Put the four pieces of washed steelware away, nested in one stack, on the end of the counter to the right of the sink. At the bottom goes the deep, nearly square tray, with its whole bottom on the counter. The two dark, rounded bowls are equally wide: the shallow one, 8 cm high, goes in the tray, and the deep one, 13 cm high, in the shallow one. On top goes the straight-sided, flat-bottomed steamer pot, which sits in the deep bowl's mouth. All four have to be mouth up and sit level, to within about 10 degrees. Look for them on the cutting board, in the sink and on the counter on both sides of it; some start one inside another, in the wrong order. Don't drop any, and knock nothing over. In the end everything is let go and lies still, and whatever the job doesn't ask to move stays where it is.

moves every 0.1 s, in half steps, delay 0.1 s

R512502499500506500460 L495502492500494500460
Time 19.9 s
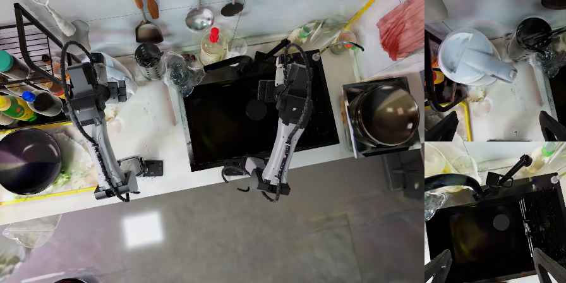C585 R570732316499587549600501501093 L433733313500588548600499502093

R524504498500512498460 L487502485500490498460
R553508494502526498476 L474504466502476498468
R573514489502536496500 L461502449506464496488
R559508490502530496500 L469498456506470498494
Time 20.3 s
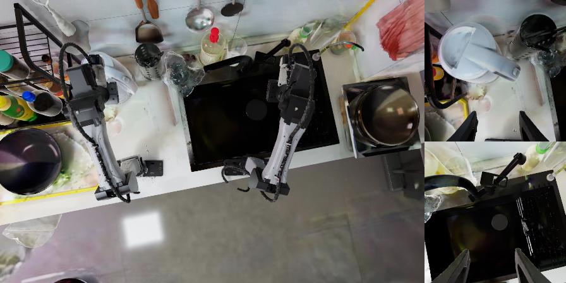C585 R575734316502587549600501494052 L431735311498588547600498507046

R561502488504532496500 L469496454508468499500
R569500487506536494500 L465502455506464498500
R565504486506534496500 L467508458504466496500
R569506483506536494500 L465506455506462498500
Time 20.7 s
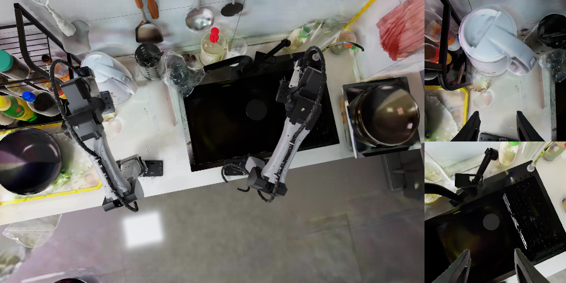C585 R586736314513587547597499477051 L426736303491587548597497524043

R573504483506538494500 L463506455506460498500
R567502485506534494500 L467506460506464498500
R571502483508536495500 L465506459506462498500
R575506481506538494500 L465510459506462498500
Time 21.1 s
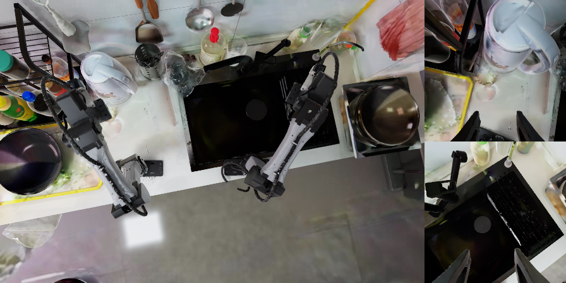C585 R598738312524586545591497458051 L420737296483587547590495543043

R569506483506536494500 L466510464504464498500
R573506481507538492500 L464510463506464498500
R577510481507538492500 L462510463506462500500
R573512481504536494500 L466510466506464500500
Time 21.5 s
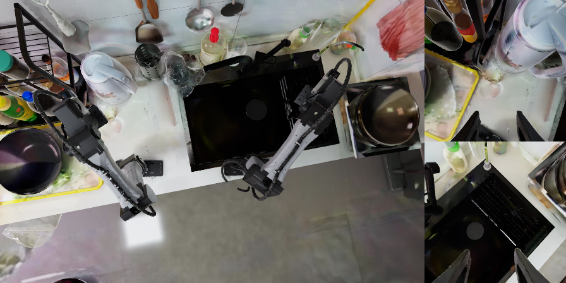C585 R609740308534584541581496441051 L415740289476586544580492559043

R578512479506538494500 L466510466506464500500
R582516480506540494500 L464512465506462500500
R578516479504536494500 L464512467504464500500
R580516477504538494500 L464512467504464500500
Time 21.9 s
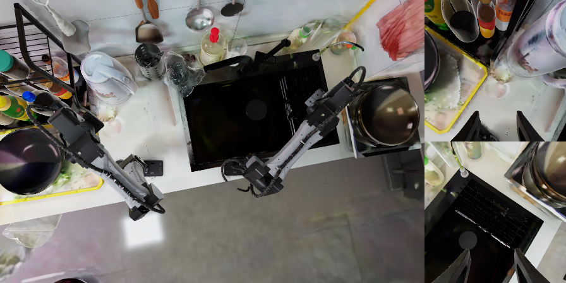C585 R619742304542583536570496428051 L411743284470586541570491571043

R582516476507538492500 L462512465506462500500
R578516475507538492500 L464512465506464500500
R580518471507538492500 L464512465506462500500
R582518472507540492500 L462512465506462502500
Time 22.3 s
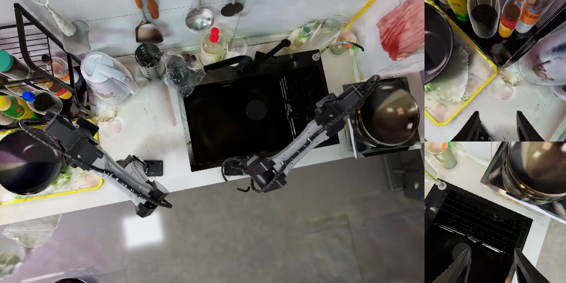C585 R631745300550581529555495417051 L406746279464586536556489582043

R578516471507538492500 L464512467504464502500
R580518469507538492500 L462514465504462502500
R583520466507540490500 L460514463504462502500
R579520465507538492500 L462514463504462502500
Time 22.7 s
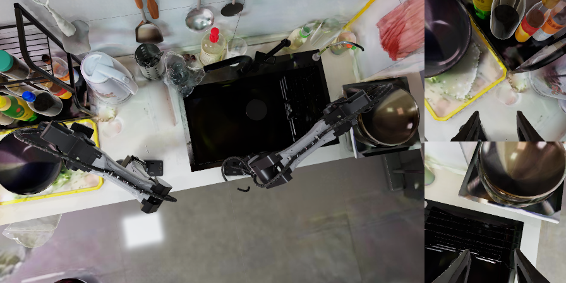C585 R642748295557580521539496408051 L401749274459586530540487591043

R579522463507540490500 L463512461504462502500
R581522461509540491500 L463512461506462502500
R577520461509538491500 L465514461506464502500
R579524457509540489500 L465516459504462502500
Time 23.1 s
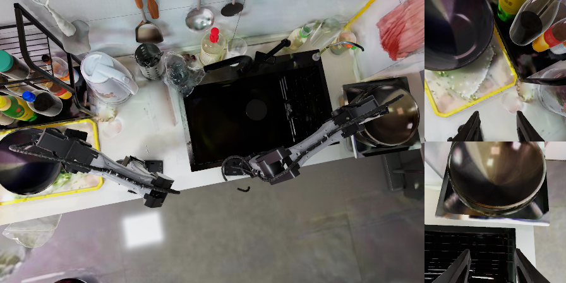C585 R655753289563577511518499402051 L395753267455586522519485597043

R579526457507540488500 L463516459504462502500
R575524459507538488500 L465516459504464502500
R577526457507540488500 L463518457504462502500
R579526455509542487500 L463520455504462500500
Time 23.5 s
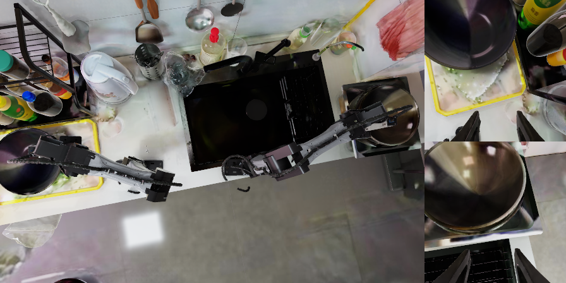C585 R666759283566575501500501400051 L390756261452586516502483599043

R577520457509540485500 L465518457504462500500
R579518455509540483500 L463522451504460500500
R581516455509542481500 L461524449504458502500
R571508463509536481500 L467522454504462502500
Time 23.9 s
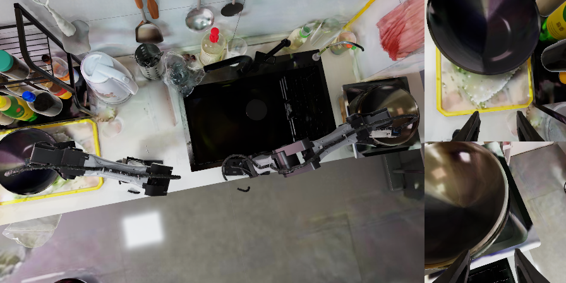C585 R676766276567574490482504402051 L385760255452587508482481597043

R562502470509532483500 L465520450504460504500
R552498475507526484500 L462524441504454502500
R541488483505520486500 L459534431506448500500
R527488488503514488500 L457536429506446500500
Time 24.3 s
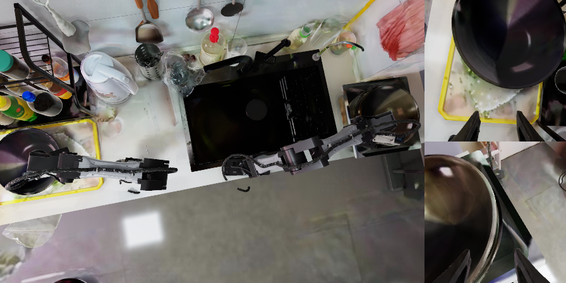C585 R682769273569571485471507404051 L381764248451587501465479591043

R517486491501510490500 L461536431506448502500
R515486493501506492500 L464530439506452504500
R513488493500506494500 L471522450504460506500
R511490493500506496500 L475518456504464506500
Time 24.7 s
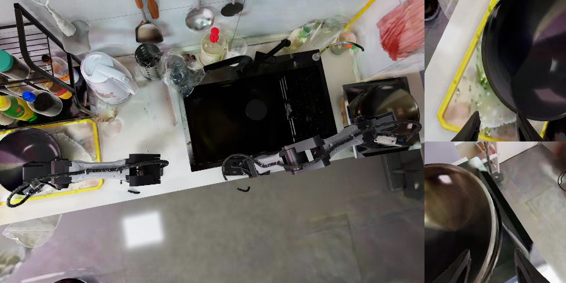C585 R683769272570570484469509405051 L376771239454588493443477579043

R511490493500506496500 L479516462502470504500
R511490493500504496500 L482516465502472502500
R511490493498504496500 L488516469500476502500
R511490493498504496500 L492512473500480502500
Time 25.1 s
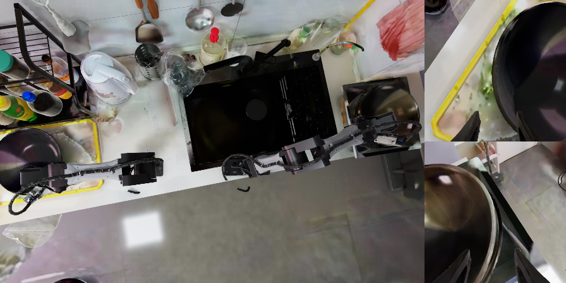C585 R684769272570570484469509405051 L373773234454588489434474570043

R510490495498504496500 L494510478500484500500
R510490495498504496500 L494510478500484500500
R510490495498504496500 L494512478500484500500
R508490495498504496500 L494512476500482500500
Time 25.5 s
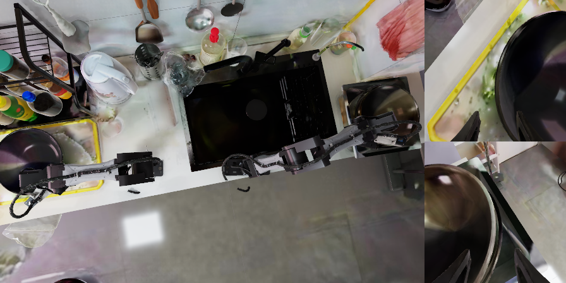C585 R684769272570570484469509405051 L371775232454588487429473565043

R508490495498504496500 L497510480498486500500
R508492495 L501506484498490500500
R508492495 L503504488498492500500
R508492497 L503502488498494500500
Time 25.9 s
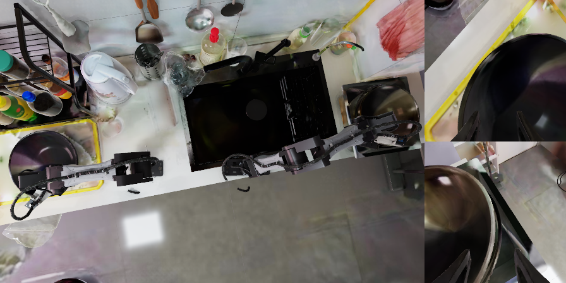C585 R684768272570569483468509406051 L371776231454588486427472563043

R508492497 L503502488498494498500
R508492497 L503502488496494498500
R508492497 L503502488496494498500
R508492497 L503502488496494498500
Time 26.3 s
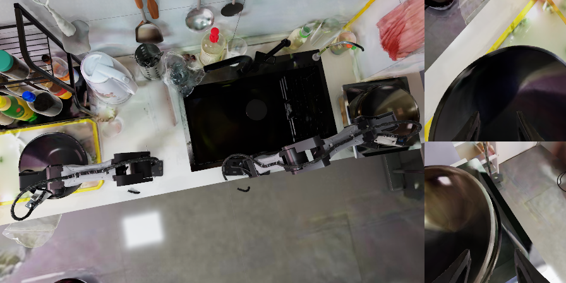C585 R684768272570569483468509406051 L371776231454588485427472562043

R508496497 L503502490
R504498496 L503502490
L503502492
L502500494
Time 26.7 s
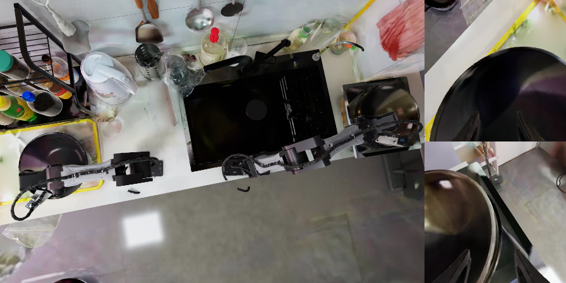C585 R685767272571568482468509406051 L371776230455588484426473562043

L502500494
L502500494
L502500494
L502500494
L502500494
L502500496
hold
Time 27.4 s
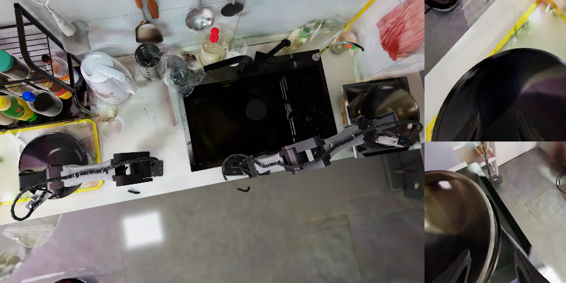C585 R685767271571568482467509406051 L371776230455588483425474561043

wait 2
R506506500 L510500495500506500500
R512510499 L519498489500512500500
R526520498 L539496481502526500500
R538528497 L558492480502540500500
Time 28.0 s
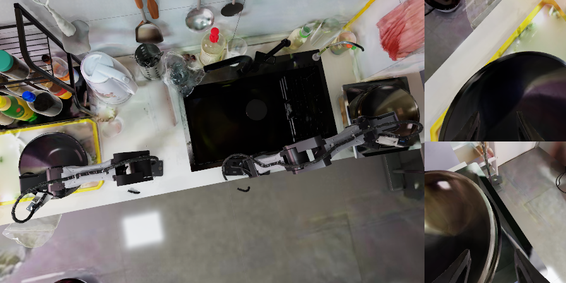C585 R686768271571568482467509406051 L372776227455588483425474561043

R544530497 L567492481502552500500
R546532499502498498500 L569492489502562500500
R536522502 L554498502504558498500
R530514506504494498500 L541502515504554498500
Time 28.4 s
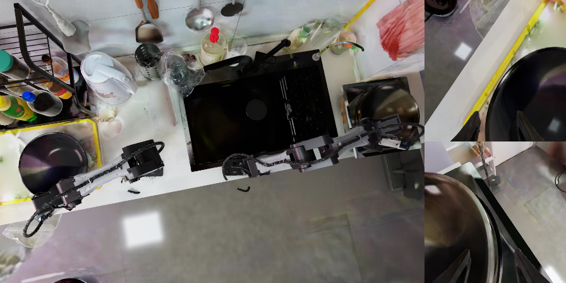C585 R693775269570568479464509407051 L384774218454588489436475572043

R517504509502494498500 L520502527504542500500
R509498511502494498500 L508498527504530502500
R507502511502492500466 L502496524504520504500
R509508509502492502466 L501496518504514504500
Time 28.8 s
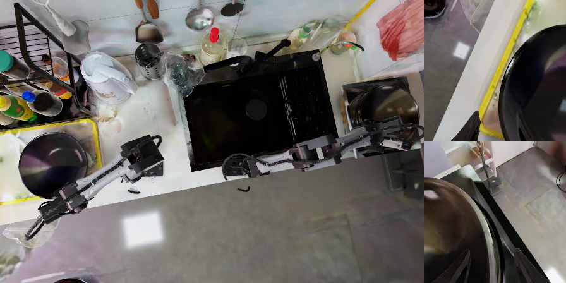C585 R695775269571568480464510407043 L386775219454589496445475580043

R514512507502494502482 L499494516504510506500
R516518505502494502500 L499494514504508506500
R516518507500494502500 L499494514504508504500
R514516507500492502500 L499494512502506504500
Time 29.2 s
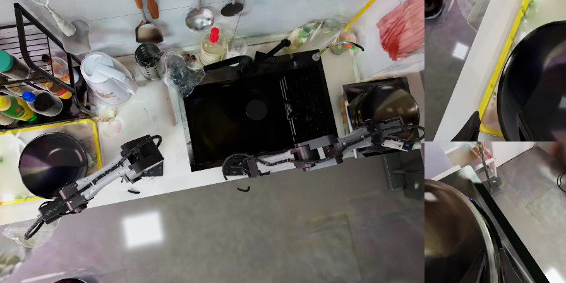C585 R697777268571568480464510407017 L386775219454589498447475581043

R509510509500492502483 L499496512502506504500
R503508508502494502483 L499494512502506504500
R500508506500494504495 L499494512502506504500
R500508506502494502494 L499494512502506504500
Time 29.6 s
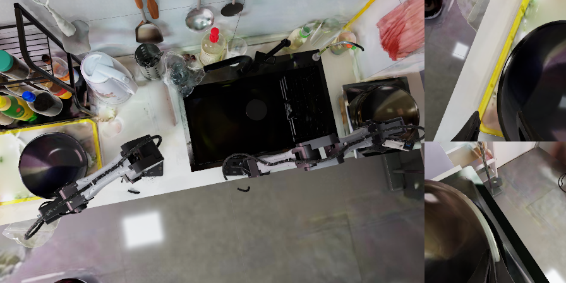C585 R698777269571567481465510407007 L386775219454589498447475581043

R500508506502494502494 L499496512502506504500
R511480511504496494494 L499494512502506504500
R523452516509496485494 L499496512504506504500
R525450516509496483494 L499498512504506504500
R531422518512496477494 L499498512504506504500
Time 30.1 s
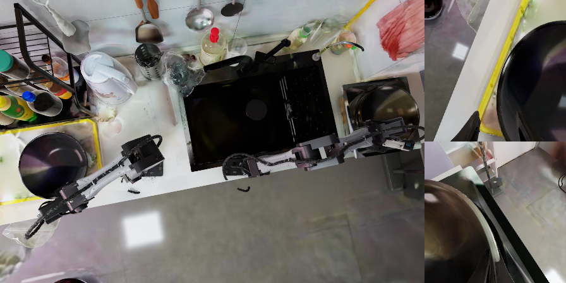C585 R699777269571567481465510407007 L386775220454589498448475582043

R537394523516496469494 L499498510502506504500
R543370523519496463494 L499498510502504502500
R539350523521498463494 L499498510
R541354523523498461494 L499498508
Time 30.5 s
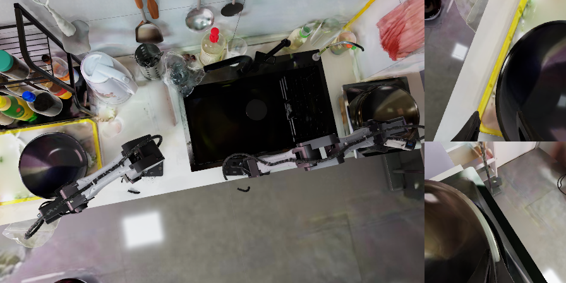C585 R699775269571568480466508406007 L386775220453588498448475582043

R537340523523500461494 L501498508
R533360522523500463494 L499498508
R527348520520500465494 L499498508
R525336520520500465494 L499498508
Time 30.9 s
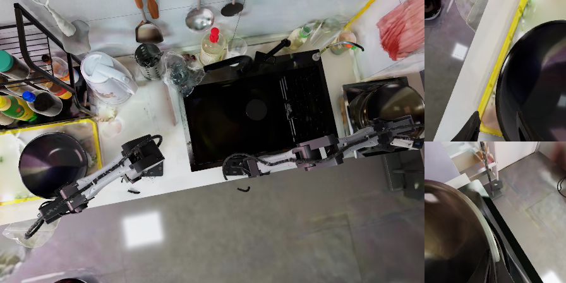C585 R701768269572567481466509406007 L386775220454589498448475582043

R523346520520500465494 L499498508
R523340520523500463494 L499498508
R519350519520500465494 L499498508
R515354517520500469494 L499498508
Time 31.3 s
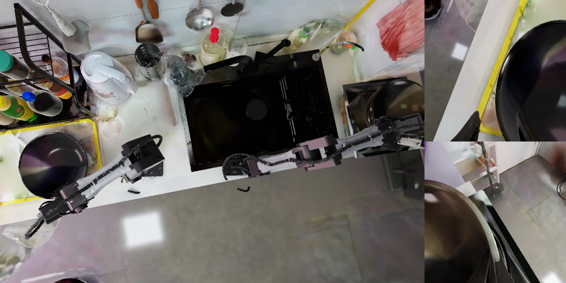C585 R701758269573566481467510406007 L386775220453588498448474582043

R519356517520500467494 L499498508
R519366519520500467494 L500500506
R517378517520500469494 L500502504
R515390517520498471494
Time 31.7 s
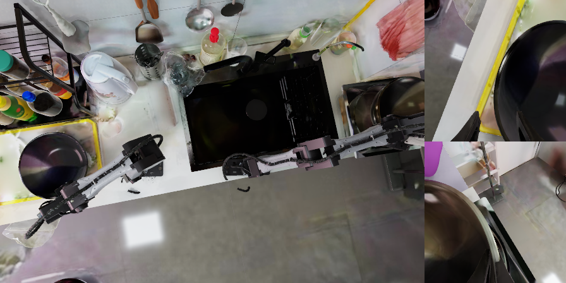C585 R701750269573565481467510406007 L386774220453588499449474582043

R517392517520500469494
R517396517520500469494
R519390519520500467494
R519386519522500465494
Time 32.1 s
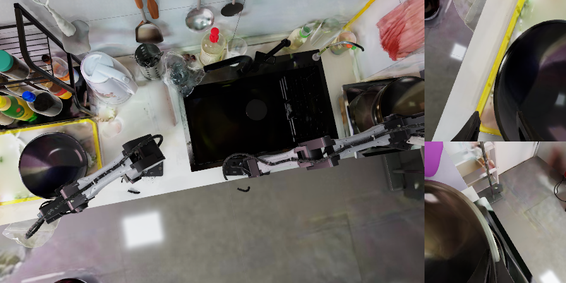C585 R701749269572567481466509406007 L387775221453588499449473582043

R519384519522500465494
R519388519523500463494
R519394519522500465494
R519400519522500465494
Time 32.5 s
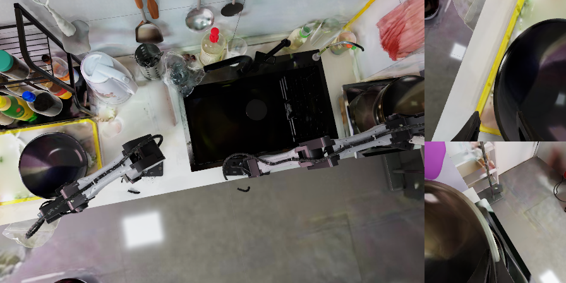C585 R701747269572567481466509406007 L387775221453588499449473582043

R519400519522500465494
R521400519523500463494
R521398519523500463494
R521398519523500463494
R521398519523500463494
R511394515520494465494
R501388510518488467494
R476380502512476473494
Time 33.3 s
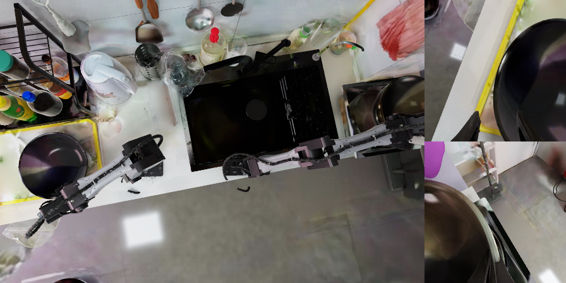C585 R701747269571568481467509406007 L387775221453588499449473582043

R448368494505466478494
R452366497508472474494
R466368506510478473494
R455378517510474475494
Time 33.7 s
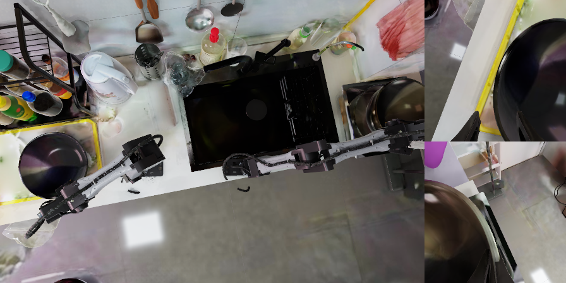C585 R695741265571569487477506403007 L387775221453588499449473582043

R437394520507466482494
R423402519505462486494
R408400524503458488494
R406400532505458486494
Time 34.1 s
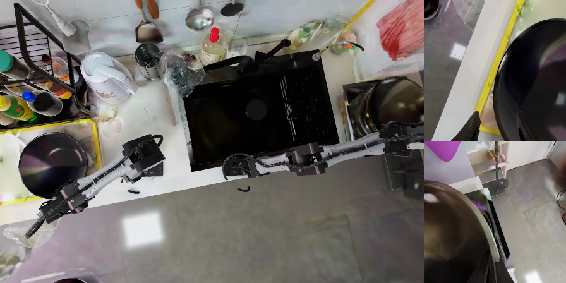C585 R686737265570572494490502401007 L387775221453588499449473582043

R401406539505456486494
R427422537509466487494
R427434541509466489494
R424442551509464491494
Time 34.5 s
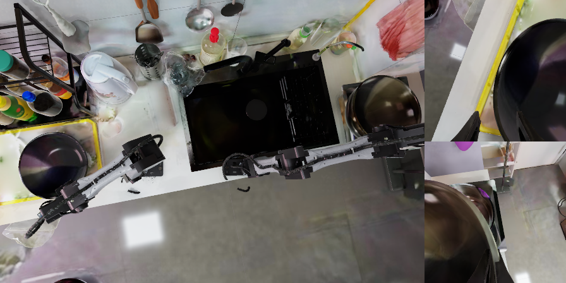C585 R674730266569572502503499400007 L386775221453588499449473582043

R410448560509460493494
R418446557509464493494
R414444558511464491494
R412446558513464491494
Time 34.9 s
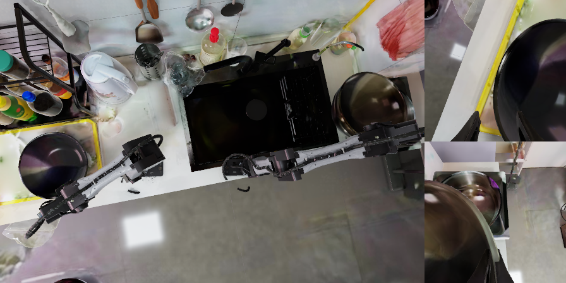C585 R664728271566575509517497401007 L386775221453588499449473582043

R404454562513460493494
R418460555512466495494
R414462556512464495494
R412466556512464497494
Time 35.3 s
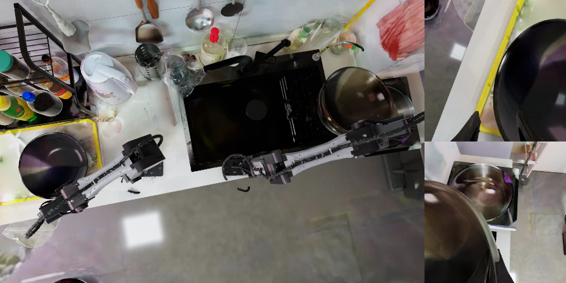C585 R654726276564575516528496404007 L386775221453588499449473582043

R402470559512460497494
R414472554512464497494
R410472552514464499494
R408474552514464499494
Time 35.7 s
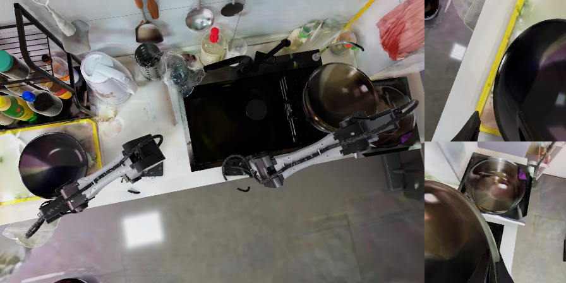C585 R642724282560576524543495410007 L386775221453588499449473582043

R400480555514460501494
R411482548514464501494
R409484546514464503494
R405484546514462503494
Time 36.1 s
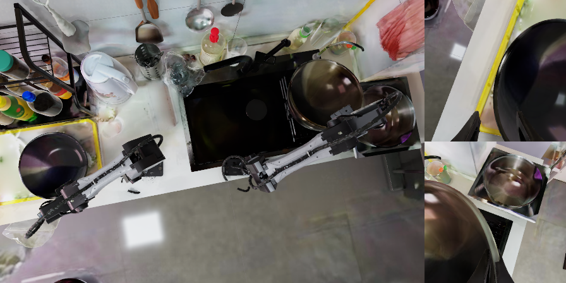C585 R632723287556577531553495416007 L386775221453588499449473582043

R394488549514458503494
R411490540514464505494
R407490538514464505494
R405492538514462507494
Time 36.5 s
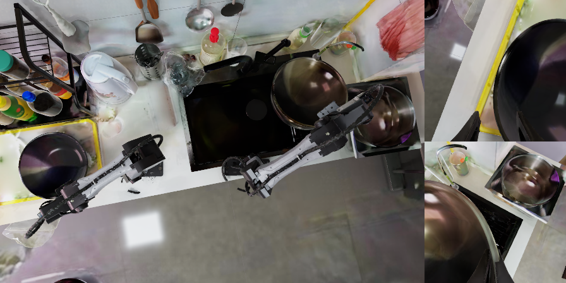C585 R620723291550578539566496425007 L386775221453588499449473582043

R395494543514458507494
R385496538513454509494
R381498536513454509494
R388500532513456511494
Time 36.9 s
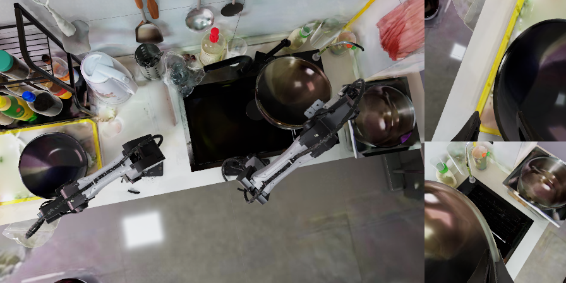C585 R607723296541578547579496438007 L386775221453588499449473582043

R388502530513454511494
R388502528513454513494
R394502525511456513494
R390502523511454515494
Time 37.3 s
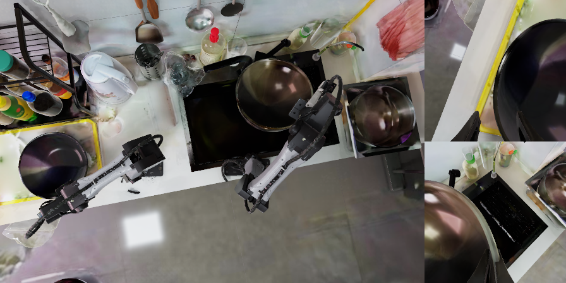C585 R595723299532578554588497452007 L386775221453588499449473582043

R386504520511454515494
R397506517511458515494
R391506513511456517494
R391506511511456519494
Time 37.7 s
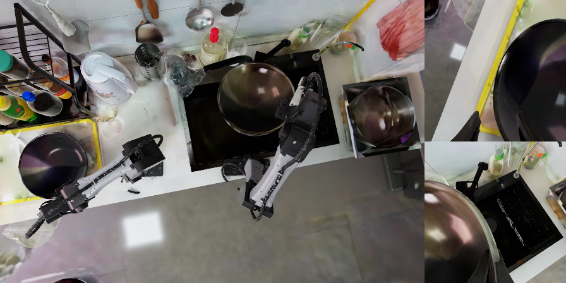C585 R580725301518578560596499473007 L386775221453588499449473582043

R401504511511460519494
R397504509511460519494
R393504509511458521494
R403502509511462519494
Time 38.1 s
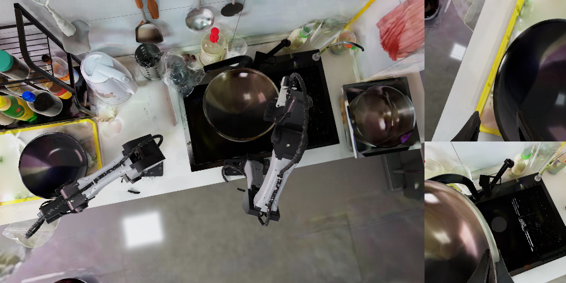C585 R567727302503579562600501494007 L386775221453588499449473582043

R403502511513462521494
R399500513513460521494
R405498514513462521494
R401498515513462521494
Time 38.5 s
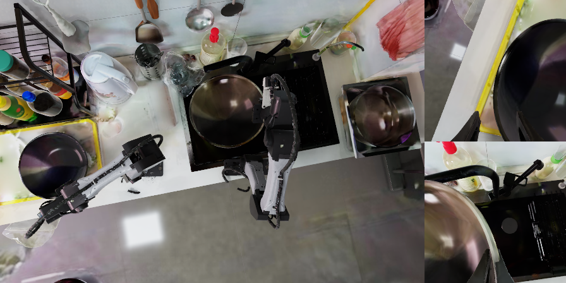C585 R555730303490579561599503513007 L386775221453588499449473582043

R397500517512460523494
R397500517512462523494
R397502517512464523494
R392502521512462523494
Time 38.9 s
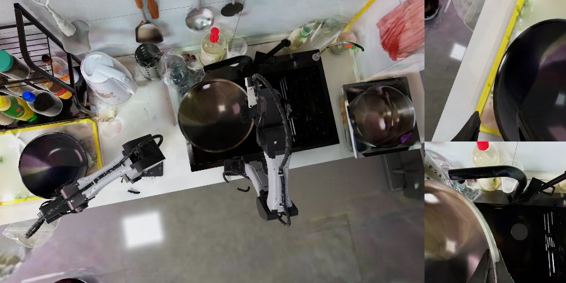C585 R543733304478578559595504530007 L386775221453588499449473582043

R390502525512462523494
R390504527510464523494
R386506528510464523494
R382506528510464525494
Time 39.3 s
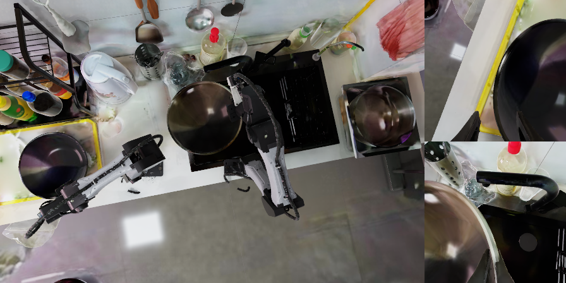C585 R531737307468577555589504546007 L386775221453588499449473582043

R408498520508472525494
R409496518510474525494
R401496517510470525494
R385502516510466525494
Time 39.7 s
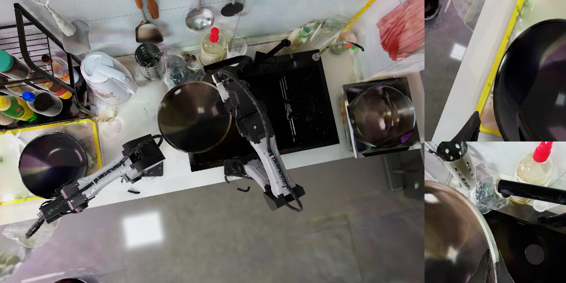C585 R522741311462576553584505554007 L386775221453588499449473582043

R405500514506472524494
R407500512508472525494
R401496509508470527494
R385500510510464529494
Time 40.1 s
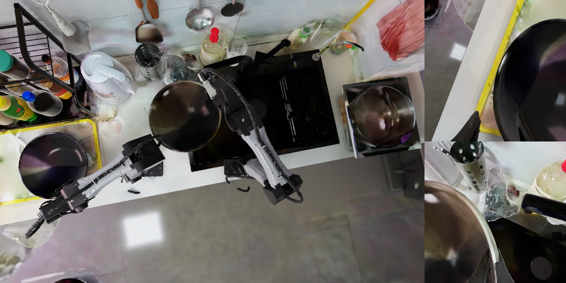C585 R511746314456575550579505561007 L386775221453588499449473582043

R401496505506468526494
R404498503506468528494
R400496501508466529494
R388500500508462531494
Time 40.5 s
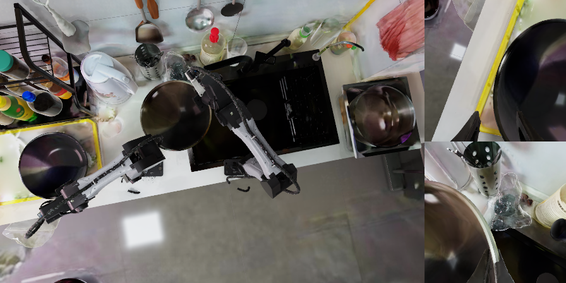C585 R500751318449573545571507570007 L386775221453588499449473582043

R402496493506466528494
R410494490504466528494
R419486486504468530494
R417484486504468530494
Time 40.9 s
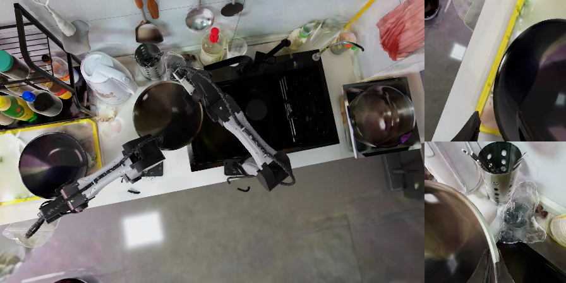C585 R490756319443571541564508577007 L386775221453588499449473582043

R421486483502470530494
R429484479502470528494
R439480478502474526494
R446478476500474526494
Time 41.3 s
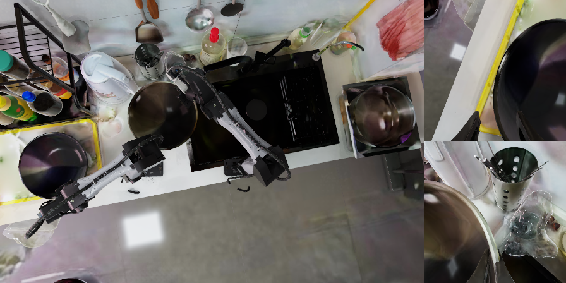C585 R484759320438569537558509581007 L386775221453588499449473582043

R447478476500476524494
R450480474498476524494
R450482474498476524494
R450480472498476524494
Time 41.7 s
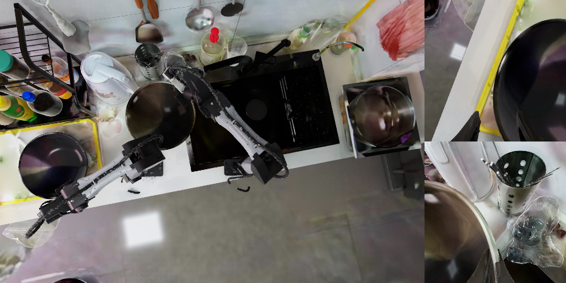C585 R481760321436568536556510583007 L386775221453588499449473582043

R456476473498478524494
R462474471498480522494
R466472472498480522494
R468474472497482520494
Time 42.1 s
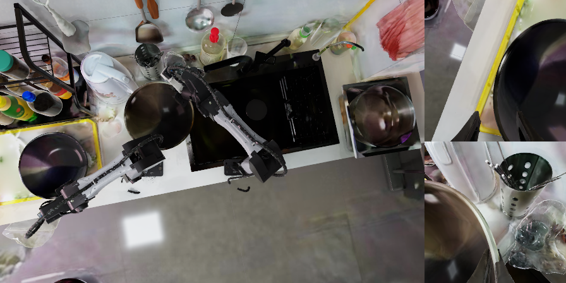C585 R480761321434566534553510584007 L386775221453588499449473582043

R468474472497482520494
R468474472497482520494
R470474472497482520494
R470474472497484520494
R470474472497484520494
R468482470495482520494
R468488466493480518494
R466506464491478517494
R467520460489476515494
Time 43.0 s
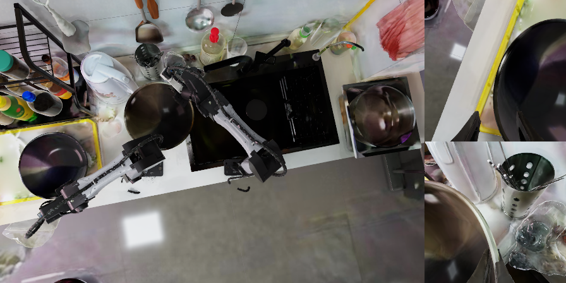C585 R479761321433567533552510585007 L386775221453588499449473582043

R469530462489478515494
R470530464491478515494
R472524466493482518494
R472516468495482518494
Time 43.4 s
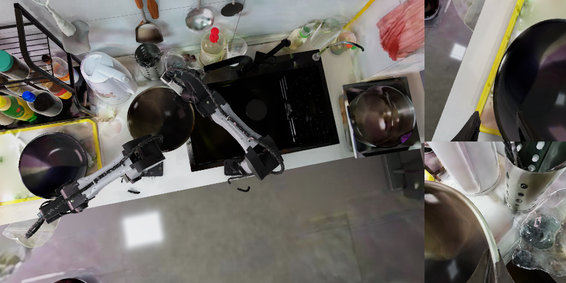C585 R480771319435570529551512585007 L386775221453588499449473582043

R474508470495484516494
R476504472495484514494
R478500472495486514494
R482500471495486512494
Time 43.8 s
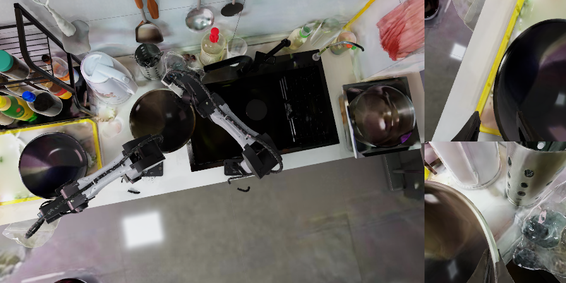C585 R480775319435571528550512586007 L386775221453588499449473582043

R484502471493488510540
R486502471493488510540
R492506473494490504531
R500520470492490497505
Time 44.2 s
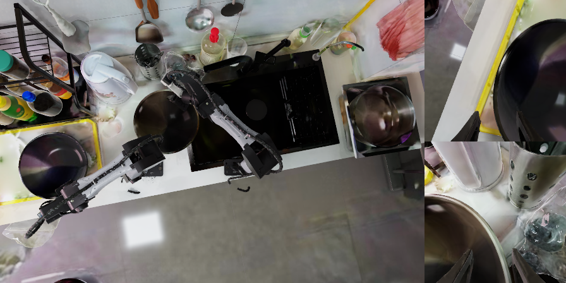C585 R479774319433569527549514586048 L386775221453588499449473582043

R512514467492490495500
R521504461492490495500
R543482453492490495500
R562460444492490497500
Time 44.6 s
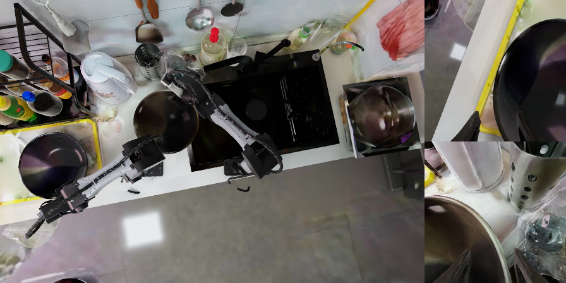C585 R479774318432569527549514586050 L386775221453588499449473582043

R580454439490496495500
R587462434486502493500
R589488432479512489500
R591510434473522486500
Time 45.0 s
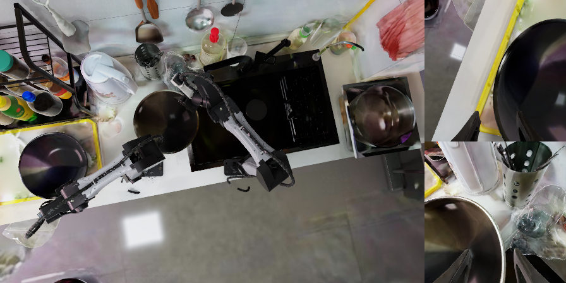C585 R489760315431565532552513585050 L386775221453588499449473582043

R598528445469534484500
R604542451467542484500
R607548459469546484500
R609550465469548484500
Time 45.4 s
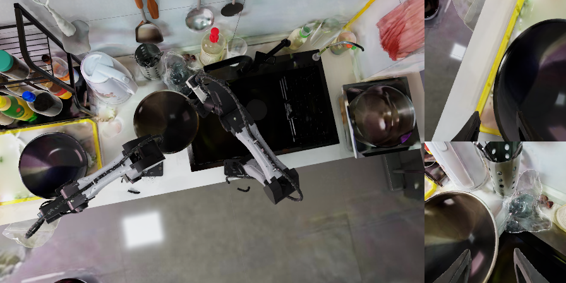C585 R502756311439568540566517573050 L386775221453588499449473582043

R608548471471548484500
R608548475471550484500
R608552477471550486500
R608552477473548486500
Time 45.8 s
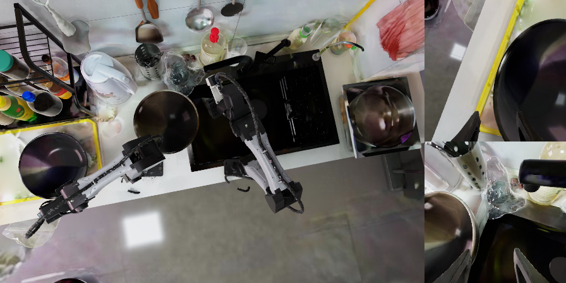C585 R519755312454572551586520548050 L386775221453588499449473582043

R606552477473548486500
R604550477475548488500
R602548475475548488500
R602546475475548490500
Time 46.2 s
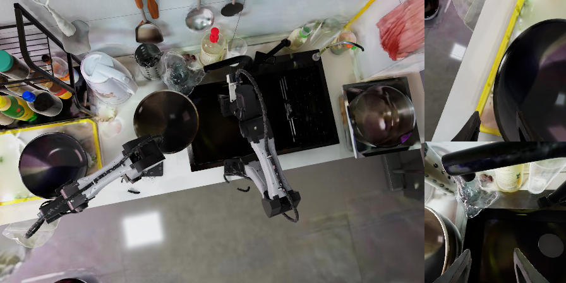C585 R535756313471576559596520520050 L386775221453588499449473582043

R600546475475546490500
R598544475477546490500
R596538473477546490500
R594534472478546493500
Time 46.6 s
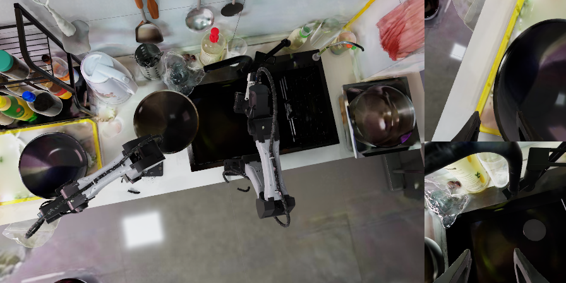C585 R551758314490580560598519492050 L386775221453588499449473582043

R564530472480530495500
R562528474482530495500
R568528475480532495500
R554528476482526495500
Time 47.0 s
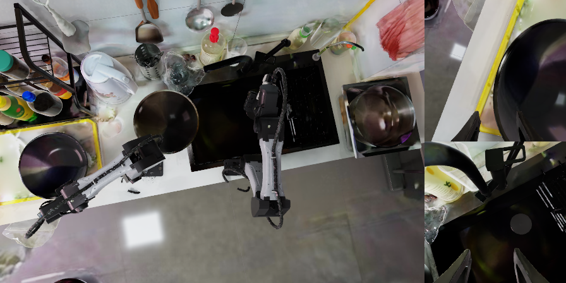C585 R563759314503581558594517471050 L386775221453588499449473582043

R562526474482530495500
R568526473482532497500
R554526474482526497500
R560526472480530497500
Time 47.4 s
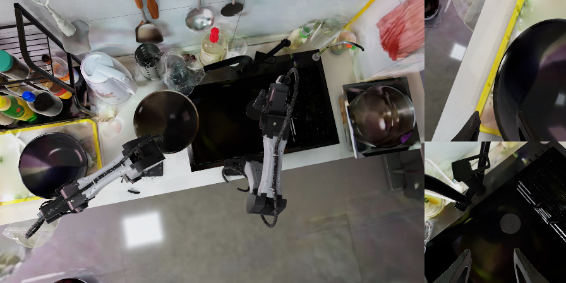C585 R575759313516582554587515452050 L386775221453588499449473582043

R562526470480532497500
R554524472482526499500
R560526468482530499500
R564526468482532499500
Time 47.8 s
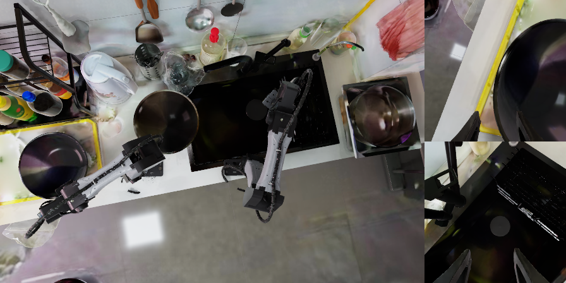C585 R583760313524583550579513440050 L386775221453588499449473582043

R552524470484526499500
R558526468482530499500
R564524466484534499500
R552522472484528499500
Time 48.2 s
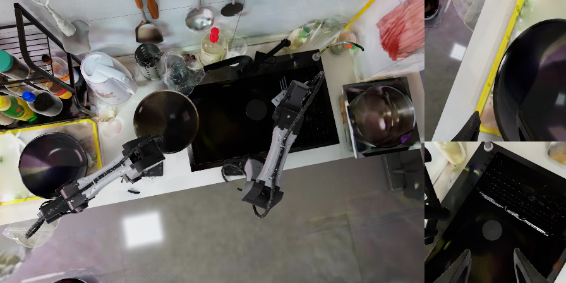C585 R595760310534584541565510425050 L386775221453588499449473582043

R560522468484530499500
R564522468486532499500
R556520472488528499500
R560522468486532499500
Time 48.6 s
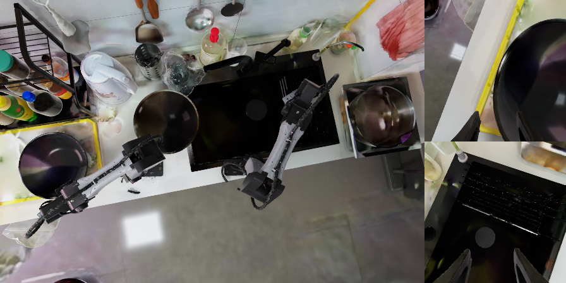C585 R605761308541585533552508415050 L386775221453588499449473582043

R562522466486534499500
R554520470488528499500
R563524464488532499500
R565524462488534499500
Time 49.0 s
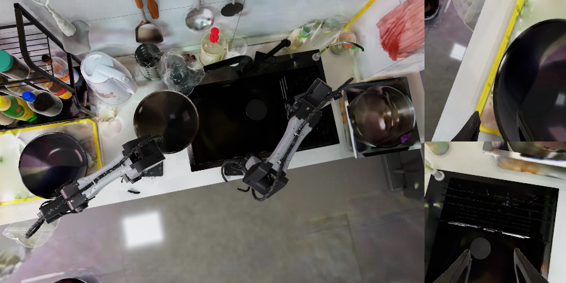C585 R617762305548585523534506406050 L386775221453588499449473582043

R556522466488530499500
R561524462486530499500
R561524460486532501500
R557524462488530501500
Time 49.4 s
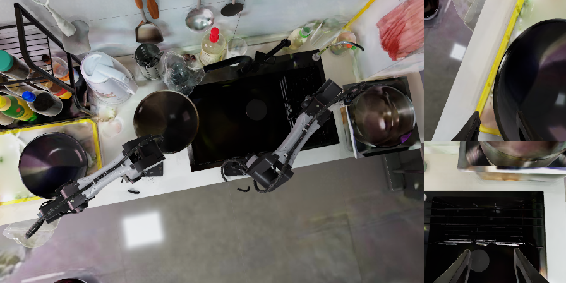C585 R627763302552584514519504402050 L386775221453588499449473582043

R559528458488532501500
R559530456488534501500
R553528458488530501500
R557528456488532499500
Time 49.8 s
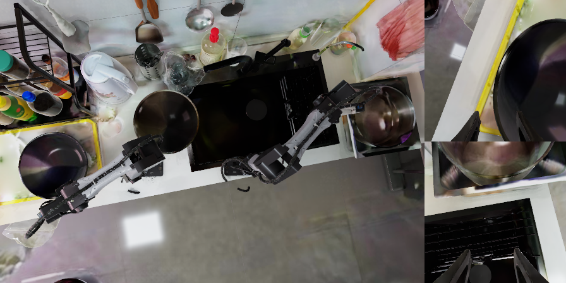C585 R640765297556583502498504400050 L386775221453588499449473582043

R559526454488534499500
R557524456488532499500
R559528452488534497500
R558532448488536497500
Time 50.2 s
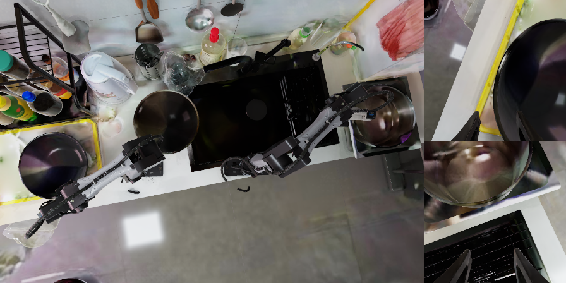C585 R652766293558581492480504402050 L386775221453588499449473582043

R554530450488534499500
R556532446488536499500
R556534444488538497500
R548536447488534499500
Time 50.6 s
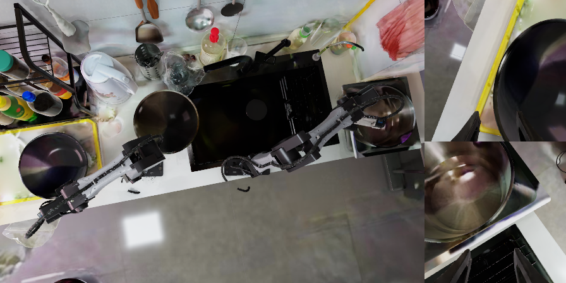C585 R663768287559578480461506408050 L386775221453588499449473582043

R540538449488532501500
R531536454490526501500
R525534458490524501500
R517532461488520503500
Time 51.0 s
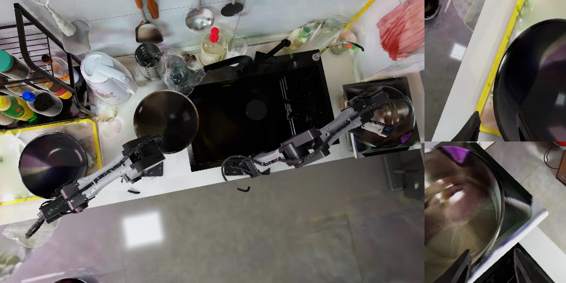C585 R671771282559576472449508414050 L386775221453588499449473582043

R510532467488516505500
R502530472487512507500
R500528474487510509500
R498528474487508509500
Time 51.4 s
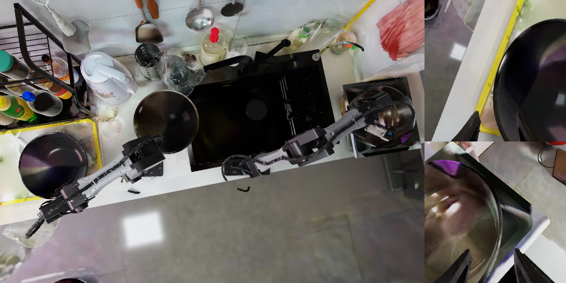C585 R676772279559574468442511420050 L386775221453588499449473582043

R498528472487508509500
R496532470485508509500
R496530472485508509500
R492528477485506511500
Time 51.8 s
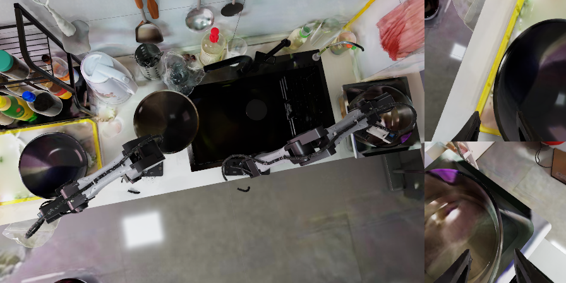C585 R678772277558573465438512422050 L386775221453588499449473582043

R487526481487502511500
R483526483487500513500
R481528483487500513500
R481528483487500513500
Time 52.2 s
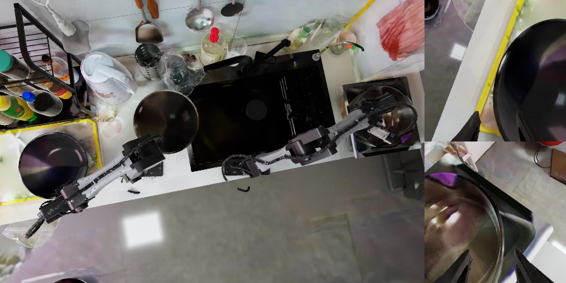C585 R679772277559573464437513423050 L386775221453588499449473582043

R481528483487500513500
R481528483487500515500
R481528483485500515500
R481528483487500515500
R481524485487500513500
R483522485489498511500
R483520485489498511500
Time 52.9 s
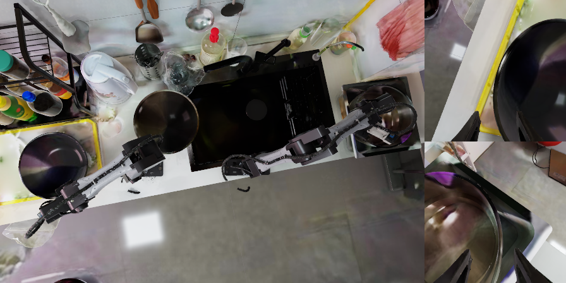C585 R679773277558573463437512423050 L386775221453588499449473582043

R483520487489498511500
R483522487489498511500
R483522487489498511500
R483520487489498511500
R483522487489498511500
R483522487489498511500
R483522487489498511500
R483520487489498511500
R483520487489498511500
R483522487489498511500
R483522489489498511500
R483522489491498511500
R483522489491498511500
R483530487489498515500 L496508502
R483538483487498517500 L494518502
R490552477485498519500 L484536503502500502500
R496564472485496521500 L478550502
R504572468485496519500 L468558500
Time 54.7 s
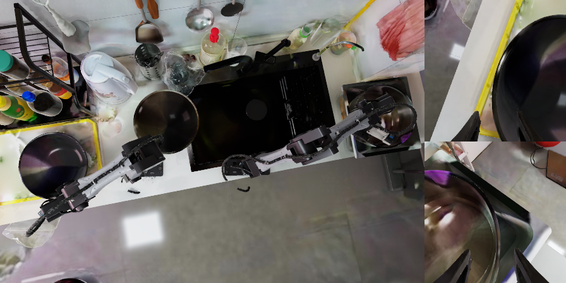C585 R680776275555574461436507423050 L386779222453588501450473583043

R512574467489496517500 L460560495
R516570471491496513500 L459552491498498504500
R516566475493496512500 L459546487496496506500
R509554485495494510500 L465532488496496506500
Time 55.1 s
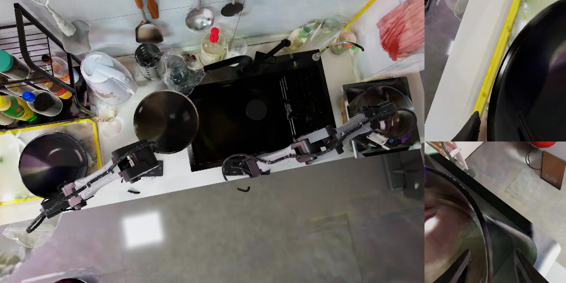C585 R684784270553574458435503424050 L381789223454589503451472583043

R505546490495494510500 L473522488496496506500
R496536498497494510460 L481512491496496506460
R492532501497494510460 L489508491498496504460
R488528501497494512470 L494506494498496502481
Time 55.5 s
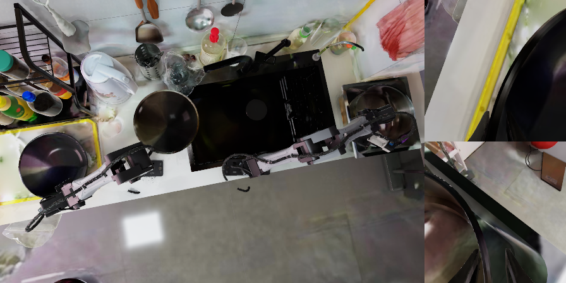C585 R686786269554573458436504424010 L378791222452588501451472583004

R484530497495496514490 L498506494
R482530495495496514495 L498506496
R482530497495496514495 L498506496
R482530497495496514495 L498506496
R500504502502498504495 L492496495500498502497
R515480509507498492495 L488486497500498504497
R521474511509500489495 L486482497
R531440516511500481495 L480456497499498510497
R541408519516502473495 L474432496501498512497
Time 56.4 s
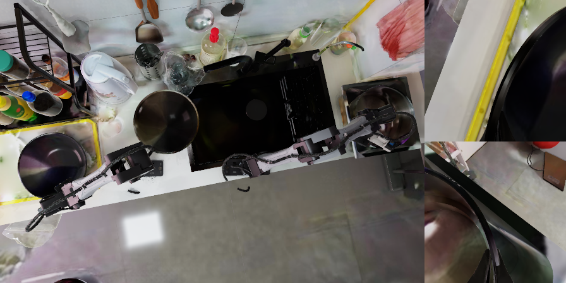C585 R686786269554573458436504423007 L378791222452588501451472583004

R539384519516502473495 L478406496499502514497
R535366518516502473495 L482386495497506516497
R529356516516502473495 L498378498493512516497
R525352514516504475495 L512380503491520513497
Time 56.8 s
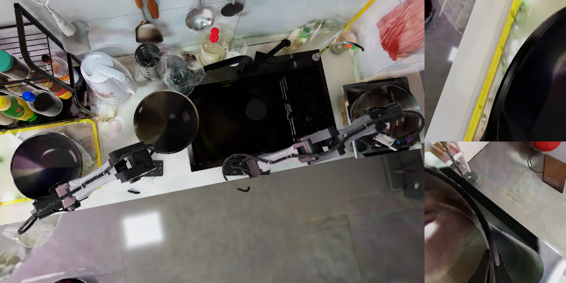C585 R688778270555573459436504423007 L376780221450586500453473584004

R519356511516504475495 L526386504487524511497
R515362509514504477495 L534388506487528509497
R512392507513504481495 L537392511485530509497
R508418507511504485495 L537394513485532509497
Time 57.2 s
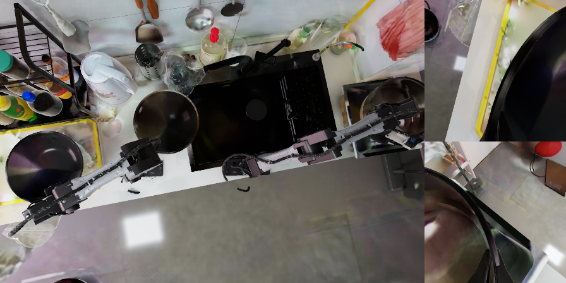C585 R690761271558571460437509423007 L380764220447585497462479590004

R508444507511504487495 L529420516489526507497
R510458507511504487495 L531424516489526507497
R513462509511504483495 L535422516487528509497
R517456509513504479495 L527428514489522509497
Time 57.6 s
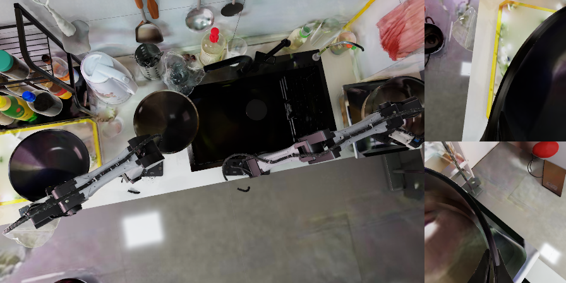C585 R688759270555573459437505423007 L386752220447585497474487596004

R521448511516504475495 L529420518485524513497
R521448511516504475495 L532418524485528513497
R518442505516498477495 L536414531483532513497
R514438497515492479495 L534414536481534513497
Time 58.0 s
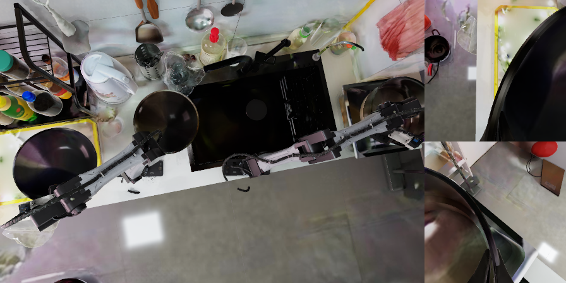C585 R688759270555573459437504423007 L392742220444583494485497599004

R501426482517478483495 L530426552485538513497
R488406469519466485495 L528436558489538511497
R474376466521454481495 L521448568493540512497
R470352474526446474495 L517452573495540514497
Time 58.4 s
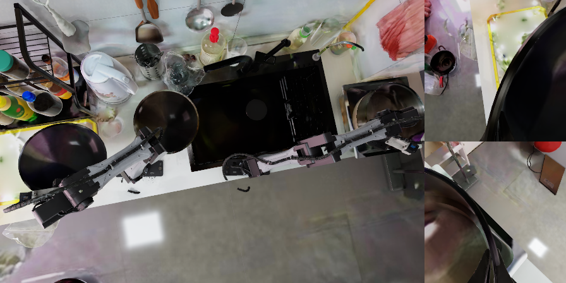C585 R684763262549580465445497416007 L396732226441580496501506600004

R466352496528440470495 L512458581499542514497
R461368515528436470495 L512460583501542516497
R457394539528432474495 L510462583505540516497
R452412553528432478495 L510466583507538515497
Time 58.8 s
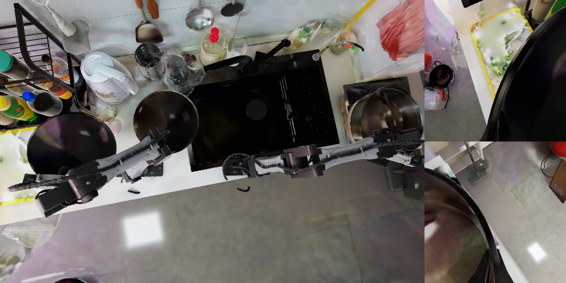C585 R676751255555581481462504408007 L399729236438579505520509598004

R447420567530430478495 L512466583511538515497
R443420574532430476495 L514466581511538515497
R434420582534430474495 L517468579515536513497
R432420584536432474495 L519468579515536511497
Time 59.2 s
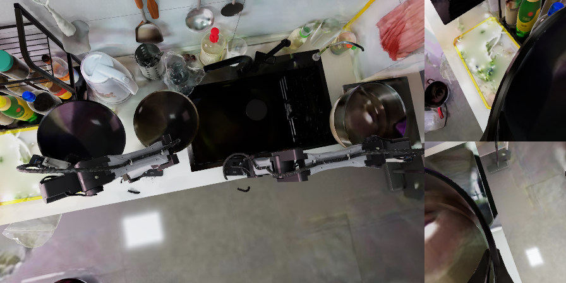C585 R666749259555584502489510401007 L402727247438576519539510591004

R430426589538432477495 L523466580517534509497
R427434593540432479495 L523466578519534509497
R421444597541432481495 L525466576520532507497
R415452596543432483495 L527466574522530505497
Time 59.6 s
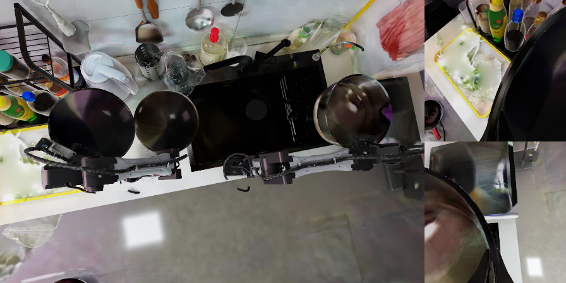C585 R654746266553581526518519404007 L406725260443574536560507580004

R413454598545432485495 L529464574522530502497
R411454598545432485495 L529462568520526501497
R409460600547432487495 L530462566520526499497
R403464600547432489495 L530464564518524497497
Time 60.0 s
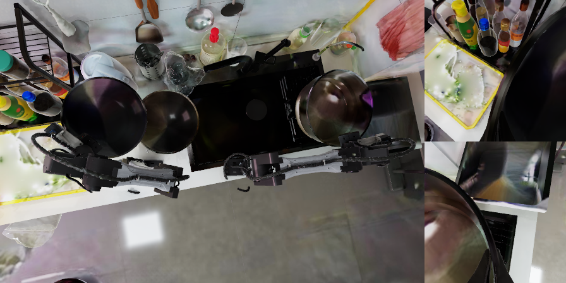C585 R645747273546577544539527412007 L412724270454573550574501567004

R399470601547432489495 L528468560516522495497
R397472599549432489495 L530470562516522495497
R395476601549430491495 L532478556513520493497
R395478599549432493495 L534482554513520493497
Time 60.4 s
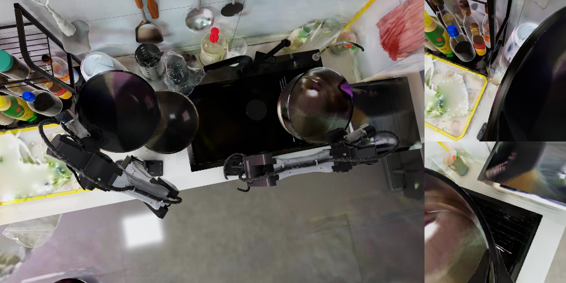C585 R634751281533572560560534427007 L420723278469574560586496551005

R416470582542446495495 L519480539512508495497
R415474576542448495495 L520486535511508493497
R409478576540446495495 L527494538507510492497
R413478568538452499495 L524494536506510494497
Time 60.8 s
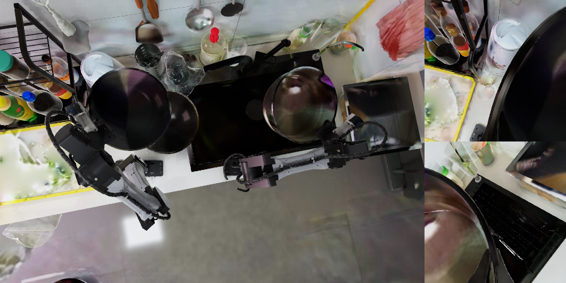C585 R625756290520567572577535446007 L428723283481575563592491538005

R405484570536450500495 L530502536505512492497
R405486568536450502495 L528508534505510490497
R408486562534454502495 L528506534505510490497
R404492562532454504495 L534508534505510490497
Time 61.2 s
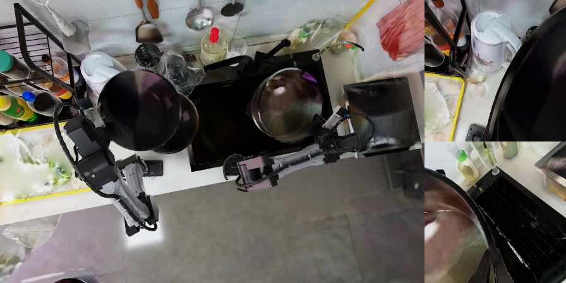C585 R616761297507565575587533463007 L435727286492578562596488527005

R402496561530454504495 L538508537505512490497
R404496558528456506495 L538508537505512490497
R400502555524456508495 L538508537505510488497
R400506551522458505495 L539506539505510486497
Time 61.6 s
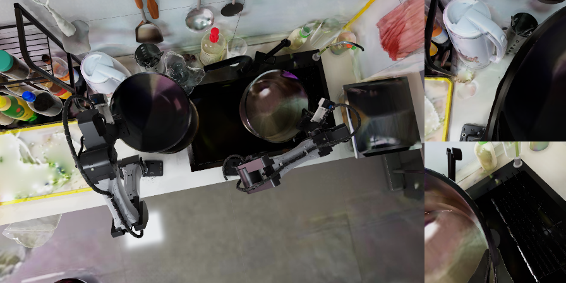C585 R609767302497566576593529478007 L441730288501580559597486518005

R400510549520458507495 L543508541505512486497
R399516543516460507495 L549510541505512486497
R403520539514462505495 L553512542505512486497
R405526536510462503495 L555510540505512484497
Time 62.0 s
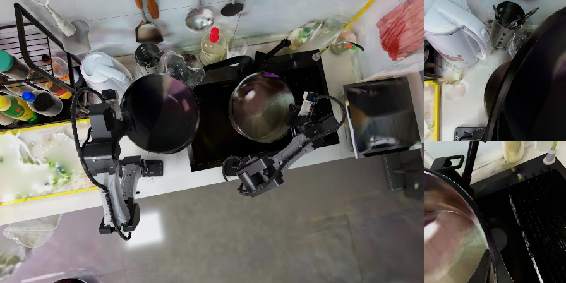C585 R597775310484566573597525499007 L450735291512583555598481506005

R408530532508464503495 L557510540505512484497
R410532528506464500495 L561510540505512484497
R414534526504466500495 L564510538505512482497
R414542522502466500495 L570512537503512482497
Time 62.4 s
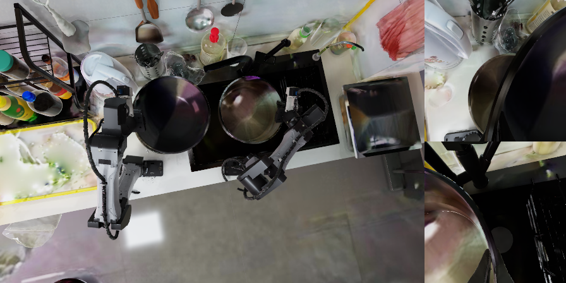C585 R587782313478569569597518513007 L457740293520584550597478498005

R419542518502468502495 L572512537503512482497
R429536513502472504495 L570508535505512482497
R441520510504478506495 L562504532505510482497
R453506509505484508495 L554500530507506482497
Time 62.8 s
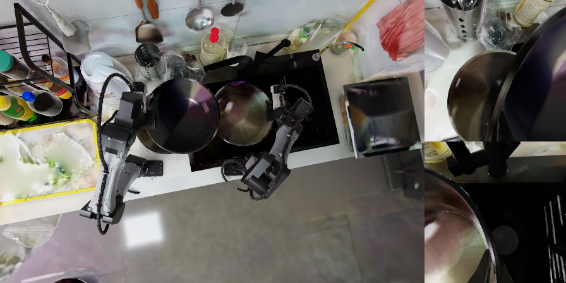C585 R579791315474574562596511527007 L467745295527586543596474490005

R458500505507486513495 L550492526507506482497
R458500503505488514495 L547492523507506482497
R456500499503488516495 L543492523505504484497
R454498499503488518495 L537492521505504484497
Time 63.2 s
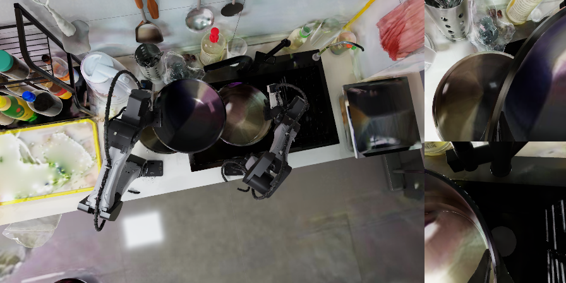C585 R578793317475575561595507531007 L472747297531586541595472486005

R458494497503490520495 L535490518507504486497
R460494495503492520495 L533490516507502486497
R460492495505492520495 L535490516505504486497
R460492495505492520495 L533490516505502486497
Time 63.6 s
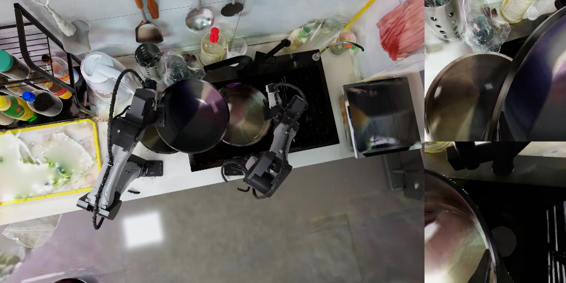C585 R577793317475575561595506532007 L475749297534585540594470484005

R460490495504492522495 L527490518505502486497
R460490495504492522495 L523486516505500486497
R460490495504492522495 L521484515507500488497
R460488495504492522495 L519484513507500488497
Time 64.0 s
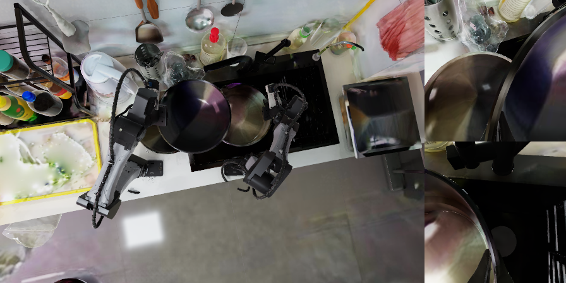C585 R577794317475575561595506532007 L477749298534585539594470483005

R460490495504492522495 L519484513507500488497
R460490495504492522495 L517484515507500488497
R460488495504492522495 L517484513507500488497
R460490495502492522495 L517484513507500488497
R460490495502492522495 L517486513505500488497
R460490495502492522495 L515484513505500488497
R460488495502492522495 L515484513507500488497
R460488495504492522495 L517484513507500488497
R460488497504494522495 L517486513507500488497
R460488497504494522495 L515484513507500488497
R460488497504494522495 L515484513507500488497
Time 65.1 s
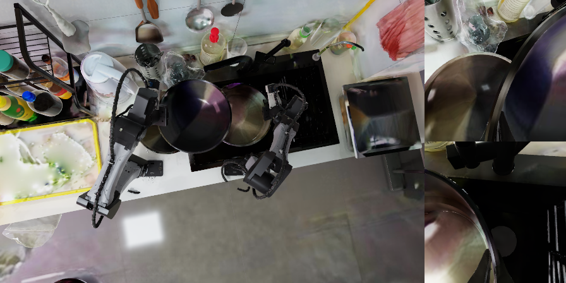C585 R577794317475576560594506532007 L477750298535585539594469483005

R462488497505494520495 L515482513507500488497
R464486498505494520495 L515482513507500488497
R466486498505494520495 L515482513507500488497
R468484500507494519495 L517482513507500488497
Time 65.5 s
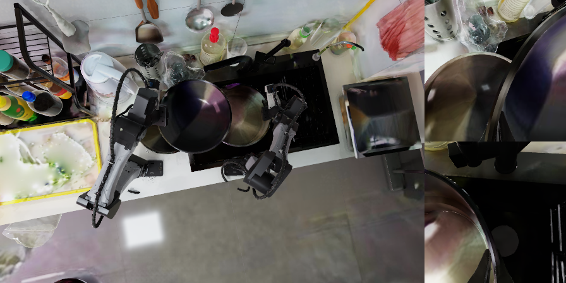C585 R576794316474576560594507532007 L477750298535585539594469483005

R468484500507494519495 L517482513507500488497
R468484500507494519495 L515484511505500490497
R468482500507492519495 L511486511505498492497
R470482500507492519495 L511486509505498492497
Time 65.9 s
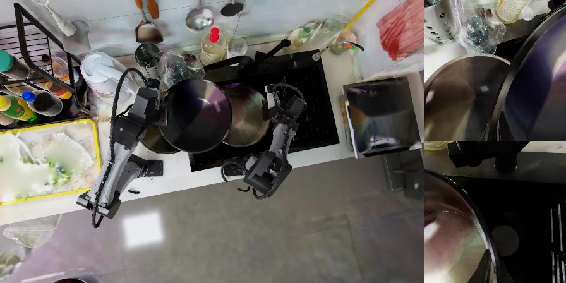C585 R576794316474576560594508532007 L478749298536584540593468483005

R470484500507494517495 L511486511505498492497
R474484500505494516495 L511486511505500492497
R474484500505494514495 L511486511505500492497
R474484500505494514495 L511486511505500492497
R476484500507494515495 L511486511505500492497
R474490502507492515495 L511486509505500492497
R472498504507490515495 L511486509505500492497
R467518508507486515495 L509486509504500494497
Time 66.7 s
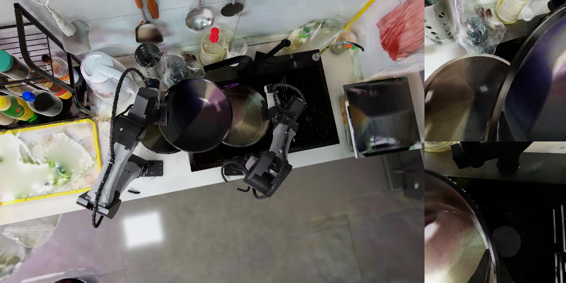C585 R575795316472575560594509532007 L478749298537584540593467483005

R465536512507482515495 L507488509504500494497
R463550515507478513495 L507488509504500494497
R463554519509476511495 L507488509504500494497
R464550524513476509495 L508488507504500494497
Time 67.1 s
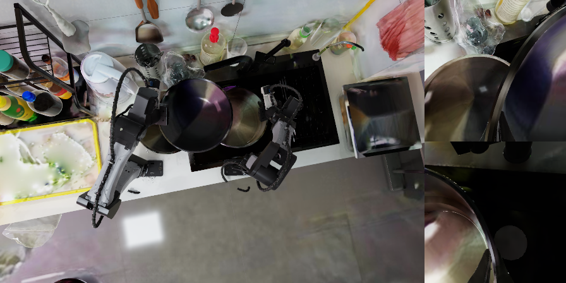C585 R573804317467576556592512537007 L478749299537584540593467483005

R466548526515476509495 L508488507504500494497
R468548524517476509495 L506490506504500496497
R466548522517476511495 L506490506
R469550518515480511495 L506490504
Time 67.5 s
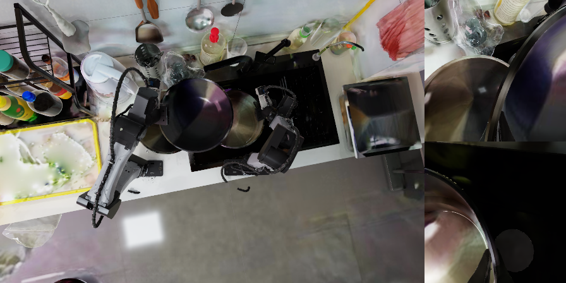C585 R571815319463576554589511545007 L478749299538584540593467483005

R469548514513482511495 L504490506
R473544510513486511495 L504490506
R476540506511488511495 L504490504
R478532502511490511495 L504490504
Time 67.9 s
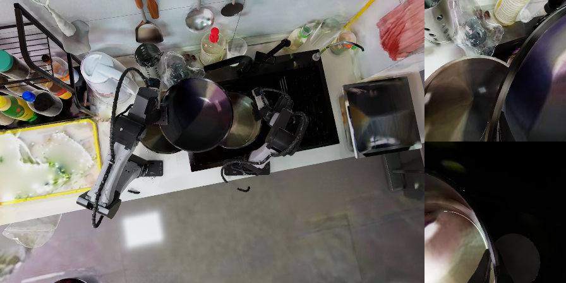C585 R570825321461575554587510548007 L478749299538584540593467483005

R478526500509492511495 L504490506
R478516498507492509495 L504490506
R480510497507492509495 L504490504
R480504495505492508495 L504490506
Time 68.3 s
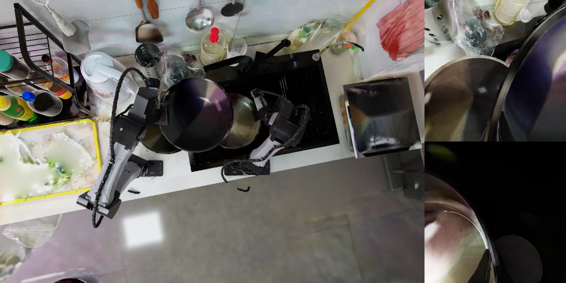C585 R570829322462574555587508549007 L478749299538584540593467483005

R480504493503492508495 L504490506
R481504489501494508540 L504490506
R481504487499494508540 L504490504
R485508487498494504531 L504490506
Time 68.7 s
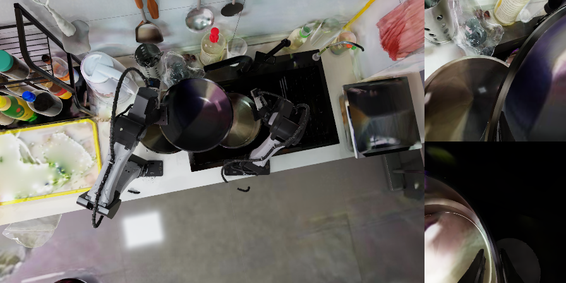C585 R570829323461572557586508550045 L478749299538583540593467483005

R491512485498494500506 L504492504
R498502478498494498500 L504492504
R502492470498494498500 L504492504
R515468453498494498500 L504492504
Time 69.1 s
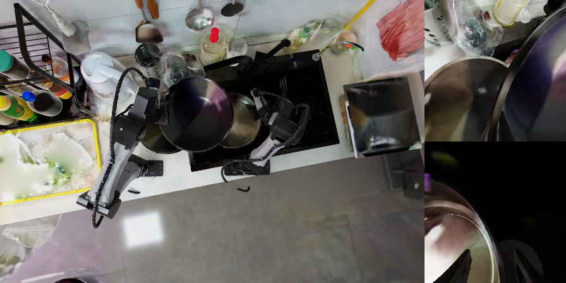C585 R569829322460572556586509550050 L479748299538583540593467483005

R526444440498494498500 L504492504
R524422440498492498492 L502492504
R508414440494490502492 L502494502
R481404459488486505500 L502494502
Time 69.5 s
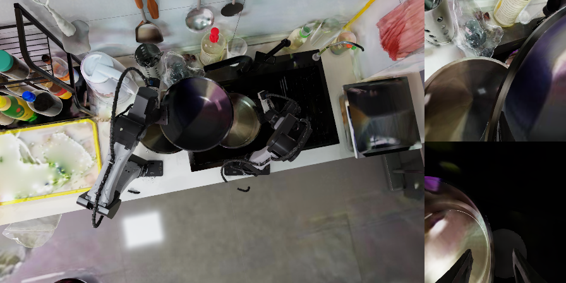C585 R577816317464571560588505547043 L479748299538583541593466483005

R465394478483486509500 L502494502
R450384493481486509500 L502494500
R442384494479488511500 L502494500
R441386488477492510500 L502494500
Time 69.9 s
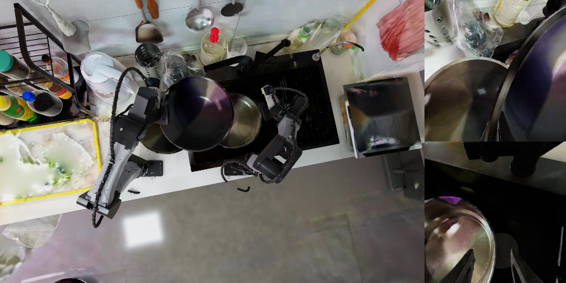C585 R573794320460571558585505553043 L479748299538583541593466483005

R447388484475496510500 L502494500
R449388478477498508500 L502494500
R449386476478500504500 L502494500
R450386470480502503500 L500494502
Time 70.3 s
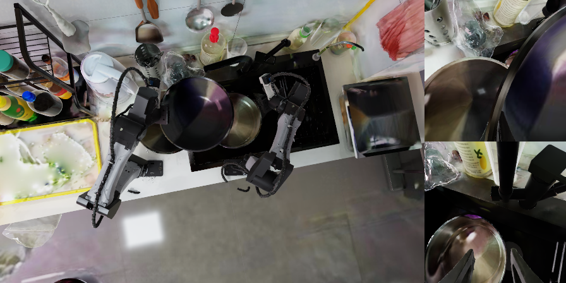C585 R565772322455571554583511555043 L479748299538583541592466483005

R450384467482502503500 L500496502
R454386463482502501500
R455388459482504501500
R451392455484502499500
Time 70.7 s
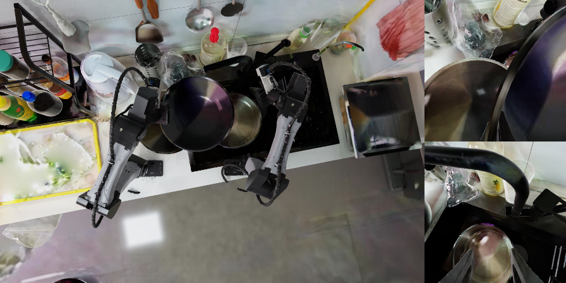C585 R557750321453571553582514555043 L479747299538582541592466482005

R449394448484504499500
R442406438482502497500
R437416431480500495500
R442456436476498492500
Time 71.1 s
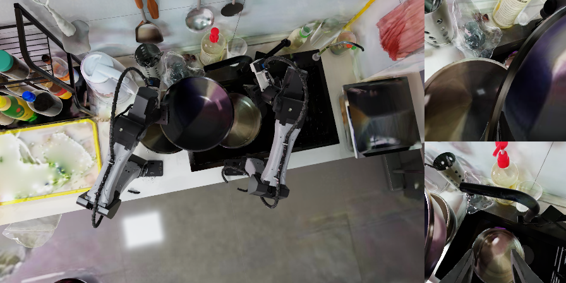C585 R545730315451571550581516556043 L479747299538582541592466482005

R458490447474500492500
R473516460475502490500
R484520471479502489500
R489512481487500487500
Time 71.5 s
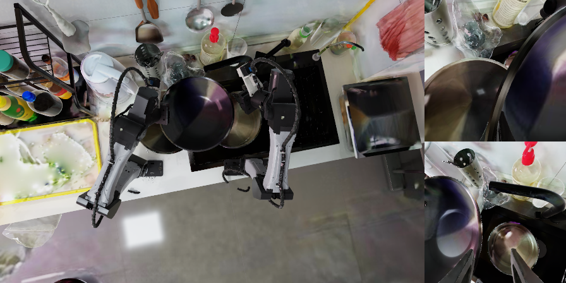C585 R537727308450576542580521557043 L479748299539582541592466482005

R497508492493500489500
R498512496495500490500
R500516498495500488500
R498518500495498488500
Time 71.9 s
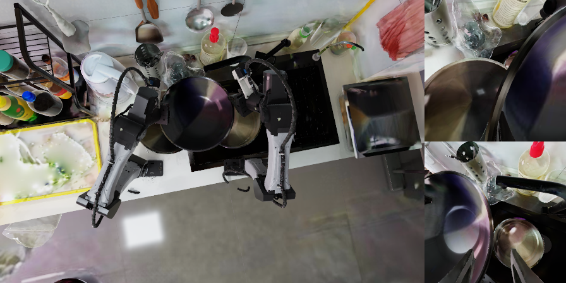C585 R534727306451578538580523556043 L479747299539582541592466482005

R496520500495496488500
R496520500493496487500
R502518502495498490500
R508516505497498490500
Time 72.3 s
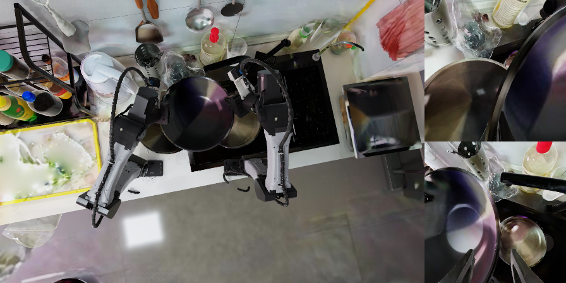C585 R532728305451580535579524556043 L479747299539582541592466482005

R512512505501500490500
R510512505501498490500
R510510505501498490500
R510510505501498490500
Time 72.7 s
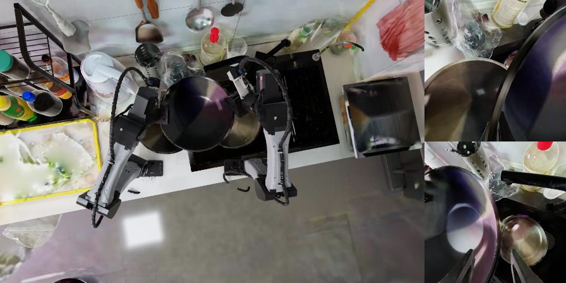C585 R532728305451580535580524555043 L479747299539582541592466482005

R510510505501498490500
R510510505501496490500
R510510505503496490500
R510510505503496490500
R508510507503496490500
R508510507503496490500
R510510507503496490500
R510510507503496490500
R510510507503496490500
R510510507503496490500
R510510507503496490500
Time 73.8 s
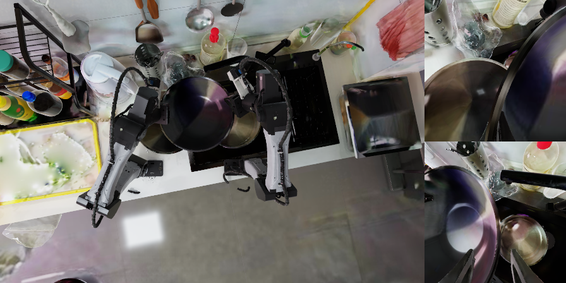C585 R532728305452581535580524555043 L479747299539582541592466482005

R508510505501496492500
R506508504501496492500
R506508504501498492500
R506508504501498492500
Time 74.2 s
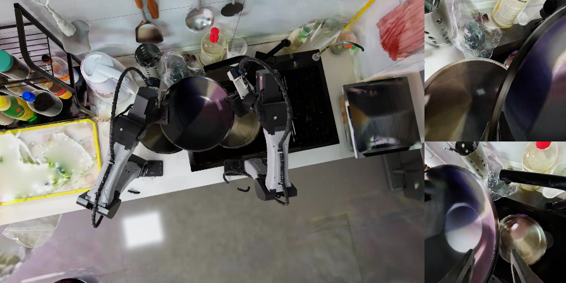C585 R532729305453581535580524555043 L479747299539582541592466482005

R506506504502496494500
R506506504502496494500
R506506504502496494500
R506506504500496494500
R501512510503496492500
R497518514503496488500
R488532523503496486500
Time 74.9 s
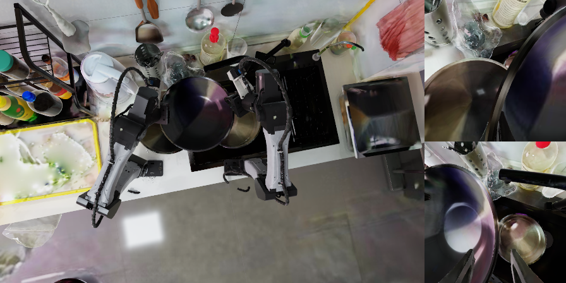C585 R532729305453582534580522556043 L479747299539582541592466482005

R482544533503496484500
R479554541503498486500
R479558545505500488500
R481554545507502490500
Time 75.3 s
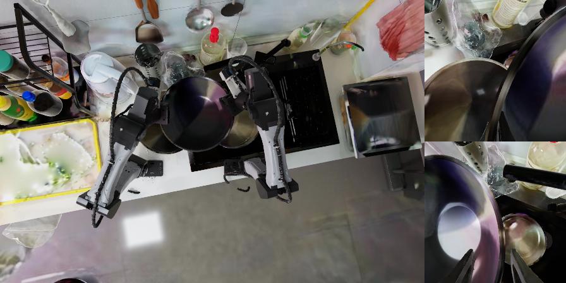C585 R528737307456584531579520558043 L479747299539582541592466482005

R483548543509502493500
R487534539510502495500
R492524534510502497500
R496514526508502497460
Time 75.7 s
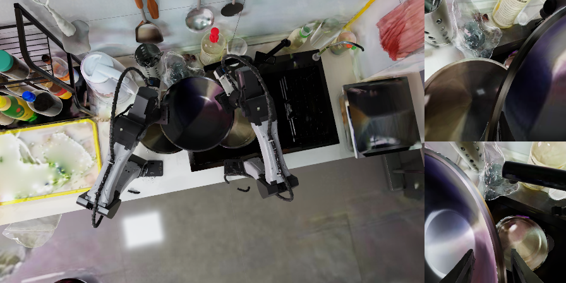C585 R525743310458585532580518557043 L479747299539582541592466482005

R499508520506500496460
R501506516506500496481
R503506512506496494500
R503506512506496494500
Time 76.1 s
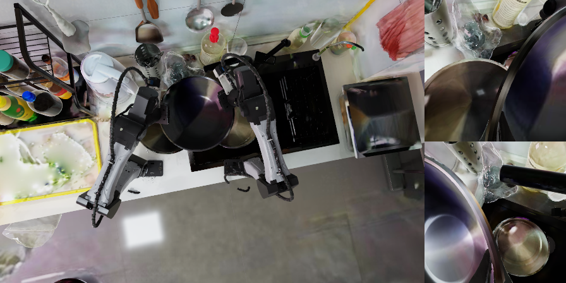C585 R525743311458584533581519556005 L479747300539582542592466482005

R503506512506496494500
R499500512506498498496 L496506494498500502514
R495494512506498502496 L493510491496500504513
R493492512506498504496 L489516489493498508540
R491488509506498506496 L481522487491498511530
R489486509508498507496 L475512482491496511516
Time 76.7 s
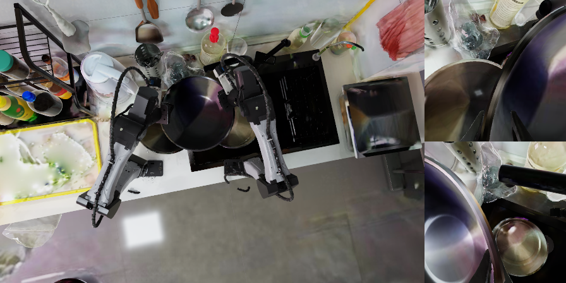C585 R525744311458585533581518556005 L480747300540582541591464482046

R487484509507498509496 L470502476491496511500
R487484509507498509496 L460478465491496511500
R489486507505498508496 L451458455491496511500
R490486505505498508496 L455470455491498511500
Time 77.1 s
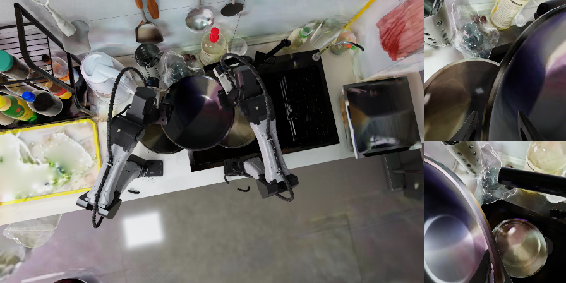C585 R525743312458584534581517556005 L478741298540581543592464482046

R490486505505498508496 L447474452489498513514
R490486505505498508496 L439478452485496517514
R490488505503498508496 L445480460485496517508
R490488505503498508496 L435490480487494521500
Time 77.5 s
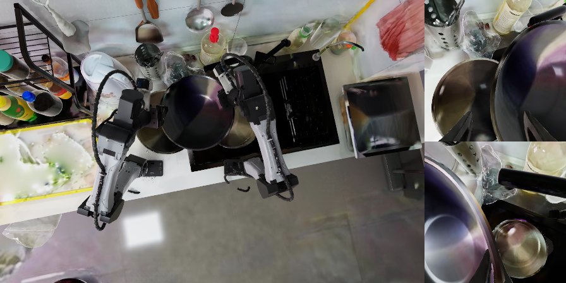C585 R525743312458584534581517556005 L472731295538580547592466483060

R490488505503498508496 L424508495484492525500
R490488505503496508496 L432514497486492525500
R498484502503500508496 L433524509486494525500
R506480496503504508496 L431530517486494527500
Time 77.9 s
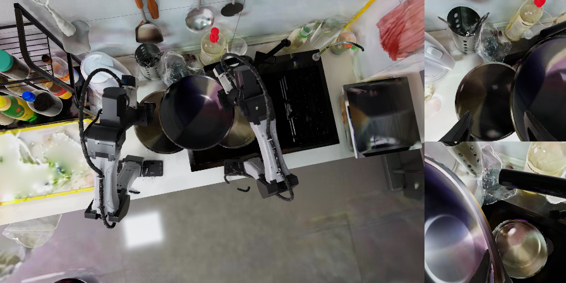C585 R524743312458584534581518556005 L463728297531581549595471487060

R510476495504508506496 L420530527488490529500
R529470486501516508496 L416528528490490529500
R546462475501524508496 L414526530490490529500
R556458470501528508496 L412524532492490530500
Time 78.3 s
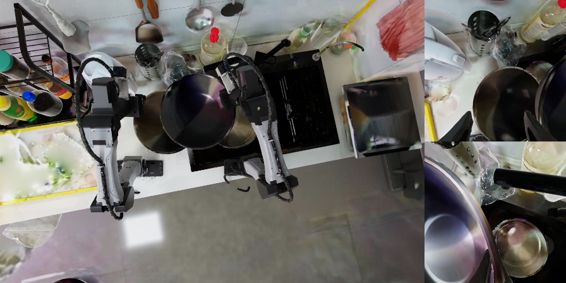C585 R529742312459583537584519550005 L452730305520585549598481494060

R564456466499532508496 L411522534492492530500
R571460465498536506496 L409522534494492530500
R560466472498532506496 L422518525492492526500
R562470470498534506496 L437516518493494522500
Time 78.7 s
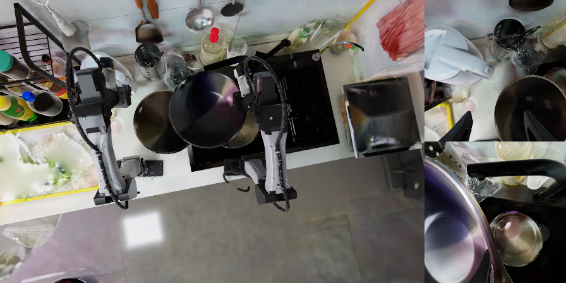C585 R540737308465583543592521533005 L440731312508586550600491499060

R570474471498536504496 L449512511493496518500
R558476476500530504496 L460514503493496516500
R558476476500532502496 L470514498491496511500
R564478476500536502496 L480516493489496509500
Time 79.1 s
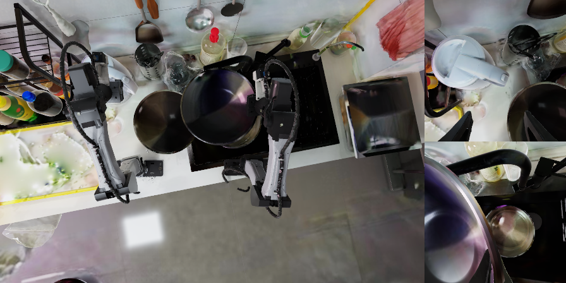C585 R551736305473584547596522516005 L435731315504585552600496499060

R552482479500530502496 L483518491489496507500
R560482480500534500496 L483518489489494507500
R566484478500536500496 L485518487490494505500
R555484482500530500496 L485520487488494505500
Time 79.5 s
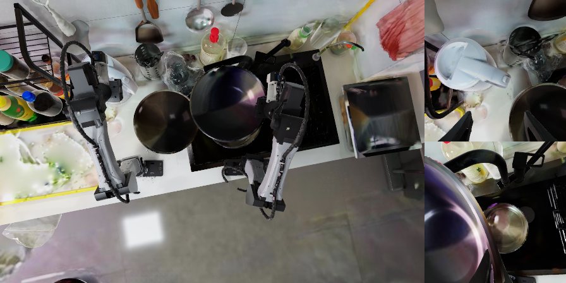C585 R561735303482585549597523496005 L435730315503585553600497499060

R561486482500532498496 L485520485488494505500
R563488482500532498496 L485520485488494505500
R553488486500528498496 L485520485488494505500
R561490486500530496496 L485520485488494505500
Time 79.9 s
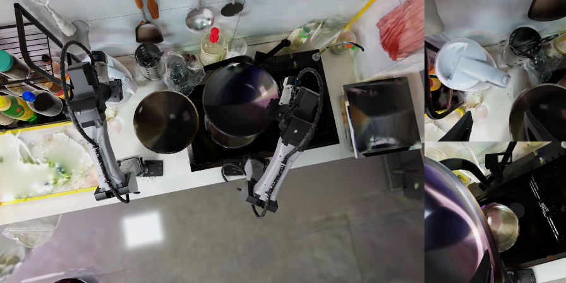C585 R573735301493586551595522476005 L435730315503585553600497499060

R567492489498532496496 L485520485488494505500
R561492488498530498496 L489520487488496503500
R567494489498532498496 L493518487488498503500
R571494487498534498496 L497516490490500501500
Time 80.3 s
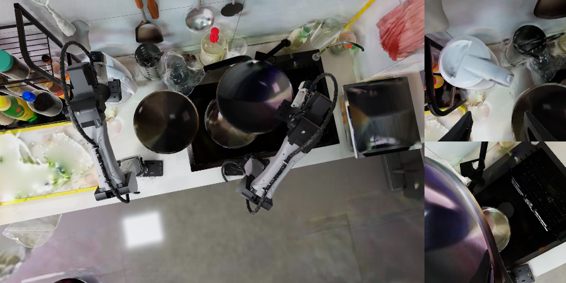C585 R581735299500587550590521463005 L433731315501586551600499501060

R563494488500530498496 L499514492492500499500
R571494489498532496496 L501510492
R577494489500534494496 L500510494
R575490491500532494496 L500510494
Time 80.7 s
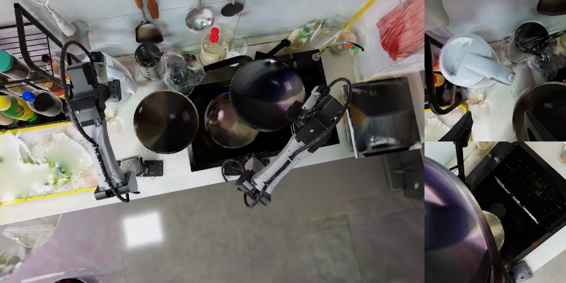C585 R591737297508588546583520448005 L433732314500587550600499501060

R583492488503534492496 L500510494
R587490488503534492496 L500510494
R583492488503534492496 L500510494
R587492486503534492496 L502510494
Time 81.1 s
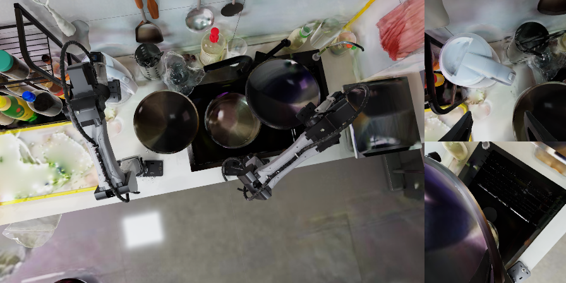C585 R605738293517589542570519431005 L433732314500587550600499501060

R589494484503534492496 L502510494
R589492482503534492496 L502508494
R591492482503536490496 L502508496
R594492480503536490496 L502508496
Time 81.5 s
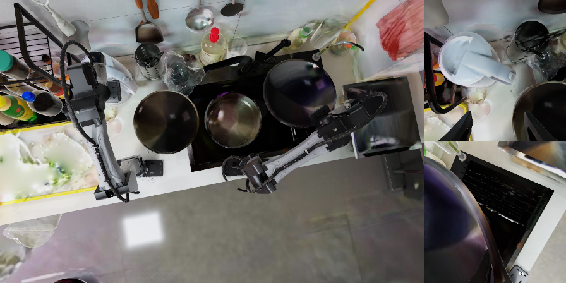C585 R617740290524590537557518420005 L433732314500587549600499501060

R594492478503536490496 L502508496
R598494475503536488496 L502508496
R598496473503536488496 L502508496
R598494473503536488496 L502508496
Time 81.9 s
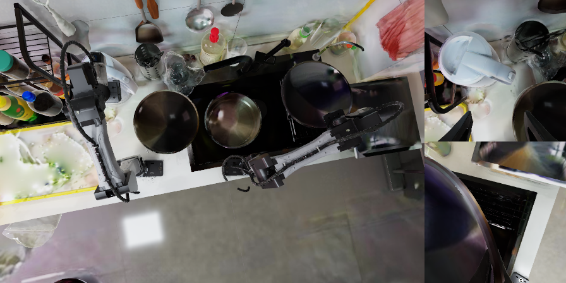C585 R630743286530590531541517411005 L433732314500587549600499501060

R600494471503536488496 L502508496
R602494471503538486496 L500508496
R602496469503538486496 L500506498
R602496469503538486496 L500506498
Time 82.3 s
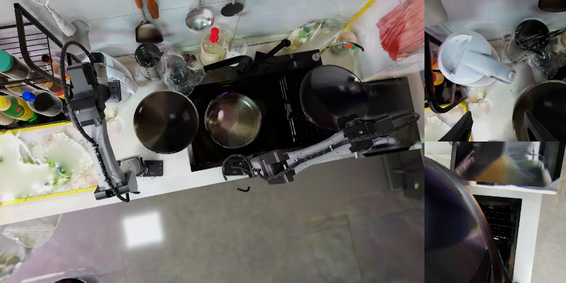C585 R641746282535590525527516405005 L433732314500587549600499501060

R605494467503538484496
R605494467505538484496
R605496467505540482496
R606496469505540482496
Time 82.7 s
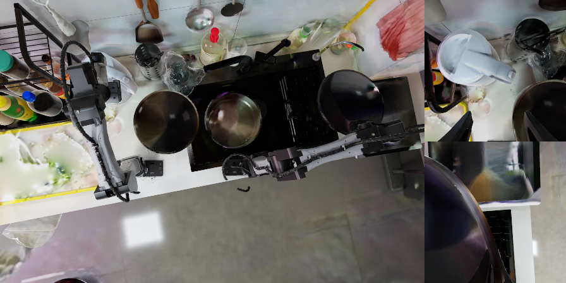C585 R654750277540590518510516402005 L433733313501588548600499501060

R602496471505540480496
R606496473505540480496
R608496471507542478496
R604492475507540478496
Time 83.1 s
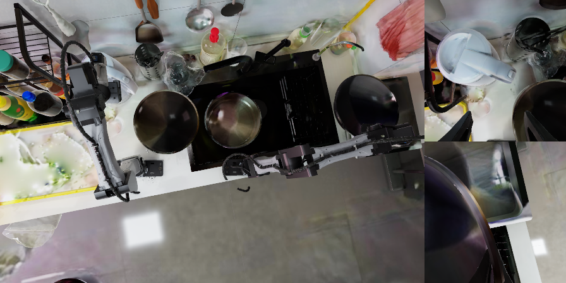C585 R668755273545589511490517402005 L433733313501588548600499501060

R604494479508542476496
R601494485508542476496
R595492490508540476496
R587490494508538476496
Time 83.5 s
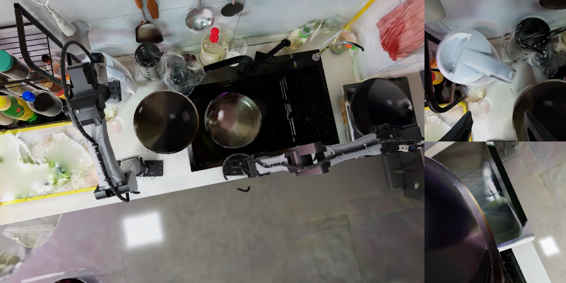C585 R680760271549587505473521406005 L433733313501588548600499501060

R574486497508534476496
R564480498508530476496
R558476500506524476496
R554474502504520478496
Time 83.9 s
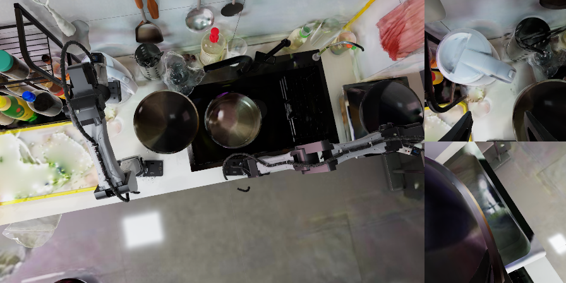C585 R687763270552586501461524411005 L433733313501588548600499501060

R548472503503516480496
R546474505503516480496
R544476505501516480496
R544476507501514480496
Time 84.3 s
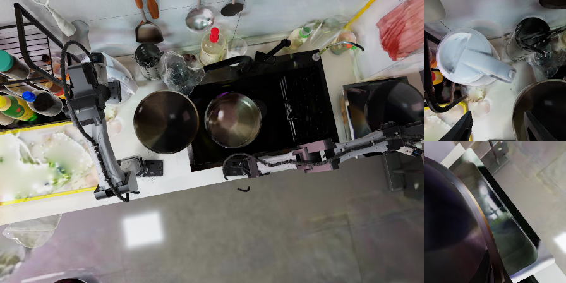C585 R690764271553585499456526414005 L433733313501588548600499501060

R544476507501514480496
R538472505501510482496
R534468500501508482496
R530464498499508482496
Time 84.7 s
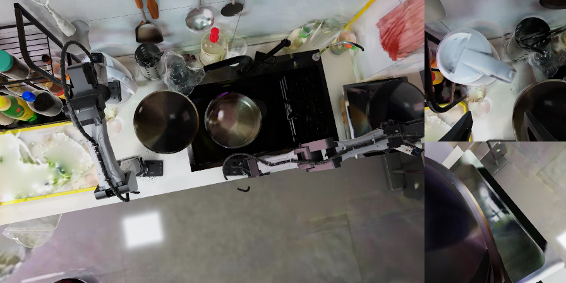C585 R691766272554584498454527415005 L433733313501588548600499501060

R528464498499506482496
R528466498499506482496
R528466500499506482496
R528466498499506482496
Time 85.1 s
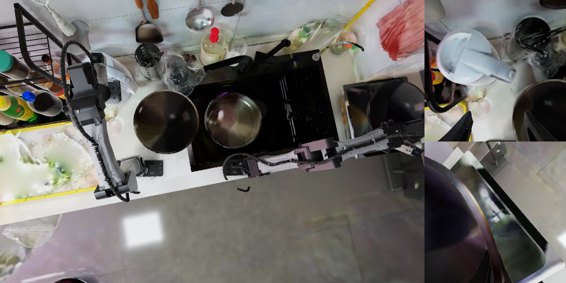C585 R692766272554584497453527416005 L433733313501588548600499501060

R528466498499504484496
R526466500499504484496
R526466500499504484496
R526468498497504484496
R526468500497504484496
R526468498497504484496
R526468500499504484496
R526468500499504484496
R526468500499504484496
R526468500499504484496
R526468500499504484496
R524470500499504486496
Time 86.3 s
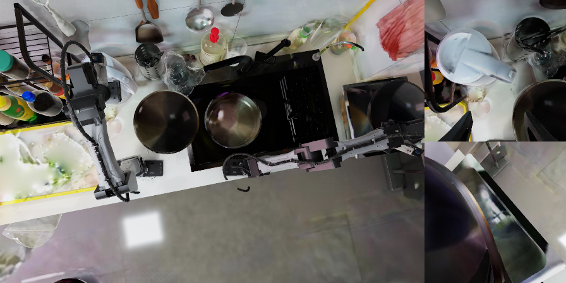C585 R692765272555583497453528416005 L433733313501588548600499501060

R518478499499502488496
R512490501498502494496
R504500498
hold
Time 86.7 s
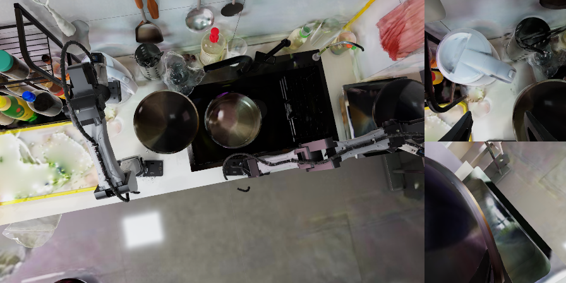C585 R695761272560580496454531417005 L433733313501588548600499501060

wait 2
R502510500
R502518500498498500496
R502540500496494502496
R500564500494490506496
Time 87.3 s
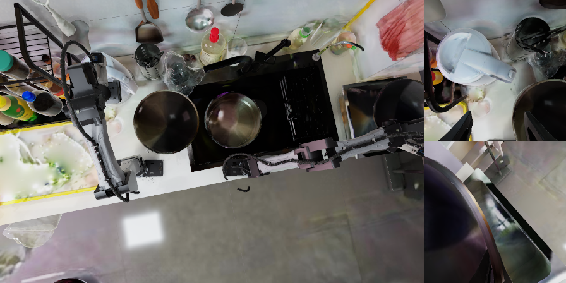C585 R696761272561579496454531417005 L433733313501588548600499501060

R498582500493486508496
R500582500494484506496
R504584502494482506496
R506582502494482504496
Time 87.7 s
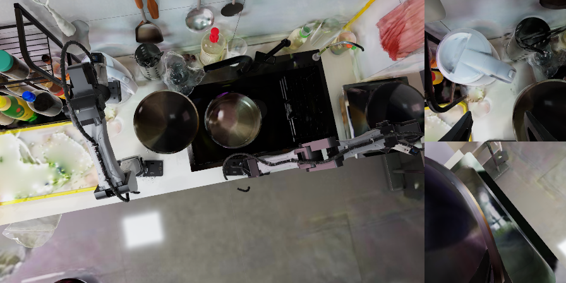C585 R695774272558582496458525413005 L433733313501588548600499501060

R506582502496484504496
R502584502498486502496
R500578502500488502496
R500574500500492500496
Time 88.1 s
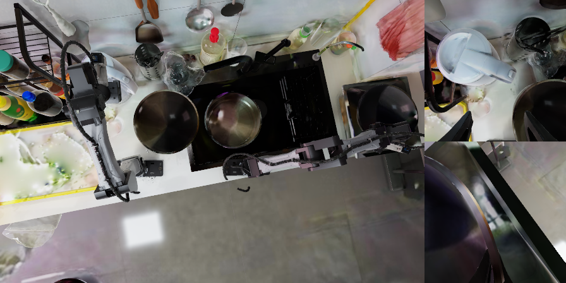C585 R695786273556583497462523410005 L433733313501588548600499501060

R500564498500494502496
R496558498
R492548495500496504496
R486544493499496508496
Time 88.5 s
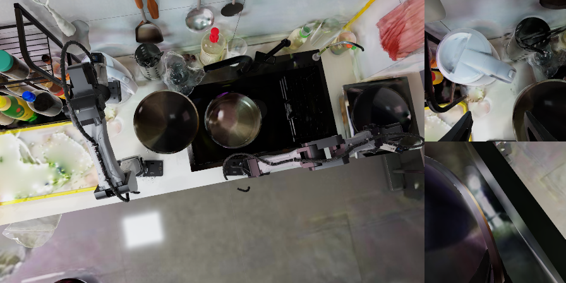C585 R696792273558581499464524410005 L433733313501588548600499501060

R479546489497498512496
R475548486495498516496
R471550486495498518530
R469554484493498518530
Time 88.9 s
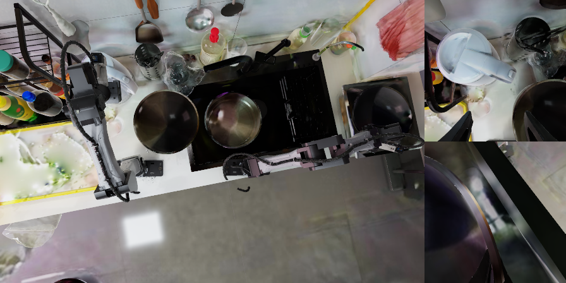C585 R696792274559581499464525410009 L433733313501588548600499501060

R465556482493498520521
R461560481493498522500
R453550481490498523500
R445536482491498521500
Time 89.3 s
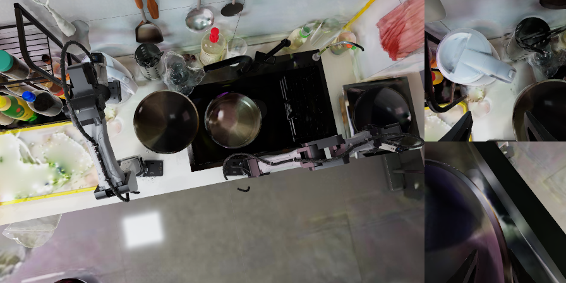C585 R697792274559581499465525410034 L433733313501588548600499501060

R427508481491498521500
R409478480491498521500
R395442485493492518517
R390420496493484514517
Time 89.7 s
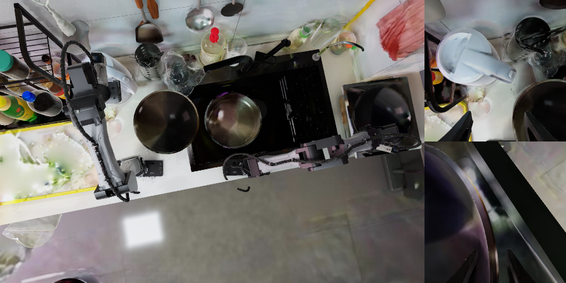C585 R690790273557582499464523410041 L433733313501588548600499501060

R381440510493474516509
R378472520491464519500
R388506518490464523500
R386518522490460525500
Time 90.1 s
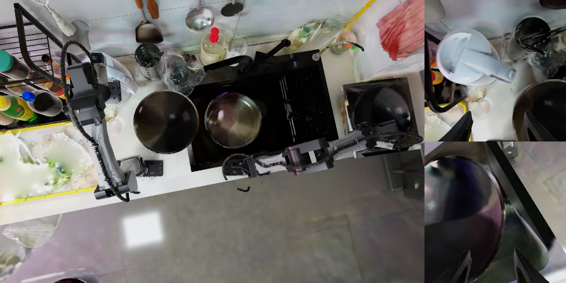C585 R679776276559581505475524406050 L433733313501588548600499501060

R386514526490458523500
R388510528491458519500
R386504532493456518500
R384506532493456516500
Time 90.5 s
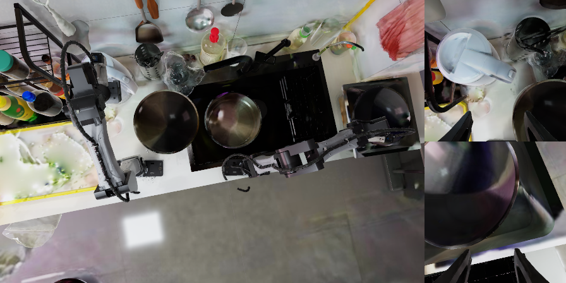C585 R668773282555582514492522403050 L433733313501588548600499501060

R386512528493456518500
R382516528491456517500
R382518528491456517500
R380522526491456517500
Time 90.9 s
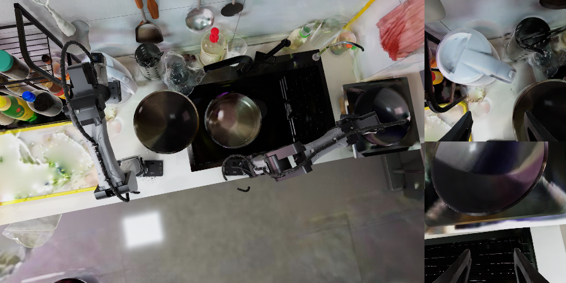C585 R657771288553582523508522403050 L433733313501588548600499501060

R380522526493456516500
R378522524493456516500
R382524522491458515500
R380524520491456515500
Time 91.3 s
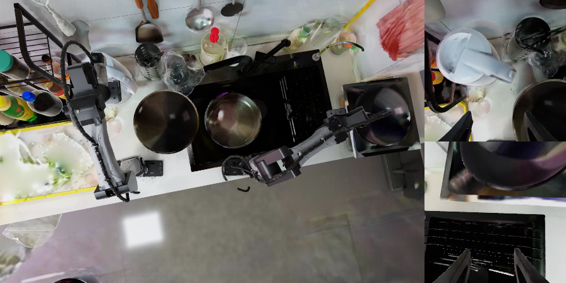C585 R643768296547582534529522407050 L433733313501588548600499501060

R379526518491456515500
R381530512491458515500
R381530512491458513500
R381530510491456513500
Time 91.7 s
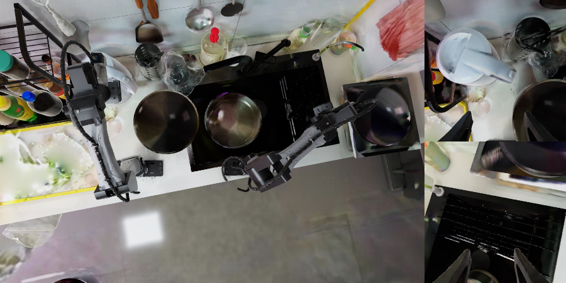C585 R631767301541581542544522413050 L433733313501588548600499501060

R385532508491458513500
R383532506491458513500
R381534504491456513500
R388534500489458513500
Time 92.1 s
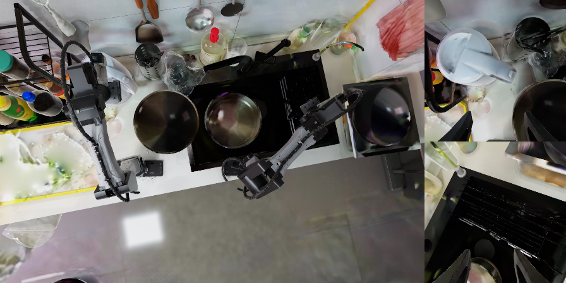C585 R616766308532580551563522425050 L433733313501588548600499501060

R388534498489458511500
R386534496489456511500
R392538491489460511500
R391536488489458511500
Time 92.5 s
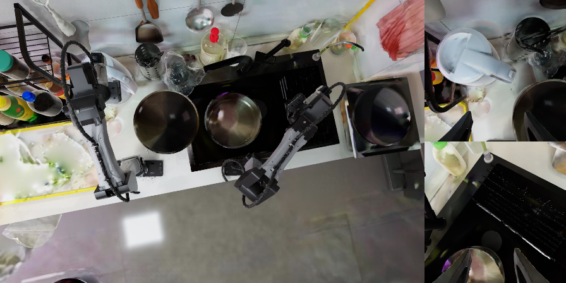C585 R605766312523579556575522438050 L433733313501588548600499501060

R389536488489456509500
R397536485489460509500
R397536483489458509500
R397536481487458509500
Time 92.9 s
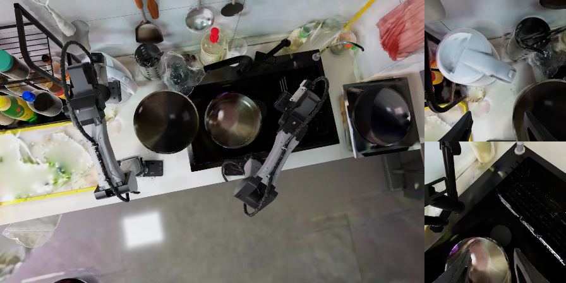C585 R590765315512578562587523455050 L433733313501588548600499501060

R405538479487460509500
R401538477487460507500
R399538475487458507500
R410538474488462505500
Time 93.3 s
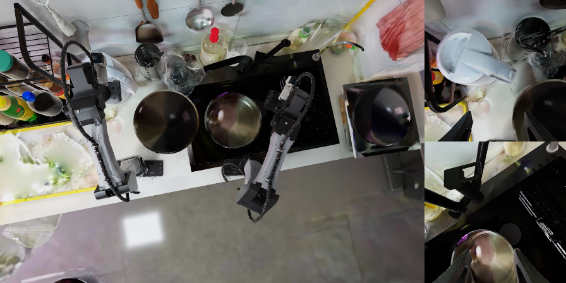C585 R579765317501577564593523471050 L433733313501588548600499501060

R410536472490460505500
R408538470490458503500
R418536470490462503500
R416532472492458503500
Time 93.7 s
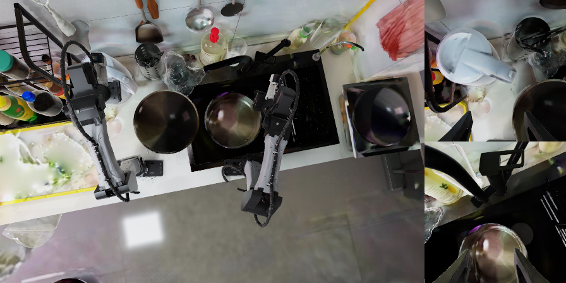C585 R565766317489576564597523490050 L433733313501588548600499501060

R412530472492456501500
R422532473492460501500
R420530470494460502500
R418532468494458500500
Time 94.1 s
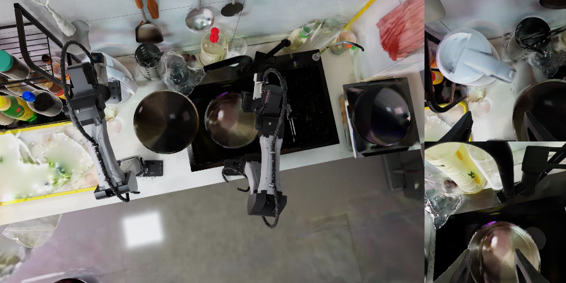C585 R552765318476575562597522511050 L433733313501588548600499501060

R426532469492462499500
R424532467494460500500
R422534467494458500500
R430536467492462499500
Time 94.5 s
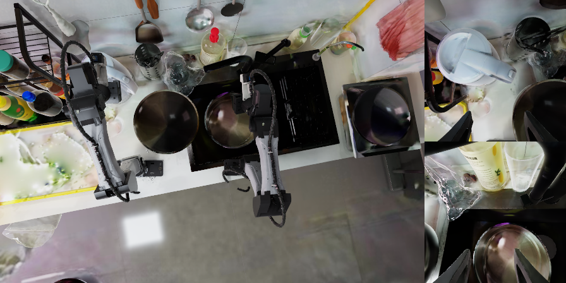C585 R540765317465573559593521530050 L433733313501588548600499501060

R428534469494460498500
R424532471496458498500
R432530469496462498500
R428530471496460498500
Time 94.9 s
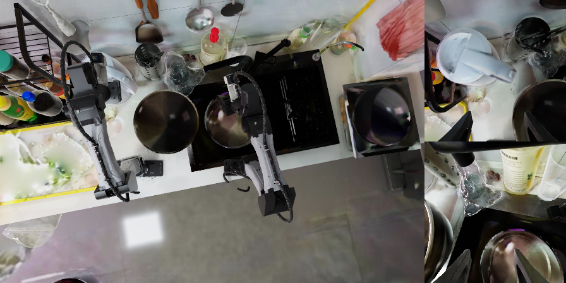C585 R529765316456572554587520546050 L433733313501588548600499501060

R426526471498458498500
R432526471498460498500
R428522473502458498500
R427516477504458498500
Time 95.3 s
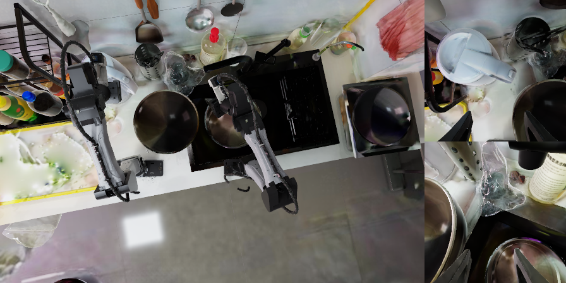C585 R516767314446571546576518563050 L433733313501588548600499501060

R431516477504460498500
R439514480504464498500
R449512480504468498500
R455514481502472498500
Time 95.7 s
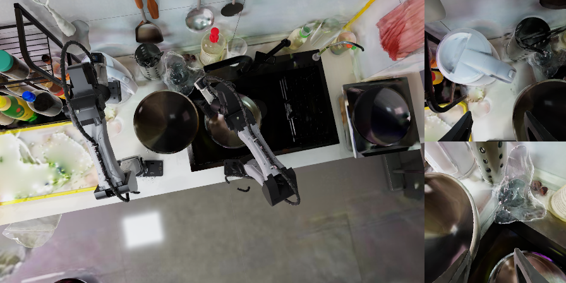C585 R506768313440569540566515574050 L433733313501588548600499501060

R465516482500474498500
R473516480498478498500
R481516479498482498500
R483514479498482498500
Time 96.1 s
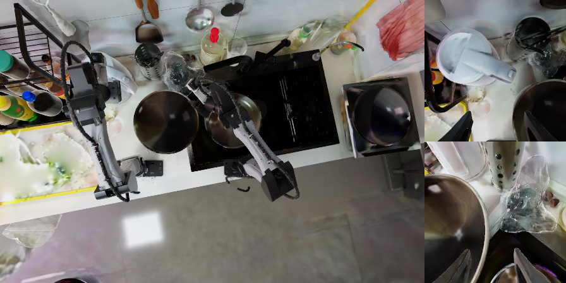C585 R500768313436568536558512580050 L433733313501588548600499501060

R483516479496484498500
R483518481496484498500
R481518481496482498500
R487516481496484498500
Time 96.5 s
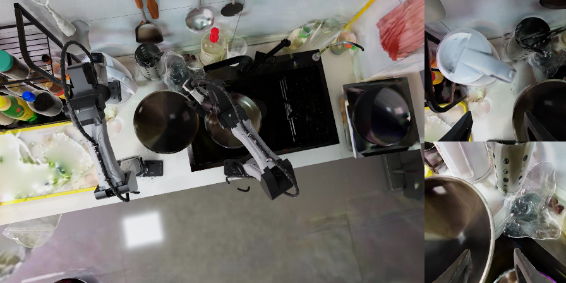C585 R497768313434567535555511583050 L433733313501588548600499501060

R493516481496488498500
R497516480494490496500
R500518478492490495500
R502518478492490495500
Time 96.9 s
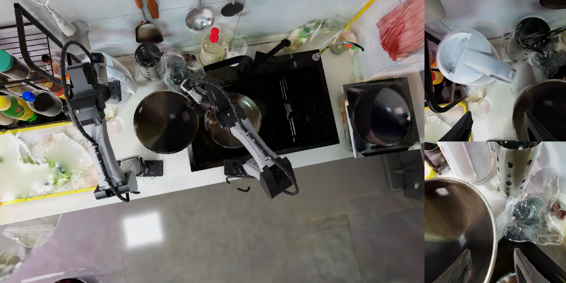C585 R496767313433566534553510584050 L433733313501588548600499501060

R504522478492492495500
R504522478490492495500
R505524478490492495500
R505524478490492495500
R505524478490492495500
R505524478490492495500
R505524478490492495500
R505522480490494495500
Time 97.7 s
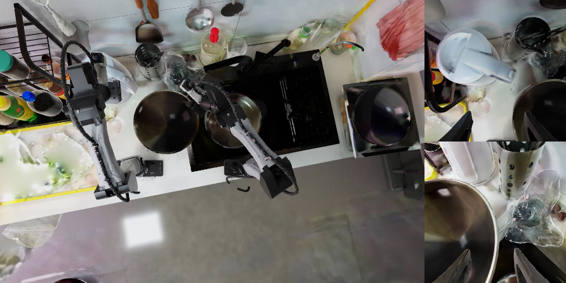C585 R495767313432565533551510585050 L433733313501588548600499501060

R507522482492496493500
R507520486494498496500
R507516490494498496500
R507516490494500496500
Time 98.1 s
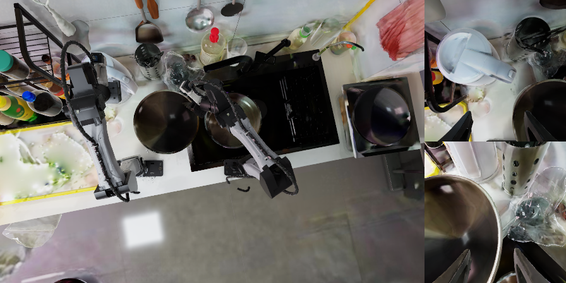C585 R495768312432566531550511586050 L433733313501588548600499501060

R507516490494500496500
R507514492494500496500
R507514492
R507514492
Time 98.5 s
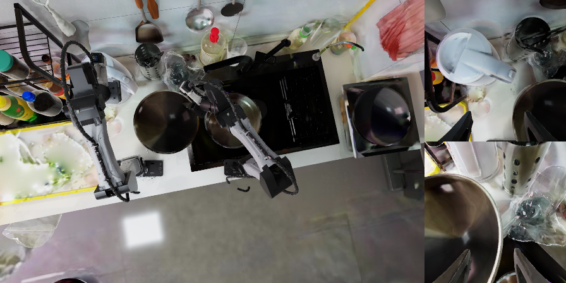C585 R495768311432567530549511586050 L433733313501588548600499501060

R507512492
R504512494
R504512494
R504512494
R504510494
R506510494
R500514500
R494520506
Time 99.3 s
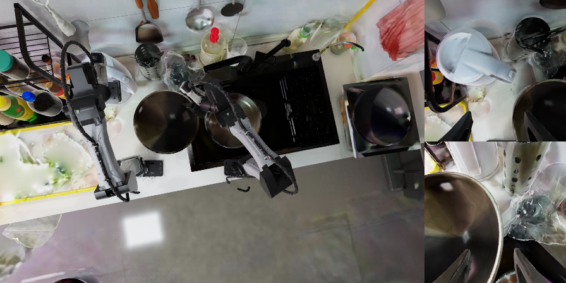C585 R495769311432567530550511586050 L433733313501588548600499501060

R481532515
R470534522498502498500
R458536527
R454534531
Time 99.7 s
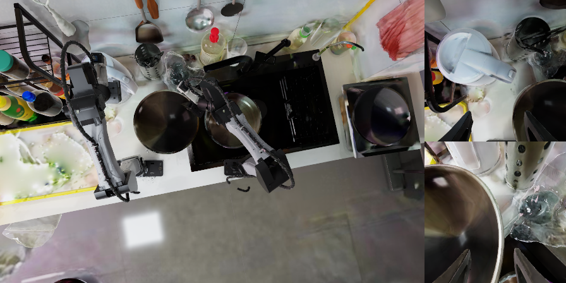C585 R492776312434571526548514586050 L433733313501588548600499501060

R456528533506504502500
R457520535508506505500
R466508532508506505500
R474510524506506502500
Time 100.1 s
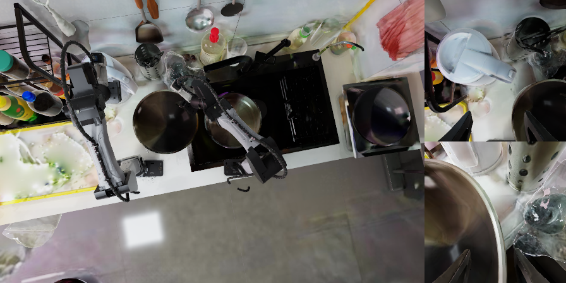C585 R486780316433569527548513587050 L433733313501588548600499501060

R487512513502506500460
R496516506500504498460
R500518498496504496469
R504516500498504496490
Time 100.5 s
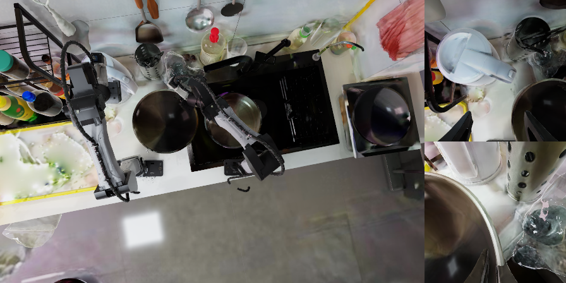C585 R483780318432567529549512587007 L433733313501588548600499501060

R506518496496504496495
R506520498496504494494
R506518498496504494494
R496494504498502502494
R485470509501502508494
R479436509503500514494
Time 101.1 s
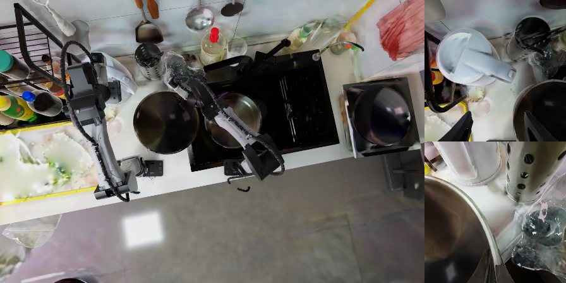C585 R483780318432567529548512587007 L433733313501588548600499501060

R473402510505498518494
R486374503505504520494
R494346498504510522494
R529334484502522522494
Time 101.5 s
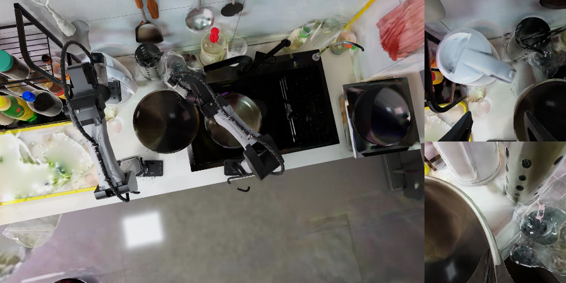C585 R483776319434569528549511587007 L433733313501588548600499501060

R525356484502520522494
R546358477500528522494
R555380482497530520494
R571390485495536518494
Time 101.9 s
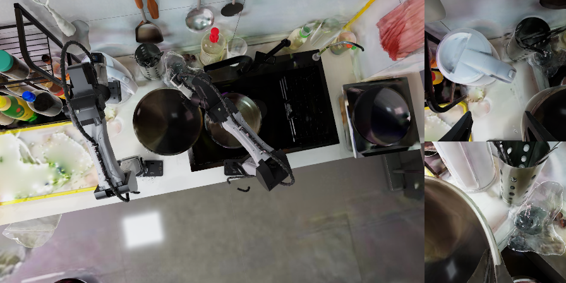C585 R491762315437569535557511581007 L433733313501588548600499501060

R575388489499536520494
R551398493502528522494
R549402491502528522494
R555406492502528522494
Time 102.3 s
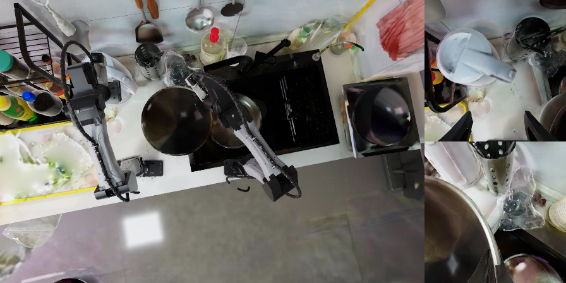C585 R503755313444572541568512572007 L433733313501588548600499501060

R569404491502532522494
R553406494506528522494
R551406489508528523494
R555412488509528521494
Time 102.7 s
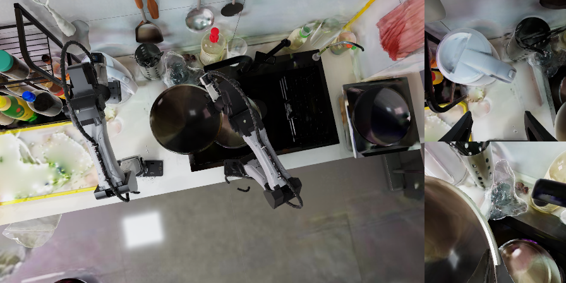C585 R514751312450573546577513563007 L433733313501588548600499501060

R567414485507532521494
R553418490509526521494
R553420490511528519494
R555424488511530519494
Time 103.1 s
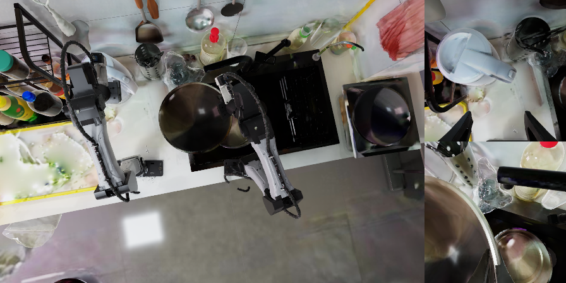C585 R526747309458574552585513551007 L433733313501588548600499501060

R569426485511534517494
R549428489513528517494
R549430489515528517494
R553434488513530515494
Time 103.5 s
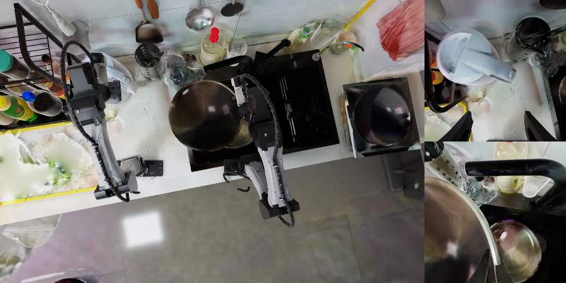C585 R536744307467575557592512538007 L433733313501588548600499501060

R561436486513534515494
R569432489515536513494
R569434489517536511494
R559440490517532509494
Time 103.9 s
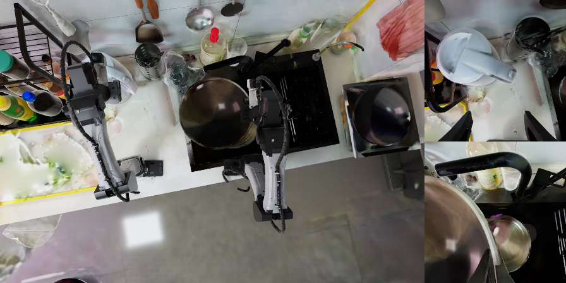C585 R551741305481577561598512516007 L433733313501588548600499501060

R557442492518532507494
R561444492518534507494
R552444496518530507494
R560444498518532505494
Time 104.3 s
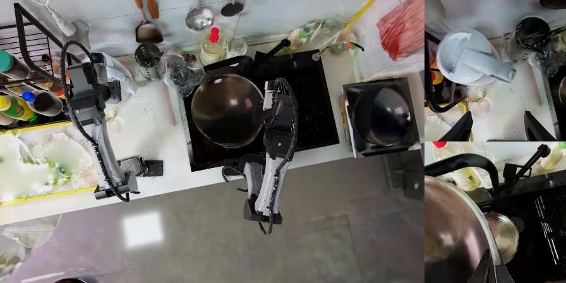C585 R564740302494578562599510496007 L433733313501588548600499501060

R562444498518532503494
R554450500518528503494
R558452502518530501494
R562452502518532501494
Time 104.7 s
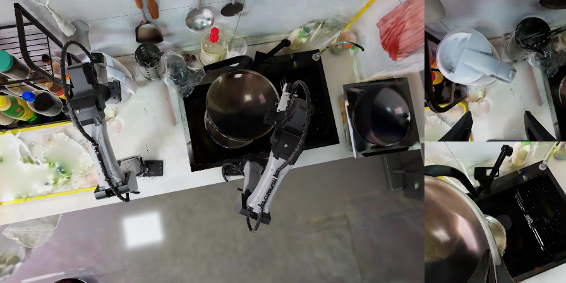C585 R575738300507578562597508479007 L433733313501588548600499501060

R558452504518530499494
R568450505520532497494
R572450503520532497494
R572448505520532495494
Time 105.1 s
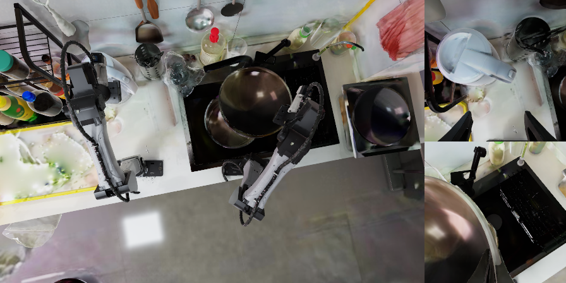C585 R587737298518580557592507461007 L433733313501588548600499501060

R576446503522532494494
R578446503523532492494
R582444504523532492494
R588442504523534488494
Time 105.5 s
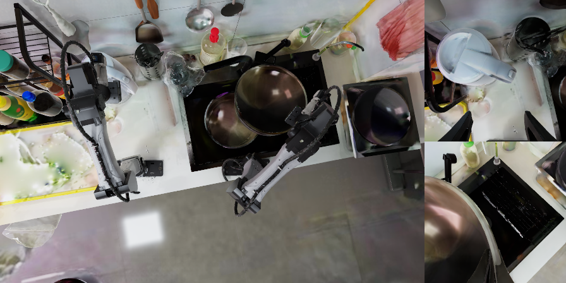C585 R599737294528581551583506445007 L433733313501588548600499501060

R592440502525532486494
R594440498523534486494
R570440503523526486494
R570440505523524484494
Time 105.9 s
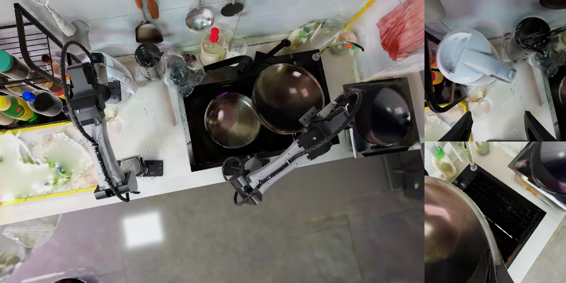C585 R613737291538581545573504432007 L433733313501588548600499501060

R576440499525528484494
R589440492525532484494
R580440498525528484494
R582438498525528482494
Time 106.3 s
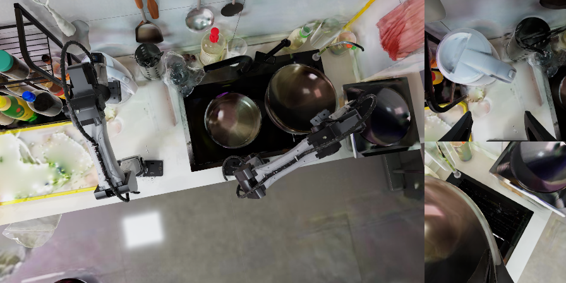C585 R621737288543581540566503425007 L433733313501588548600499501060

R583436494525530480494
R593434488525534480494
R585434492524530478494
R587434490524530478494
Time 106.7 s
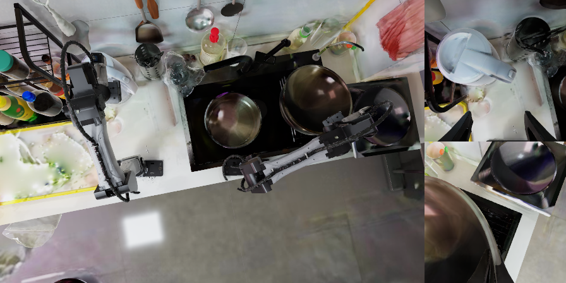C585 R634737284549581533553502415007 L433733313501588548600499501060

R589434488524530476494
R598432481524534476494
R587430486524530474494
R591430486524530472494
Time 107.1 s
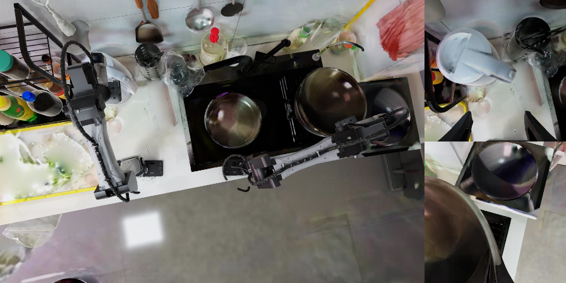C585 R643737280553580527544502410007 L433733313501588548600499501060

R593428482524530472494
R602428479524534470494
R591426482524530470494
R593426484522532467494
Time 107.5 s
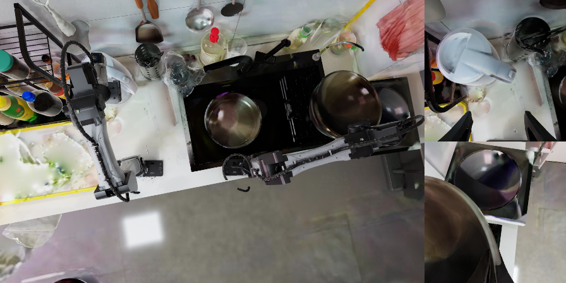C585 R656739274558579519530502405007 L433733313501588548600499501060

R595424482524532466494
R608422481525536464494
R595422482525532464494
R599420485525534462494
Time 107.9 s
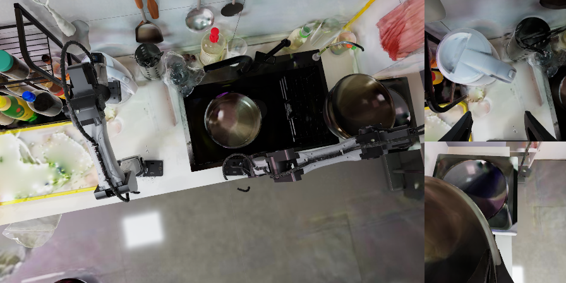C585 R665740271560579513519502402007 L433733313501588548600499501060

R603418487525536460494
R615416488525540458494
R597414491525534458494
R599414493525538456494
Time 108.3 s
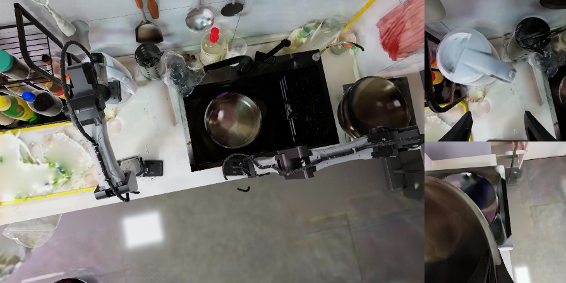C585 R679743268564577505504502400007 L433733313501588548600499501060

R598412497527540454494
R608410501527542452494
R588406502527534454494
R578406507525534452494
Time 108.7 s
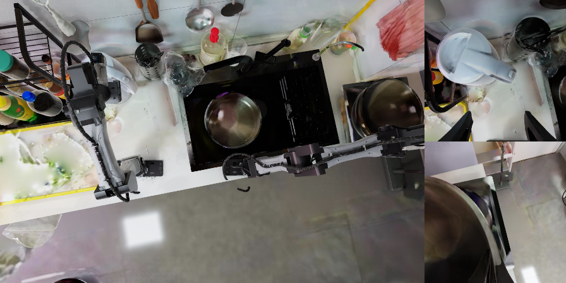C585 R689746266567574495489504401007 L433733313501588548600499501060

R567402515525530452494
R571396521526530450494
R571396523528528450494
R567394519528526450494
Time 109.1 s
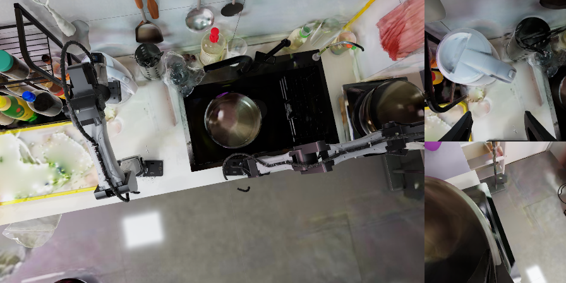C585 R694749267568573489480504402007 L433733313501588548600499501060

R559392514525524452494
R553390512525522452494
R551390514525522452494
R549392515525522452494
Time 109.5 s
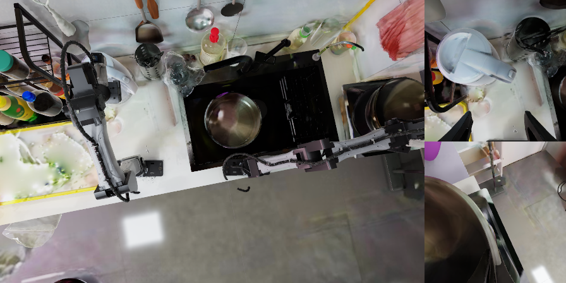C585 R698750268568572487475506403007 L433733313501588548600499501060

R551394518523520451494
R545392517523518451494
R541390513523514453494
R539384511523514451494
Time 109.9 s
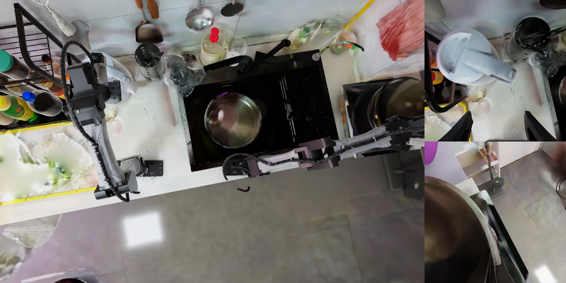C585 R699751269568571484471507405007 L433733313501588548600499501060

R539382509523512451494
R539382509521512451494
R539382509521512453494
R537384509521512453494
R537384511521512453494
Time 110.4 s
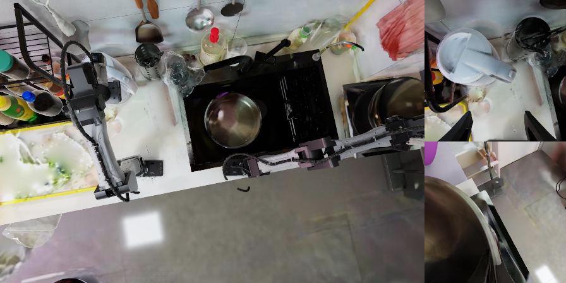C585 R700751269569571484470507405007 L433733313501588548600499501060

R535386510521510453494
R535386510521510453494
R535412510521512457494
R537436513521512461494
R537456515521514461494
R533468514521514461494
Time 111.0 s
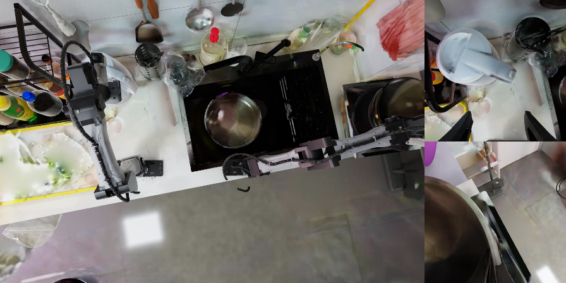C585 R700755269568571483469507405007 L433733313501588548600499501060

R535470516521516457494
R537460519523516453494
R543442519524516447494
R549430517526516444494
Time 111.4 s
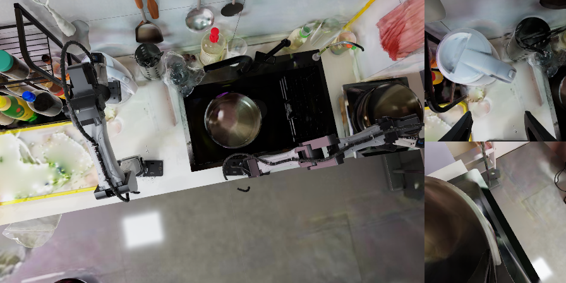C585 R698770269563575481467504406007 L433733313501588548600499501060

R553422516526514442494
R553420514524514444494
R545426511519512451494
R534438506515510461494
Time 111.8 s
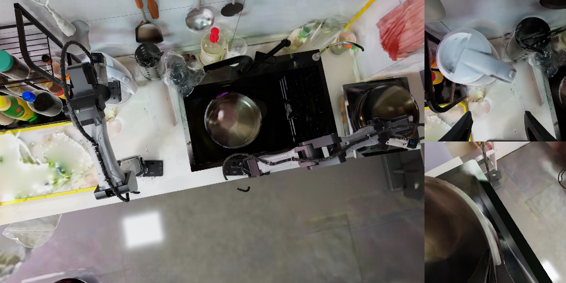C585 R699777270567572482466508406007 L433733313501588548600499501060

R524448504512510469494
R516458501508510474494
R508464497505508482494
R500472494503508488494
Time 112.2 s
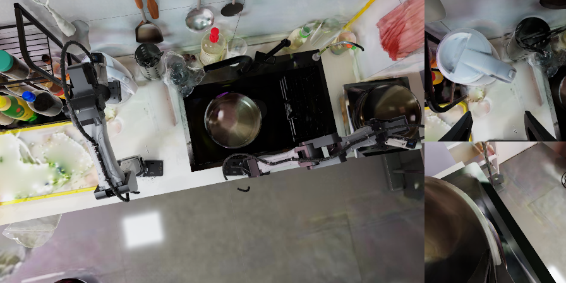C585 R701778271570570482466511407007 L433733313501588548600499501060

R496480494503508492540
R493488491500508494540
R489496489498508498531
R485500487496506502506
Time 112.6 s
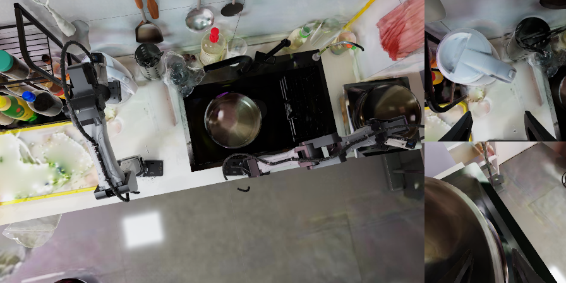C585 R701779271570569482465512407048 L433733313501588548600499501060

R475490490496506502500
R464480492496506502500
R440456498496506502500
R423432505496506500500
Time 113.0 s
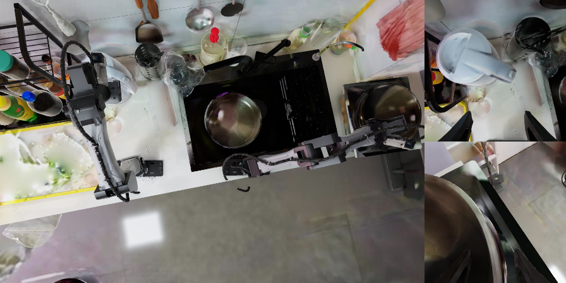C585 R698779271568571482465511407050 L433733313501588548600499501060

R415412510496500498500
R415406510496494496500
R417428510496482500500
R421456513496470504500
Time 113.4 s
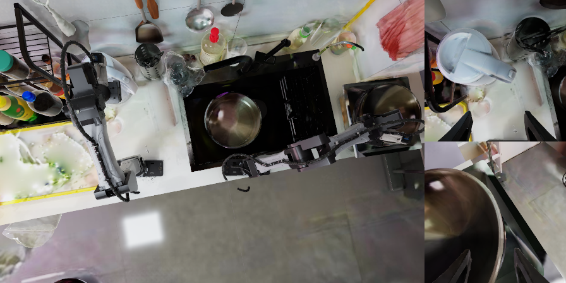C585 R688767275570570486469512406050 L433733313501588548600499501060

R422484521495458508500
R422496531497450510500
R421502539499446508500
R419500543500442504500
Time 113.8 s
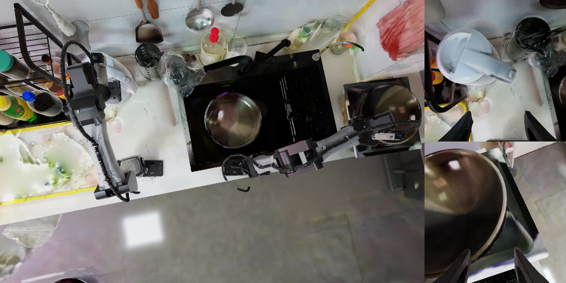C585 R675765279568573502491511401050 L433733313501588548600499501060

R417504544502442502500
R417506546502442498500
R443498536502458496500
R442502534502458494500
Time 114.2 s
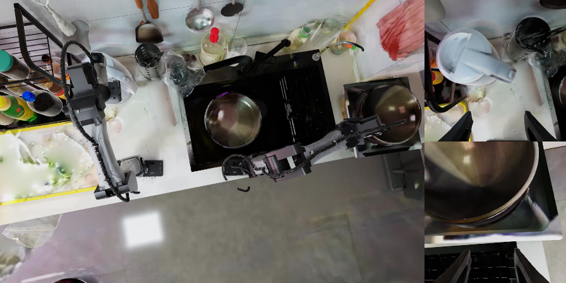C585 R662769284561577521517513402050 L433733313501588548600499501060

R438506534504456494500
R440508526502464496500
R436506530504462494500
R434506532505458492500
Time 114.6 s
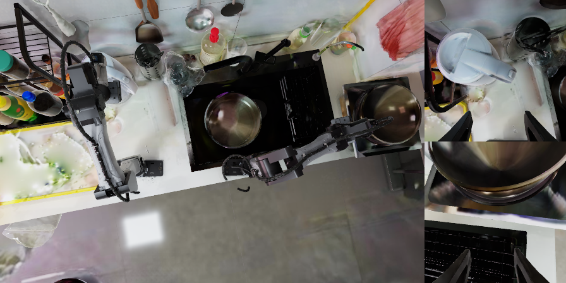C585 R653772288556577532534514407050 L433733313501588548600499501060

R436510526504462494500
R434512528504460494500
R430514529504458494500
R432514525504462494500
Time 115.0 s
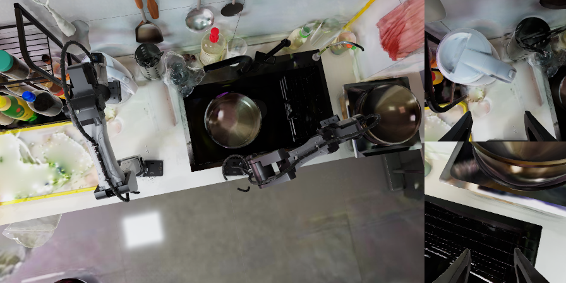C585 R643776291548576544551516416050 L433733313501588548600499501060

R428516525506460494500
R426518527507458492500
R430520525506462494500
R426522525506460494500
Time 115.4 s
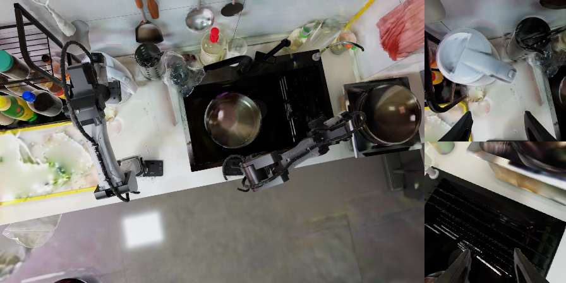C585 R631780294538576554566518427050 L433733313501588548600499501060

R424522525509458493500
R430520521509462493500
R426524521508458495500
R424524521509456493500
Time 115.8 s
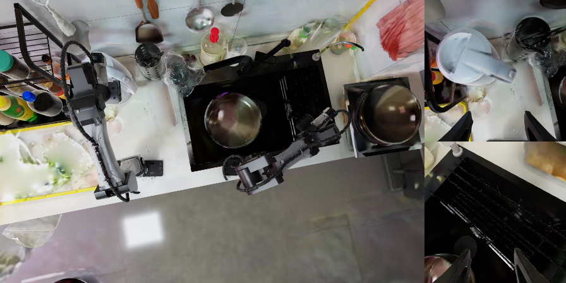C585 R620785297527574562579520441050 L433733313501588548600499501060

R429524517508460495500
R423528517508458495500
R423530517509458493500
R429530513508460495500
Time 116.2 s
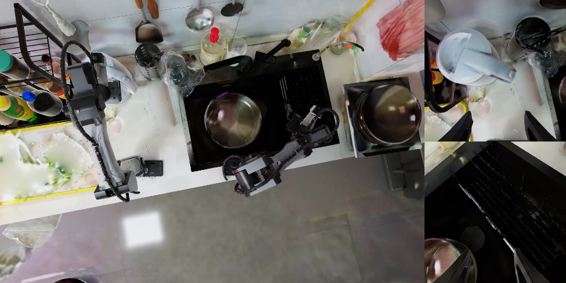C585 R609790299515572568589521459050 L433733313501588548600499501060

R427534511510458495500
R427536511511456493500
R433534511510460495500
R431542509510458495500
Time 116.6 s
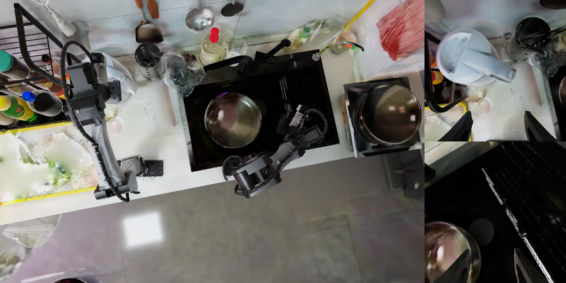C585 R600795300504570571595520475050 L433733313501588548600499501060

R433548507511454493500
R442542504508460495500
R442548502511458493500
R448548502513458489500
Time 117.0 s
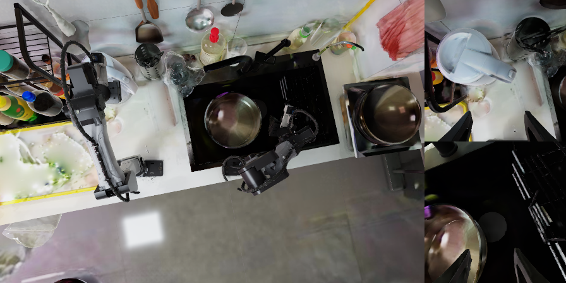C585 R592803301490568572598520495050 L433733313501588548600499501060

R450548501511462491500
R456542501511464491500
R470530504513468489500
R472530504513470491500
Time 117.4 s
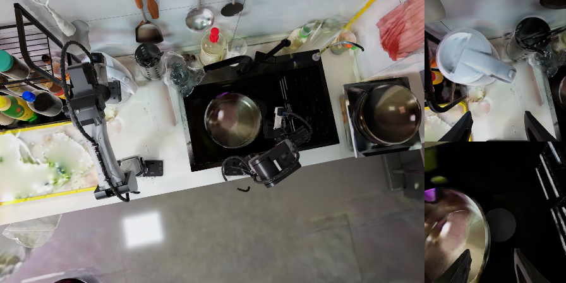C585 R586811301479566572598515514050 L433733313501588548600499501060

R470526500510474495500
R470522500510478497500
R472516498508482497500
R472516498506484498500
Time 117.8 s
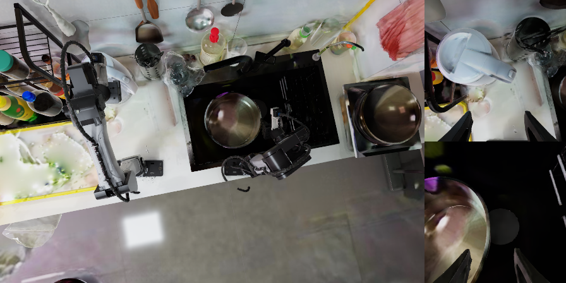C585 R584816301474565572596511525050 L433733313501588548600499501060

R472516498506484500500
R472518496506484502500
R474514496506486502500
R480506499504490502500
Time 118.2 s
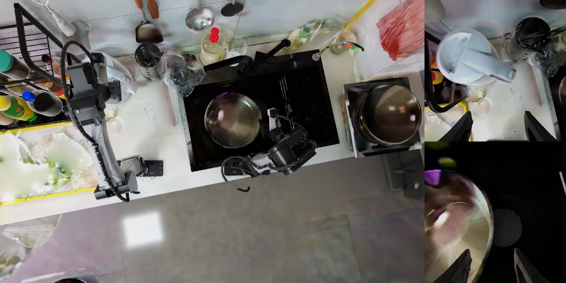C585 R582819301471564571595508532050 L433733313501588548600499501060

R484500499504494502500
R484498499502496504500
R482500497502496506500
R480500495499496508500
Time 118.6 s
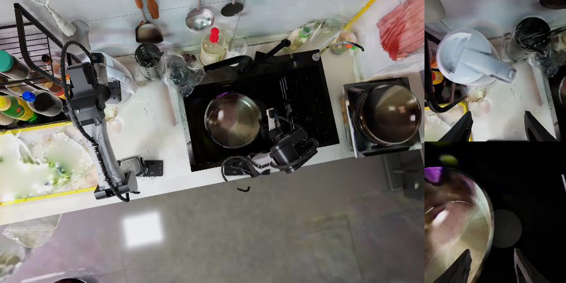C585 R583819302471564571594506533050 L433733313501588548600499501060

R480500495499498508500
R482500495499498508500
R482500495499498508500
R480500495499498508500
R480500495499498508500
R480500495499498510500
R480500495499498510500
R480500495499498510500
R480500495499498510500
R480500495499498508500
R480500495499498508500
R480500495499498508500
R480500493499498510500
R480500493499498510500
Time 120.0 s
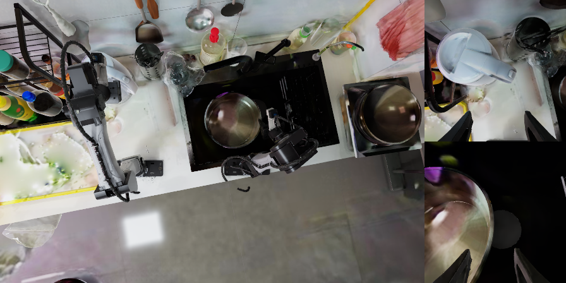C585 R583818302471563572594505534050 L433733313501588548600499501060

R482502493497498508500
R484502493497500508500
R484502493497500508500
R484502493497500508500
R484502493497500508500
R484502493497500508500
R480506503497498508500
R475510512497498510500
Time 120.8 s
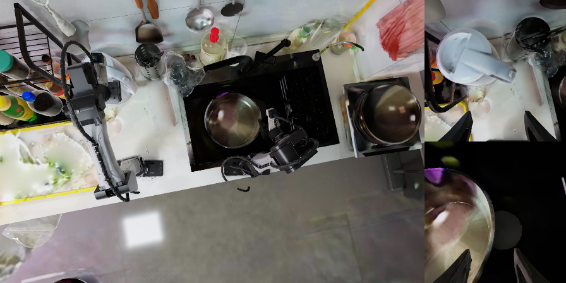C585 R582818302470563572594506535050 L433733313501588548600499501060

R472522530497500508500
R475528546498502506500
R482536557
R498538564500508498500
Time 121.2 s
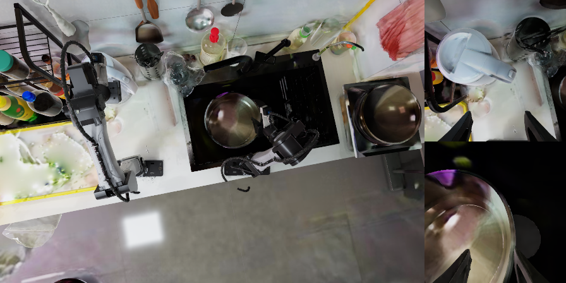C585 R573823307461562568591514540050 L433733313501588548600499501060

R508538563500512494500
R512534561501512492500
R519522551503512490500
R523514544505512490500
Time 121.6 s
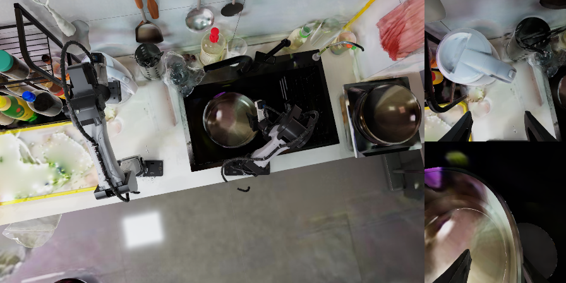C585 R570828313460562567590516540051 L433733313501588548600499501060

R500500500500500500500
R500500500
R499502490
R499502492
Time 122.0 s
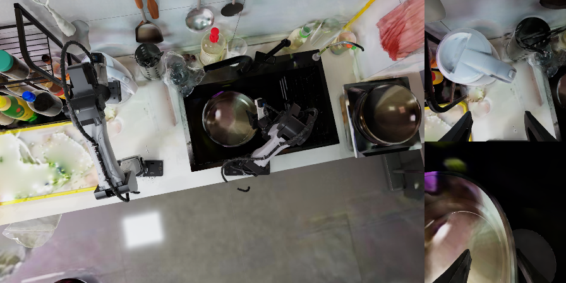C585 R570828314460561568590516540051 L433733313501588548600499501060

R500502494
R500502494
R502502494
R510498499498504494500
R527488510503512486500
R535482514505516482500
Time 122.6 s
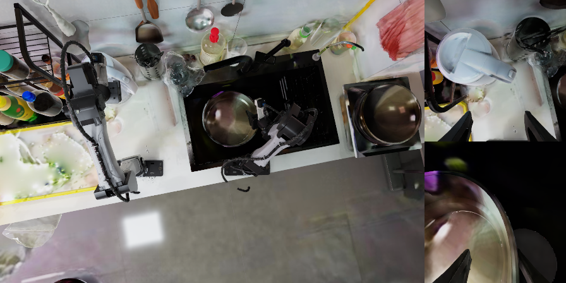C585 R569828314460561568590516540051 L433733313501588548600499501060

R535484516505514482500
R531486518505510484500
R525490516505508488500
R521492511503506490500
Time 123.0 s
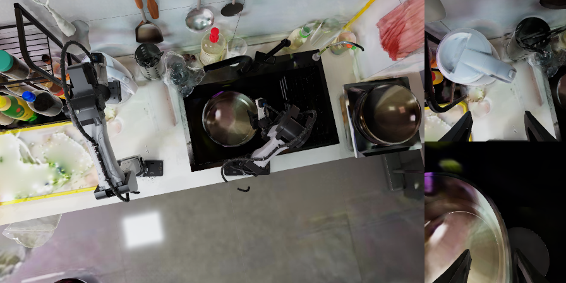C585 R571827314464563569592513536051 L433733313501588548600499501060

R519492511505506490500
R519492511505504490500
R519492511503504490500
R519494511503504490500
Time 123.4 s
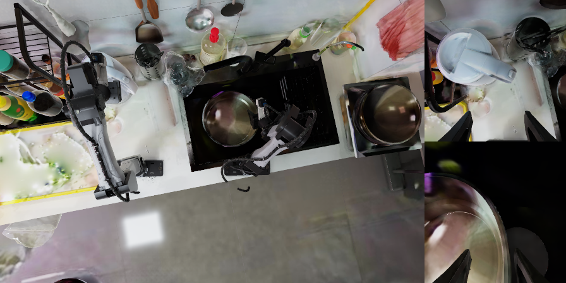C585 R571827314464562570592513536051 L433733313501588548600499501060

R519494511503504490500
R519494511503504490500
R519494511503504490500
R519494511503504490500
R519494511503504490500
R519494511503504490500
R515494509503504492500
R512496507502504494500
R506498502
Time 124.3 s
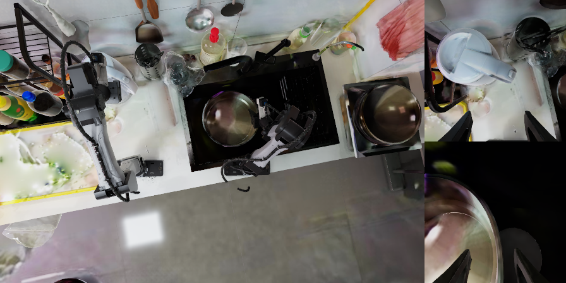C585 R573826315467563570593509535051 L433733313501588548600499501060

R504498502
R502498502
hold
hold
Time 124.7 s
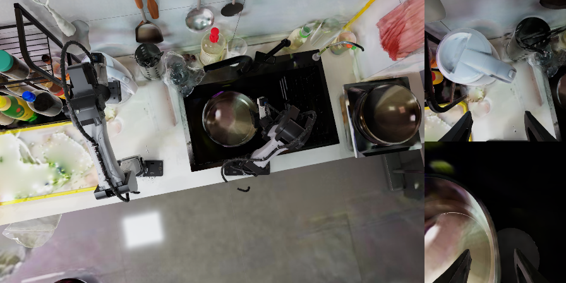C585 R574826316468563571594508534051 L433733313501588548600499501060

hold
R500500504
R497504508
R495508514500500496500
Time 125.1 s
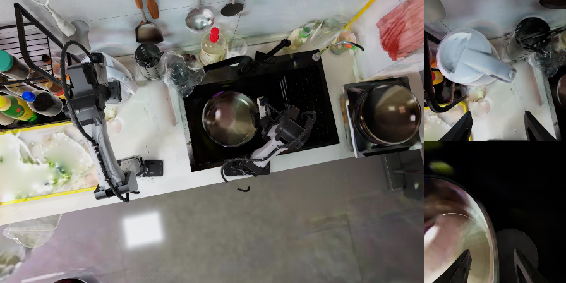C585 R574826316469563571594508534051 L433733313501588548600499501060

R495512518
R497514516498502496500
R501514516
R503512510498504498460
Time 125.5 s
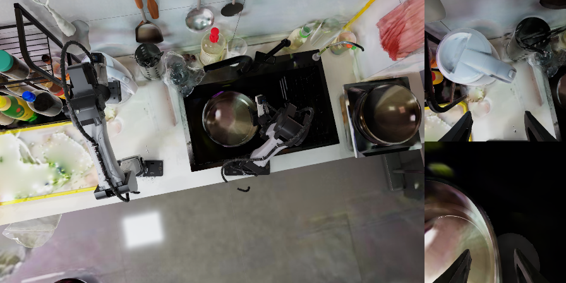C585 R572827318469563571593506535051 L433733313501588548600499501060

R504510506498502500460
R504510502498502500469
R502508500498502500489
R502510498496502500495
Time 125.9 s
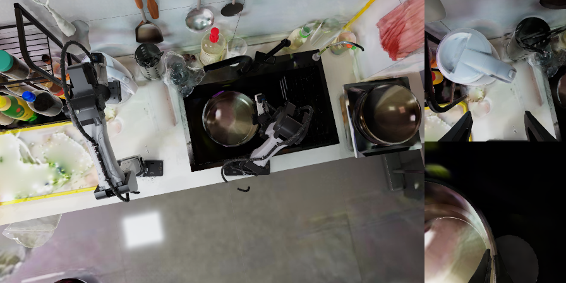C585 R573827320470563571594505535006 L433733313501588548600499501060

R502510498496502500495
R502510498498502500495
R498500500498500504495
R494492502500500506495
R492474501499498510495
R488456503501498512495
R488440501503498514495
R486434497503498516495
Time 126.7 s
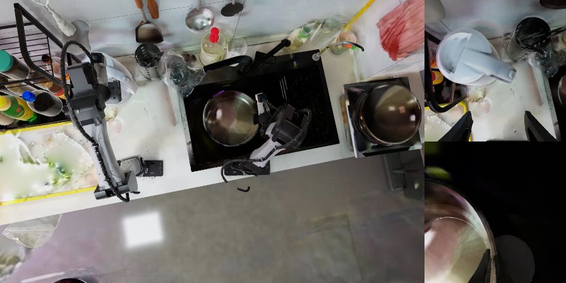C585 R573824320472564572594503535006 L433733313501588548600499501060

R483436489499498518495
R479438483497496520495
R477436482495496520495
R479432483495496522495
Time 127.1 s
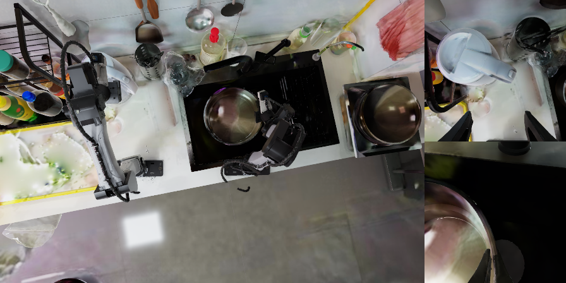C585 R574812320473563573594500535006 L433733313501588548600499501060

R481426489496496522495
R484420495499498520495
R492418493502500522495
R501418492504502524495
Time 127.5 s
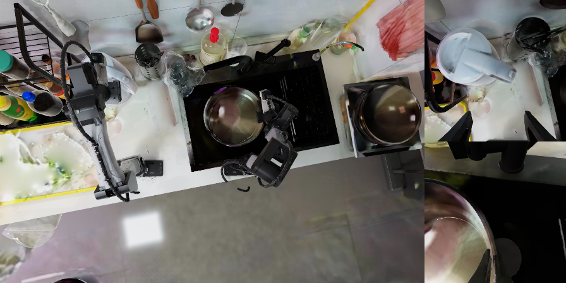C585 R574802318473564572594500534006 L433733313500588548600499501060

R525422484512512529495
R541420483520518533495
R551420481526520534495
R551418487530518532495
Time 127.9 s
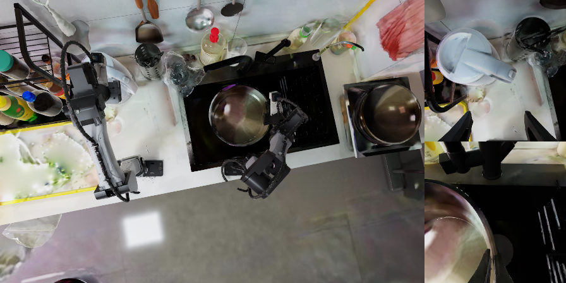C585 R582796314480561577597504522006 L433733313500588548600499501060

R542418495532514530495
R555402494534518530495
R569390491538524533495
R585376484538530535495
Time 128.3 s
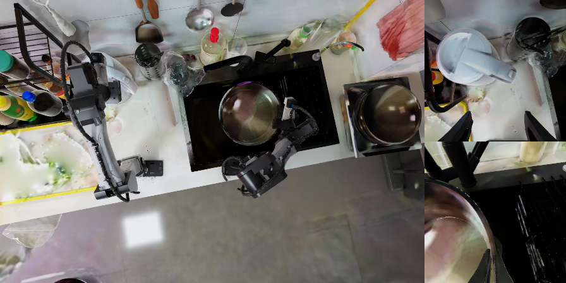C585 R594790310490554584599509506006 L433733313500588548600499501060

R590370480536532535495
R584372478532530536495
R580376475530532536495
R574382473525532538495
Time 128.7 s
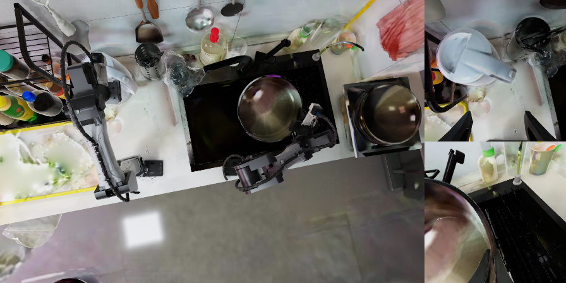C585 R615775304511544589597516480006 L433733313500588548600499501060

R574388469523534538495
R568398471520532535495
R564412472518530533495
R556430476514528531495
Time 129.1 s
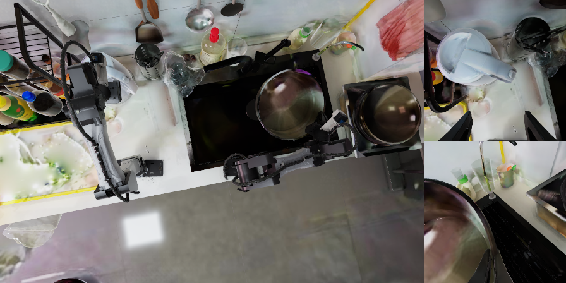C585 R627763298524542588590524464006 L433733313500588548600499501060

R560442472512530529495
R564440468510532527495
R568438469510532523495
R572434467511532519495
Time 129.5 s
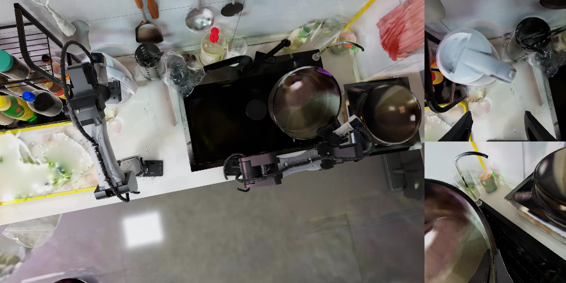C585 R639757292536545581579532447006 L433733313500588548600499501060

R573434465511534515495
R571436465511532515495
R573434461509534511495
R575432461509534509495
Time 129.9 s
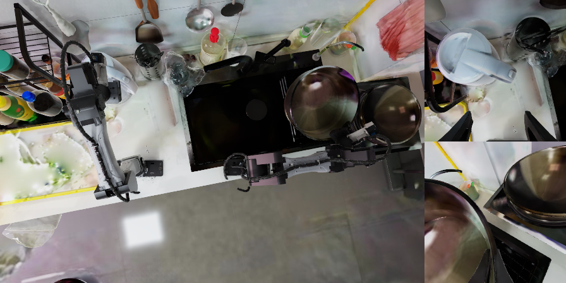C585 R650753286547550573567534434006 L433733313500588548600499501060

R573430461510534507495
R575430459510536505495
R579430457508536503495
R577430457508536501495
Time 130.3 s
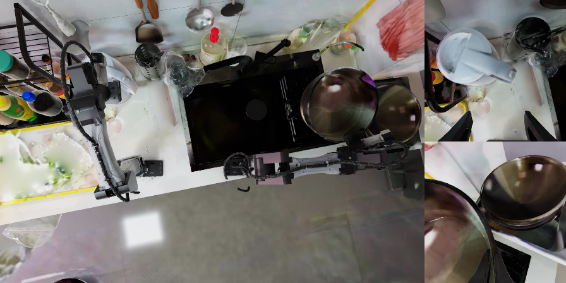C585 R659749280556553563555533423006 L433733313500588548600499501060

R581428455506538498495
R583428456506538494495
R581426457507538492495
R585426458505540490495
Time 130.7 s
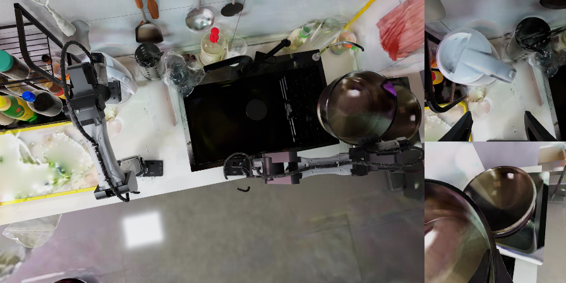C585 R672745272566559547537530412006 L433733313500588548600499501060

R589422456505542488495
R583422462505538486495
R588418468503542484495
R594416472503544482495
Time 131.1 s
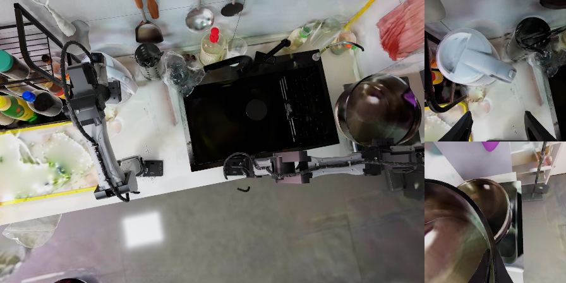C585 R682743264572563530519524405006 L433733313500588548600499501060

R583418482505538480495
R582418496506540476495
R576418505504540476495
R575414511506538474495
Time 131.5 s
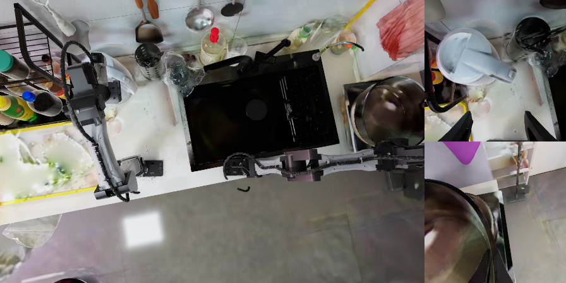C585 R693742262575565512502516401006 L433733313500588548600499501060

R569412515508536470495
R557414510508534470495
R551414510508532468495
R547414509510528469495
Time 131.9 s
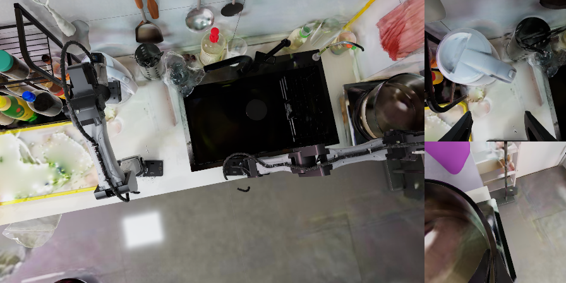C585 R699741265576565500491511401006 L433733313500588548600499501060

R545414509512524467495
R542414507514522467495
R539412509514520467495
R539412513514520465495
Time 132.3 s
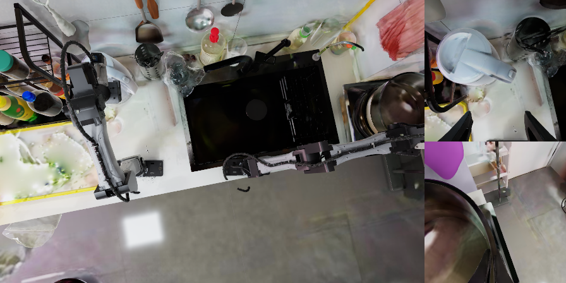C585 R702741266576565491483507402006 L433733313500588548600499501060

R539410517514520465495
R535414514516516465495
R532414508516512465495
R528416502518510465495
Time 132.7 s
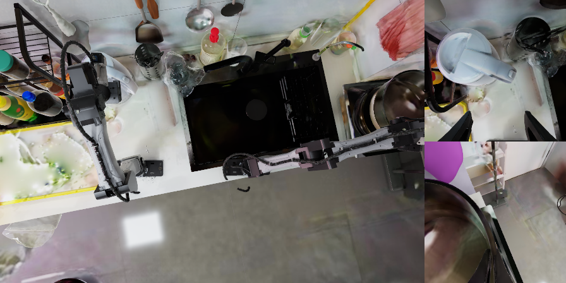C585 R703741269576564487479505402006 L433733313500588548600499501060

R528414500516510465495
R528414502518510465495
R528414502518510465495
R528414502518508465495
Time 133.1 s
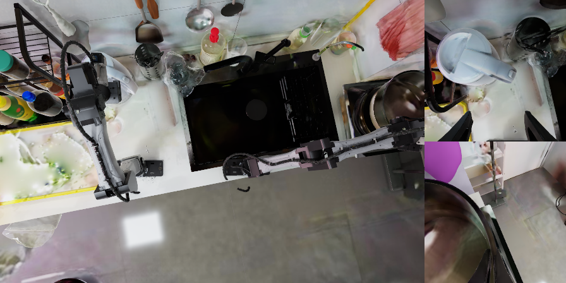C585 R703741268576564486478505403006 L433733313500588548600499501060

R530414504518508465495
R530414504518508465495
R530420506518508465495
R530426506521510463495
R530442508521512463495
R529456510521514463495
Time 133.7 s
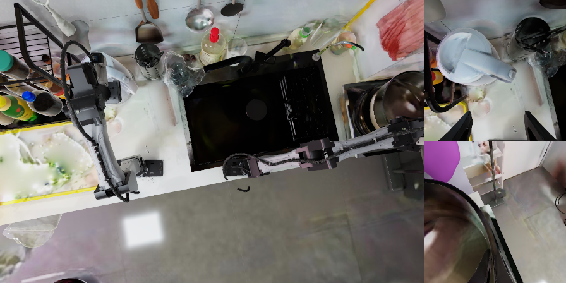C585 R703743268575564485477505403006 L433733313500588548600499501060

R529456510521512459495
R531440510521510453495
R534426508523510451495
R532414506521508451495
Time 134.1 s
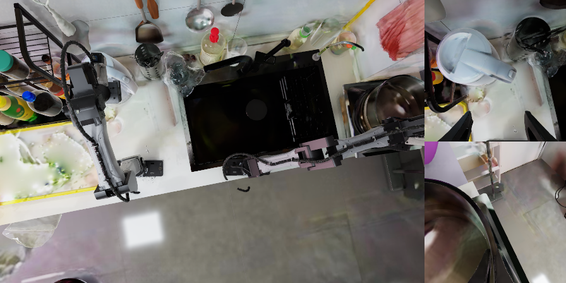C585 R703756269573567483473505404006 L433733313500588548600499501060

R526426502517506459495
R524440502514506465495
R524448502512506471495
R522458500508506476495
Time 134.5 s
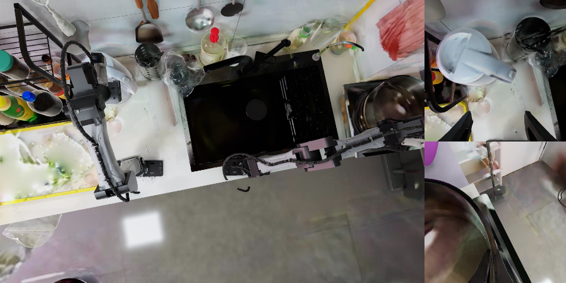C585 R703757269575564484473507404006 L433733313500588548600499501060

R520464499505506480495
R516474497503506484495
R514480495503506486540
R510488495501504490540
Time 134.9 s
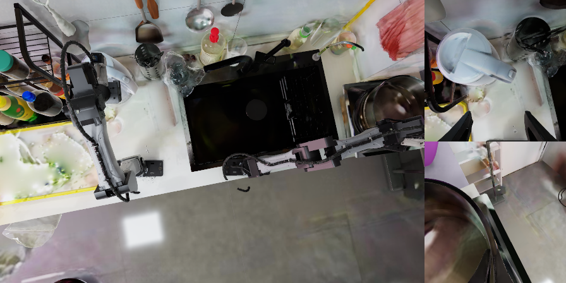C585 R703757269576564484473508404018 L433733313500588548600499501060

R507494492498504494532
R501500492496504498506
R492492493
R482484497
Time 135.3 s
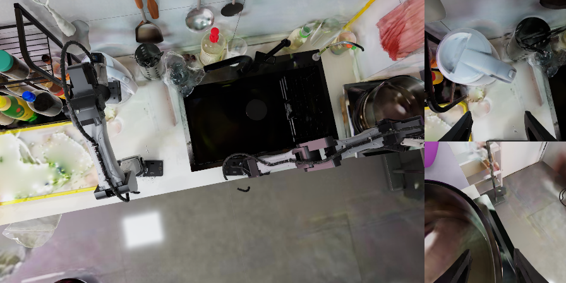C585 R703759269575564484473508404049 L433733313500588548600499501060

R460462501496502498500
R439436506
R425412507498502494500
R419400506498502494500
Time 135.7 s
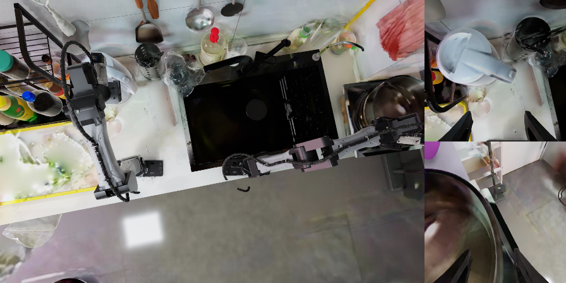C585 R697756271575565485474507404049 L433733313500588548600499501060

R428398501496504496500
R434406495496504500500
R452424493494506502500
R465436490494506502500
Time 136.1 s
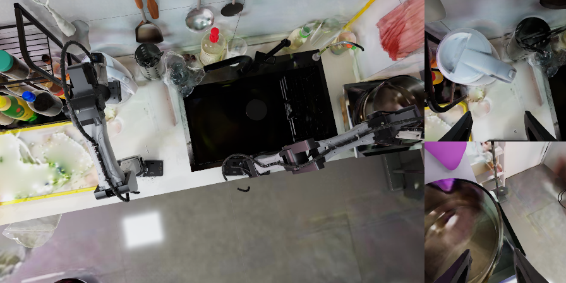C585 R686739275577563487476509403049 L433733313500588548600499501060

R477458486496506502500
R485474485496506500500
R491484485496506500500
R495484486496506498500
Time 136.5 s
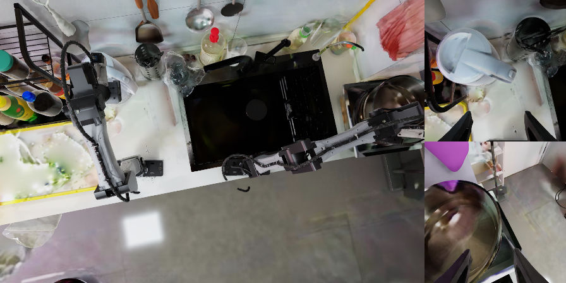C585 R684736274575564486476507403049 L433733313500588548600499501060

R497482488496504496500
R499478488498504494500
R499478488498504494500
R499478488498504494500
R499480488498504494500
R499478488498504494500
R499478488498504494500
R499478488498504494500
R499478488498504494500
R499478488498504494500
R499480488498504494500
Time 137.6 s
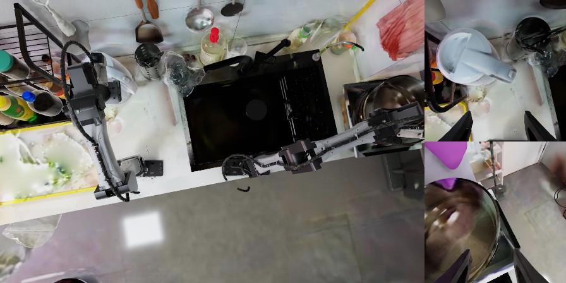C585 R683736274575565485476507403049 L433733313500588548600499501060

R501482490498504496500
R500488494
R502492496
R502496496
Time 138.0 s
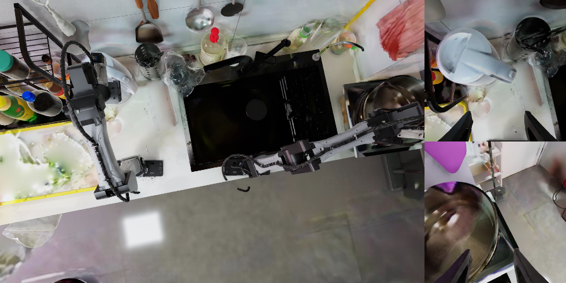C585 R683735273576563484475506403049 L433733313500588548600499501060

R502496496
R502496496
R502496498
R502496498
R502496498
R502498498
hold
R502498498
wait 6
R502504500
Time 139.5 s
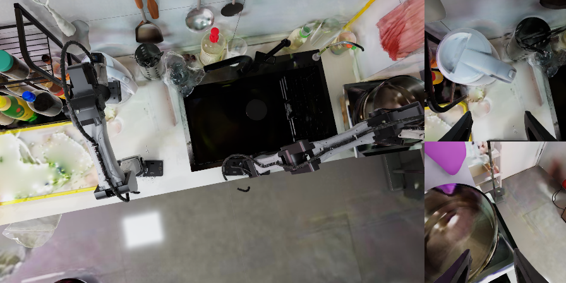C585 R683733273576563484474507404049 L433733313500588548600499501060

R502504500
R502504500
R502504500
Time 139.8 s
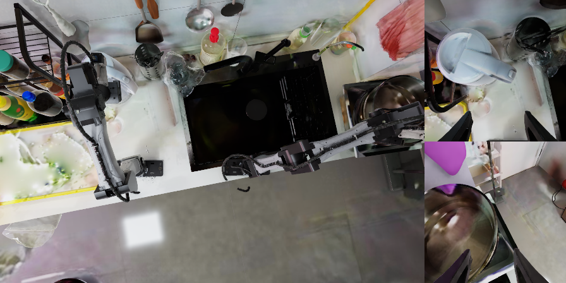C585 R683733273576563484474506404049 L433733313500588548600499501060

done
